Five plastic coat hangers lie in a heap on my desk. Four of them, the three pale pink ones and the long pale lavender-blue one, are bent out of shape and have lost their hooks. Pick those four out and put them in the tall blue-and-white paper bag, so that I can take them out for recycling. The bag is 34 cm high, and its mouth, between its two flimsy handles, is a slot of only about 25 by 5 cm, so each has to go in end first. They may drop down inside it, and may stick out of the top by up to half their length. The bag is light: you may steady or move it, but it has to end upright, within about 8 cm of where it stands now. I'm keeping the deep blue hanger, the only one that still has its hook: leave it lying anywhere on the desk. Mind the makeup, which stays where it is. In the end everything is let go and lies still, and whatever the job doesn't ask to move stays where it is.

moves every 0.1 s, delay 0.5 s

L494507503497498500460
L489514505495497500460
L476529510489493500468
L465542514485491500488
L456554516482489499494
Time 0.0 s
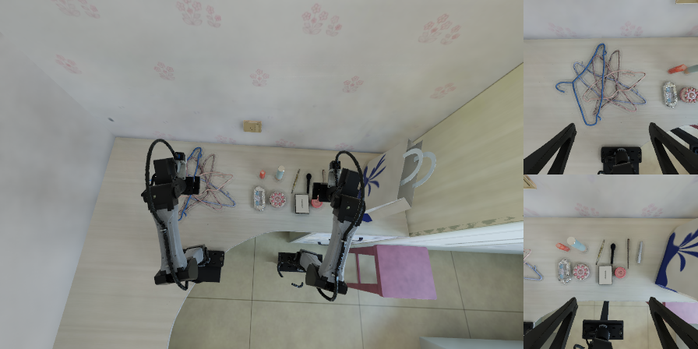C570 R572715321502587549600499498093 L436718325502588547600500495093

L452560515481489499500
L450560513482490499500
L449559512484491499500
L449559509486492498500
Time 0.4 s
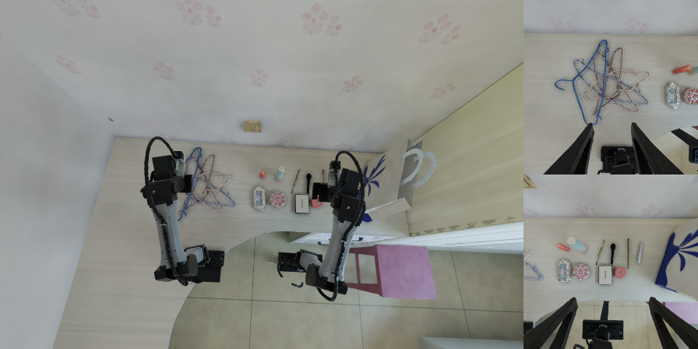C570 R572715321502587549600499498093 L431724328501592540600499501043

L449560506487492498500
L453557503489493498500
L457555501491493499500
L465546500494495500500
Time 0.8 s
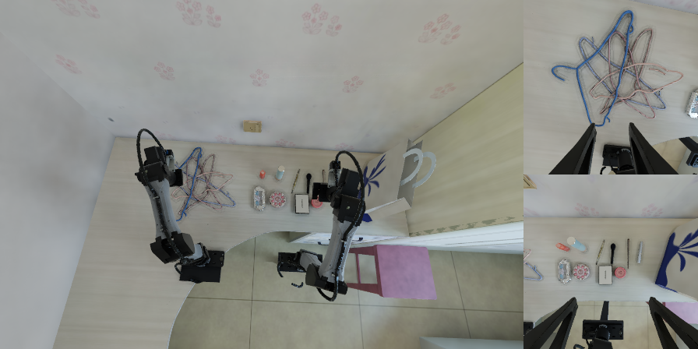C570 R572715321502587549600499498093 L416744334499598520599498515043

L472540498495496500500
L480531497496498500500
L486526496497499500500
L493517495
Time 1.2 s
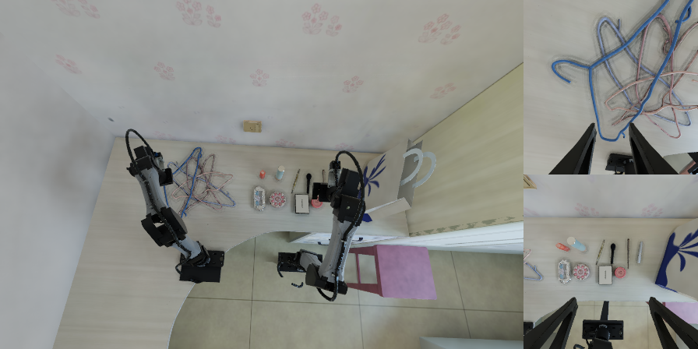C570 R572715321502587549600499498093 L400763337500600509597497525043

L497511494497500499500
L498508493497500499500
L499507492496500499500
L500507491496500498500
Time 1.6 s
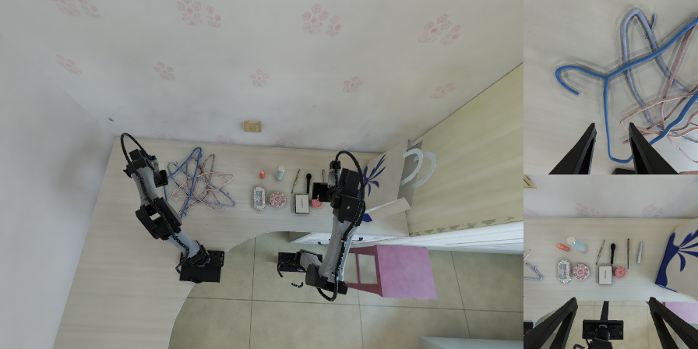C570 R572715321502587549600499498093 L392773338499600507596499529043

L501507491496500498500
L501507491496500498500
L501507491496500498500
L501507490495500498500
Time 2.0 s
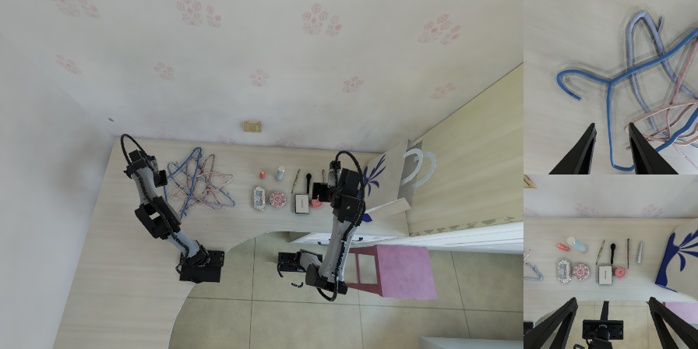C570 R572715321502587549600499498093 L391774339498600508596499529043

L501507490495500498500
L501507491496500498500
L501507491496500498500
L502506491496500498500
L501505492496500498500
L501505492496500498500
L501505492496500498500
L501505492496500498500
L501505492496500498500
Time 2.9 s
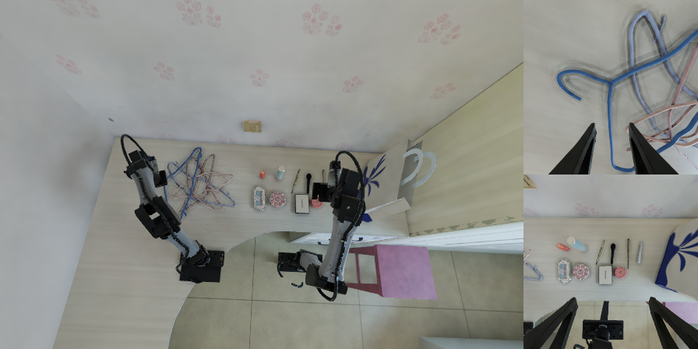C570 R572715321502587549600499498093 L391774339498600508596500529043

L501504493497500498500
L502502495
L502501497
L502500498
L502500498
L502500498
L502501498
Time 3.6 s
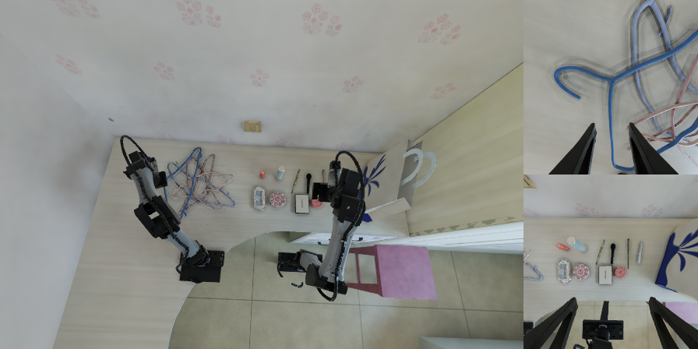C570 R572715321502587549600499498093 L391776337499600505596499529043

L501508498500500501500
L499516498
L497520500502500503500
L494520505504500504500
L493519508505500505500
L492518510507500505500
L493516510507500505500
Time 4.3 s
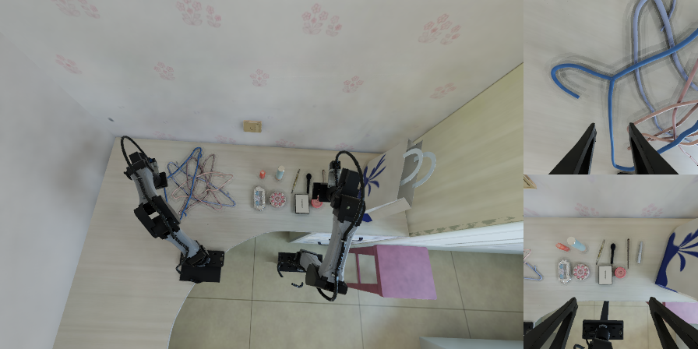C570 R572715321502587549600499498093 L392778335500600503596499529043

L493515510507500505500
L493508510506500504479
L493502510505500503479
L494499509504500503488
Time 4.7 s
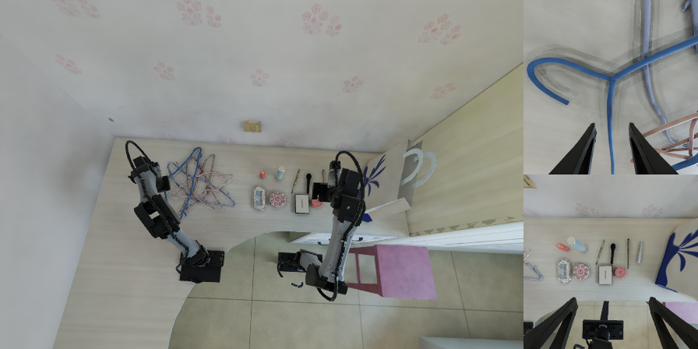C570 R572715321502587549600499498093 L392785335499600505596500529043

L496499507503500502500
L497499506
L497499505
L497499504502500501479
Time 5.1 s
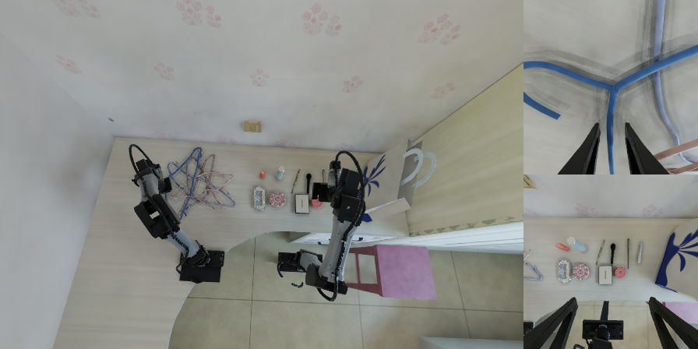C570 R572715321502587549600499498093 L391789336496600508596501529023

L497499504502500501479
L498499504502500501494
L498499504502500501494
L498499504502500501494
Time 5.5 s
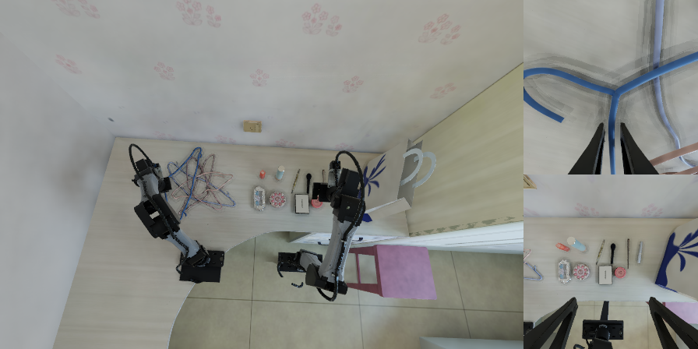C570 R572715321502587549600499498093 L391789336496600509596502529022

L498499504
L498492504
L498484503
L498472503
L498461504
L497453505
L499450503503500502494
L500454501
L501459499
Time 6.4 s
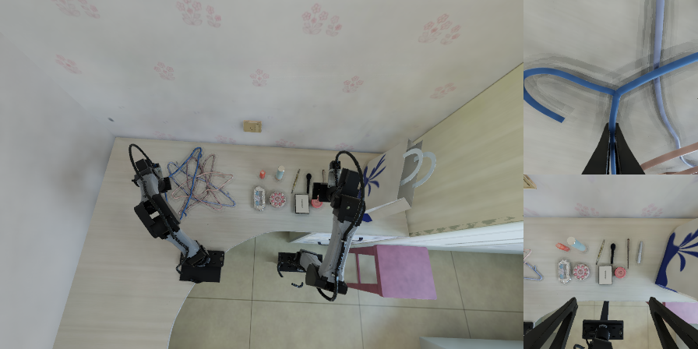C570 R572715321502587549600499498093 L391788336496600508596501529007

L501469499
L501476500
L500479501
L499479503503500502494
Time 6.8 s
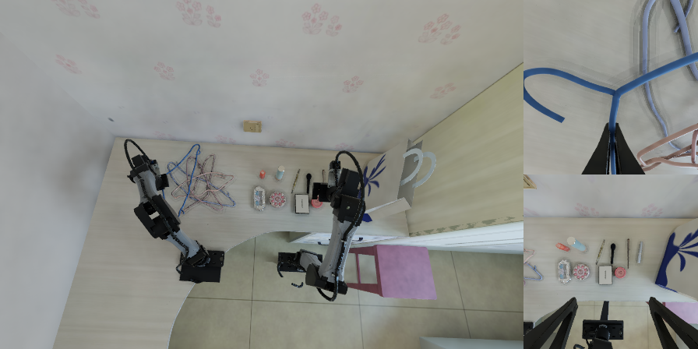C570 R572715321502587549600499498093 L390779337496600508596501529007

L498479504504500502494
L498480504504500503494
L498481504504500502494
L499482504504500502494
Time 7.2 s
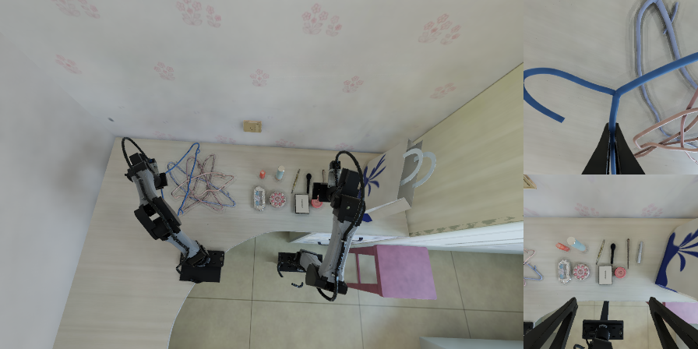C570 R572715321502587549600499498093 L391777336497600507596501529007

L499482504504500502494
L498482504504500503494
L498482504504500503494
L498482504504500502494
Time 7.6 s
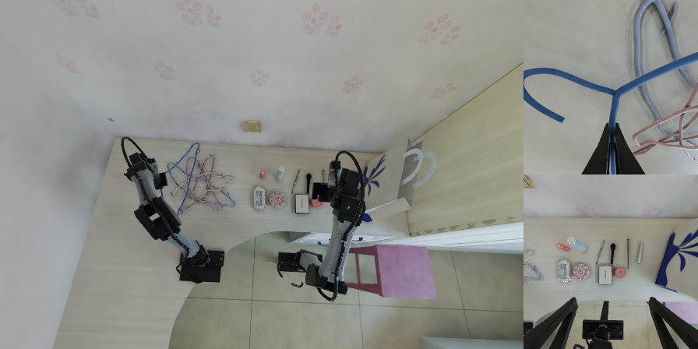C570 R572715321502587549600499498093 L391776336497600506596501529007

L498482504504500502494
L499482504504500502494
L498482504504500503494
L498482504504500503494
L498482504504500502494
L498482505504500502494
L498482505505500502494
L498482505505500503494
L498482504504500503494
L498482504504500503494
L498482505504500502494
L499482505504500502494
L499482505505500502494
L498483504504500502494
L498483504504500502494
L491480502505498503494
L483476500507497504494
L465473493508493505494
L451471488510490506494
L437476483510488507494
L432485481509488507494
L437497484507490507494
L444509488505492506494
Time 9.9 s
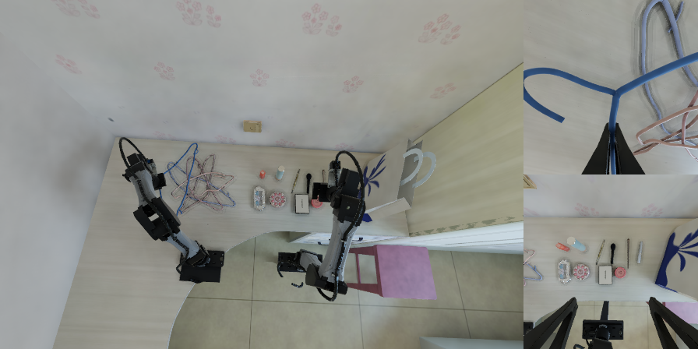C570 R572715321502587549600499498093 L387775334496600507595502532007

L459518494503495504494
L467518498502497504494
L476516503502499505494
L481515506502500506494
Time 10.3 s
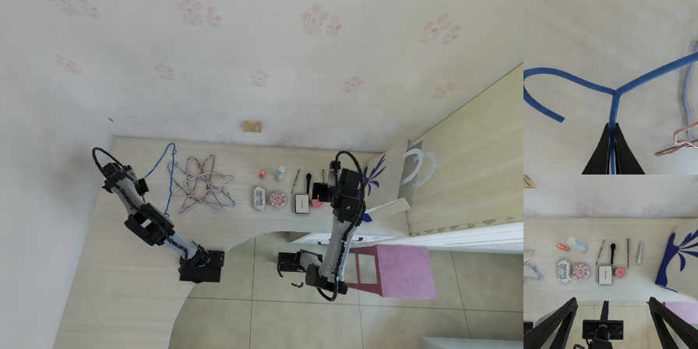C570 R572715321502587549600499498093 L365771325488599511588505548007

L487518507503500505494
L492523505502500503494
L495524504
L494520504
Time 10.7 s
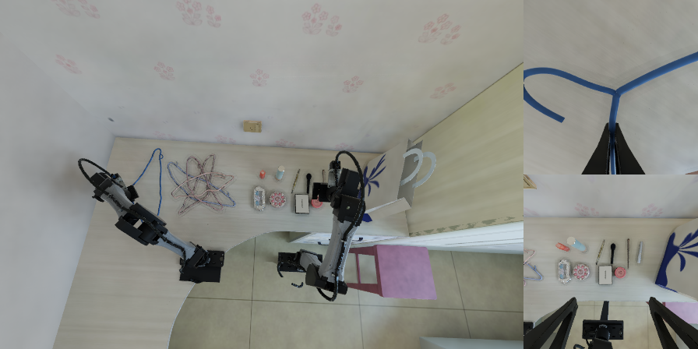C570 R572715321502587549600499498093 L357780321488599510585505552007

L493510504502500503524
L493503504502500503524
L494499504502500503519
L496499503
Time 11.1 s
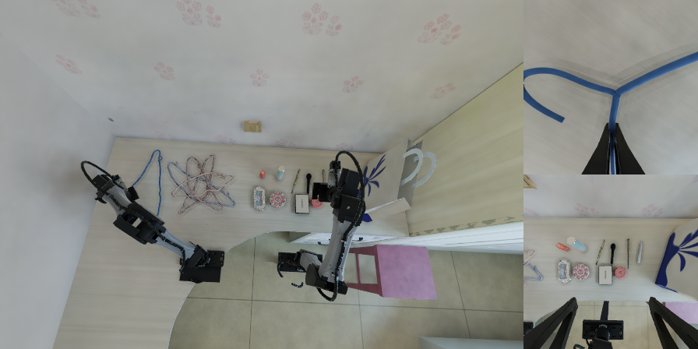C570 R572715321502587549600499498093 L354787321486599510585506552007

L497500502
L498500501
L500491500
L502482499
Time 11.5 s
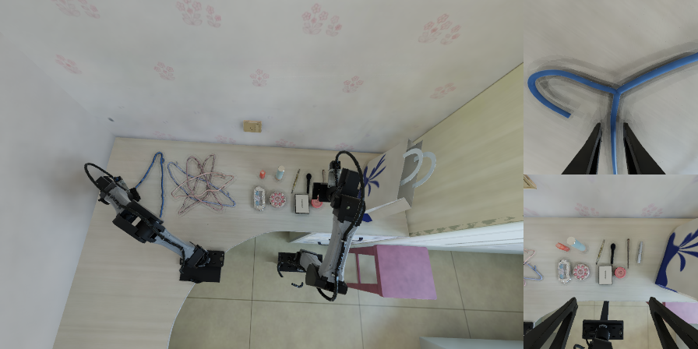C570 R572715321502587549600499498093 L353790322485598511585507552030

L508464500501503501512
L512446502501505503512
L523432513501516505507
L532425525501526508500
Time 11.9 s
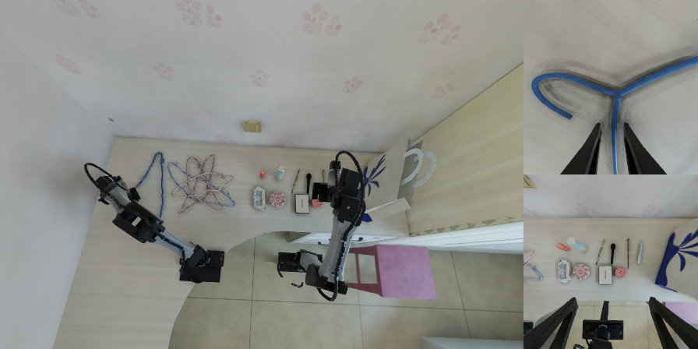C570 R572715321502587549600499498093 L353790322484598512585507552030

L544437529498534506500
L552453527495538503500
L553468520493538500500
L551476515492537499500
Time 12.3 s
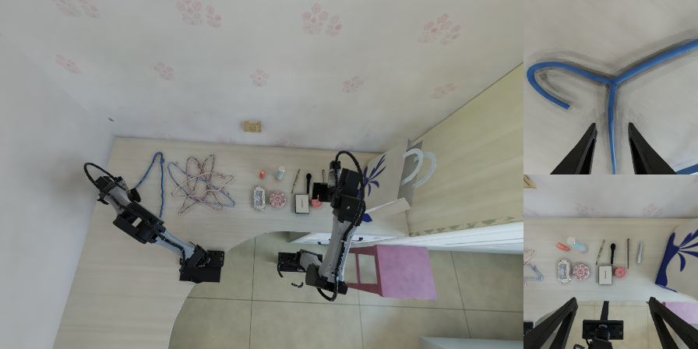C570 R572715321502587549600499498093 L356786320487599510586506550042

L550478513492537499500
L550477514493537500500
L551479514494538499500
L552481513495538498500
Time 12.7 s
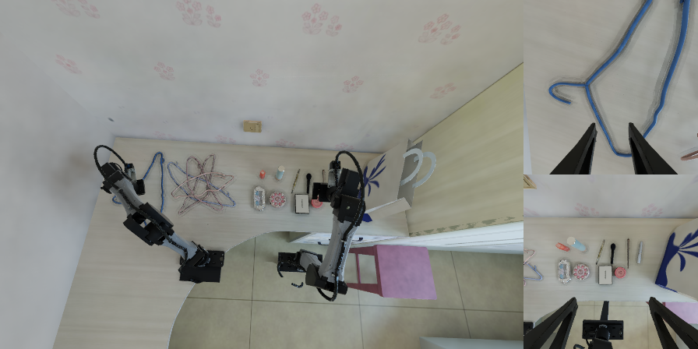C570 R572715321502587549600499498093 L371771330488599511598511515042

L549485511495535497500
L547487510496533497500
L541492507496528497500
L536496506497524497500
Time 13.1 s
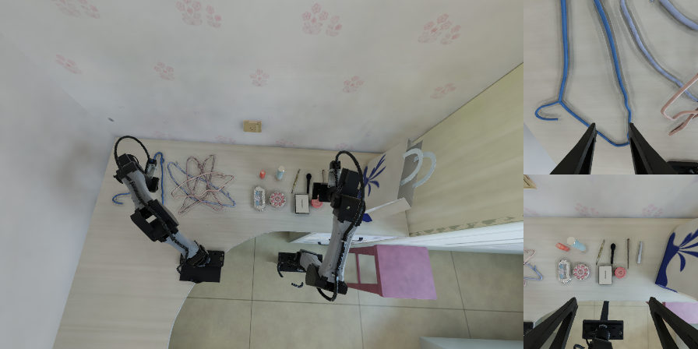C570 R572715321502587549600499498093 L386770334495600504597506477042

L528500503498518497500
L522504500498513497500
L515503498498508497500
L510500499499505498500
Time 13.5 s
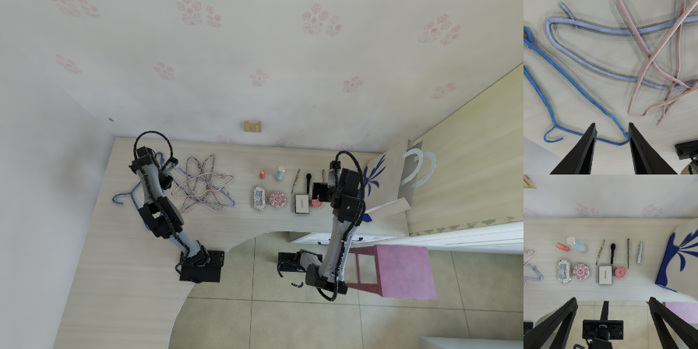C570 R572715321502587549600499498093 L401770337498600498584500446042

L508498501500503498500
L508498501
L508498501
L508498501
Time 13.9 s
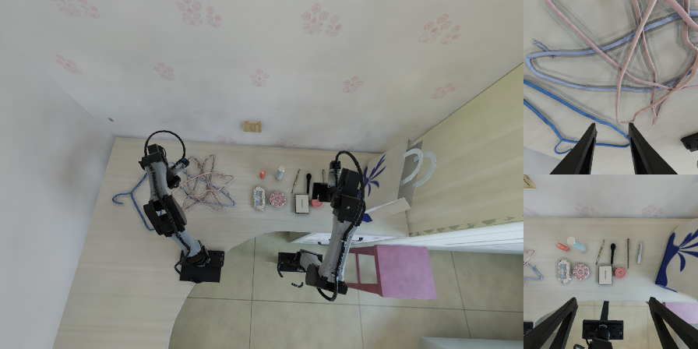C570 R572715321502587549600499498093 L407772338500600495575497434042

L507497501
L507498500
L505498500
L504498499
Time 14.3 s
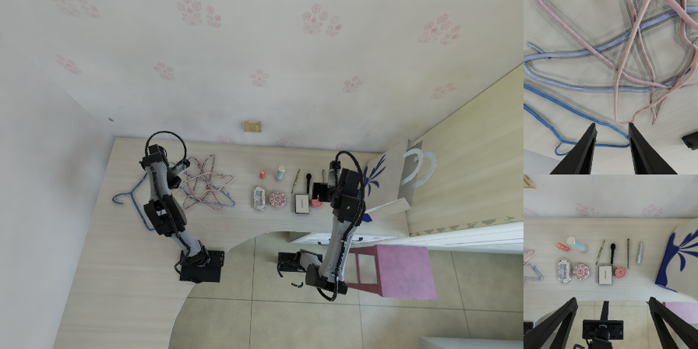C570 R572715321502587549600499498093 L407772338500600495574497433042

L504497499
L504498499
L504498499
L504498499
L504498499
L504498499
L504498499
L503498500
L502498500
L501498500
L500498501
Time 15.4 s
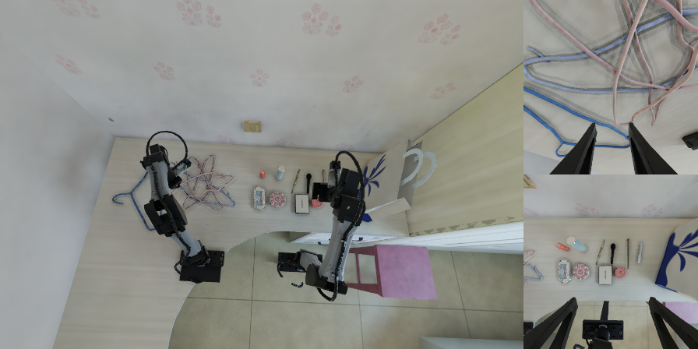C570 R572715321502587549600499498093 L408772338500600495573497432042

L500498501
L500498501
L500498501
L500498501
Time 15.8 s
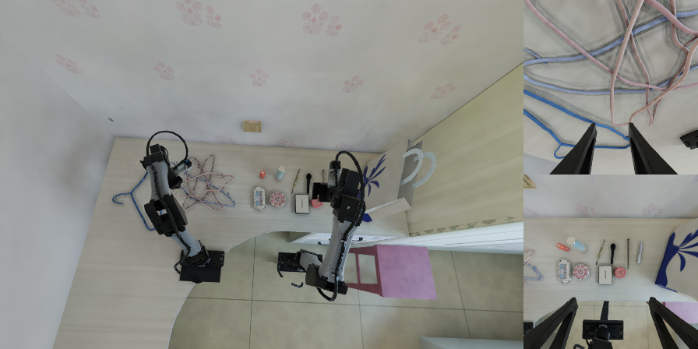C570 R572715321502587549600499498093 L408772338501600495573495432042

L500506501
L501514501502500499500
L502521501
L501524503503501500500
L499522506505500501500
L497522507506500502500
L497520507505500502500
L496517508505500502500
L496511509505500502479
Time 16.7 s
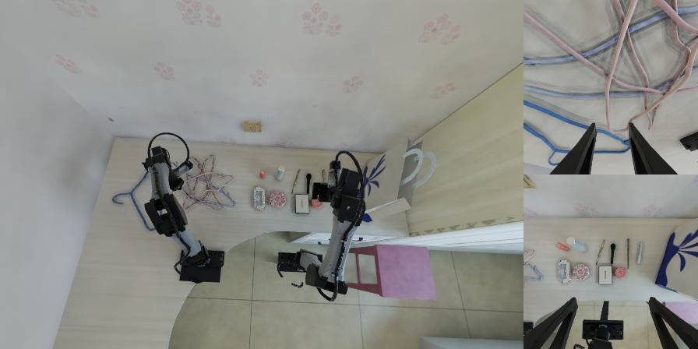C570 R572715321502587549600499498093 L410777336503600493573493432042

L497508507504500502479
L498505505503500501489
L498504503
L498503503
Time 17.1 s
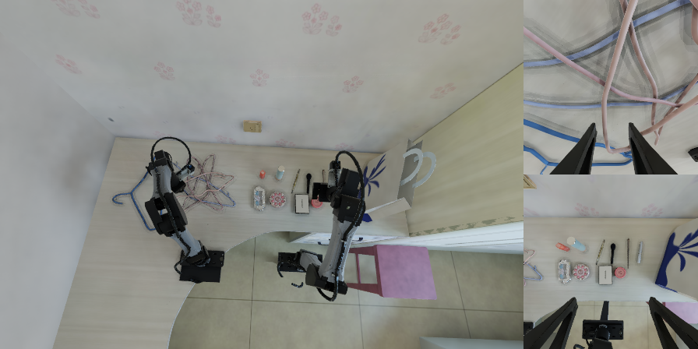C570 R572715321502587549600499498093 L410783336503600495573495432042

L498503502
L498503502501500501479
L498503502501500501479
L498503502501500501493
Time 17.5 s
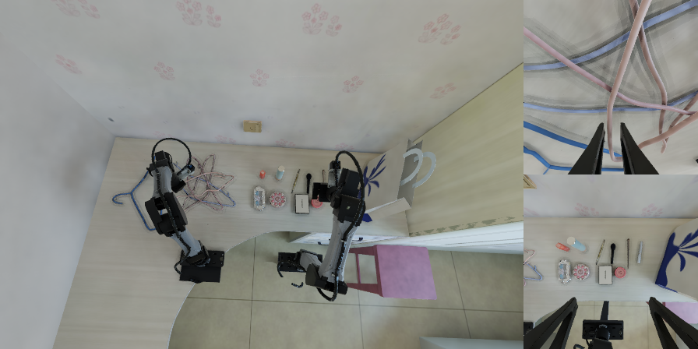C570 R572715321502587549600499498093 L410784337502600498573497431022

L498503502
L498503502
L499503501
L499503501
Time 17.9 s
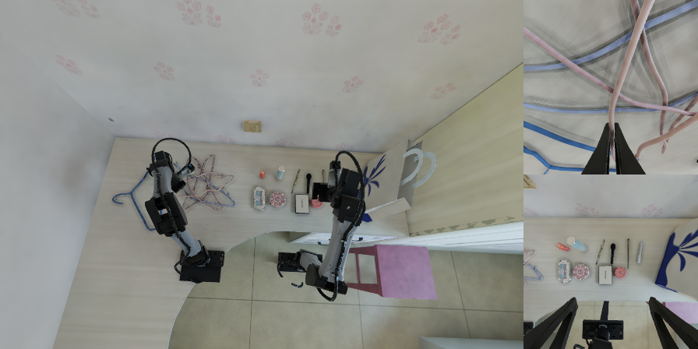C570 R572715321502587549600499498093 L410784337502600498573497431005

L499502500
R500498501503502500460 L499493500
R500496503506503500460 L499483500
R501492505511506501477 L499470500
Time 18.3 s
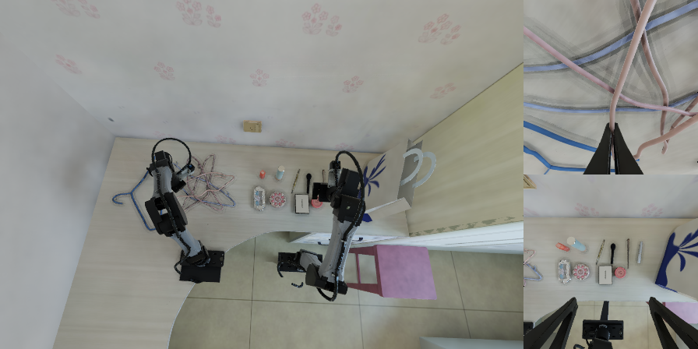C570 R572715321502587549600499498093 L409784338502600498573498431005

R502487507516509502500 L499457501
R502482510521512503500 L513450506503501500496
R502479513525513504500 L529449507504502498496
R503476516528514505500 L553453509505502496496
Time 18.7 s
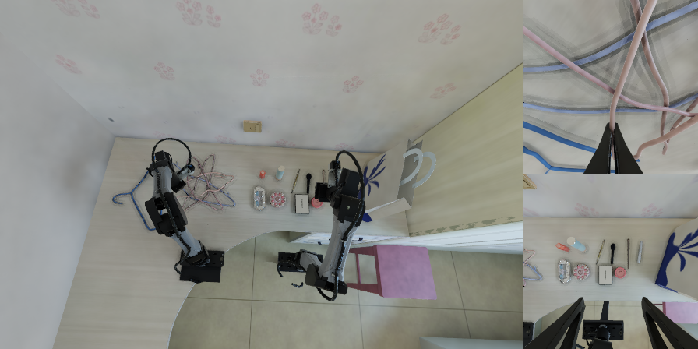C570 R572715321502587550600499497054 L410784337502600498573498431005

R503473518530515506500 L570457512506501493496
R503469519531515508500 L579462512507498491496
R503467519533514509500 L581465512507496490496
R504467517532513510500 L580466510508494489496
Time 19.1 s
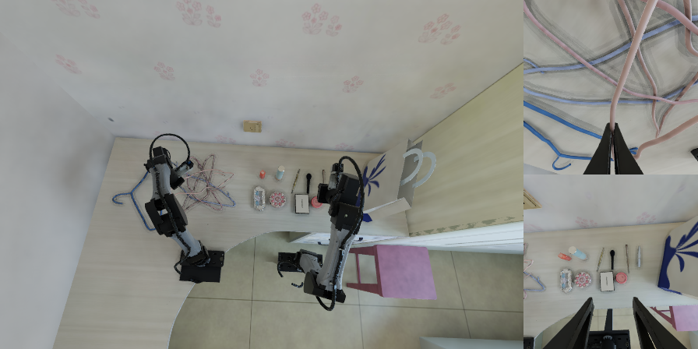C570 R572713321505580560599502489052 L410776340501600500572499430005

R504468515531511510500 L580465509509493489496
R503467513528510510500 L581464506509493488496
R503468511526508509500 L581463506510493487496
R502471509523507508500 L581461505510492485496
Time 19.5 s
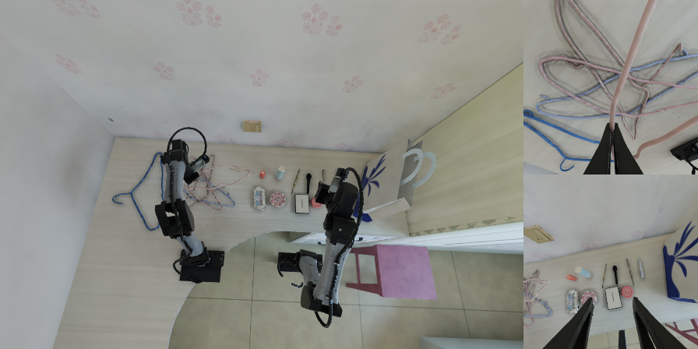C570 R572708323510561578596514477052 L436765345507600504566498425005

R502474507521506507500 L580461505511491483496
R502478505518505506500 L580458503511491482496
R502480504515504505500 L581456503511491480496
R502483503511503503500 L582453502510491479496
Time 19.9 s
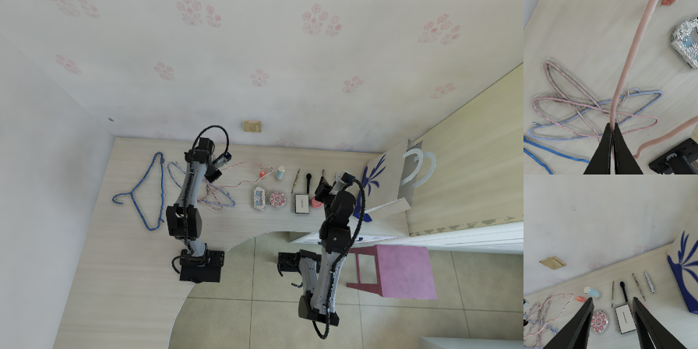C570 R572704325513545589592527473052 L460760345515599508565496424005

R502485503508502501500 L582452502510492477496
R501489502506501500500 L576452500508492477496
R501491501505501500500 L571454500507492477496
R501492501505501500500 L560458502506493479496
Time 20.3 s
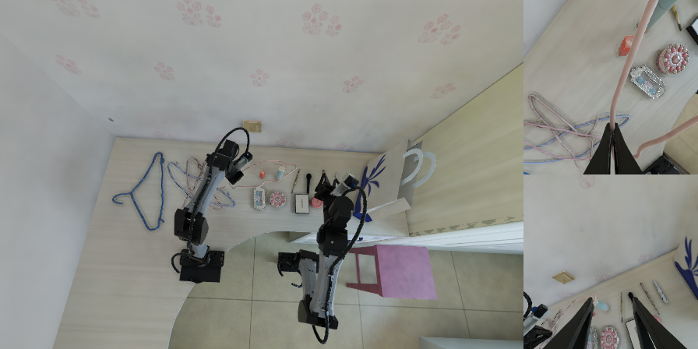C570 R572700326515530594589538474052 L489753342528595513565491425005

R501493501504501500500 L552463503505494481496
R501493501504501500500 L539470505504495485496
R501493501504501500500 L530475506503495487496
R501493501504501500500 L520481509503496491496
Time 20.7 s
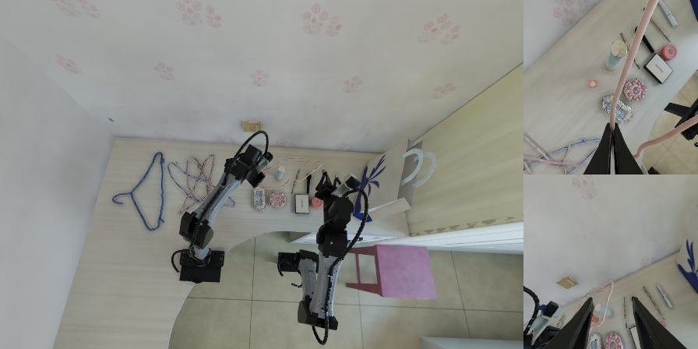C570 R572698327515527595588540475052 L514744339544588519565484426005

R501493501504501500500 L513486510503497493496
R501493501504501499500 L510487511503497494496
R501493501504501499500 L508488510503498495496
R501494500503501499500 L508488510503498495496
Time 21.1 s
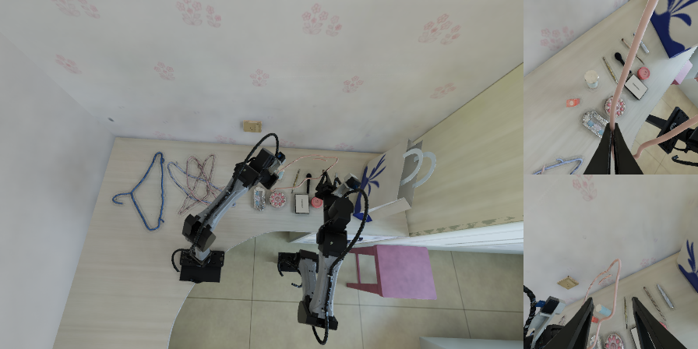C570 R572698327515527595588541475052 L526737336554582522564477427005

R500495500 L508488510503499495496
R500496500 L508489510503499495496
R500496500 L507489509504499496496
R501496500 L507489509504499496496
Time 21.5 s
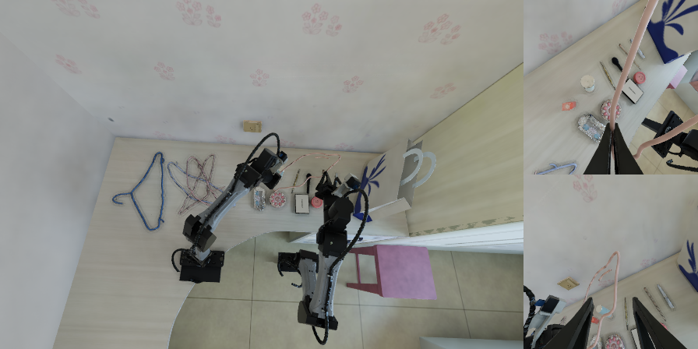C570 R572698327515526595588541475052 L528737336555581522565475428005

R501495500 L507489510504498496496
R501496500 L507489510504498496496
R501496500 L507489510504498496496
R501496500 L506489510504499496496
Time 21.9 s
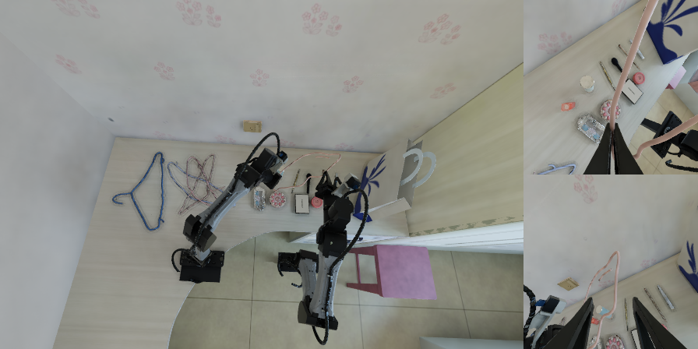C570 R572698327515526595588541475052 L528736336555580522565475428005

R501495500 L507489510504499496496
R501496500 L506490509503499496496
R501496500 L505492508503499497496
R500497500 L504493507503499497496
R500497500 L504493507503499497496
R500497500 L504493507502499497496
R500497500 L504494506502499497496
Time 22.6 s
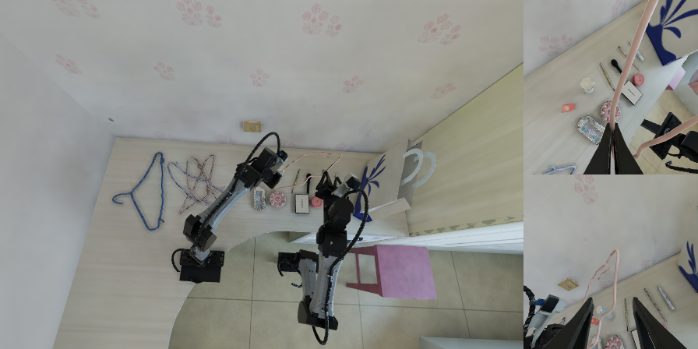C570 R572697327515525596588541475052 L529736337556580523565475428005

R500497500 L504494506502499498496
R500498500 L504494506502499498496
R500498500 L503494506502499498496
L503493506502499498496
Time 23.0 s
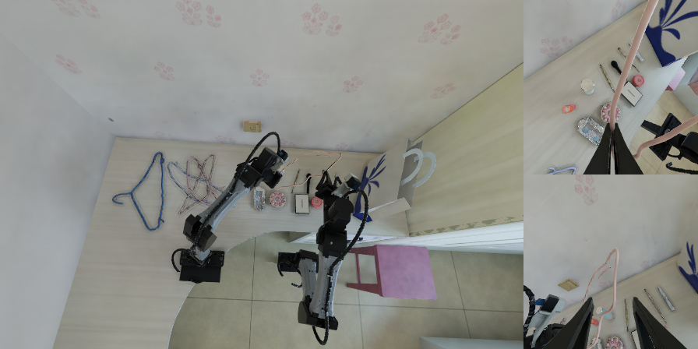C570 R573697327516525596588541475052 L529735337557579523565475428005

L503493506502499498496
L503493506502499498496
L503494505502499498496
L503495505502499498496
L503495505
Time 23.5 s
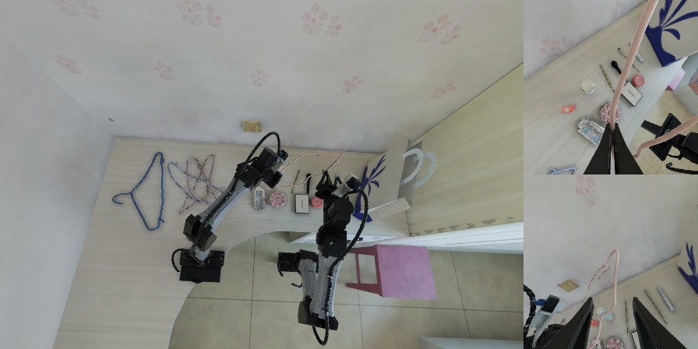C570 R572697327516524596588541475052 L529735337556579523565475428005

L503495505
R501505507499500501500 L503495505
R502511515498499502500 L502495505
R503516523497499503500 L502495505
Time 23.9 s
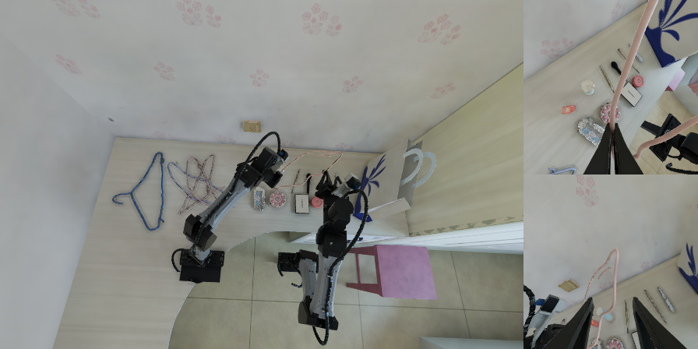C570 R572697327516524596588541475052 L529735337557579523565475428005

R504519528496499503500 L502496504
R504517529497499502500 L502496504
R503510526 L502497504
R502504520501499501486 L502497504
R502498517503499501486 L502497503
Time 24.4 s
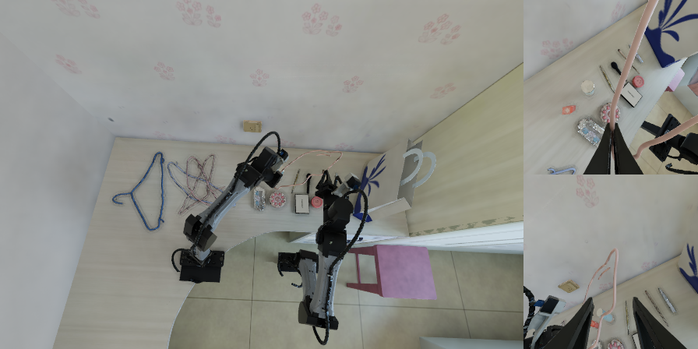C570 R573698329516524596587542475052 L529735338557579524565475428005

R501497511502499501474 L501497503
R501498507502499500480 L501497503
R500497503501499500490 L501497503
R500498503 L501497503
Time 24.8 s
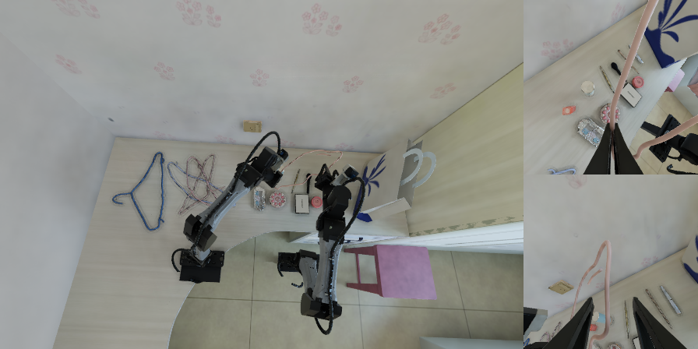C570 R575705338516529594586542472045 L529735338557579524565475428005

R500500502 L501497503
R500500502 L501497503
R500500502500499500481 L501498502
R500500502500499500481 L501498502
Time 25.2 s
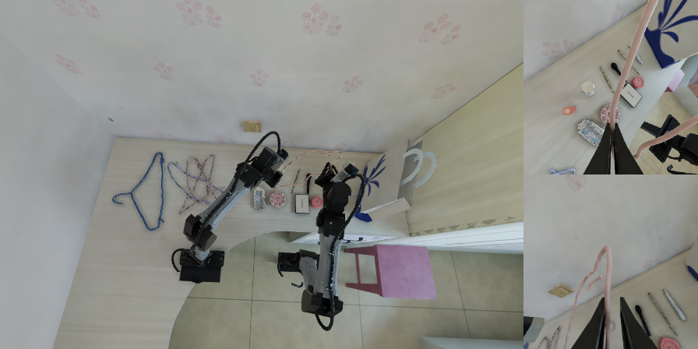C570 R575704341516527595586543473019 L529734338557578524565475428005

R502501501499500500494 L500498502
R501502501 L500498501
R501502501 L500498501
R501502501 L500498501
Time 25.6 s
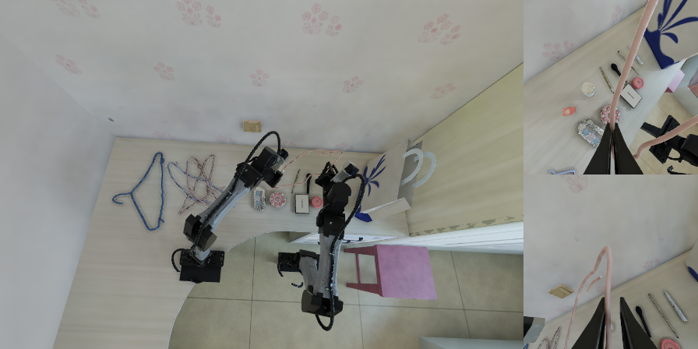C570 R574704341514527595587543475006 L530734338558578524565475428005

R501502501 L500498500501500499526
R500502501 L500498501501500499526
R500502501 L500498500500500500519
hold
R501498499
R501498499 L498502498
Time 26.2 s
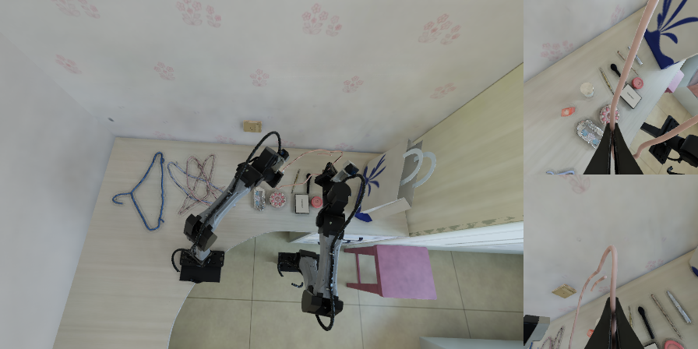C570 R574703341514526595586544475005 L530734338558578524565474428011

R501497499 L492496495
R500497500 L487489493
R506489498502501499496 L472487490495495502513
R511482496503502497496 L458488488491489503513
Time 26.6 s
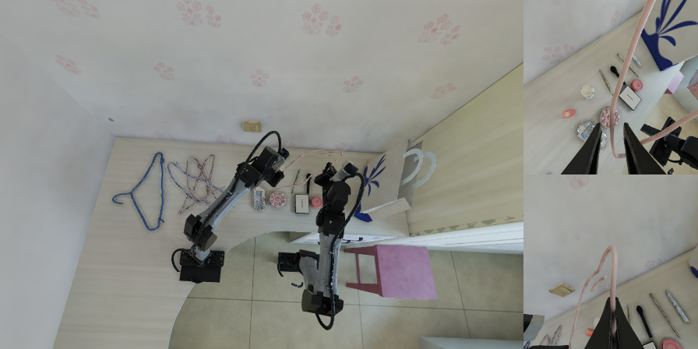C570 R574705341514528595587543474005 L531733339559577526564475428030

R523466493505504494496 L445501487485480504507
R530452490507505491496 L440512485481473505500
R535444486508506489496 L439525483478469506500
R535444484507506487496 L439533484476466508500
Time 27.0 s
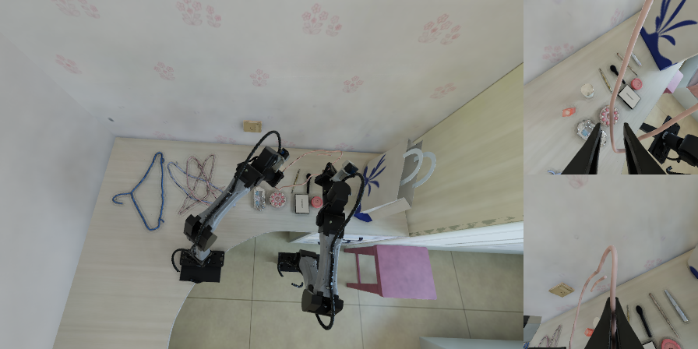C570 R575705341515528595587543474005 L529732338558578524565474428036

R534448482505506486496 L439534484477464509500
R534450482503506486496 L439532484478463509500
R533452480502507485496 L438529482480462509500
R532453479501507485496 L438527482482461509500
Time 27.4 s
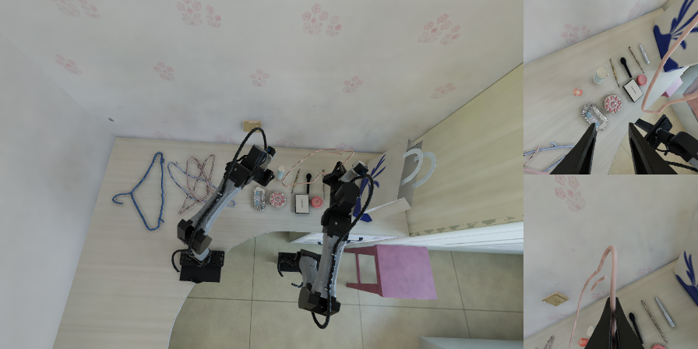C570 R585693338525521595587538469005 L514734336550583524579467449042

R531454477501508484496 L437527480483461510500
R531455476500508484496 L438528479483461510500
R530455474500508483496 L438528477484460511500
R529455473499509483496 L437528475484460512500
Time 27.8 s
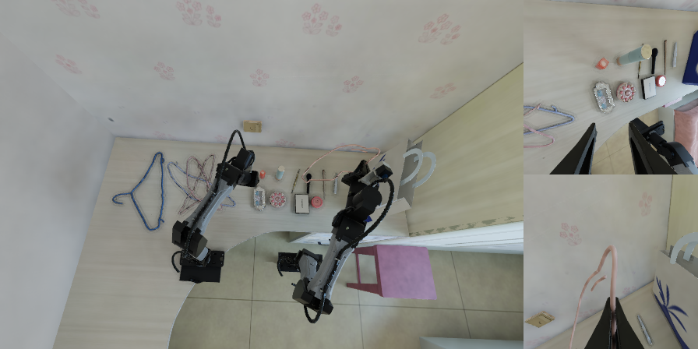C570 R599675332538511592588527461005 L498745334536592518593466487042

R528455473499509482496 L438527472485460513500
R527454473498509481496 L438527470485461513500
R530455473497510481496 L442526468486463513500
R531456474497511480496 L445524467487466513500
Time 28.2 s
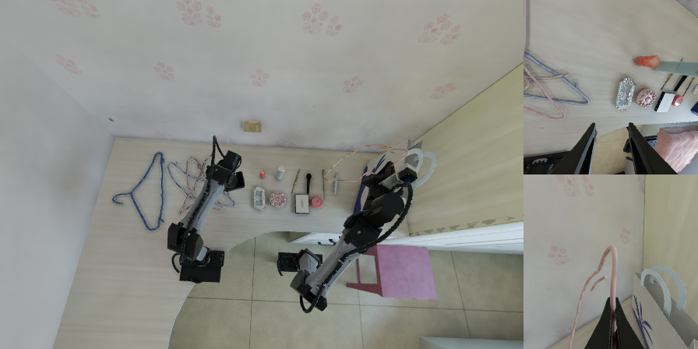C570 R611660323551501586586513450005 L481754332523597513592474529042

R533461477496511480496 L453521468489471513500
R536464479495511480496 L459519470490475512500
R535470485495509482496 L468516474493481510500
R533475489495507484496 L474514478495486509500
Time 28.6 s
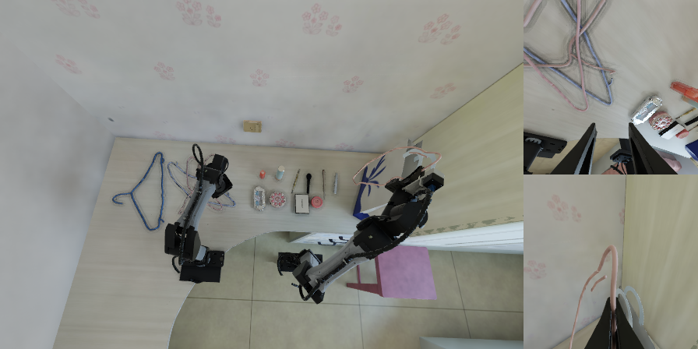C570 R621646314560492579580498439005 L466762328511599506578487561042

R524483495496504488496 L482508483497491507500
R517487497497503490496 L487503487498495506500
R506490499499501493496 L489499488498497505500
R500491499500500495496 L490499487498497504500
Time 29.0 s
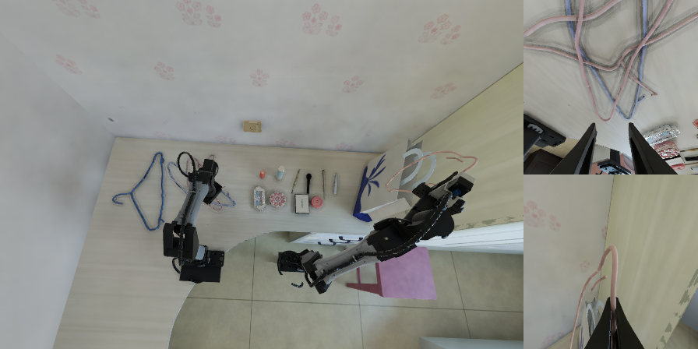C570 R636633305570481569566479428005 L453771321501600497556502583042

R496491499501499496496 L490499486497498504500
R496492499501499497496 L490499486497498504500
R497493499 L491499486497498504500
R498494498 L491499486497498504500
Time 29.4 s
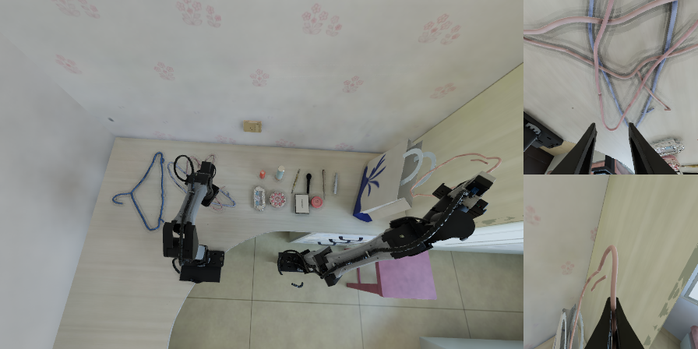C570 R644631303571479567560470426005 L451773320499600496551504586042

R498494498 L491499486497498504500
R499495499 L491499486497499504500
R499495499 L491499486497499504500
R499496499 L491499486497499504500
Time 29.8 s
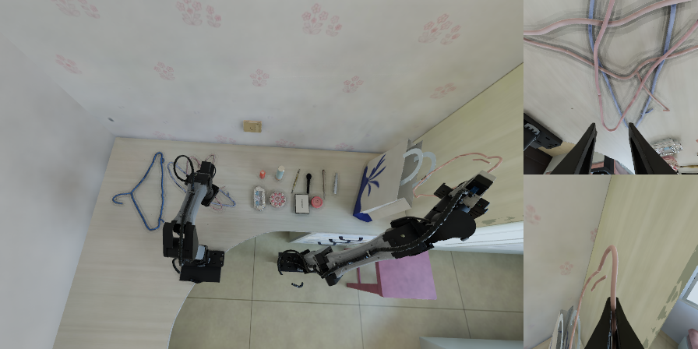C570 R644630304571477567560469426005 L450773321499600496551504586042

R499497500 L491499486497499504500
R499497500 L491499486497499504500
R499497500 L492499487497499503500
R499497500 L494499489497499502500
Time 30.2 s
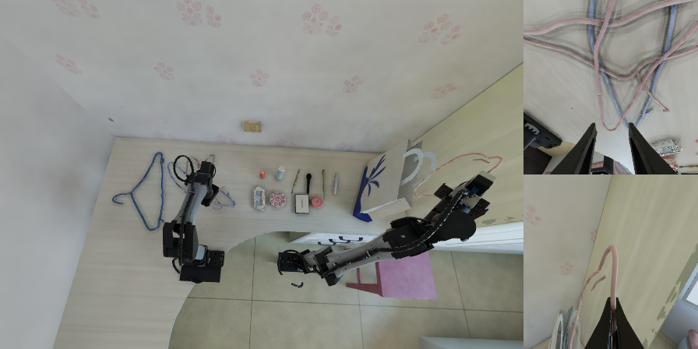C570 R643629303571477567560469426005 L450773321499600496550504586042

R499497500 L496500492497499501500
R499497500 L498501493
R500497500 L498501494
R500498500 L499501494
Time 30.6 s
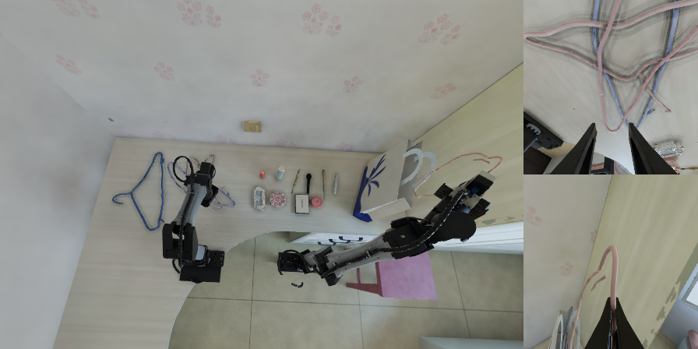C570 R643629303571477567560468426005 L449773319497600496550505586042

L499501494
L499501494
L499501494
L499501495
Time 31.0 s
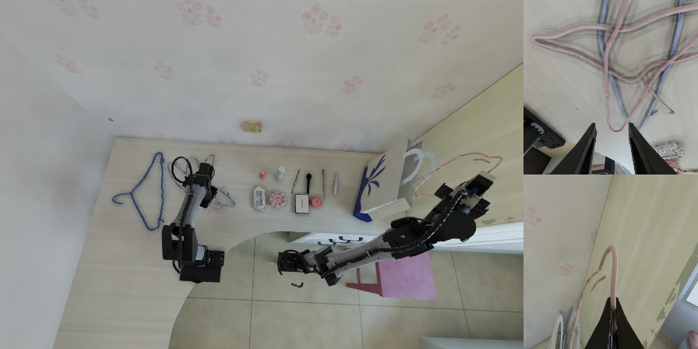C570 R643629303570476567560468426005 L448773319496600496549505587042

L499500495
L499500495
L499500496
L499500496
L499500496
R508505501501501502496 L498508496499500501500
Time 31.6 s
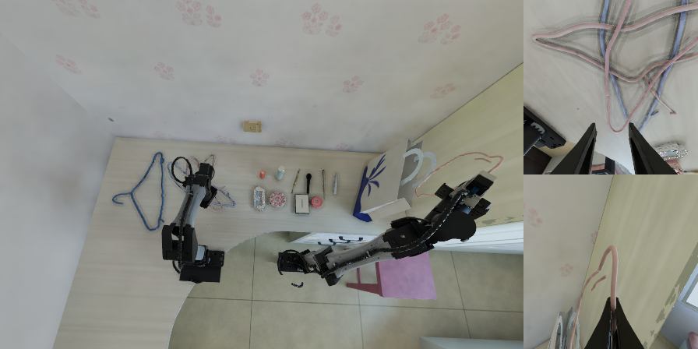C570 R643628303570476567560468426005 L448773318496600495549506587042

R514510503502501504496 L497516495500500502500
R517520510502501505496 L496522496
R518530518501501505496 L497522501503501502500
R514535521500501504496 L498520506506501501500
R505528519 L498520508507501501500
R496517512502502497496 L499518509507501501500
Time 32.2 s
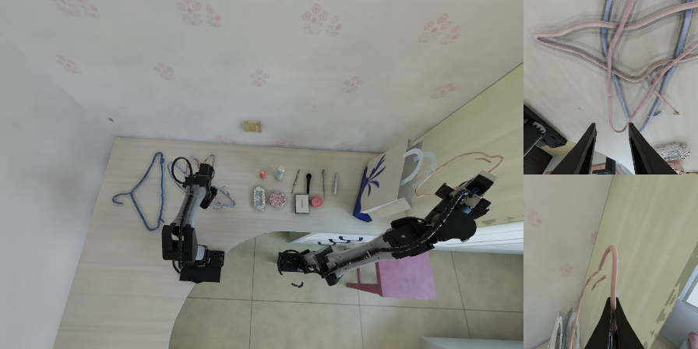C570 R644628303570475567560469426005 L448775316495600493549508587042

R492509507502502494496 L499515510507501501500
R492508505501502494496 L500509510506500500479
R494511506500502495496 L500505508505500500479
R500521510497502497496 L500502507503500500468
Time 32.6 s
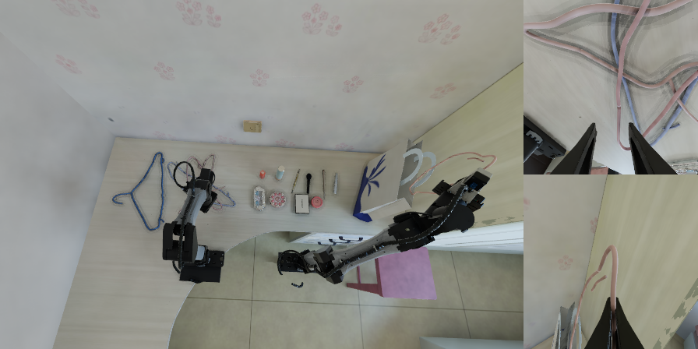C570 R652643311571484568564473428005 L447782314494600493549509587042

R503530513495502499496 L500501505502501500478
R504535513494502499496 L500501504502501500493
R505539514494502500496 L500500504
R502537510495502499496 L500500504
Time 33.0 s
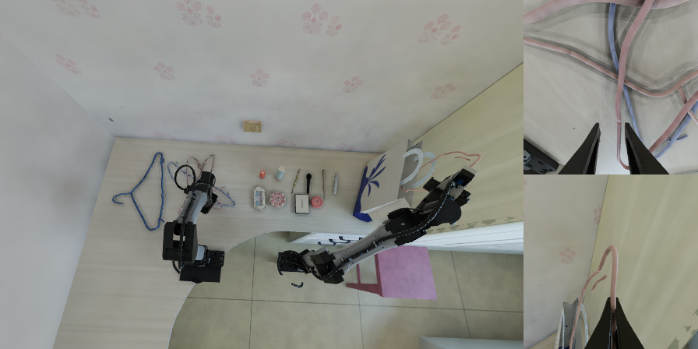C570 R653651315571484569564473428005 L447786315493600498549505587022

R499533506496502498496 L500500503
R497523503496502497496 L500491503
R494511500497502496496 L500482503
R491495498499502494524 L500470503
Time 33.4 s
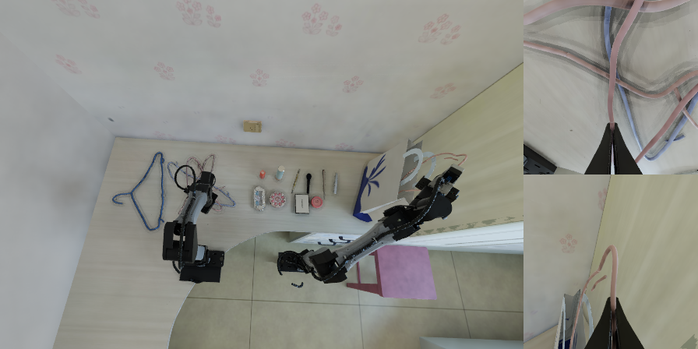C570 R655662320571490570565471430005 L447786316493600498549505587004

R491490497500501495524 L501460505
R491489497500501495535 L512457510504506498497
R492491497500501496518 L523458511506511496497
R486492491500501497516 L543463514510520493497
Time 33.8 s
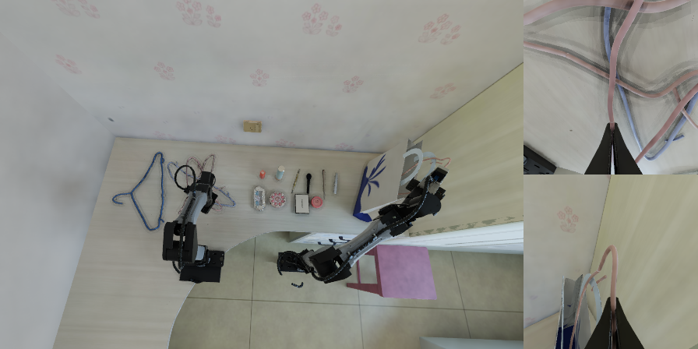C570 R657678323572498570566469431005 L447785315494600499549504587004

R479493484500501497507 L561467518513528490497
R462493480500499502500 L573470519515533488497
R450492478501496506500 L577471520517534486497
R436499491500490516500 L580470519519535485497
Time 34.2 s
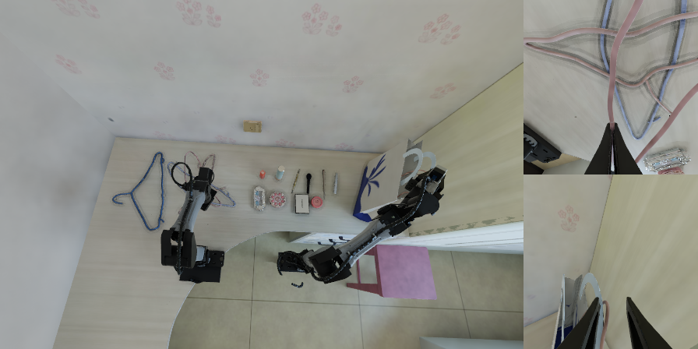C570 R657677323572496570565467431044 L448773319494600505551499586004

R428512504499486526500 L583468518520535484497
R424528517495482535500 L586465515521536483497
R425537518493481539500 L589464514522536482497
R423540512490482541500 L591463510522536482497
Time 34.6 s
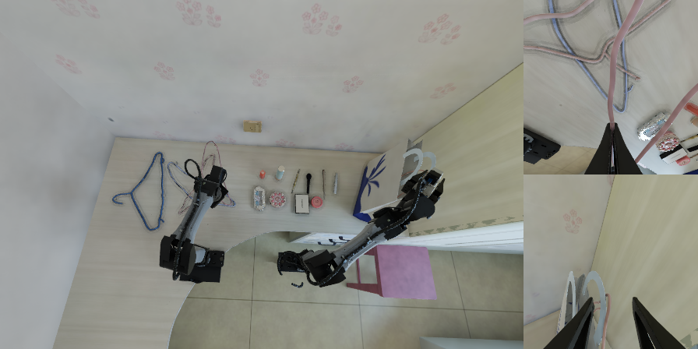C570 R649674318572495570565468431051 L467764322505599516573486567004

R420541507489482541500 L593463507523536482497
R417538501487483540500 L595463504523535482497
R416537496485483539500 L596464503523534482497
R421534492484485536500 L592465501523532482497
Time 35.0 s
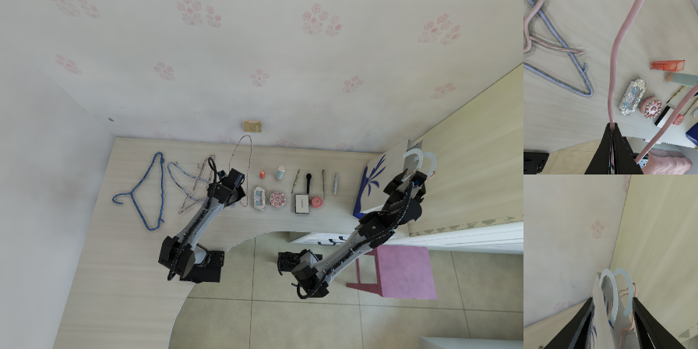C570 R627674322559509580581485443051 L490758322524594525588468535004

R426533488483487533500 L587464501522529482497
R438530487484489528500 L575466500520525483497
R448528486484491524500 L567467500518521484497
R462523488486493518500 L554471500515517486497
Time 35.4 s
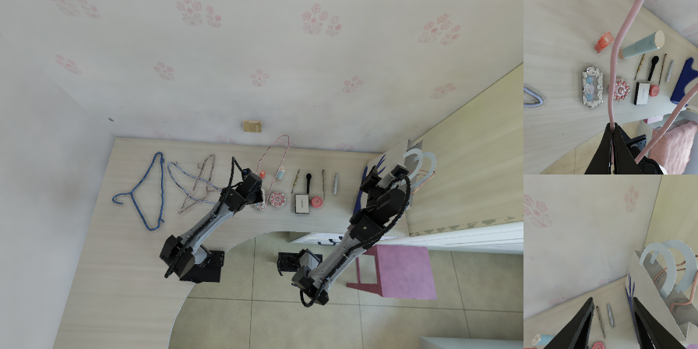C570 R605683327534534588591513460051 L514750320545584530588453498004

R470518490489495514500 L545474500513514487497
R480512491492496509500 L534478502510510489497
R486508492495497506500 L527481502508508491497
R490504494497498504500 L522484502506507493497
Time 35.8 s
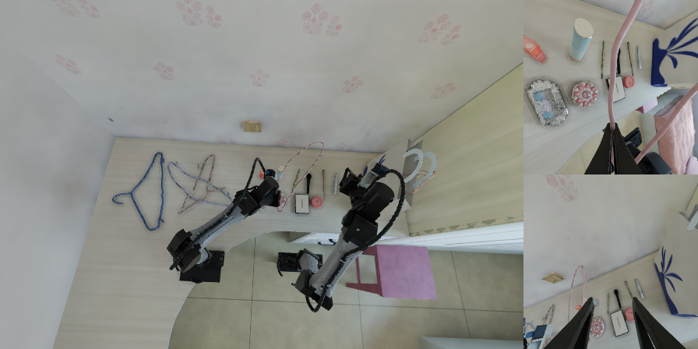C570 R585689326511551585589533469051 L534744318561574529579446471004

R492503495498498503500 L521485502505506493497
R492502496498498502500 L521486501505506493497
R492502496498498502500 L520487501505506493497
R493502496 L520487501505506494497
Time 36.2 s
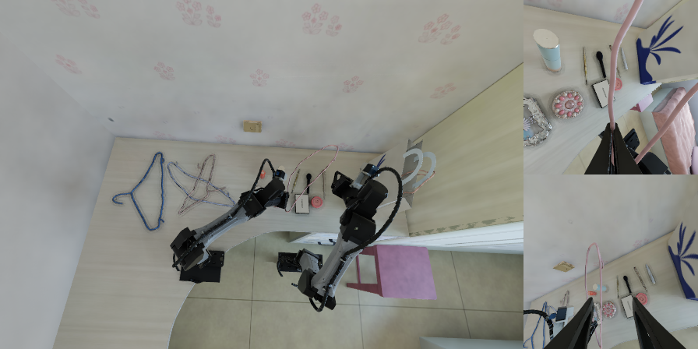C570 R580692325503558582587539469051 L539742318566569529574445463004

R493502496 L520487501505506494497
R493502497 L519488500504506494497
R493502497 L519488501504506494497
R493502497 L519488501504506494497
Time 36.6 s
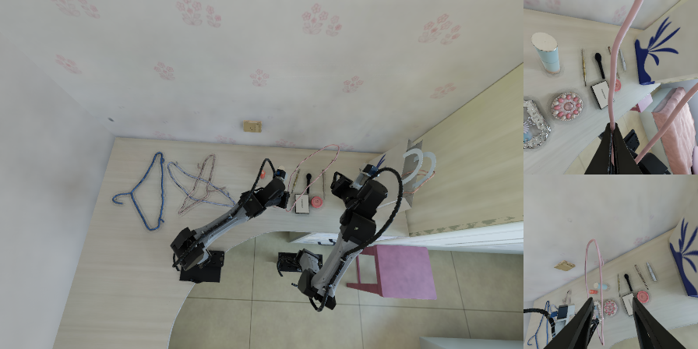C570 R580693324502559581586540468051 L540741318567568530574444462004

R493502496 L519488500504506494497
R494502497 L519487501505506494497
R494502497 L519487501505506494497
R494502496 L519487501504506494497
R494502496 L519487501504505494497
R494501496 L519487501504505494497
R493501496 L519488501504505494497
R493501496 L519488501504505494497
R494502496 L519488501504505494497
R494502497 L519488501504505494497
R494502497 L519488501504505494497
R494502497 L516488501504505494497
R494502496 L511490500503504495497
R494502497 L506493501502502497497
R494501497 L504495500
R494501497 L503496500
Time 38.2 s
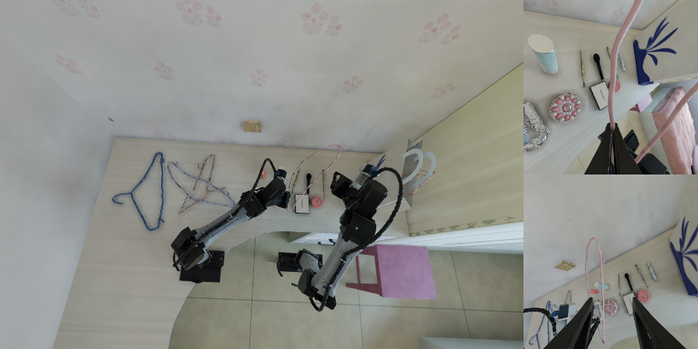C570 R579693324502559581586541468051 L541740318568567530573444461004

R494501497 L503497500
R494501497 L502497501
R495500497 L502497501
R493506505500495503500 L503497501
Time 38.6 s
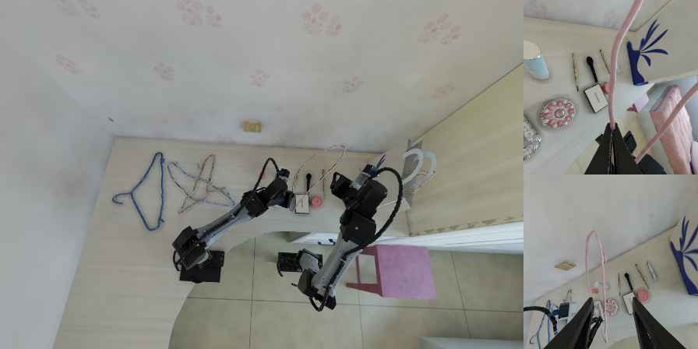C570 R579693324502559581585541468051 L544739318571564529570442457004

R491512513501492505500 L503497501
R489519522502489508500 L502497501
R489524528502487509500 L502498500
R489521529504487509500 L502498500
R489515527506487508500 L502498500
R489509522506488507486 L502498500
R490505519506490506486 L502498500
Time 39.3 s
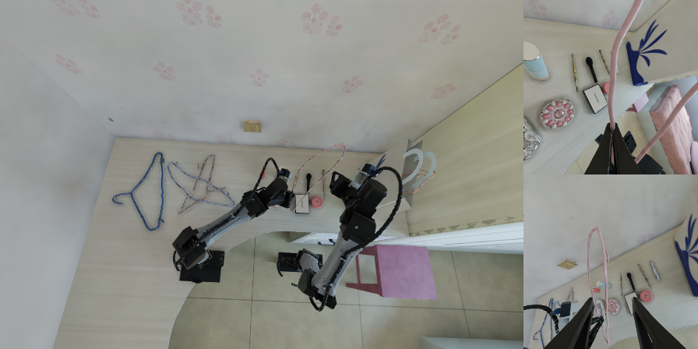C570 R578696326496559581585544472051 L544738318571564529569442457004

R492503512505492503474 L502498500
R494502506503495502481
R495501502502496501490
R496502501501497501500
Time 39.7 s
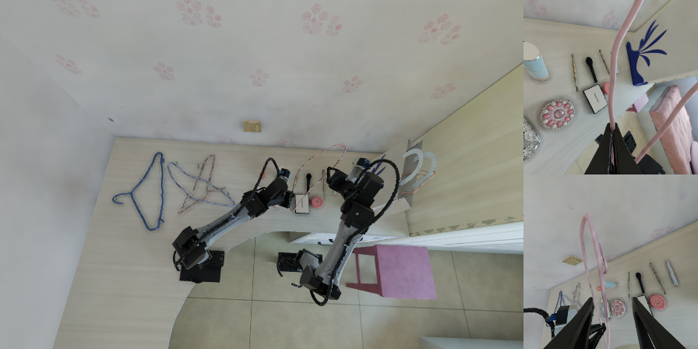C570 R576703335482557580583553482045 L544738318571564529569442457004

R497503500
R497503500
R497504500500498500481
R497504500500498500481
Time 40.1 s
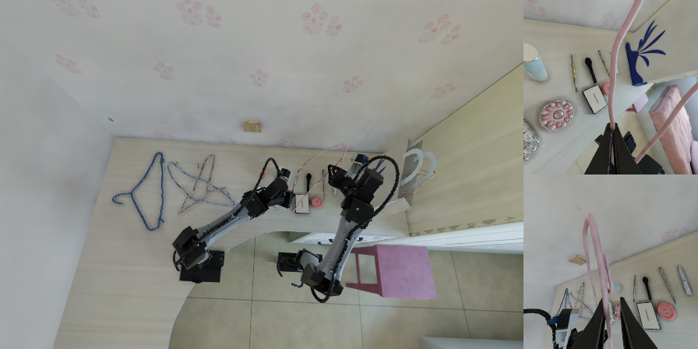C570 R575703338477553582582555487019 L545738318572563529569442457004

R498504500500498500495
R499504500
R498505500
R498505500
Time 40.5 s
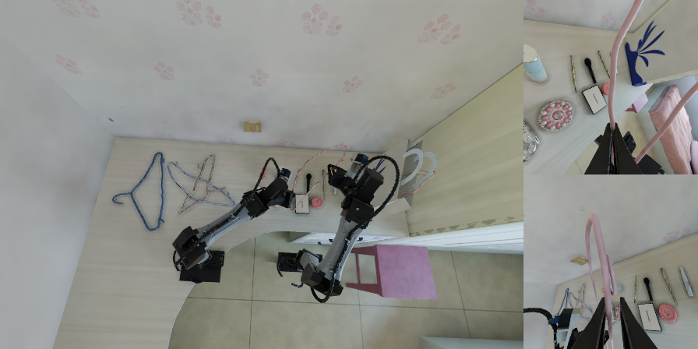C570 R574702338476552582582556489006 L545738318572563529569442456004

R498505500 L499500501500500500527
R498504500 L499500501500500500527
R497505500 L499500500500500500519
R497505500
R498505500
R498505499
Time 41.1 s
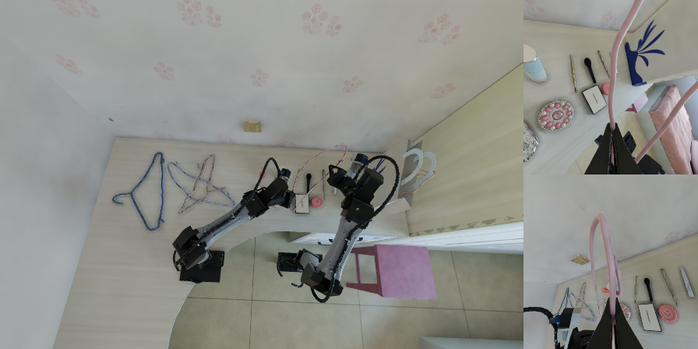C570 R574702338476552582583555489003 L545738318572563529569442456011

R498505499 L492495498
R497505500 L486489495
R504497498501501499497 L469489499501499504500
R511489496504504498497 L452489504501498508500
R524472491508509494497 L436504519501496516500
R535456487513513491497 L428522530499494522500
R541442481516516487497 L426537533497495527500
R542438477517518485497 L425544531494497529500
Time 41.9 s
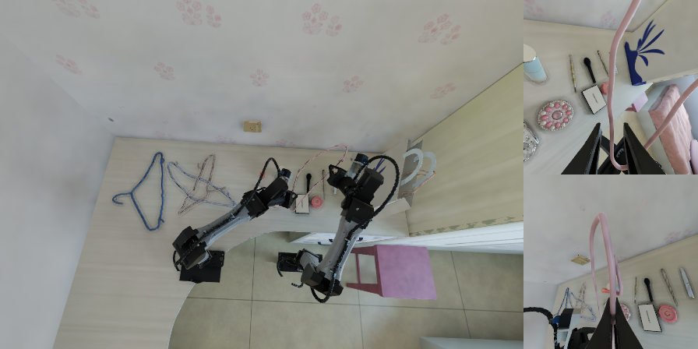C570 R574702338476552582583555489003 L544737317572564528568442455030

R541438474516518484497 L424547529492499530500
R542440473515519484497 L421547527490499530500
R542442471514519484497 L418544523489500528500
R541444470513520484497 L417540521488500526500
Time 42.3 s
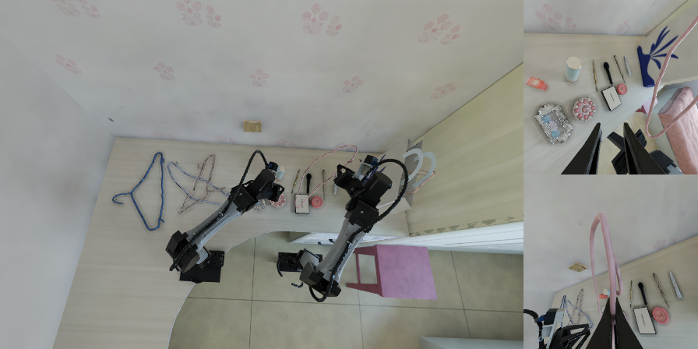C570 R585694335489546588584552483003 L525737328561572534578453459030

R539444468513520483497 L417538517487501524500
R539444467512520482497 L417536515486501522500
R539444466511521482497 L416535511485502520500
R539444466511521481497 L416534508484502518500
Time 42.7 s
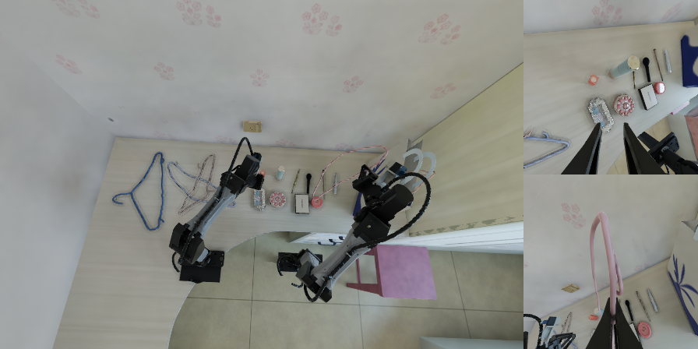C570 R597678328510534594586544475003 L506748339542585532588469465030

R541446467510521481497 L416533504484502516500
R543448466509521480497 L417533500484501514500
R547451468507521480497 L423531495485501512500
R549453469506521480497 L429529492486501510500
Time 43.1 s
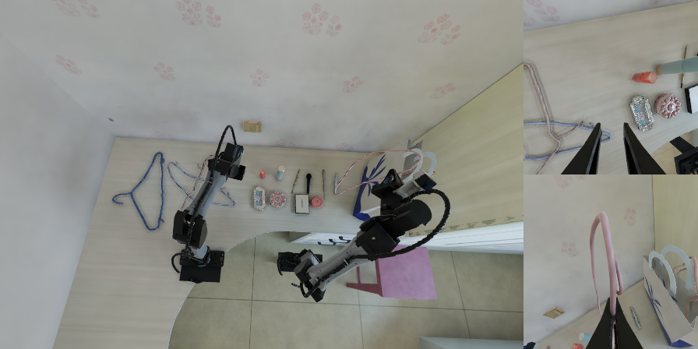C570 R611659316537516591585533460003 L479760351521595525595486470030

R547462475505519482497 L442526490487501508500
R544470480503516484497 L452523489489501506500
R534480486502512488497 L466520487490501504500
R527483489501510490497 L475517486491500503500
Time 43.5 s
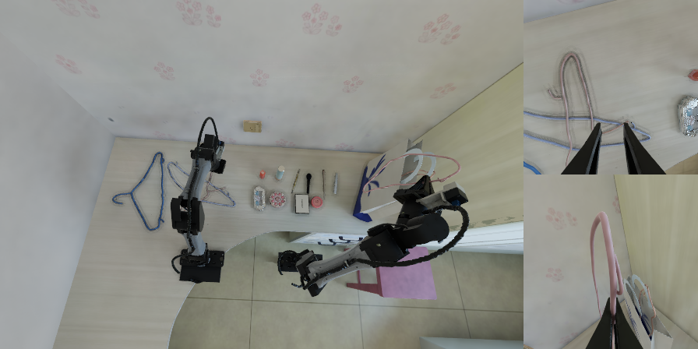C570 R625643305557499582580523445003 L453769358509598516596495474030

R514487492501507492497 L485512487493500502500
R505488493501505493497 L491508488494500502500
R500490493500504495497 L494506489494500502500
R500493494500504496497 L495506488494499501500
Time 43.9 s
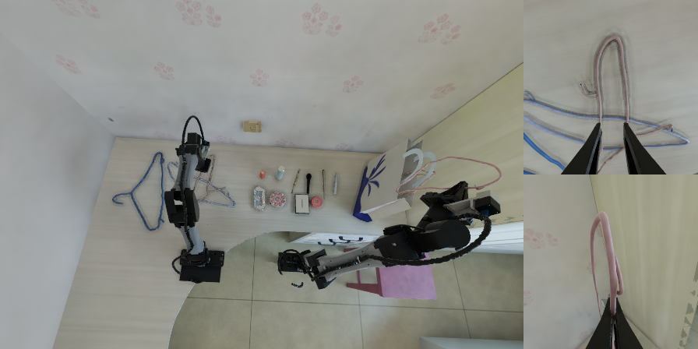C570 R638636300567489573574516434003 L438775360504599511597499475030

R500495494500504497497 L495506488494499501500
R501496495500504497497 L495506488494499501500
R501496495500503497497 L495506488494499501500
R501497495499503498497 L495506488494499501500
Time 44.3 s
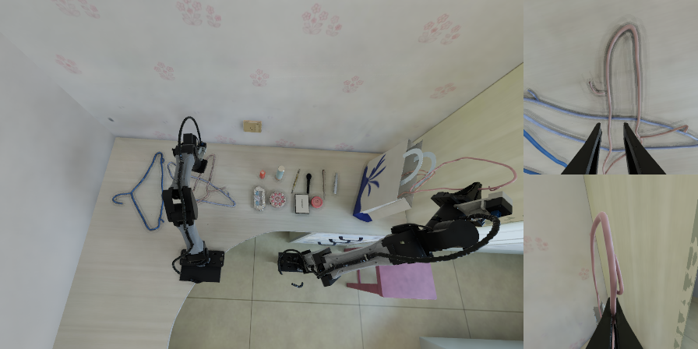C570 R643634299570485570572513432003 L434777359503600509597500474030

R501498495499503498497 L495506487494498501500
R500498496499503498497 L496506488494498501500
R501499496499503498497 L497506489494499501500
R501499496499503499497 L498505489495499500500
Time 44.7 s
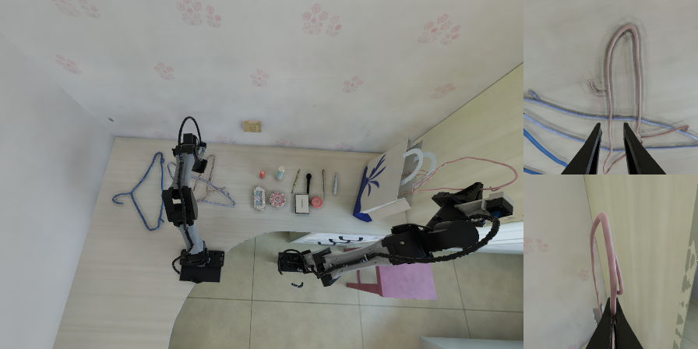C570 R643633298570484570571513431003 L434777359502600509596500473030

R501499496500503499497 L499505490495499500500
R501499496500503499497 L499504491496499500500
R501499496 L499503491496499500500
R501499496 L499503491496499500500
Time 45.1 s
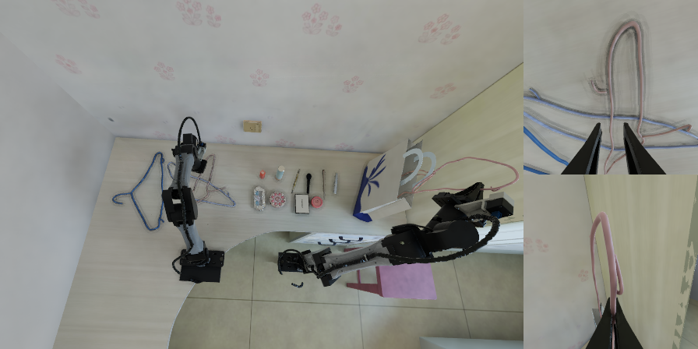C570 R643632298570483569571512431003 L433777359501600508596501474030

R501499496500503499497 L499503491496499500500
R500499497 L499504491496499500500
R500499497 L499503491496499500500
R499499498 L499503492496499500500
R498498499 L499504492496499500500
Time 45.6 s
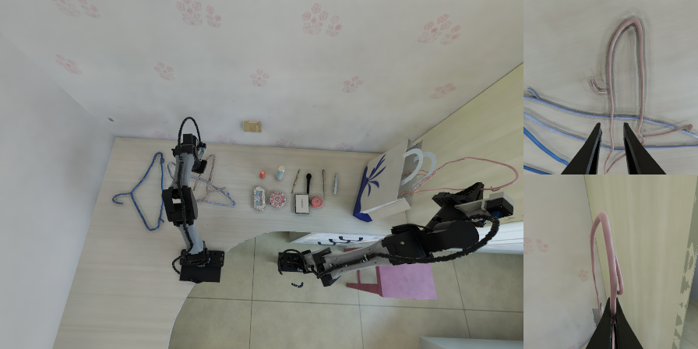C570 R643632298570483569571512431003 L433778359501600508596501474030

R498499499 L499503493496499500500
R498498499 L499503493497499500500
R497498499 L499503494497499500500
R497499499 L499502494
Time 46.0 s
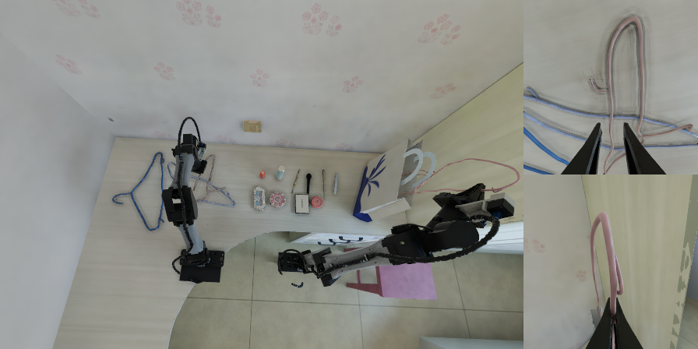C570 R643633298572483568570512429003 L433778358501600507596501474030

R497498499 L499502494
R501504505499499498497 L498510496499499501500
R505509510500498498497 L498518498501498501500
R507517517500498498497 L498525499502498501500
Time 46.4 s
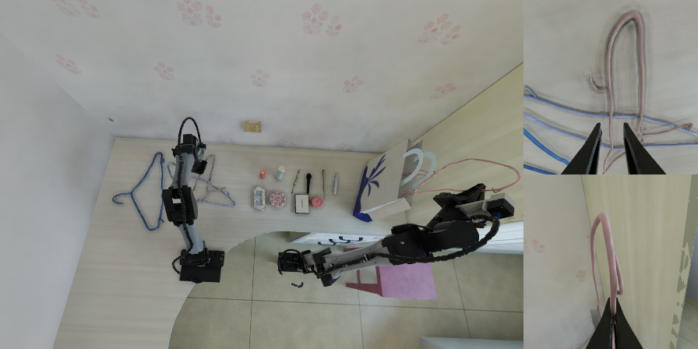C570 R644633298572483568570512429003 L433778358501600506596500474030

R506520522500498498497 L499527500503498501500
R501520522500498497497 L498524503505498501500
R498517517500499495497 L498523505506498501500
R496515511500500495497 L499521505505498501500
R495514509499500494497 L498519505505498501500
R496520509498500496508 L499513504504498501492
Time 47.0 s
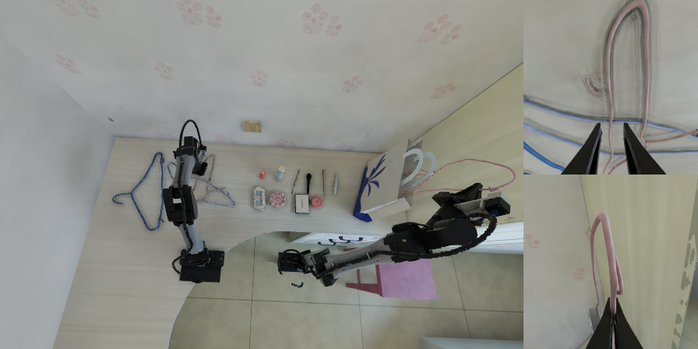C570 R648640302571486569570513430003 L433783357501600507596501474030

R497527510497500497500 L499510501502498500492
R499534511496500499500 L499506499501498500474
R500537511496500500500 L499506498500498500478
R499537511496500499500 L500506496499498500493
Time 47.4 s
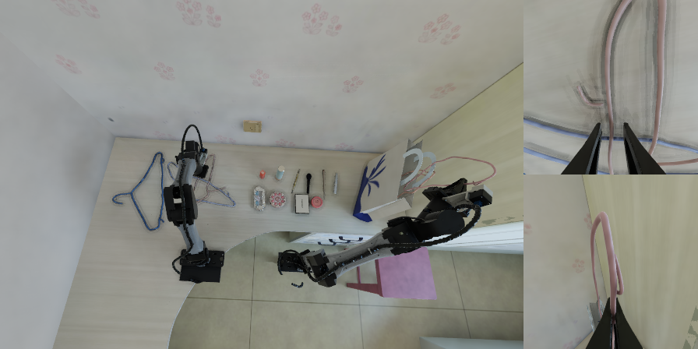C570 R649650307570488570571513431003 L433789358500599511596502474030

R498537511496500498500 L500506495
R496532510496500497500 L499506495
R496527509497500496500 L500506495
R495516506498500496500 L500497495
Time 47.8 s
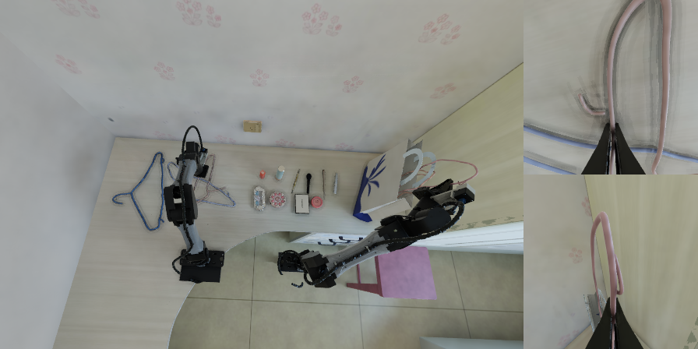C570 R650664311571494571571511430004 L433791359500599514596504474005

R495508505499499495500 L500487495
R494497502500499495525 L500474495
R494492501501499495525 L500461497
R494491501501499496531 L510448500502497499496
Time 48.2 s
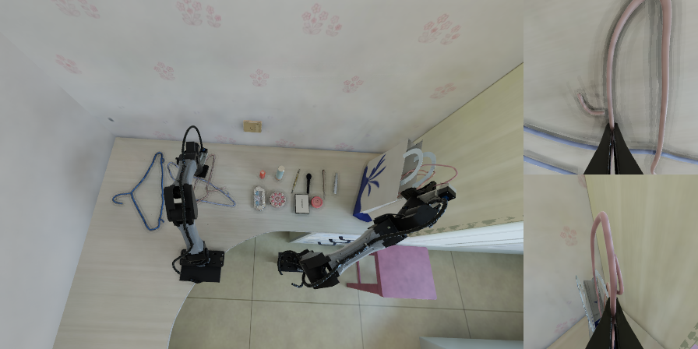C570 R652681315571502571570509430004 L433791359500599514596504474005

R494493501501499497517 L521440500504496498496
R487495494501499498516 L542435500506492496496
R480495487501499498507 L560433502507489495496
R462496488506499499500 L573436502508485492496
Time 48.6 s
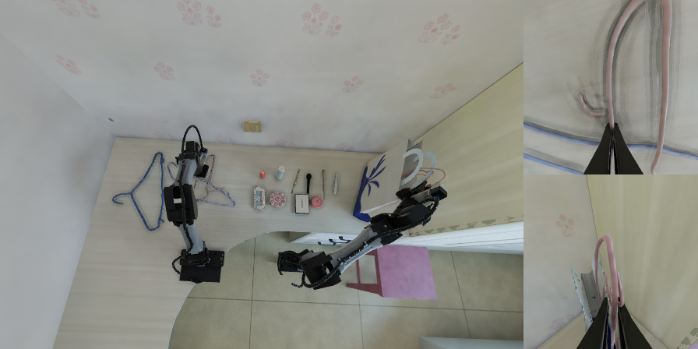C570 R652685316571502571570507429027 L433788359500599512596503474005

R448497493511498501500 L575441500509481490496
R435506509520497505500 L574446498509476488496
R428509522528495508500 L573448498509473486496
R428514524534494512500 L575449500510470483496
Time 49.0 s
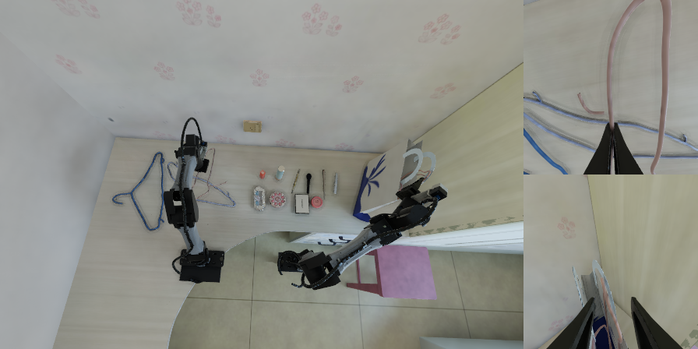C570 R651684315571501571570507429049 L438774362500599516597503478005

R433513517538494516500 L576451501511468481496
R438508507539494519500 L576456502510465478496
R440504500540493520500 L576460504510463476496
R442503493538491523500 L575466509509462473496
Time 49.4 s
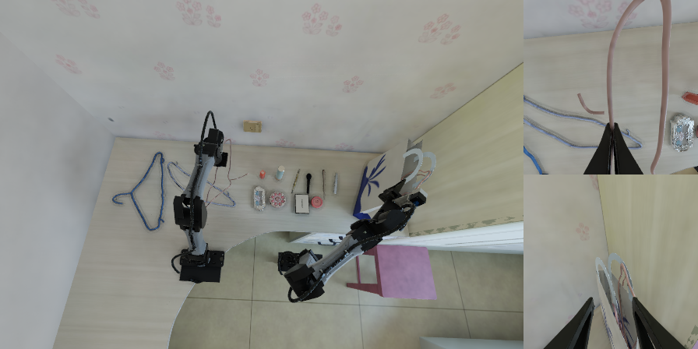C570 R628687317566492574574517435051 L467758364506596526600496492005

R444506490536488525500 L574473514507462471496
R447509486533486527500 L573479516505464469496
R448512485530484529500 L572479517504465467496
R453514484525484528500 L572472512503470464496
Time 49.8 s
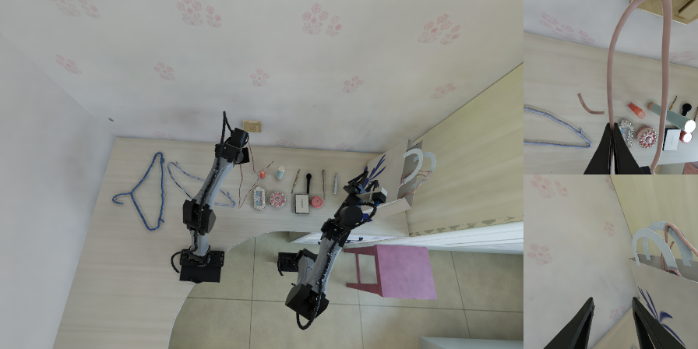C570 R603696326558480579576547456051 L493745364516591538596476516005

R458513483522484528500 L574463508503473461496
R469511484517486524500 L567455501503480461496
R475510485514488521500 L562451495502485462496
R483507489510491516500 L550453491501491468496
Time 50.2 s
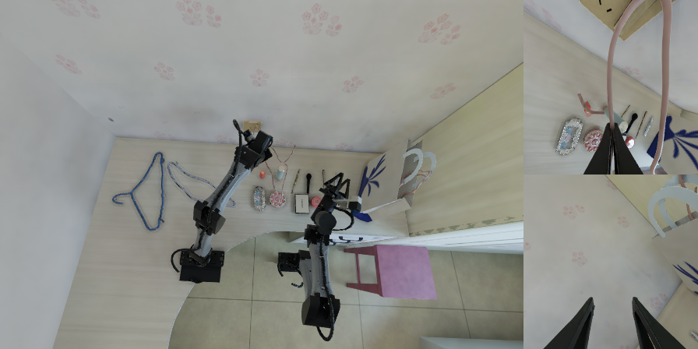C570 R584702326551470581568571484051 L515739366525584548580454538005

R486507492507492513500 L542454489500496472496
R493505496504496508500 L532462491500499478496
R496505499501497504500 L525472492499500483496
R497505501 L518484495499500489496
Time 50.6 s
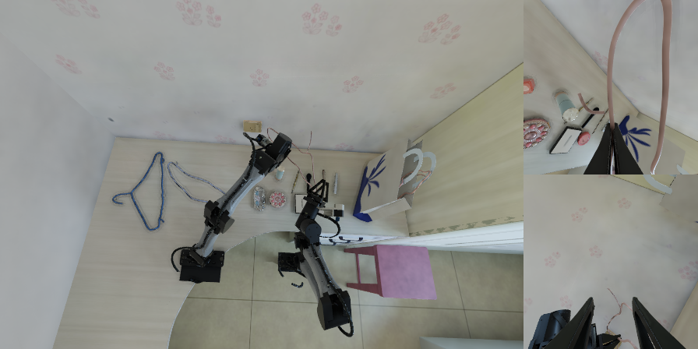C570 R568707322543465583547587512051 L538729366541571557548430553005

R497505501 L514490496500500492496
R496506503498498499500 L511494497500501494496
R496506503498498499500 L510495498501501495496
R496507503497498499500 L509496498501501496496
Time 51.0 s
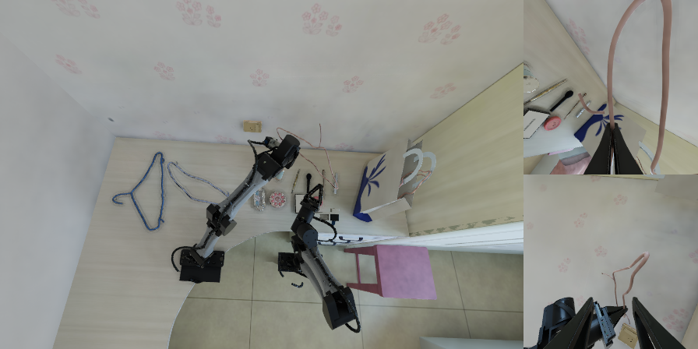C570 R566708319543463583536591522051 L547717363553561559530422554005

R496506502497498499500 L508496498501501496496
R496507503497498498500 L508497497500501497496
R495508504497498498500 L508497497500501497496
R495508505496498498500 L508496497500501497496
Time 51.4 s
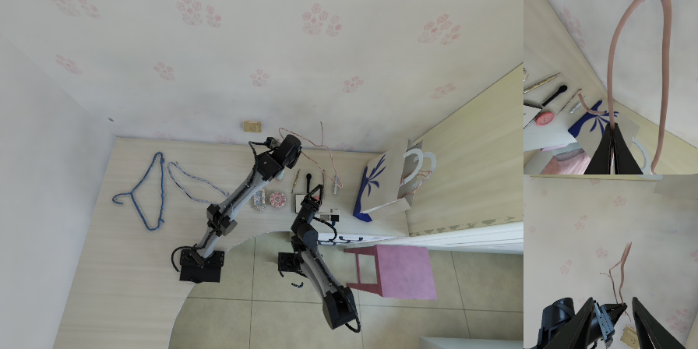C570 R566707319543463582535591523051 L549716362555559558527421555005

R495507504497498498500 L507496497500501497496
R495507503497498498500 L508496497500501497496
R495507504497498498500 L507496497500501497496
R495507503497498498500 L507496497500501497496
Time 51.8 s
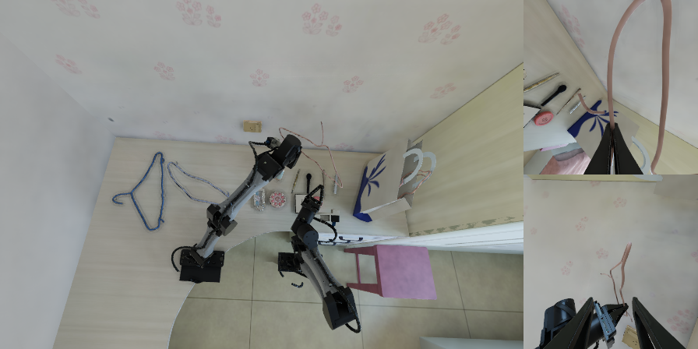C570 R566707319543463582535591523051 L549716363555559558527421555005

R495507503497498498500 L507496497500501497496
R495507504496498498500 L507496497500501497496
R495507504496498498500 L507496497500501497496
R495507504496498498500 L507496498501501497496
R494508505496498497500 L506496498
R494508505496498497500 L504497500
R494507504496498497500 L502498501
R494507504497498498500
R494507504497498498500
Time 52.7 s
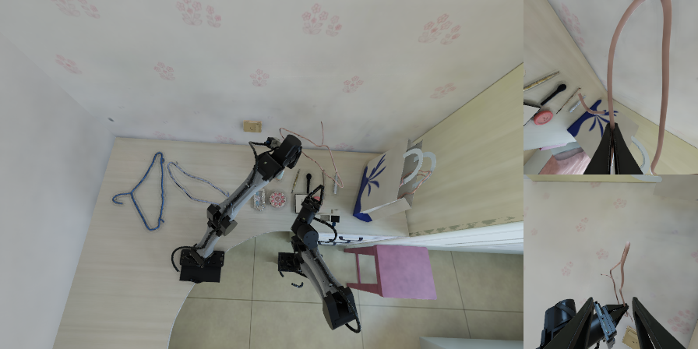C570 R566707319544462582534591523051 L550716362556559558526421555005

R495507504497498497500
R495507504496498497500
R495507504496498497500
R494507504496498497500
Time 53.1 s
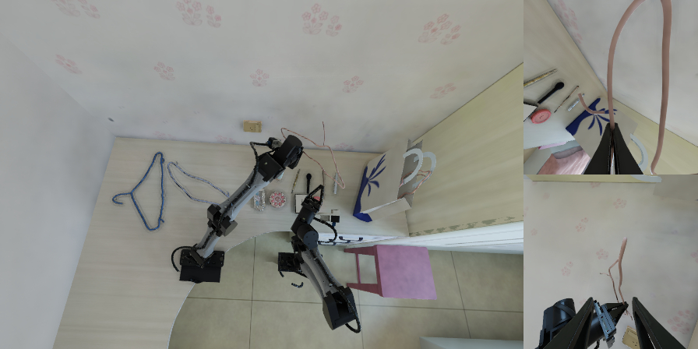C570 R566707318544462582534591523051 L551715362557558558526420554005

R494508505496498497500
R494508505496498497500 L500497499
R495507504496498497500 L499497499
R495507504496498497500 L499497499
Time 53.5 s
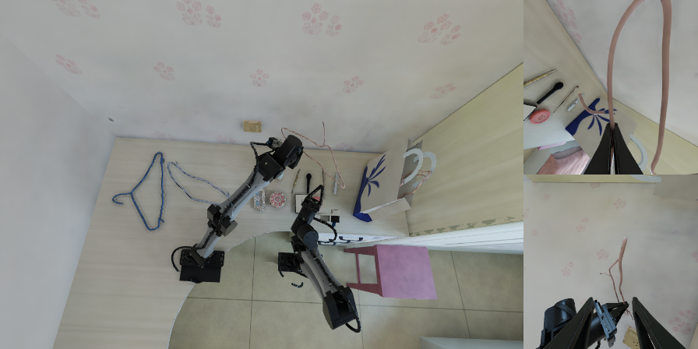C570 R566707318544462581534591524051 L551715362558558558525420554005

R498507511495498497500 L499498499
R502507518494499497500 L499497499
R506505527494499498500 L499497499
R506501534494498498500 L499496499
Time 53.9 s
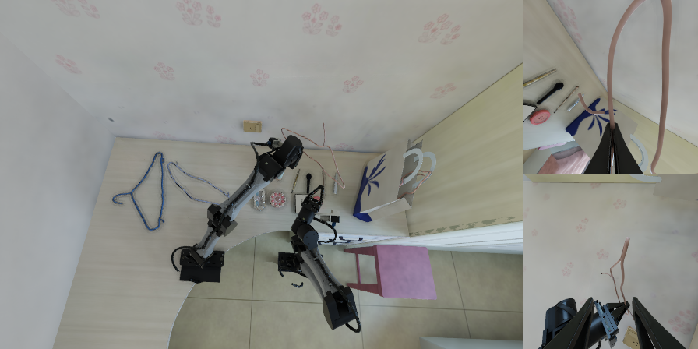C570 R566707318544462581534591524051 L551716362558558558525420554005

R504497533496498500500 L499496499
R502495528496499501500 L499496498
R500495523497501502500 L499496498
R502493519498504503500 L499496499
R504496517498505503487 L499495498
R506497513498506503487 L499494498
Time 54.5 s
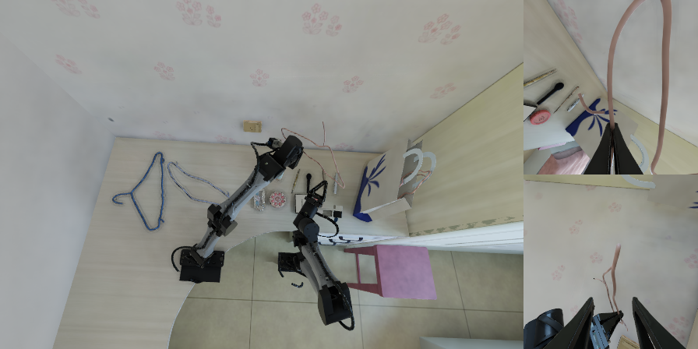C570 R572709326549467581535592516051 L551716362557558558525420554005

R504497508499503502474 L499494498
R502497505499502501480 L499495499
R501498503499500500490 L499495498
R499499504 L499495498
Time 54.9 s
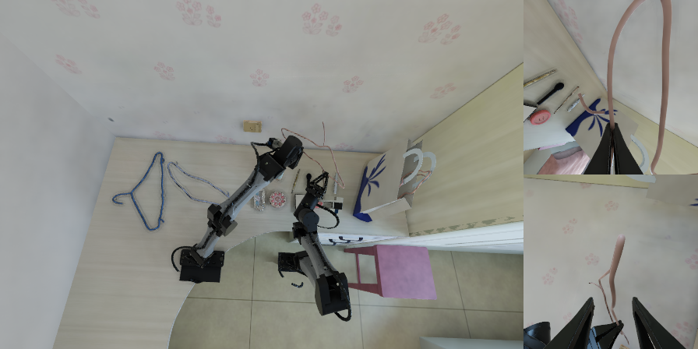C570 R573707332553470579533593513045 L551716362557558558526420555005

R499498504 L499495499
R498498504 L499495498
R498498504499499500481 L499494498
R498498504499499500481 L499495498
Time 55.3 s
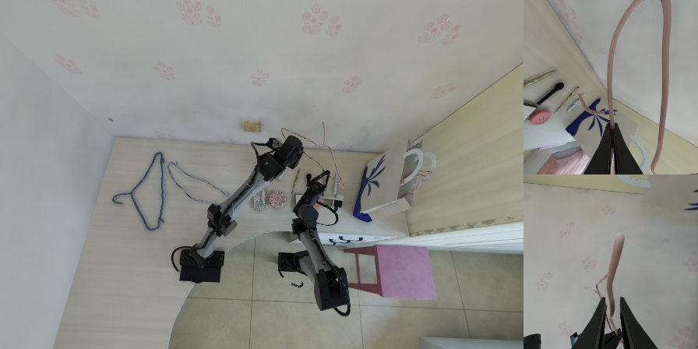C570 R574707333556471577532594512019 L551716362557558558526420555005

R498499504499499500495 L499495498
R498499504 L499495499
R498499504 L499495499
R498499504 L499494498
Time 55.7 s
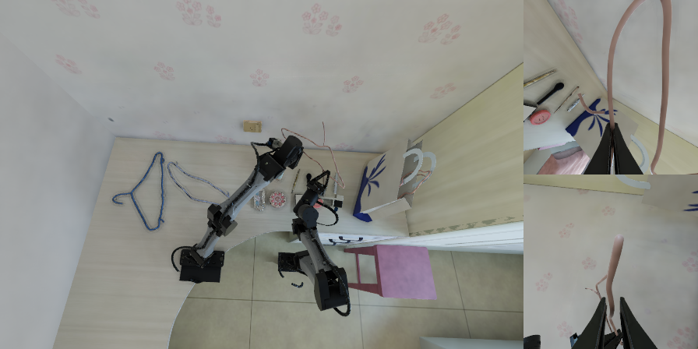C570 R574707333556471577532594512006 L551716362557558558526420554005

R498499504 L499494498500500499527
R498499504 L499495498500500499527
R498499504 L499495499500500499519
R499500503 L498495499
R499501502 L498495499
L498495499
L493489493
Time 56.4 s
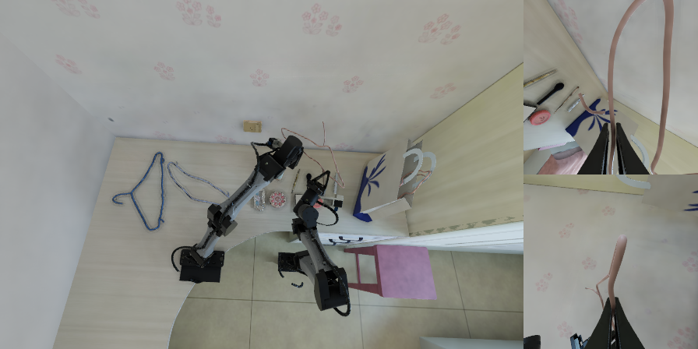C570 R574707333556471577532594512005 L551716362557558558525420555030

L487484487
R504492500500501498496 L468487482499500504512
R509484499501502496496 L452486478498499507512
R520467496501504493496 L435499481495500513507
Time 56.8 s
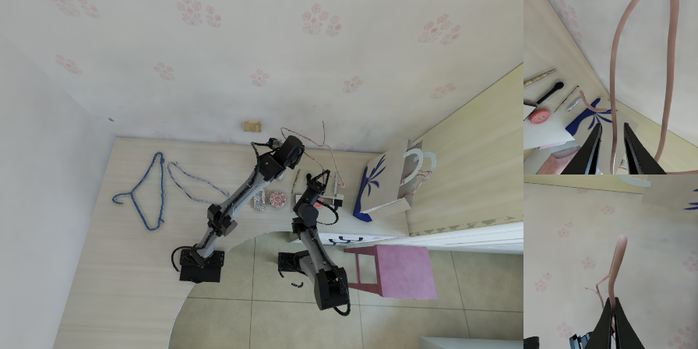C570 R574707334556472578531594511005 L551716362558558558525420555030

R529453492501507490496 L422517487492500519500
R531442488500507487496 L416536491489500522500
R529442488498507485496 L416549489486501524500
R528449489493507483496 L419550483484502523500
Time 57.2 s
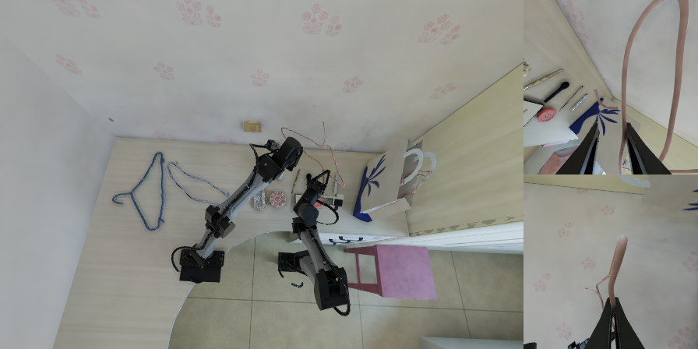C570 R575706334556472578532594511005 L547717358556561556527422557042

R528453489490507483496 L421544481484502521500
R526455486489507483496 L420538479485502518500
R525454483488508483496 L419536477485501517500
R523455480488508483496 L419536474484500515500
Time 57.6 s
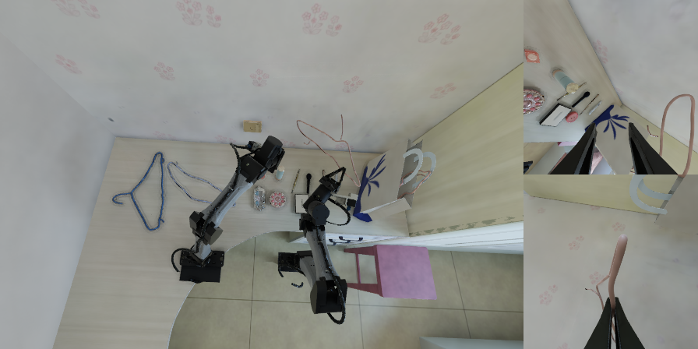C570 R587688330563463568540591512005 L523724357542574552537433565042

R523455478487509484496 L420535473483500514500
R521456475486510485496 L421535470483499513500
R519456473485510485496 L422534468482498512500
R517458470485511486496 L424533464482498510500
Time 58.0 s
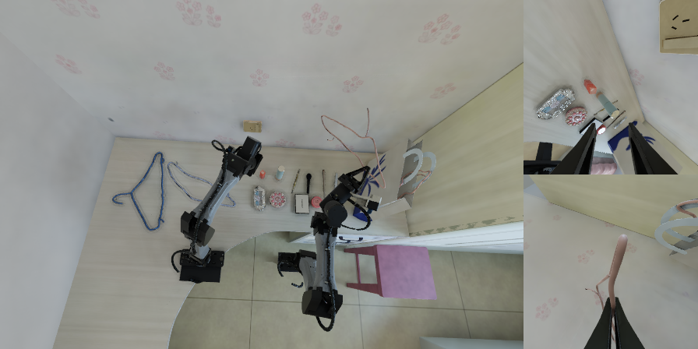C570 R599671323566457562554584501005 L498740355527588539546453575042

R516460468484512486496 L424531462482497509500
R514462468482513487496 L426531457482496508500
R513464468481513488496 L428530454481495507500
R513466469478514489496 L435528453482495506500
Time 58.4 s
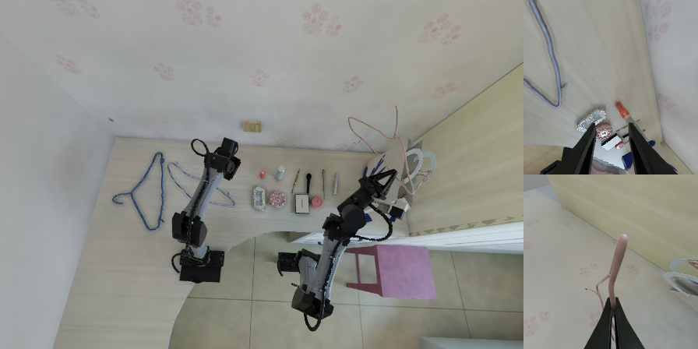C570 R609653312569453555564576486005 L473753350514596526546471584042

R513469468476515491496 L441526453483496505500
R515476471473515494496 L453523457486497504500
R517483475471514497496 L461521462488498504500
R529503488468509504496 L473515471492499504500
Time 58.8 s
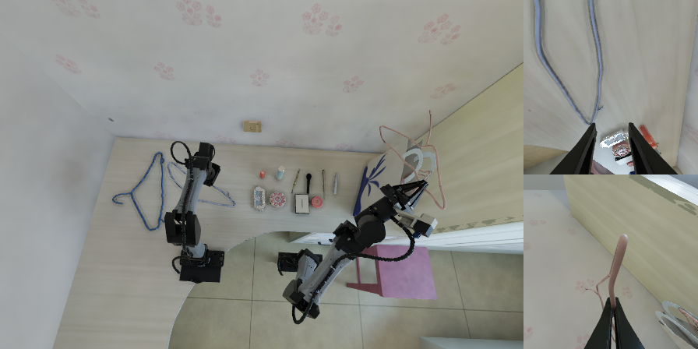C570 R615636297571448547569564466005 L449765342507599510539488591042

R542522500467505511496 L480512478494500503500
R547540511470499516496 L487505484495501503500
R546549516475495519496 L491500487496502503500
R533545515482493516496 L494498489496502502500
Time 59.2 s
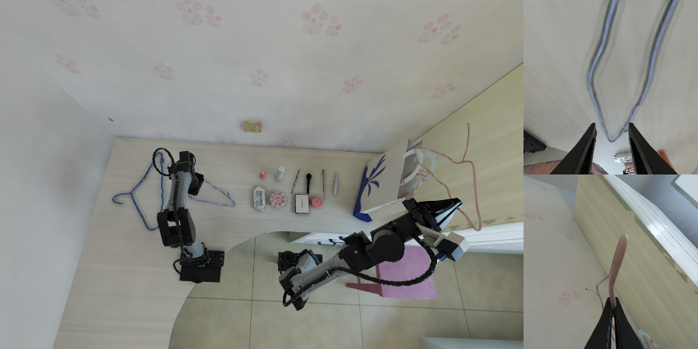C570 R617620281575447540565547440005 L433775331504600498531501595042

R520534512488494512496 L495498487495501502500
R503515507493495504496 L496498486495501502500
R495502504496497499496 L496498486495501502500
R494497501497498498496 L496498486495501502500
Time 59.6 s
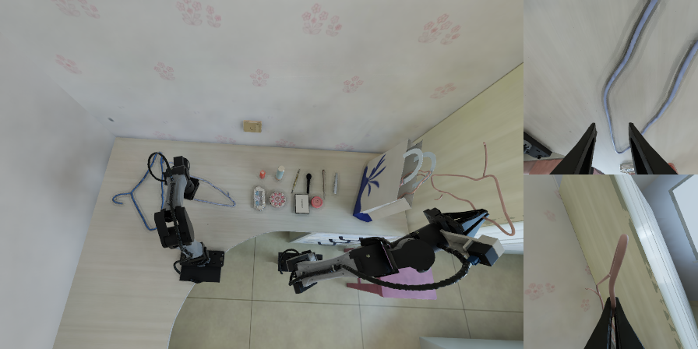C570 R631624279583468546556535425005 L429778329503600496530503595042

R496497500498499498496 L496497486495501502500
R496496500 L496497486495501502500
R499498500 L496497486495501502500
L496497486495501502500
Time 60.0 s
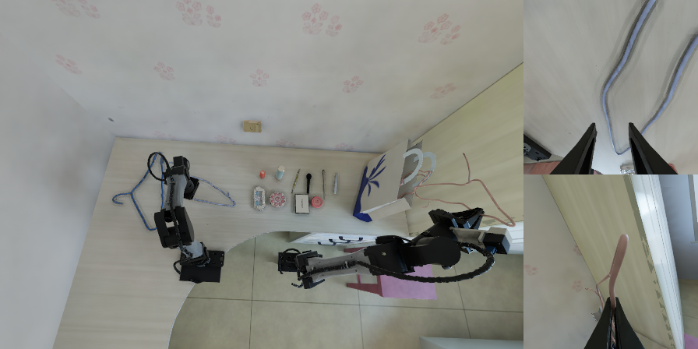C570 R638633282583482552555535424005 L429778329503600497530502595042

L496497486494501502500
L497496487495501501500
L498496489496500501500
L498496491497500500500
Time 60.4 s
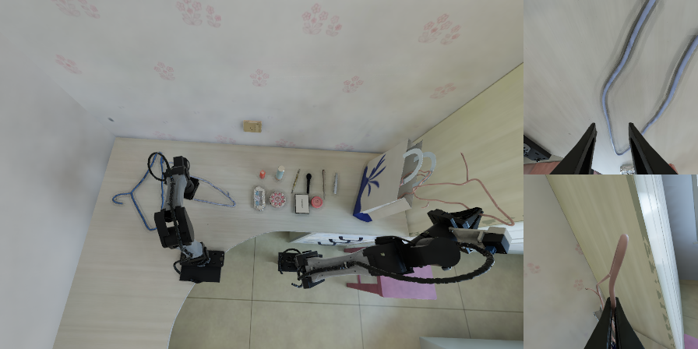C570 R636632282583483553556535425005 L429779329503600497530502595042

L498497492497500500500
L499497492497500500500
L499497492
L499497492
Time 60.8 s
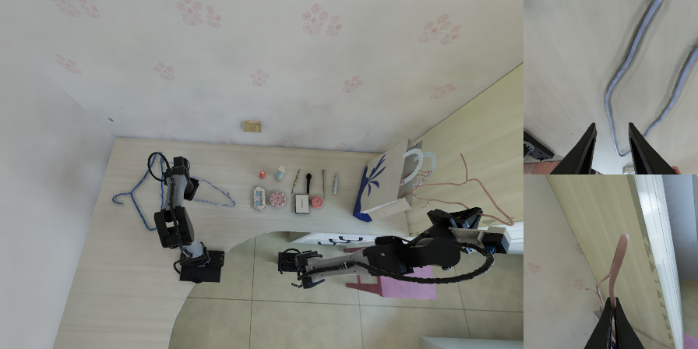C570 R636632282583483553556534424005 L428779328501600495531504595042

L499497492
L499497492
L499497492
L499497493
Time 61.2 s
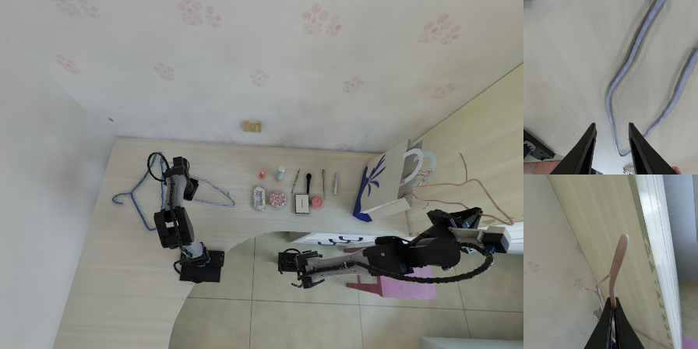C570 R636632282583483553556533424005 L428779327501600495531505595042

L500498496
R501502501 L500499498
R501502501
hold
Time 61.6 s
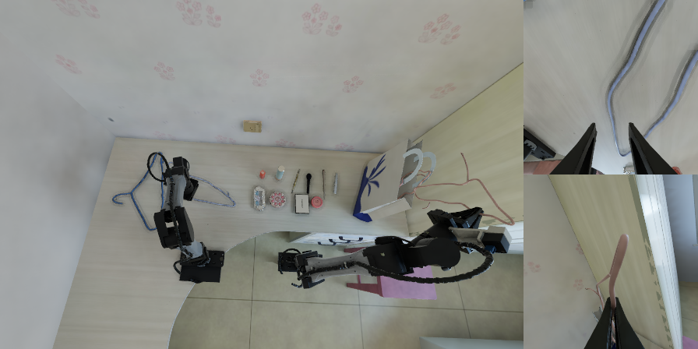C570 R636632282583482553556533424005 L428778327501600494531506595042

R501502500
R501502501
R499503503500501499496 L500509500501500501500
R497504506500502498496 L500518500503500501500
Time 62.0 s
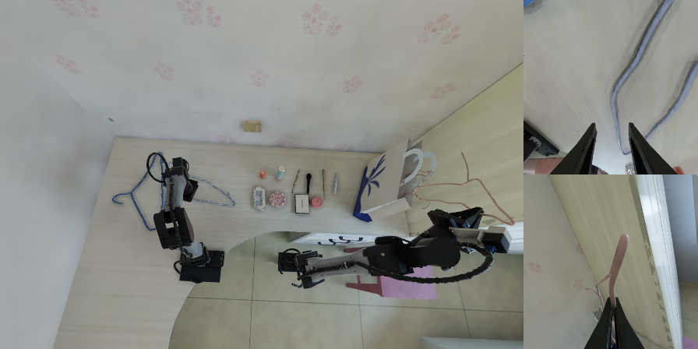C570 R636632282583481553556533424005 L428778325501600492531507595042

R494505510500503496496 L499525500504500501500
R490502511501505493496 L499526504506500502500
R492504513501506492496 L497524510509500502500
R496506514502506493496 L497523512510500503500
R502510515502506494496 L497521513510500503500
R507513516502505496496 L496519513510500503500
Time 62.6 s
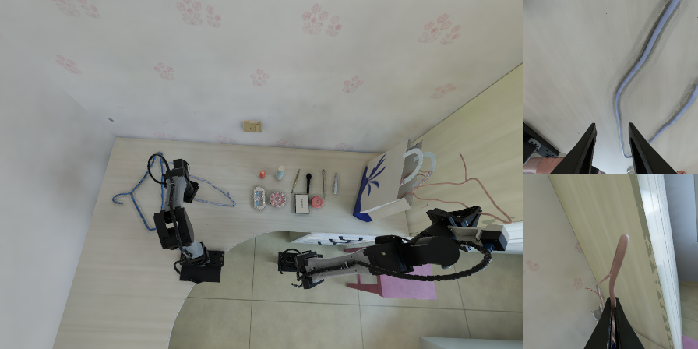C570 R637635284582483554557533424005 L428782323501600490531509595042

R508515516502505496496 L497512514509500502479
R507513515502505496496 L497508513507500501479
R506513515502505496496 L497508510504500501468
R505512514503504496496 L498507505502500501478
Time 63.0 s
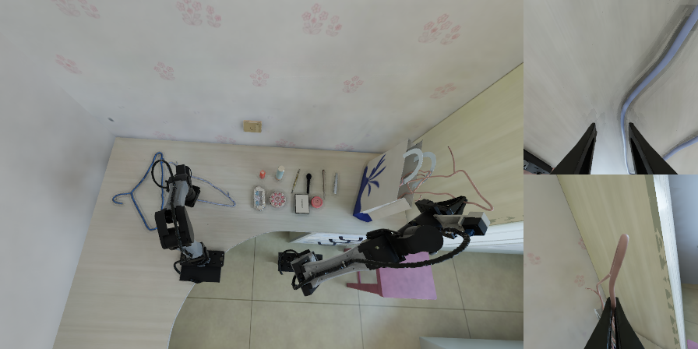C570 R635639291581480555558530424005 L428789322500600494531506595042

R506517513502504497508 L499508503501499501493
R508523513500504498500 L499507503
R509530514496503500500 L499507503
R510535515492503502500 L499507503
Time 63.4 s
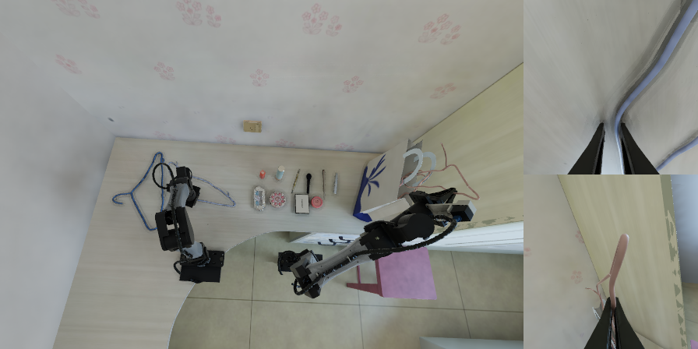C570 R639649300582481554557529423005 L428791324499600501531499595007

R510539518490502503500 L499499503
R510545521487502504500 L499490502
R509546521487502504500 L499477502
R508543520487502504500 L499464503
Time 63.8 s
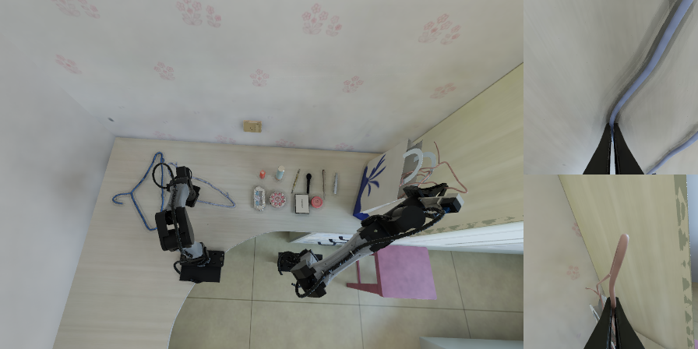C570 R642659306583483553556528422005 L428791324499600501531499595006

R506532514489502503500 L504450507503503500496
R504523510491502502500 L509444508505506499496
R502513504494502501523 L525442511508516499496
R501509502496502501523 L540441513511524498496
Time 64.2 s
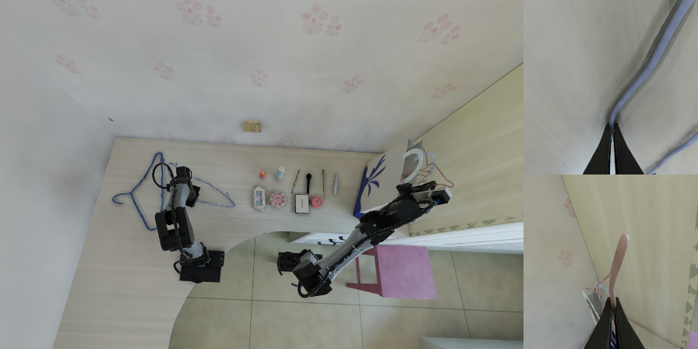C570 R645671312583492555555522420005 L428790324499600501531500595006

R501508501497502501530 L553444517514532498496
R501508501498501502518 L557448519515534497496
R493507496498501502516 L558454519516535497496
R485506491498501502507 L560458520517536498496
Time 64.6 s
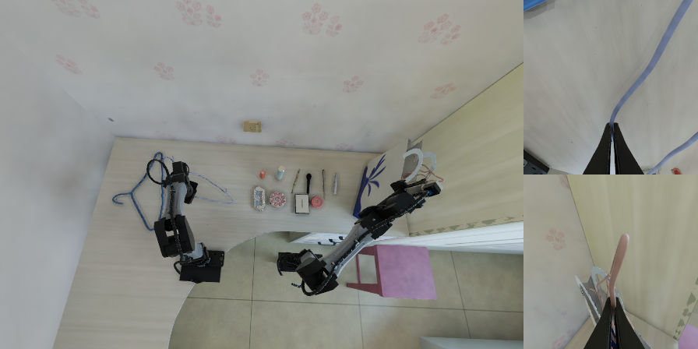C570 R647681317584500555554515417014 L428774327497600507534494594006

R466503491497497503500 L563460519519536498496
R450496491497493504500 L565460520520536498496
R434493504495484508500 L569459520522535498496
R426498516492477512500 L572457523524535497496
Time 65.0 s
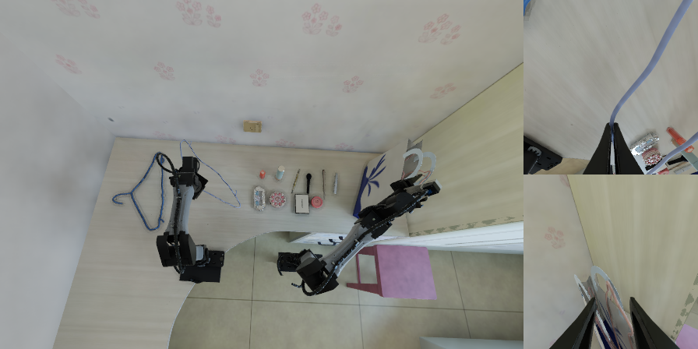C570 R647681317584500554554514417048 L444758332501598522563482576006

R421505524488471516500 L577456522526535496496
R417510525486467518500 L579455521528535496496
R413514519485466519500 L583454519529533495496
R410515514485466519500 L586452518530532494496
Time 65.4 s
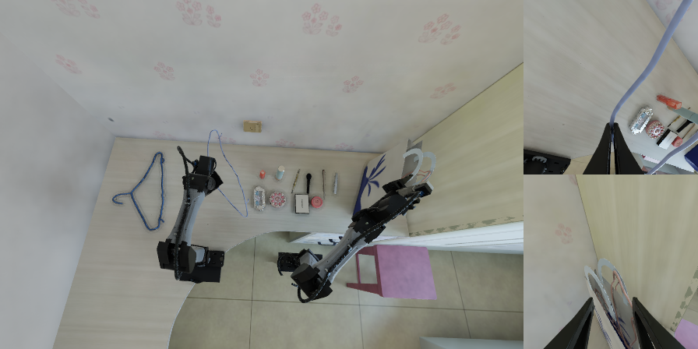C570 R634679316580502560559514421051 L463750334510594532585475546006

R409517508484466519500 L587451517531529493496
R411518505483466519500 L587452517531526493496
R419520501482469518500 L582456516529522493496
R425521499482471517500 L577458514527518492496
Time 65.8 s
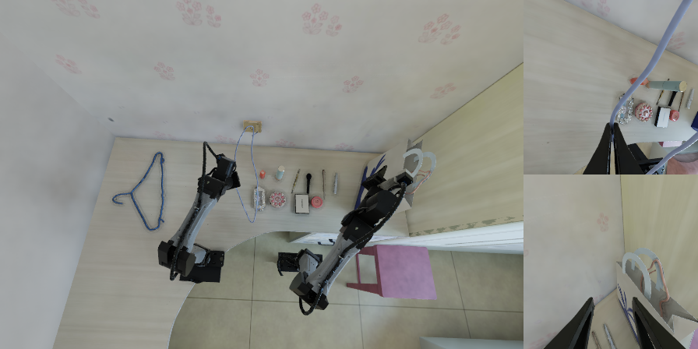C570 R613677324560515579578515439051 L483743336523588542595470512006

R437520494483476515500 L565459513524514491496
R447517492485480513500 L557459511522512491496
R460513490488485510500 L545463511518508491496
R469510490491489508500 L537466510516506492496
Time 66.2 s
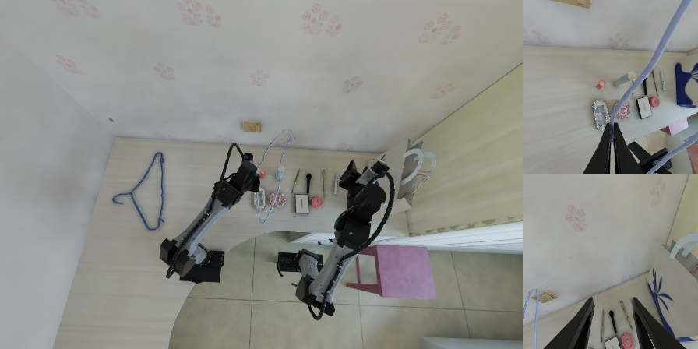C570 R583677330520532592593522472051 L510732335542574552590468471006

R480507491493493506500 L528473509512504492496
R488504493496496504500 L521477508509503493496
R492502495497498503500 L517480508507503494496
R494501495498498503500 L516482507506503494496
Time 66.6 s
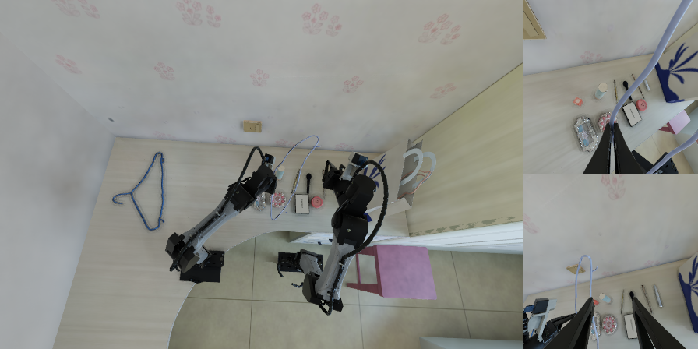C570 R567681331495545589595530490051 L525726336552564557585472455006

R494501495498499503500 L516482506506503494496
R495500496498499502500 L516482506506503494496
R495501496498499502500 L516483506506503494496
R496500496 L516483506506502494496
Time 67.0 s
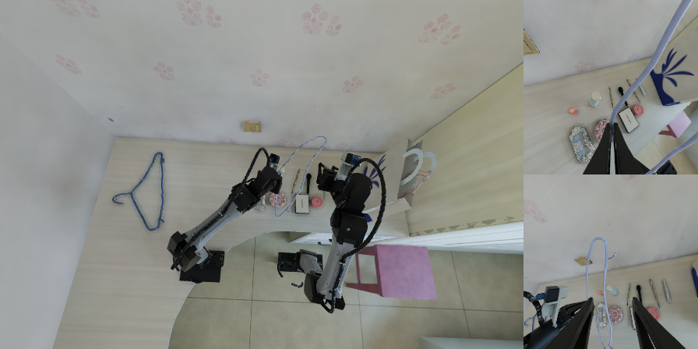C570 R563683330490548587594532493051 L528724336553560559584473452006

R495500496 L516483506506502494496
R496500496 L515483506505502494496
R496500496 L516483505505503494496
R495500496 L516483505505503494496
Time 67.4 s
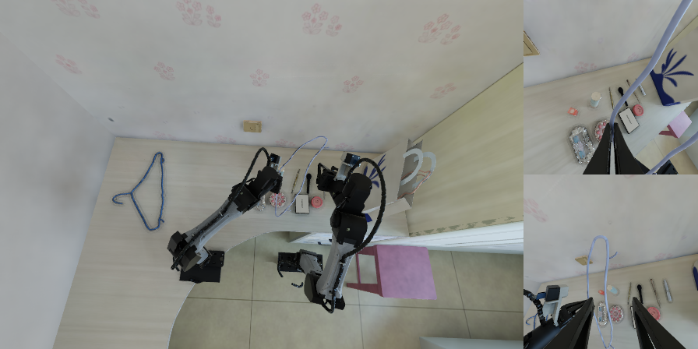C570 R563683330489549587594533494051 L528724336554560559583473452006

R495500496 L516483505505503494496
R495500496 L516483505505503494496
R496500496 L516483505505503494496
R496500496 L514485504505503494496
R495500496 L511489502504502496496
R495500496 L507494500502502497496
R496500496 L504497500
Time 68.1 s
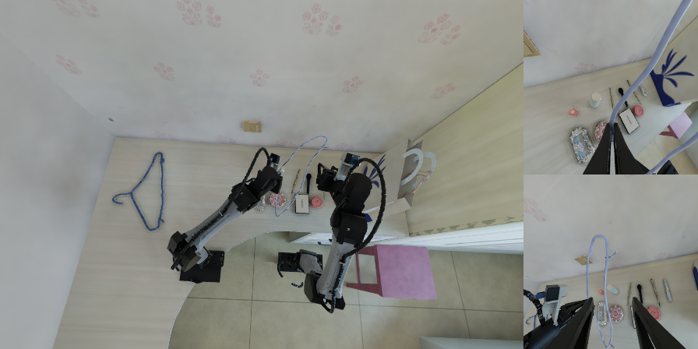C570 R563683330489549587594533494051 L529723337554560560584473452006

R496500496 L503498500
R495500496 L503499500
R496500496 L502499500
R496500496 L502499500
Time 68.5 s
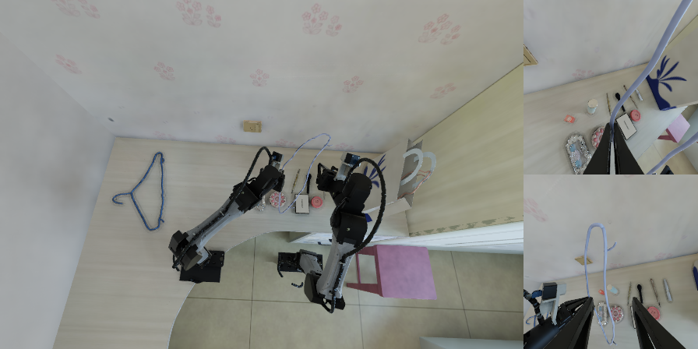C570 R563683330489549587594533494051 L531720338556555561582472450006

R495500496 L502499500
R495500496 L502499500
R493503505499497504500 L502499500
R491506514499495506500 L502499500
R489510524499492508500
R488514532499490509500
R487514531500489509500
R485511527501489509500
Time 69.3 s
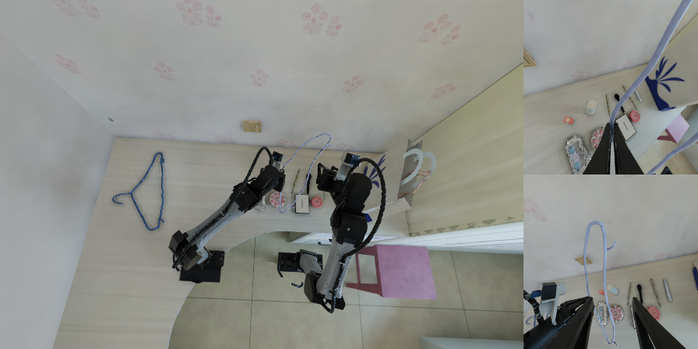C570 R563683330489549587594533494051 L532720338557555561582472450006

R485506520502490507487
R486503517503491507487
R489501510502494505474
R492501505501496504480
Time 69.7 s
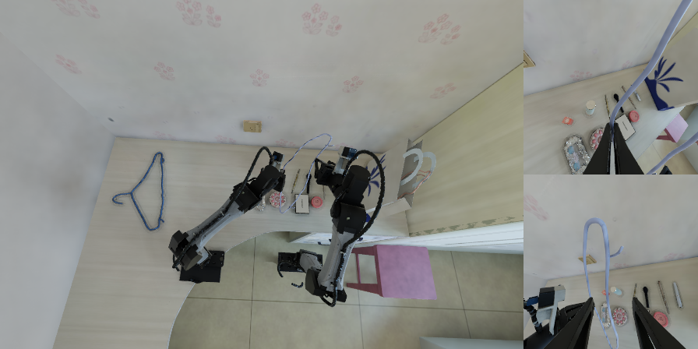C570 R561688339479549584592539501051 L532720338558554561581471449006

R495500502500498503489
R496500501500498503500
R496502500499499503500
R496502500499499502500
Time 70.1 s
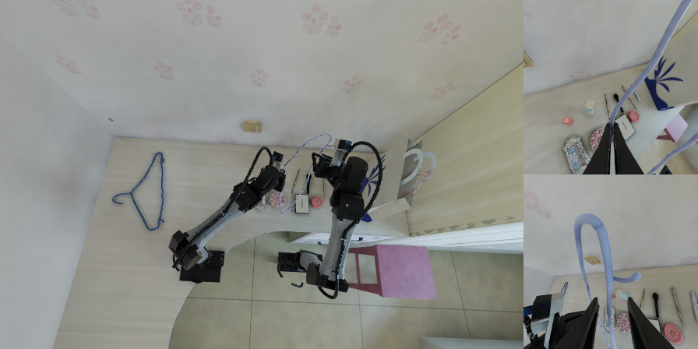C570 R558690345470546583590543508030 L532720338558554561581471449006

R496503499498499502481
R497503499498499502481
R498503499498499502495
R498503499
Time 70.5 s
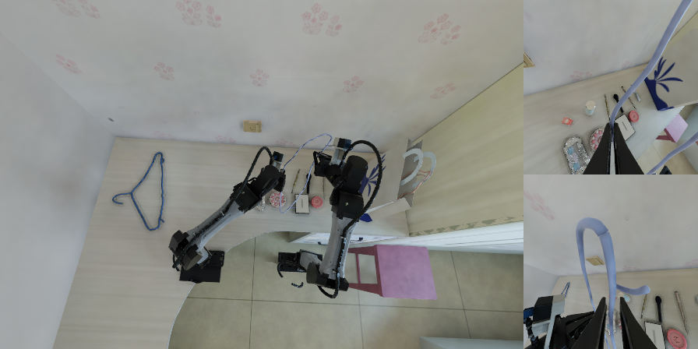C570 R558689345469545584589544510019 L532720338558554561581471449006

R498503499
R497503499
R497503499 L500500500500500500526
R497503499 L500500500500500500526
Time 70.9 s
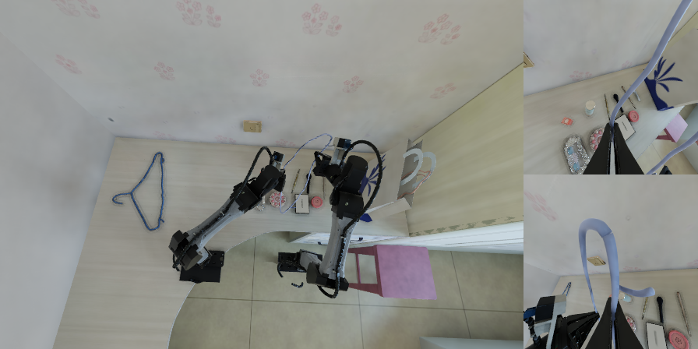C570 R557689345468544584589544511004 L532720338558554561581471449006

R497503499 L500500500500500500518
R497503499
R497503499
R498503499
R497503499 L493496493
R497503499 L487490487
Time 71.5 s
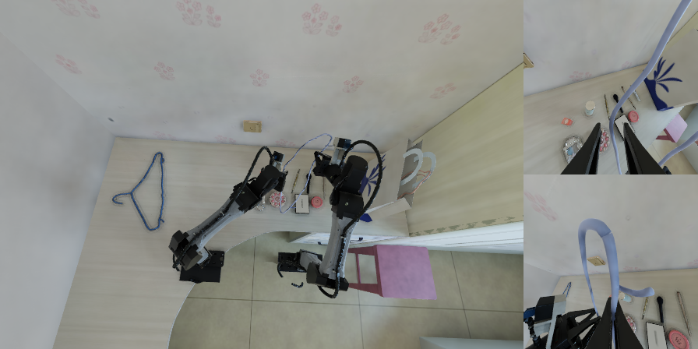C570 R557689345468544584589544510004 L532719338558554561581471449030

R504495495501502501497 L478480477499502495500
R512488492502504502497 L470470467499504490500
R527472484507510502497 L468468463498507482500
R539456476511515502497 L470472467496508478500
R546439465516520501497 L477481475495509477500
R548429457519522500497 L486485478495510478500
R548430452519524500497 L493488482496509481500
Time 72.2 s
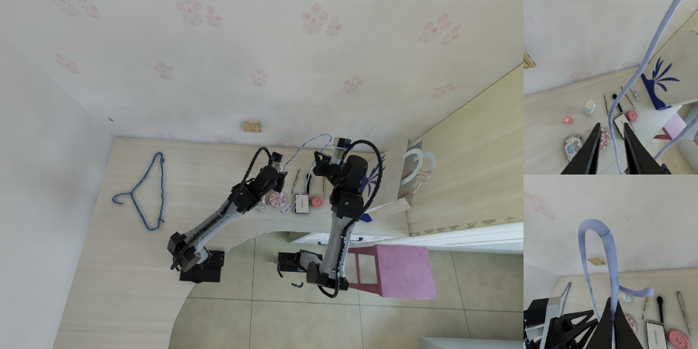C570 R559689346469545584589545509004 L530715334561551560578469446030

R548435453519524500497 L496488484497508484500
R546440453518525499497 L498490488498506489500
R546442452517525497497 L498495492498504493500
R544441449517526495497 L498499495498502496500
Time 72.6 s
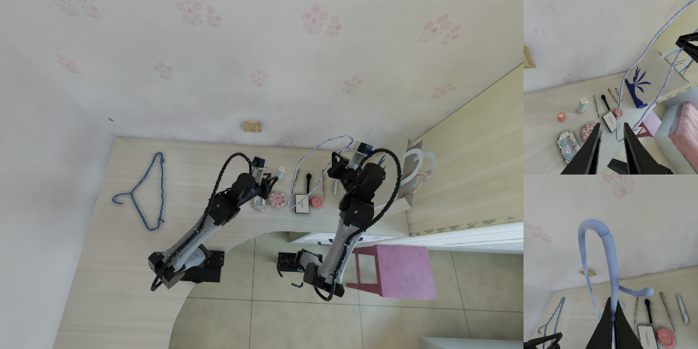C570 R576676338489534593590544495004 L520706326575537555567452442030

R541439446518527493497 L497502496498501498500
R539440444518528491497 L496503497
R538440443517528489497 L496503497
R540441442516529487497 L495503498
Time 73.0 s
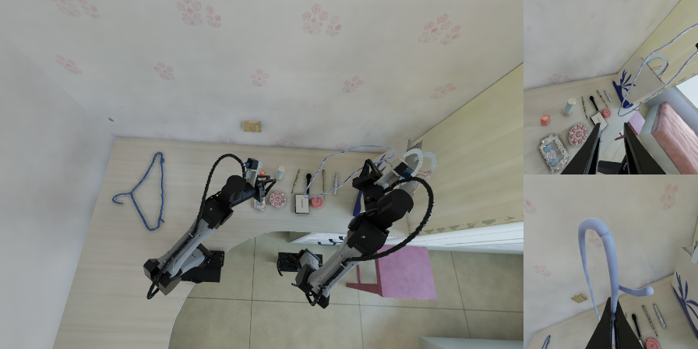C570 R595658322519517597587544475004 L520702323582529549557444439030

R542442443514529485497 L495503498
R546451449512527486497 L495503498
R548458453510525487497 L495503498
R544468461508521490497 L495503498
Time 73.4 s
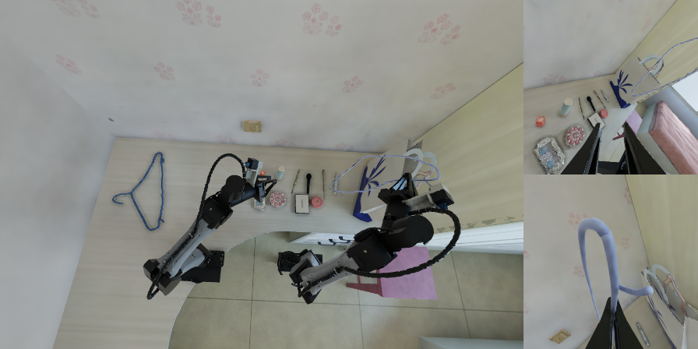C570 R609643306547501588580542457004 L520702322583528548555444439030

R538474466507517491497 L496503498
R525478474506513493497 L497502497
R516481480505510493497 L499501498
R505484487504506495497 L499502499
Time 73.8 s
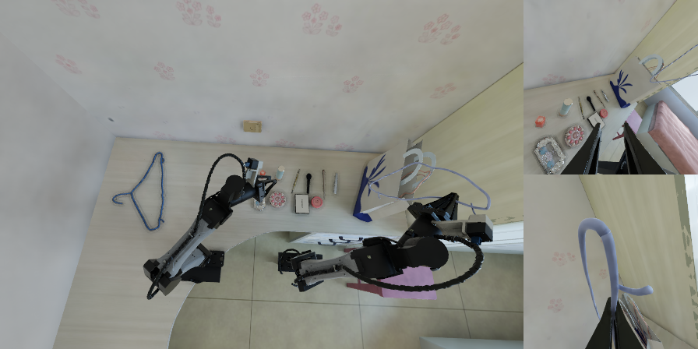C570 R625626286572481567568536436004 L520702323583528548555443439030

R499487491503504496497
R497490493503503497497
R497492495503503498497
R498494495503503499497
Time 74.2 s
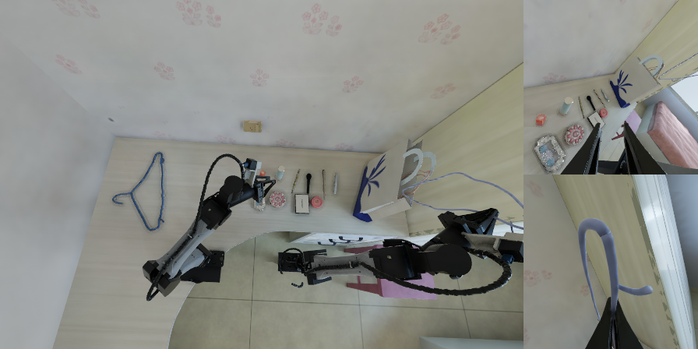C570 R638622278580474555561534428004 L519702322583528548555442439030

R498496495503503500497
R498496495502502500497
R498496496502502500497
R498496496
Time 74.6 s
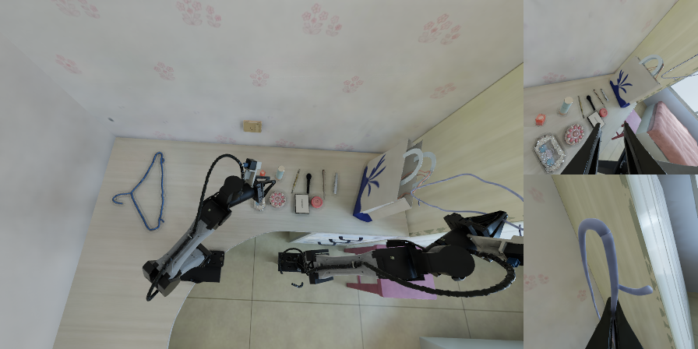C570 R638620277579471554561533428004 L519702322583528548555442440030

R498496496
R498496497
R498496497
R498497497
R499497497
R499498497
R499498497502502501497
R499498497
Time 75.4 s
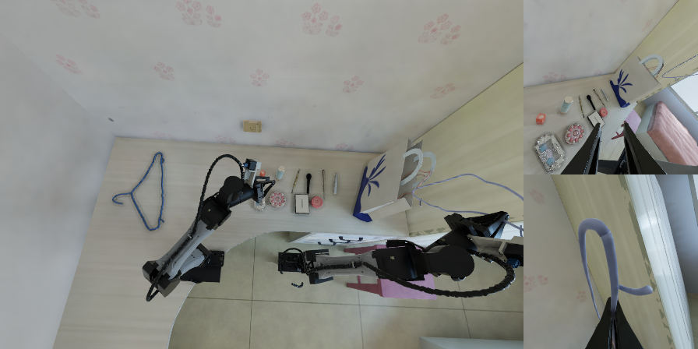C570 R638620277580471553560533427004 L519702322583529548555442440030

R499498496502502501497
R500498496502502501497
R500498496502502501497
R500498497502502501497
R500499497502502501497
R500499497502502501497
R500499496502502501497
R500499496502502501497
R500501500503502500497
R500503503503502500497
R500506508503502499497
R497504511503502497497
R497505513502502496497
R497505513502503495497
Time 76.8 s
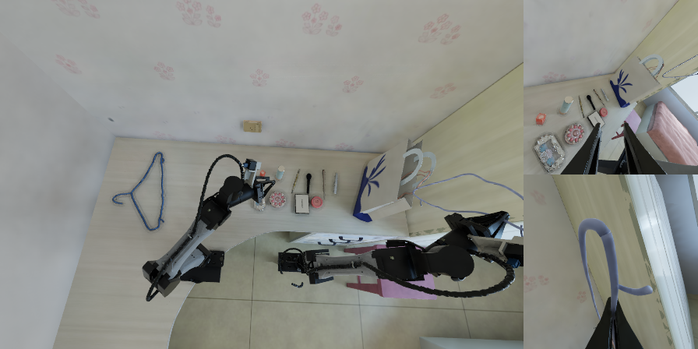C570 R638620277580470553560533427004 L519702322583529548555442440030

R500508514502504495497
R502511515502504495497
R503512514502505495497
R503511513502505495497
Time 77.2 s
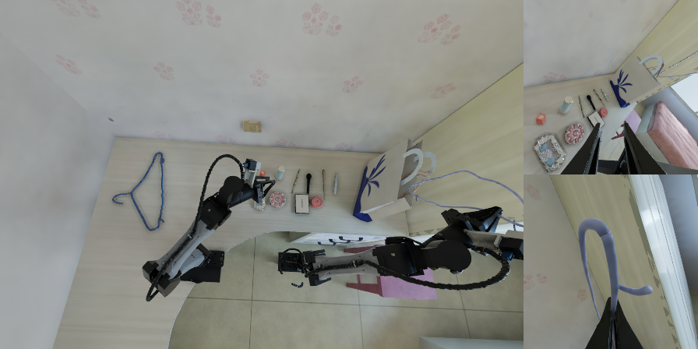C570 R640625282579472554561535429004 L519702322583528548555442440030

R501511511502505495497
R499512509502505495497
R498518510501505495508
R498523511500505495500
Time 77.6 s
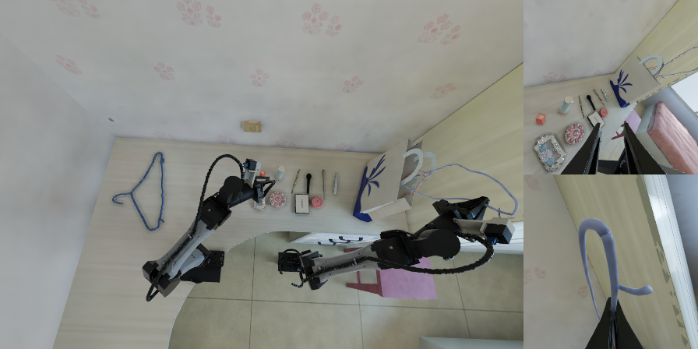C570 R642633290579472555562535429004 L519702322583528548555442440030

R499527513499504495500
R501528513498504496500
R501529512498504496500
R501528512498504496500
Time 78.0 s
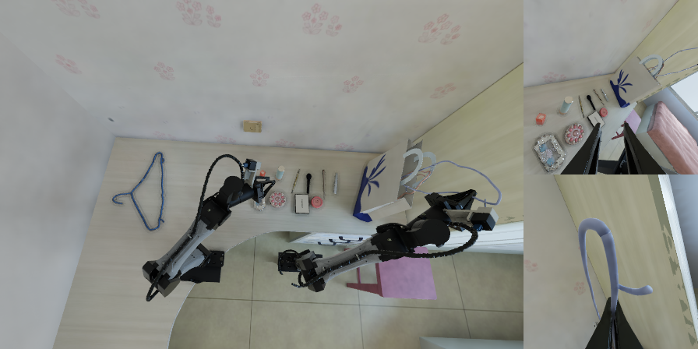C570 R645643297579473555561534428004 L519702322583528548555442440030

R500529510498504496500
R500528509497504496500
R500530508497503496500
R500530508497503496500
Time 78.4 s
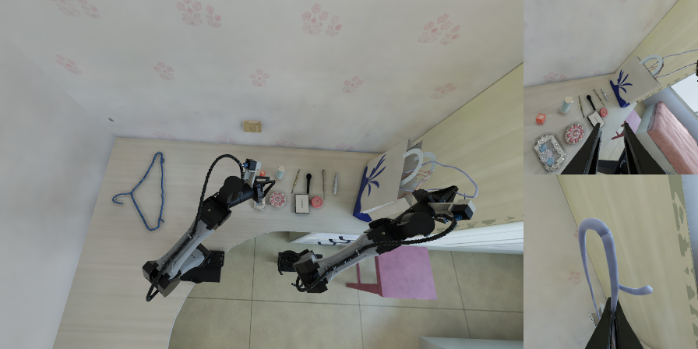C570 R647658304580478556560531427004 L519702322583528548555442440030

R500529507498503496500
R501527506498503497500
R502524504497503498500
R503516502499503498500
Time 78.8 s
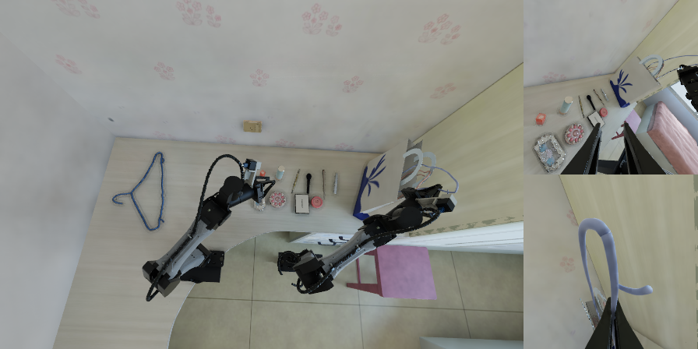C570 R649673310580483557559527424004 L519702322583528548555442440030

R503510501499503499500
R504509500499503500500
R504508500498503501500
R504508499498503501500
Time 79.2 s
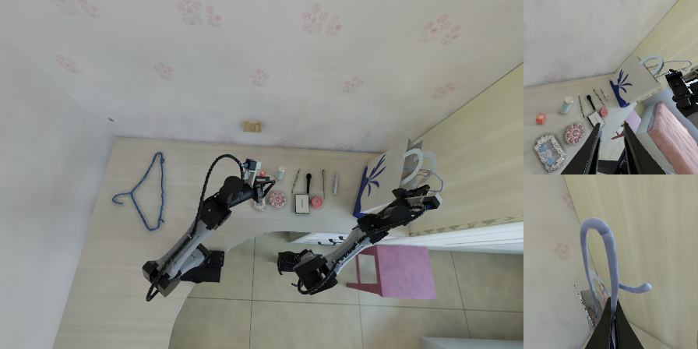C570 R649683312580483557560524423004 L519702322583528548555442440030

R504508499498503501500
R504508499498503501500
R504508499498503501500
R504508499498503501500
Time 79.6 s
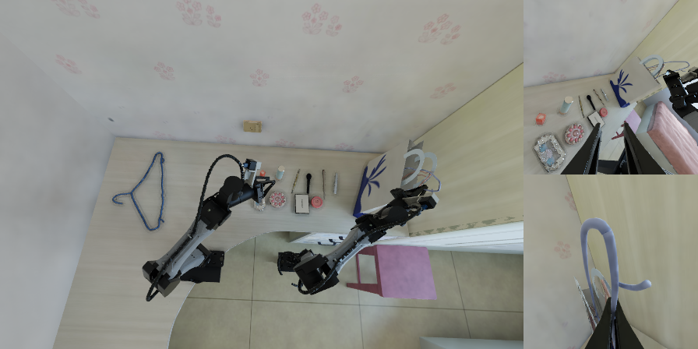C570 R649684313580482557560523424004 L519702322583528548555442440030

R504508499498503501500
R504508499498503501500
R503507499498503501500
R503506499
R502506499
R502506499
R502506500
R502506500
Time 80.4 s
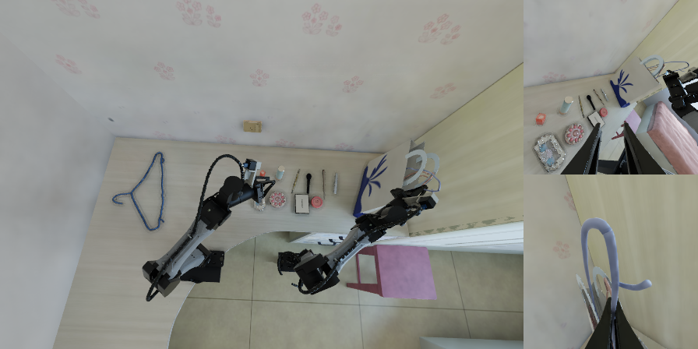C570 R649684313580481556559523423004 L519702322583528548555442440030

R502506500
R502506499
R502506500
R502506500
R502506500
R502506500
R502506500
R502506500
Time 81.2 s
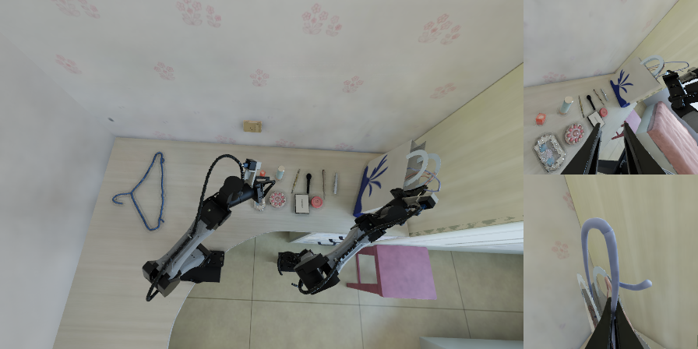C570 R649685313581481555558522422004 L519702322583528548555442440030

R502506500
R501505500
R501505500
R501505500499500502524
R501505500499500502524
R500501500500499501514
R497492500503498499500
R495486499505498498500
R494484500505497498500
R494484500505497498519
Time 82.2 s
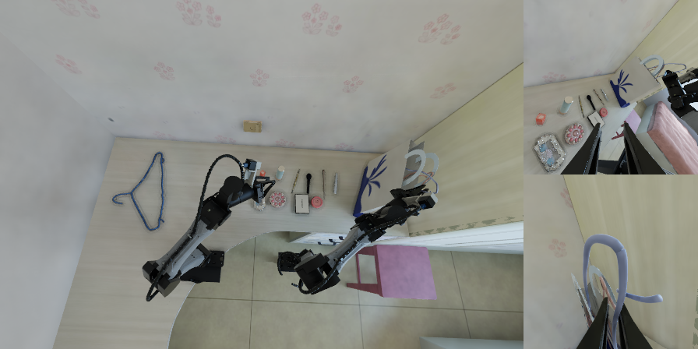C570 R651688313582485555557521420027 L519702322583528548555442440030

R494484500505497498519
R494484500505497497511
R494483499506497497500
R494483500506497497500
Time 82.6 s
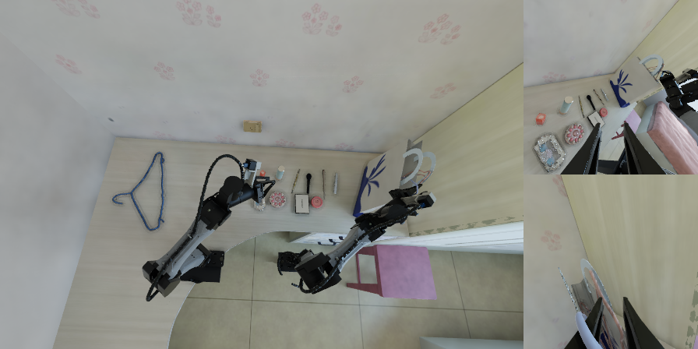C570 R651690313583487554556520419027 L519702322583528548555442440030

R494483500506497497500
R487483496506497497510
R481484491506497497510
R470483483506497497505
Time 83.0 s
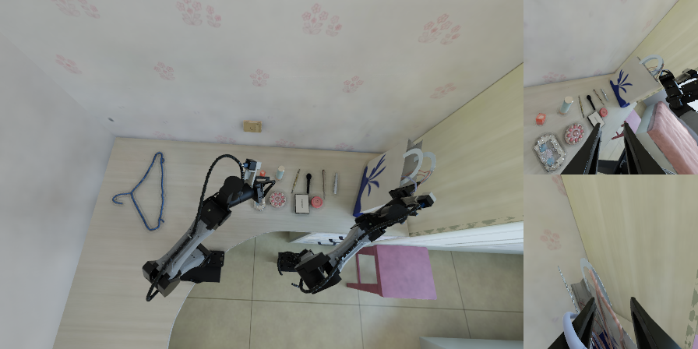C570 R651690313583488554556519419046 L519702322583528548555442440030

R461478476507497496500
R454473471507497495500
R452475470507497496500
R457479474506497497500
R462484478505497499500
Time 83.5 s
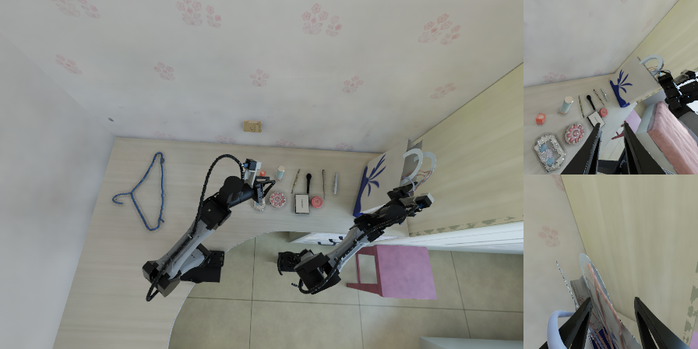C570 R649693311583490554555519419056 L519702322583528548555442440030

R471488484504497500500
R477491488504497500500
R484492494504497500500
R489492497504497500500
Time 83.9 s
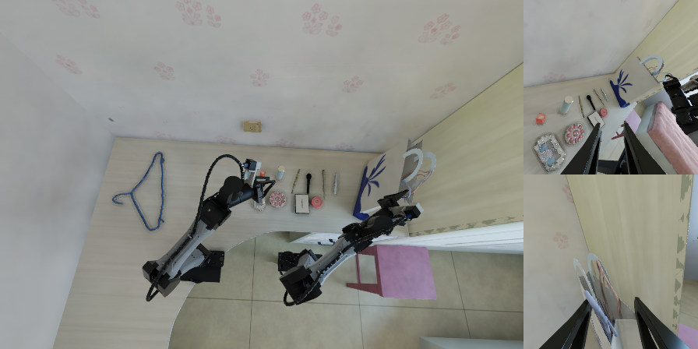C570 R636689302583485554556519420056 L519702322583528548555442440030

R492489499505497499500
R492487500505497499500
R492486499506497498500
R492485499506497498500
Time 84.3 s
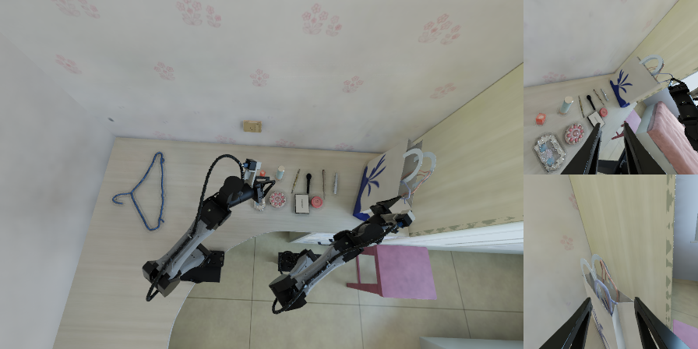C570 R629689298583486554556519419056 L519702322583528548555442440030

R491485500506497498500
R491484500506497498500
R491484500506497498500
R491484499506497497500
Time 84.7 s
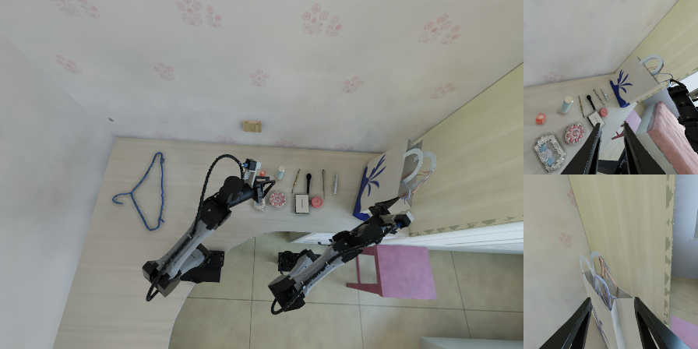C570 R630690297583487554555519419056 L519702322583528548555442440030

R491484499506496497500
R491483500506496497500
R491483500506496497500
R491483500506496497500
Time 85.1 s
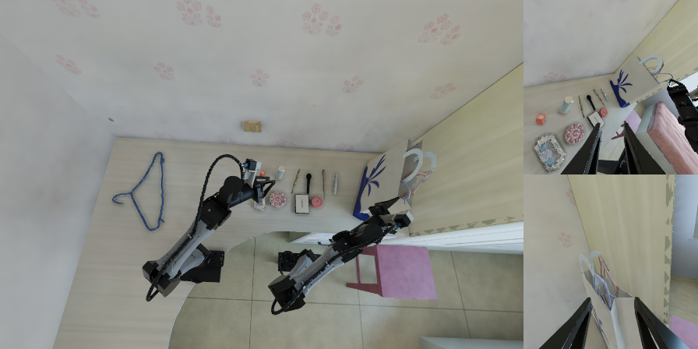C570 R630690298584488554555519419056 L519702322583528548555442440030

R491483499506496497500
R491483500506496497500
R491483500506496497500
R490483500506496497500
R491483500506496497500
R491483500506496497500
R491483500506496497500
R491483500506496497500
R491483499506496497500
R491483499506497497500
R492484499506497497500
R494486500505497498500
R495487500505498498500
R495487500505498498500
R495487500504498498500
R495487500504498498500
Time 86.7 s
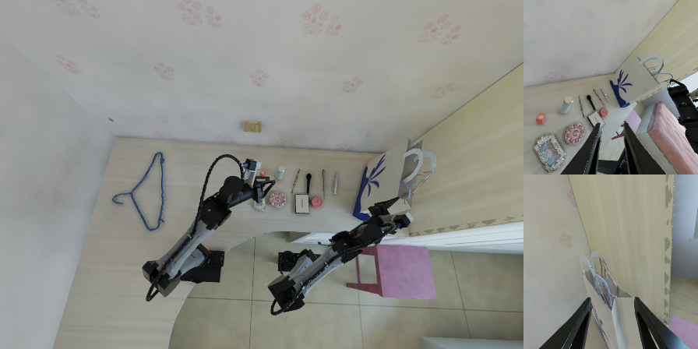C570 R629689297583487554555520419056 L519702322583528548555442440030

R495487500504498498500
R495487500504498498500
R495487500504498498500
R495487500504498498500
R495487500504498497500
R496489500503498497500
R497491500502498498500
R497493500
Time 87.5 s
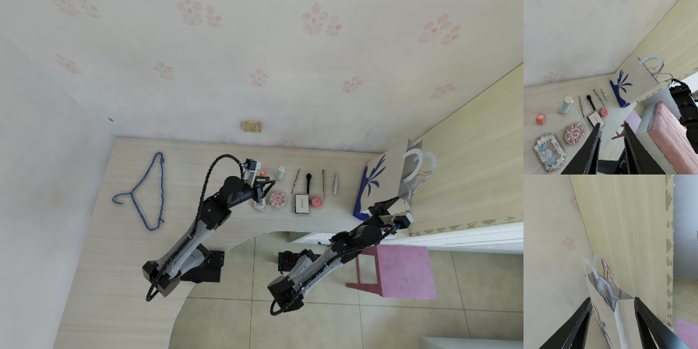C570 R628688297582485555557522421056 L519702322583528548555442440030

done
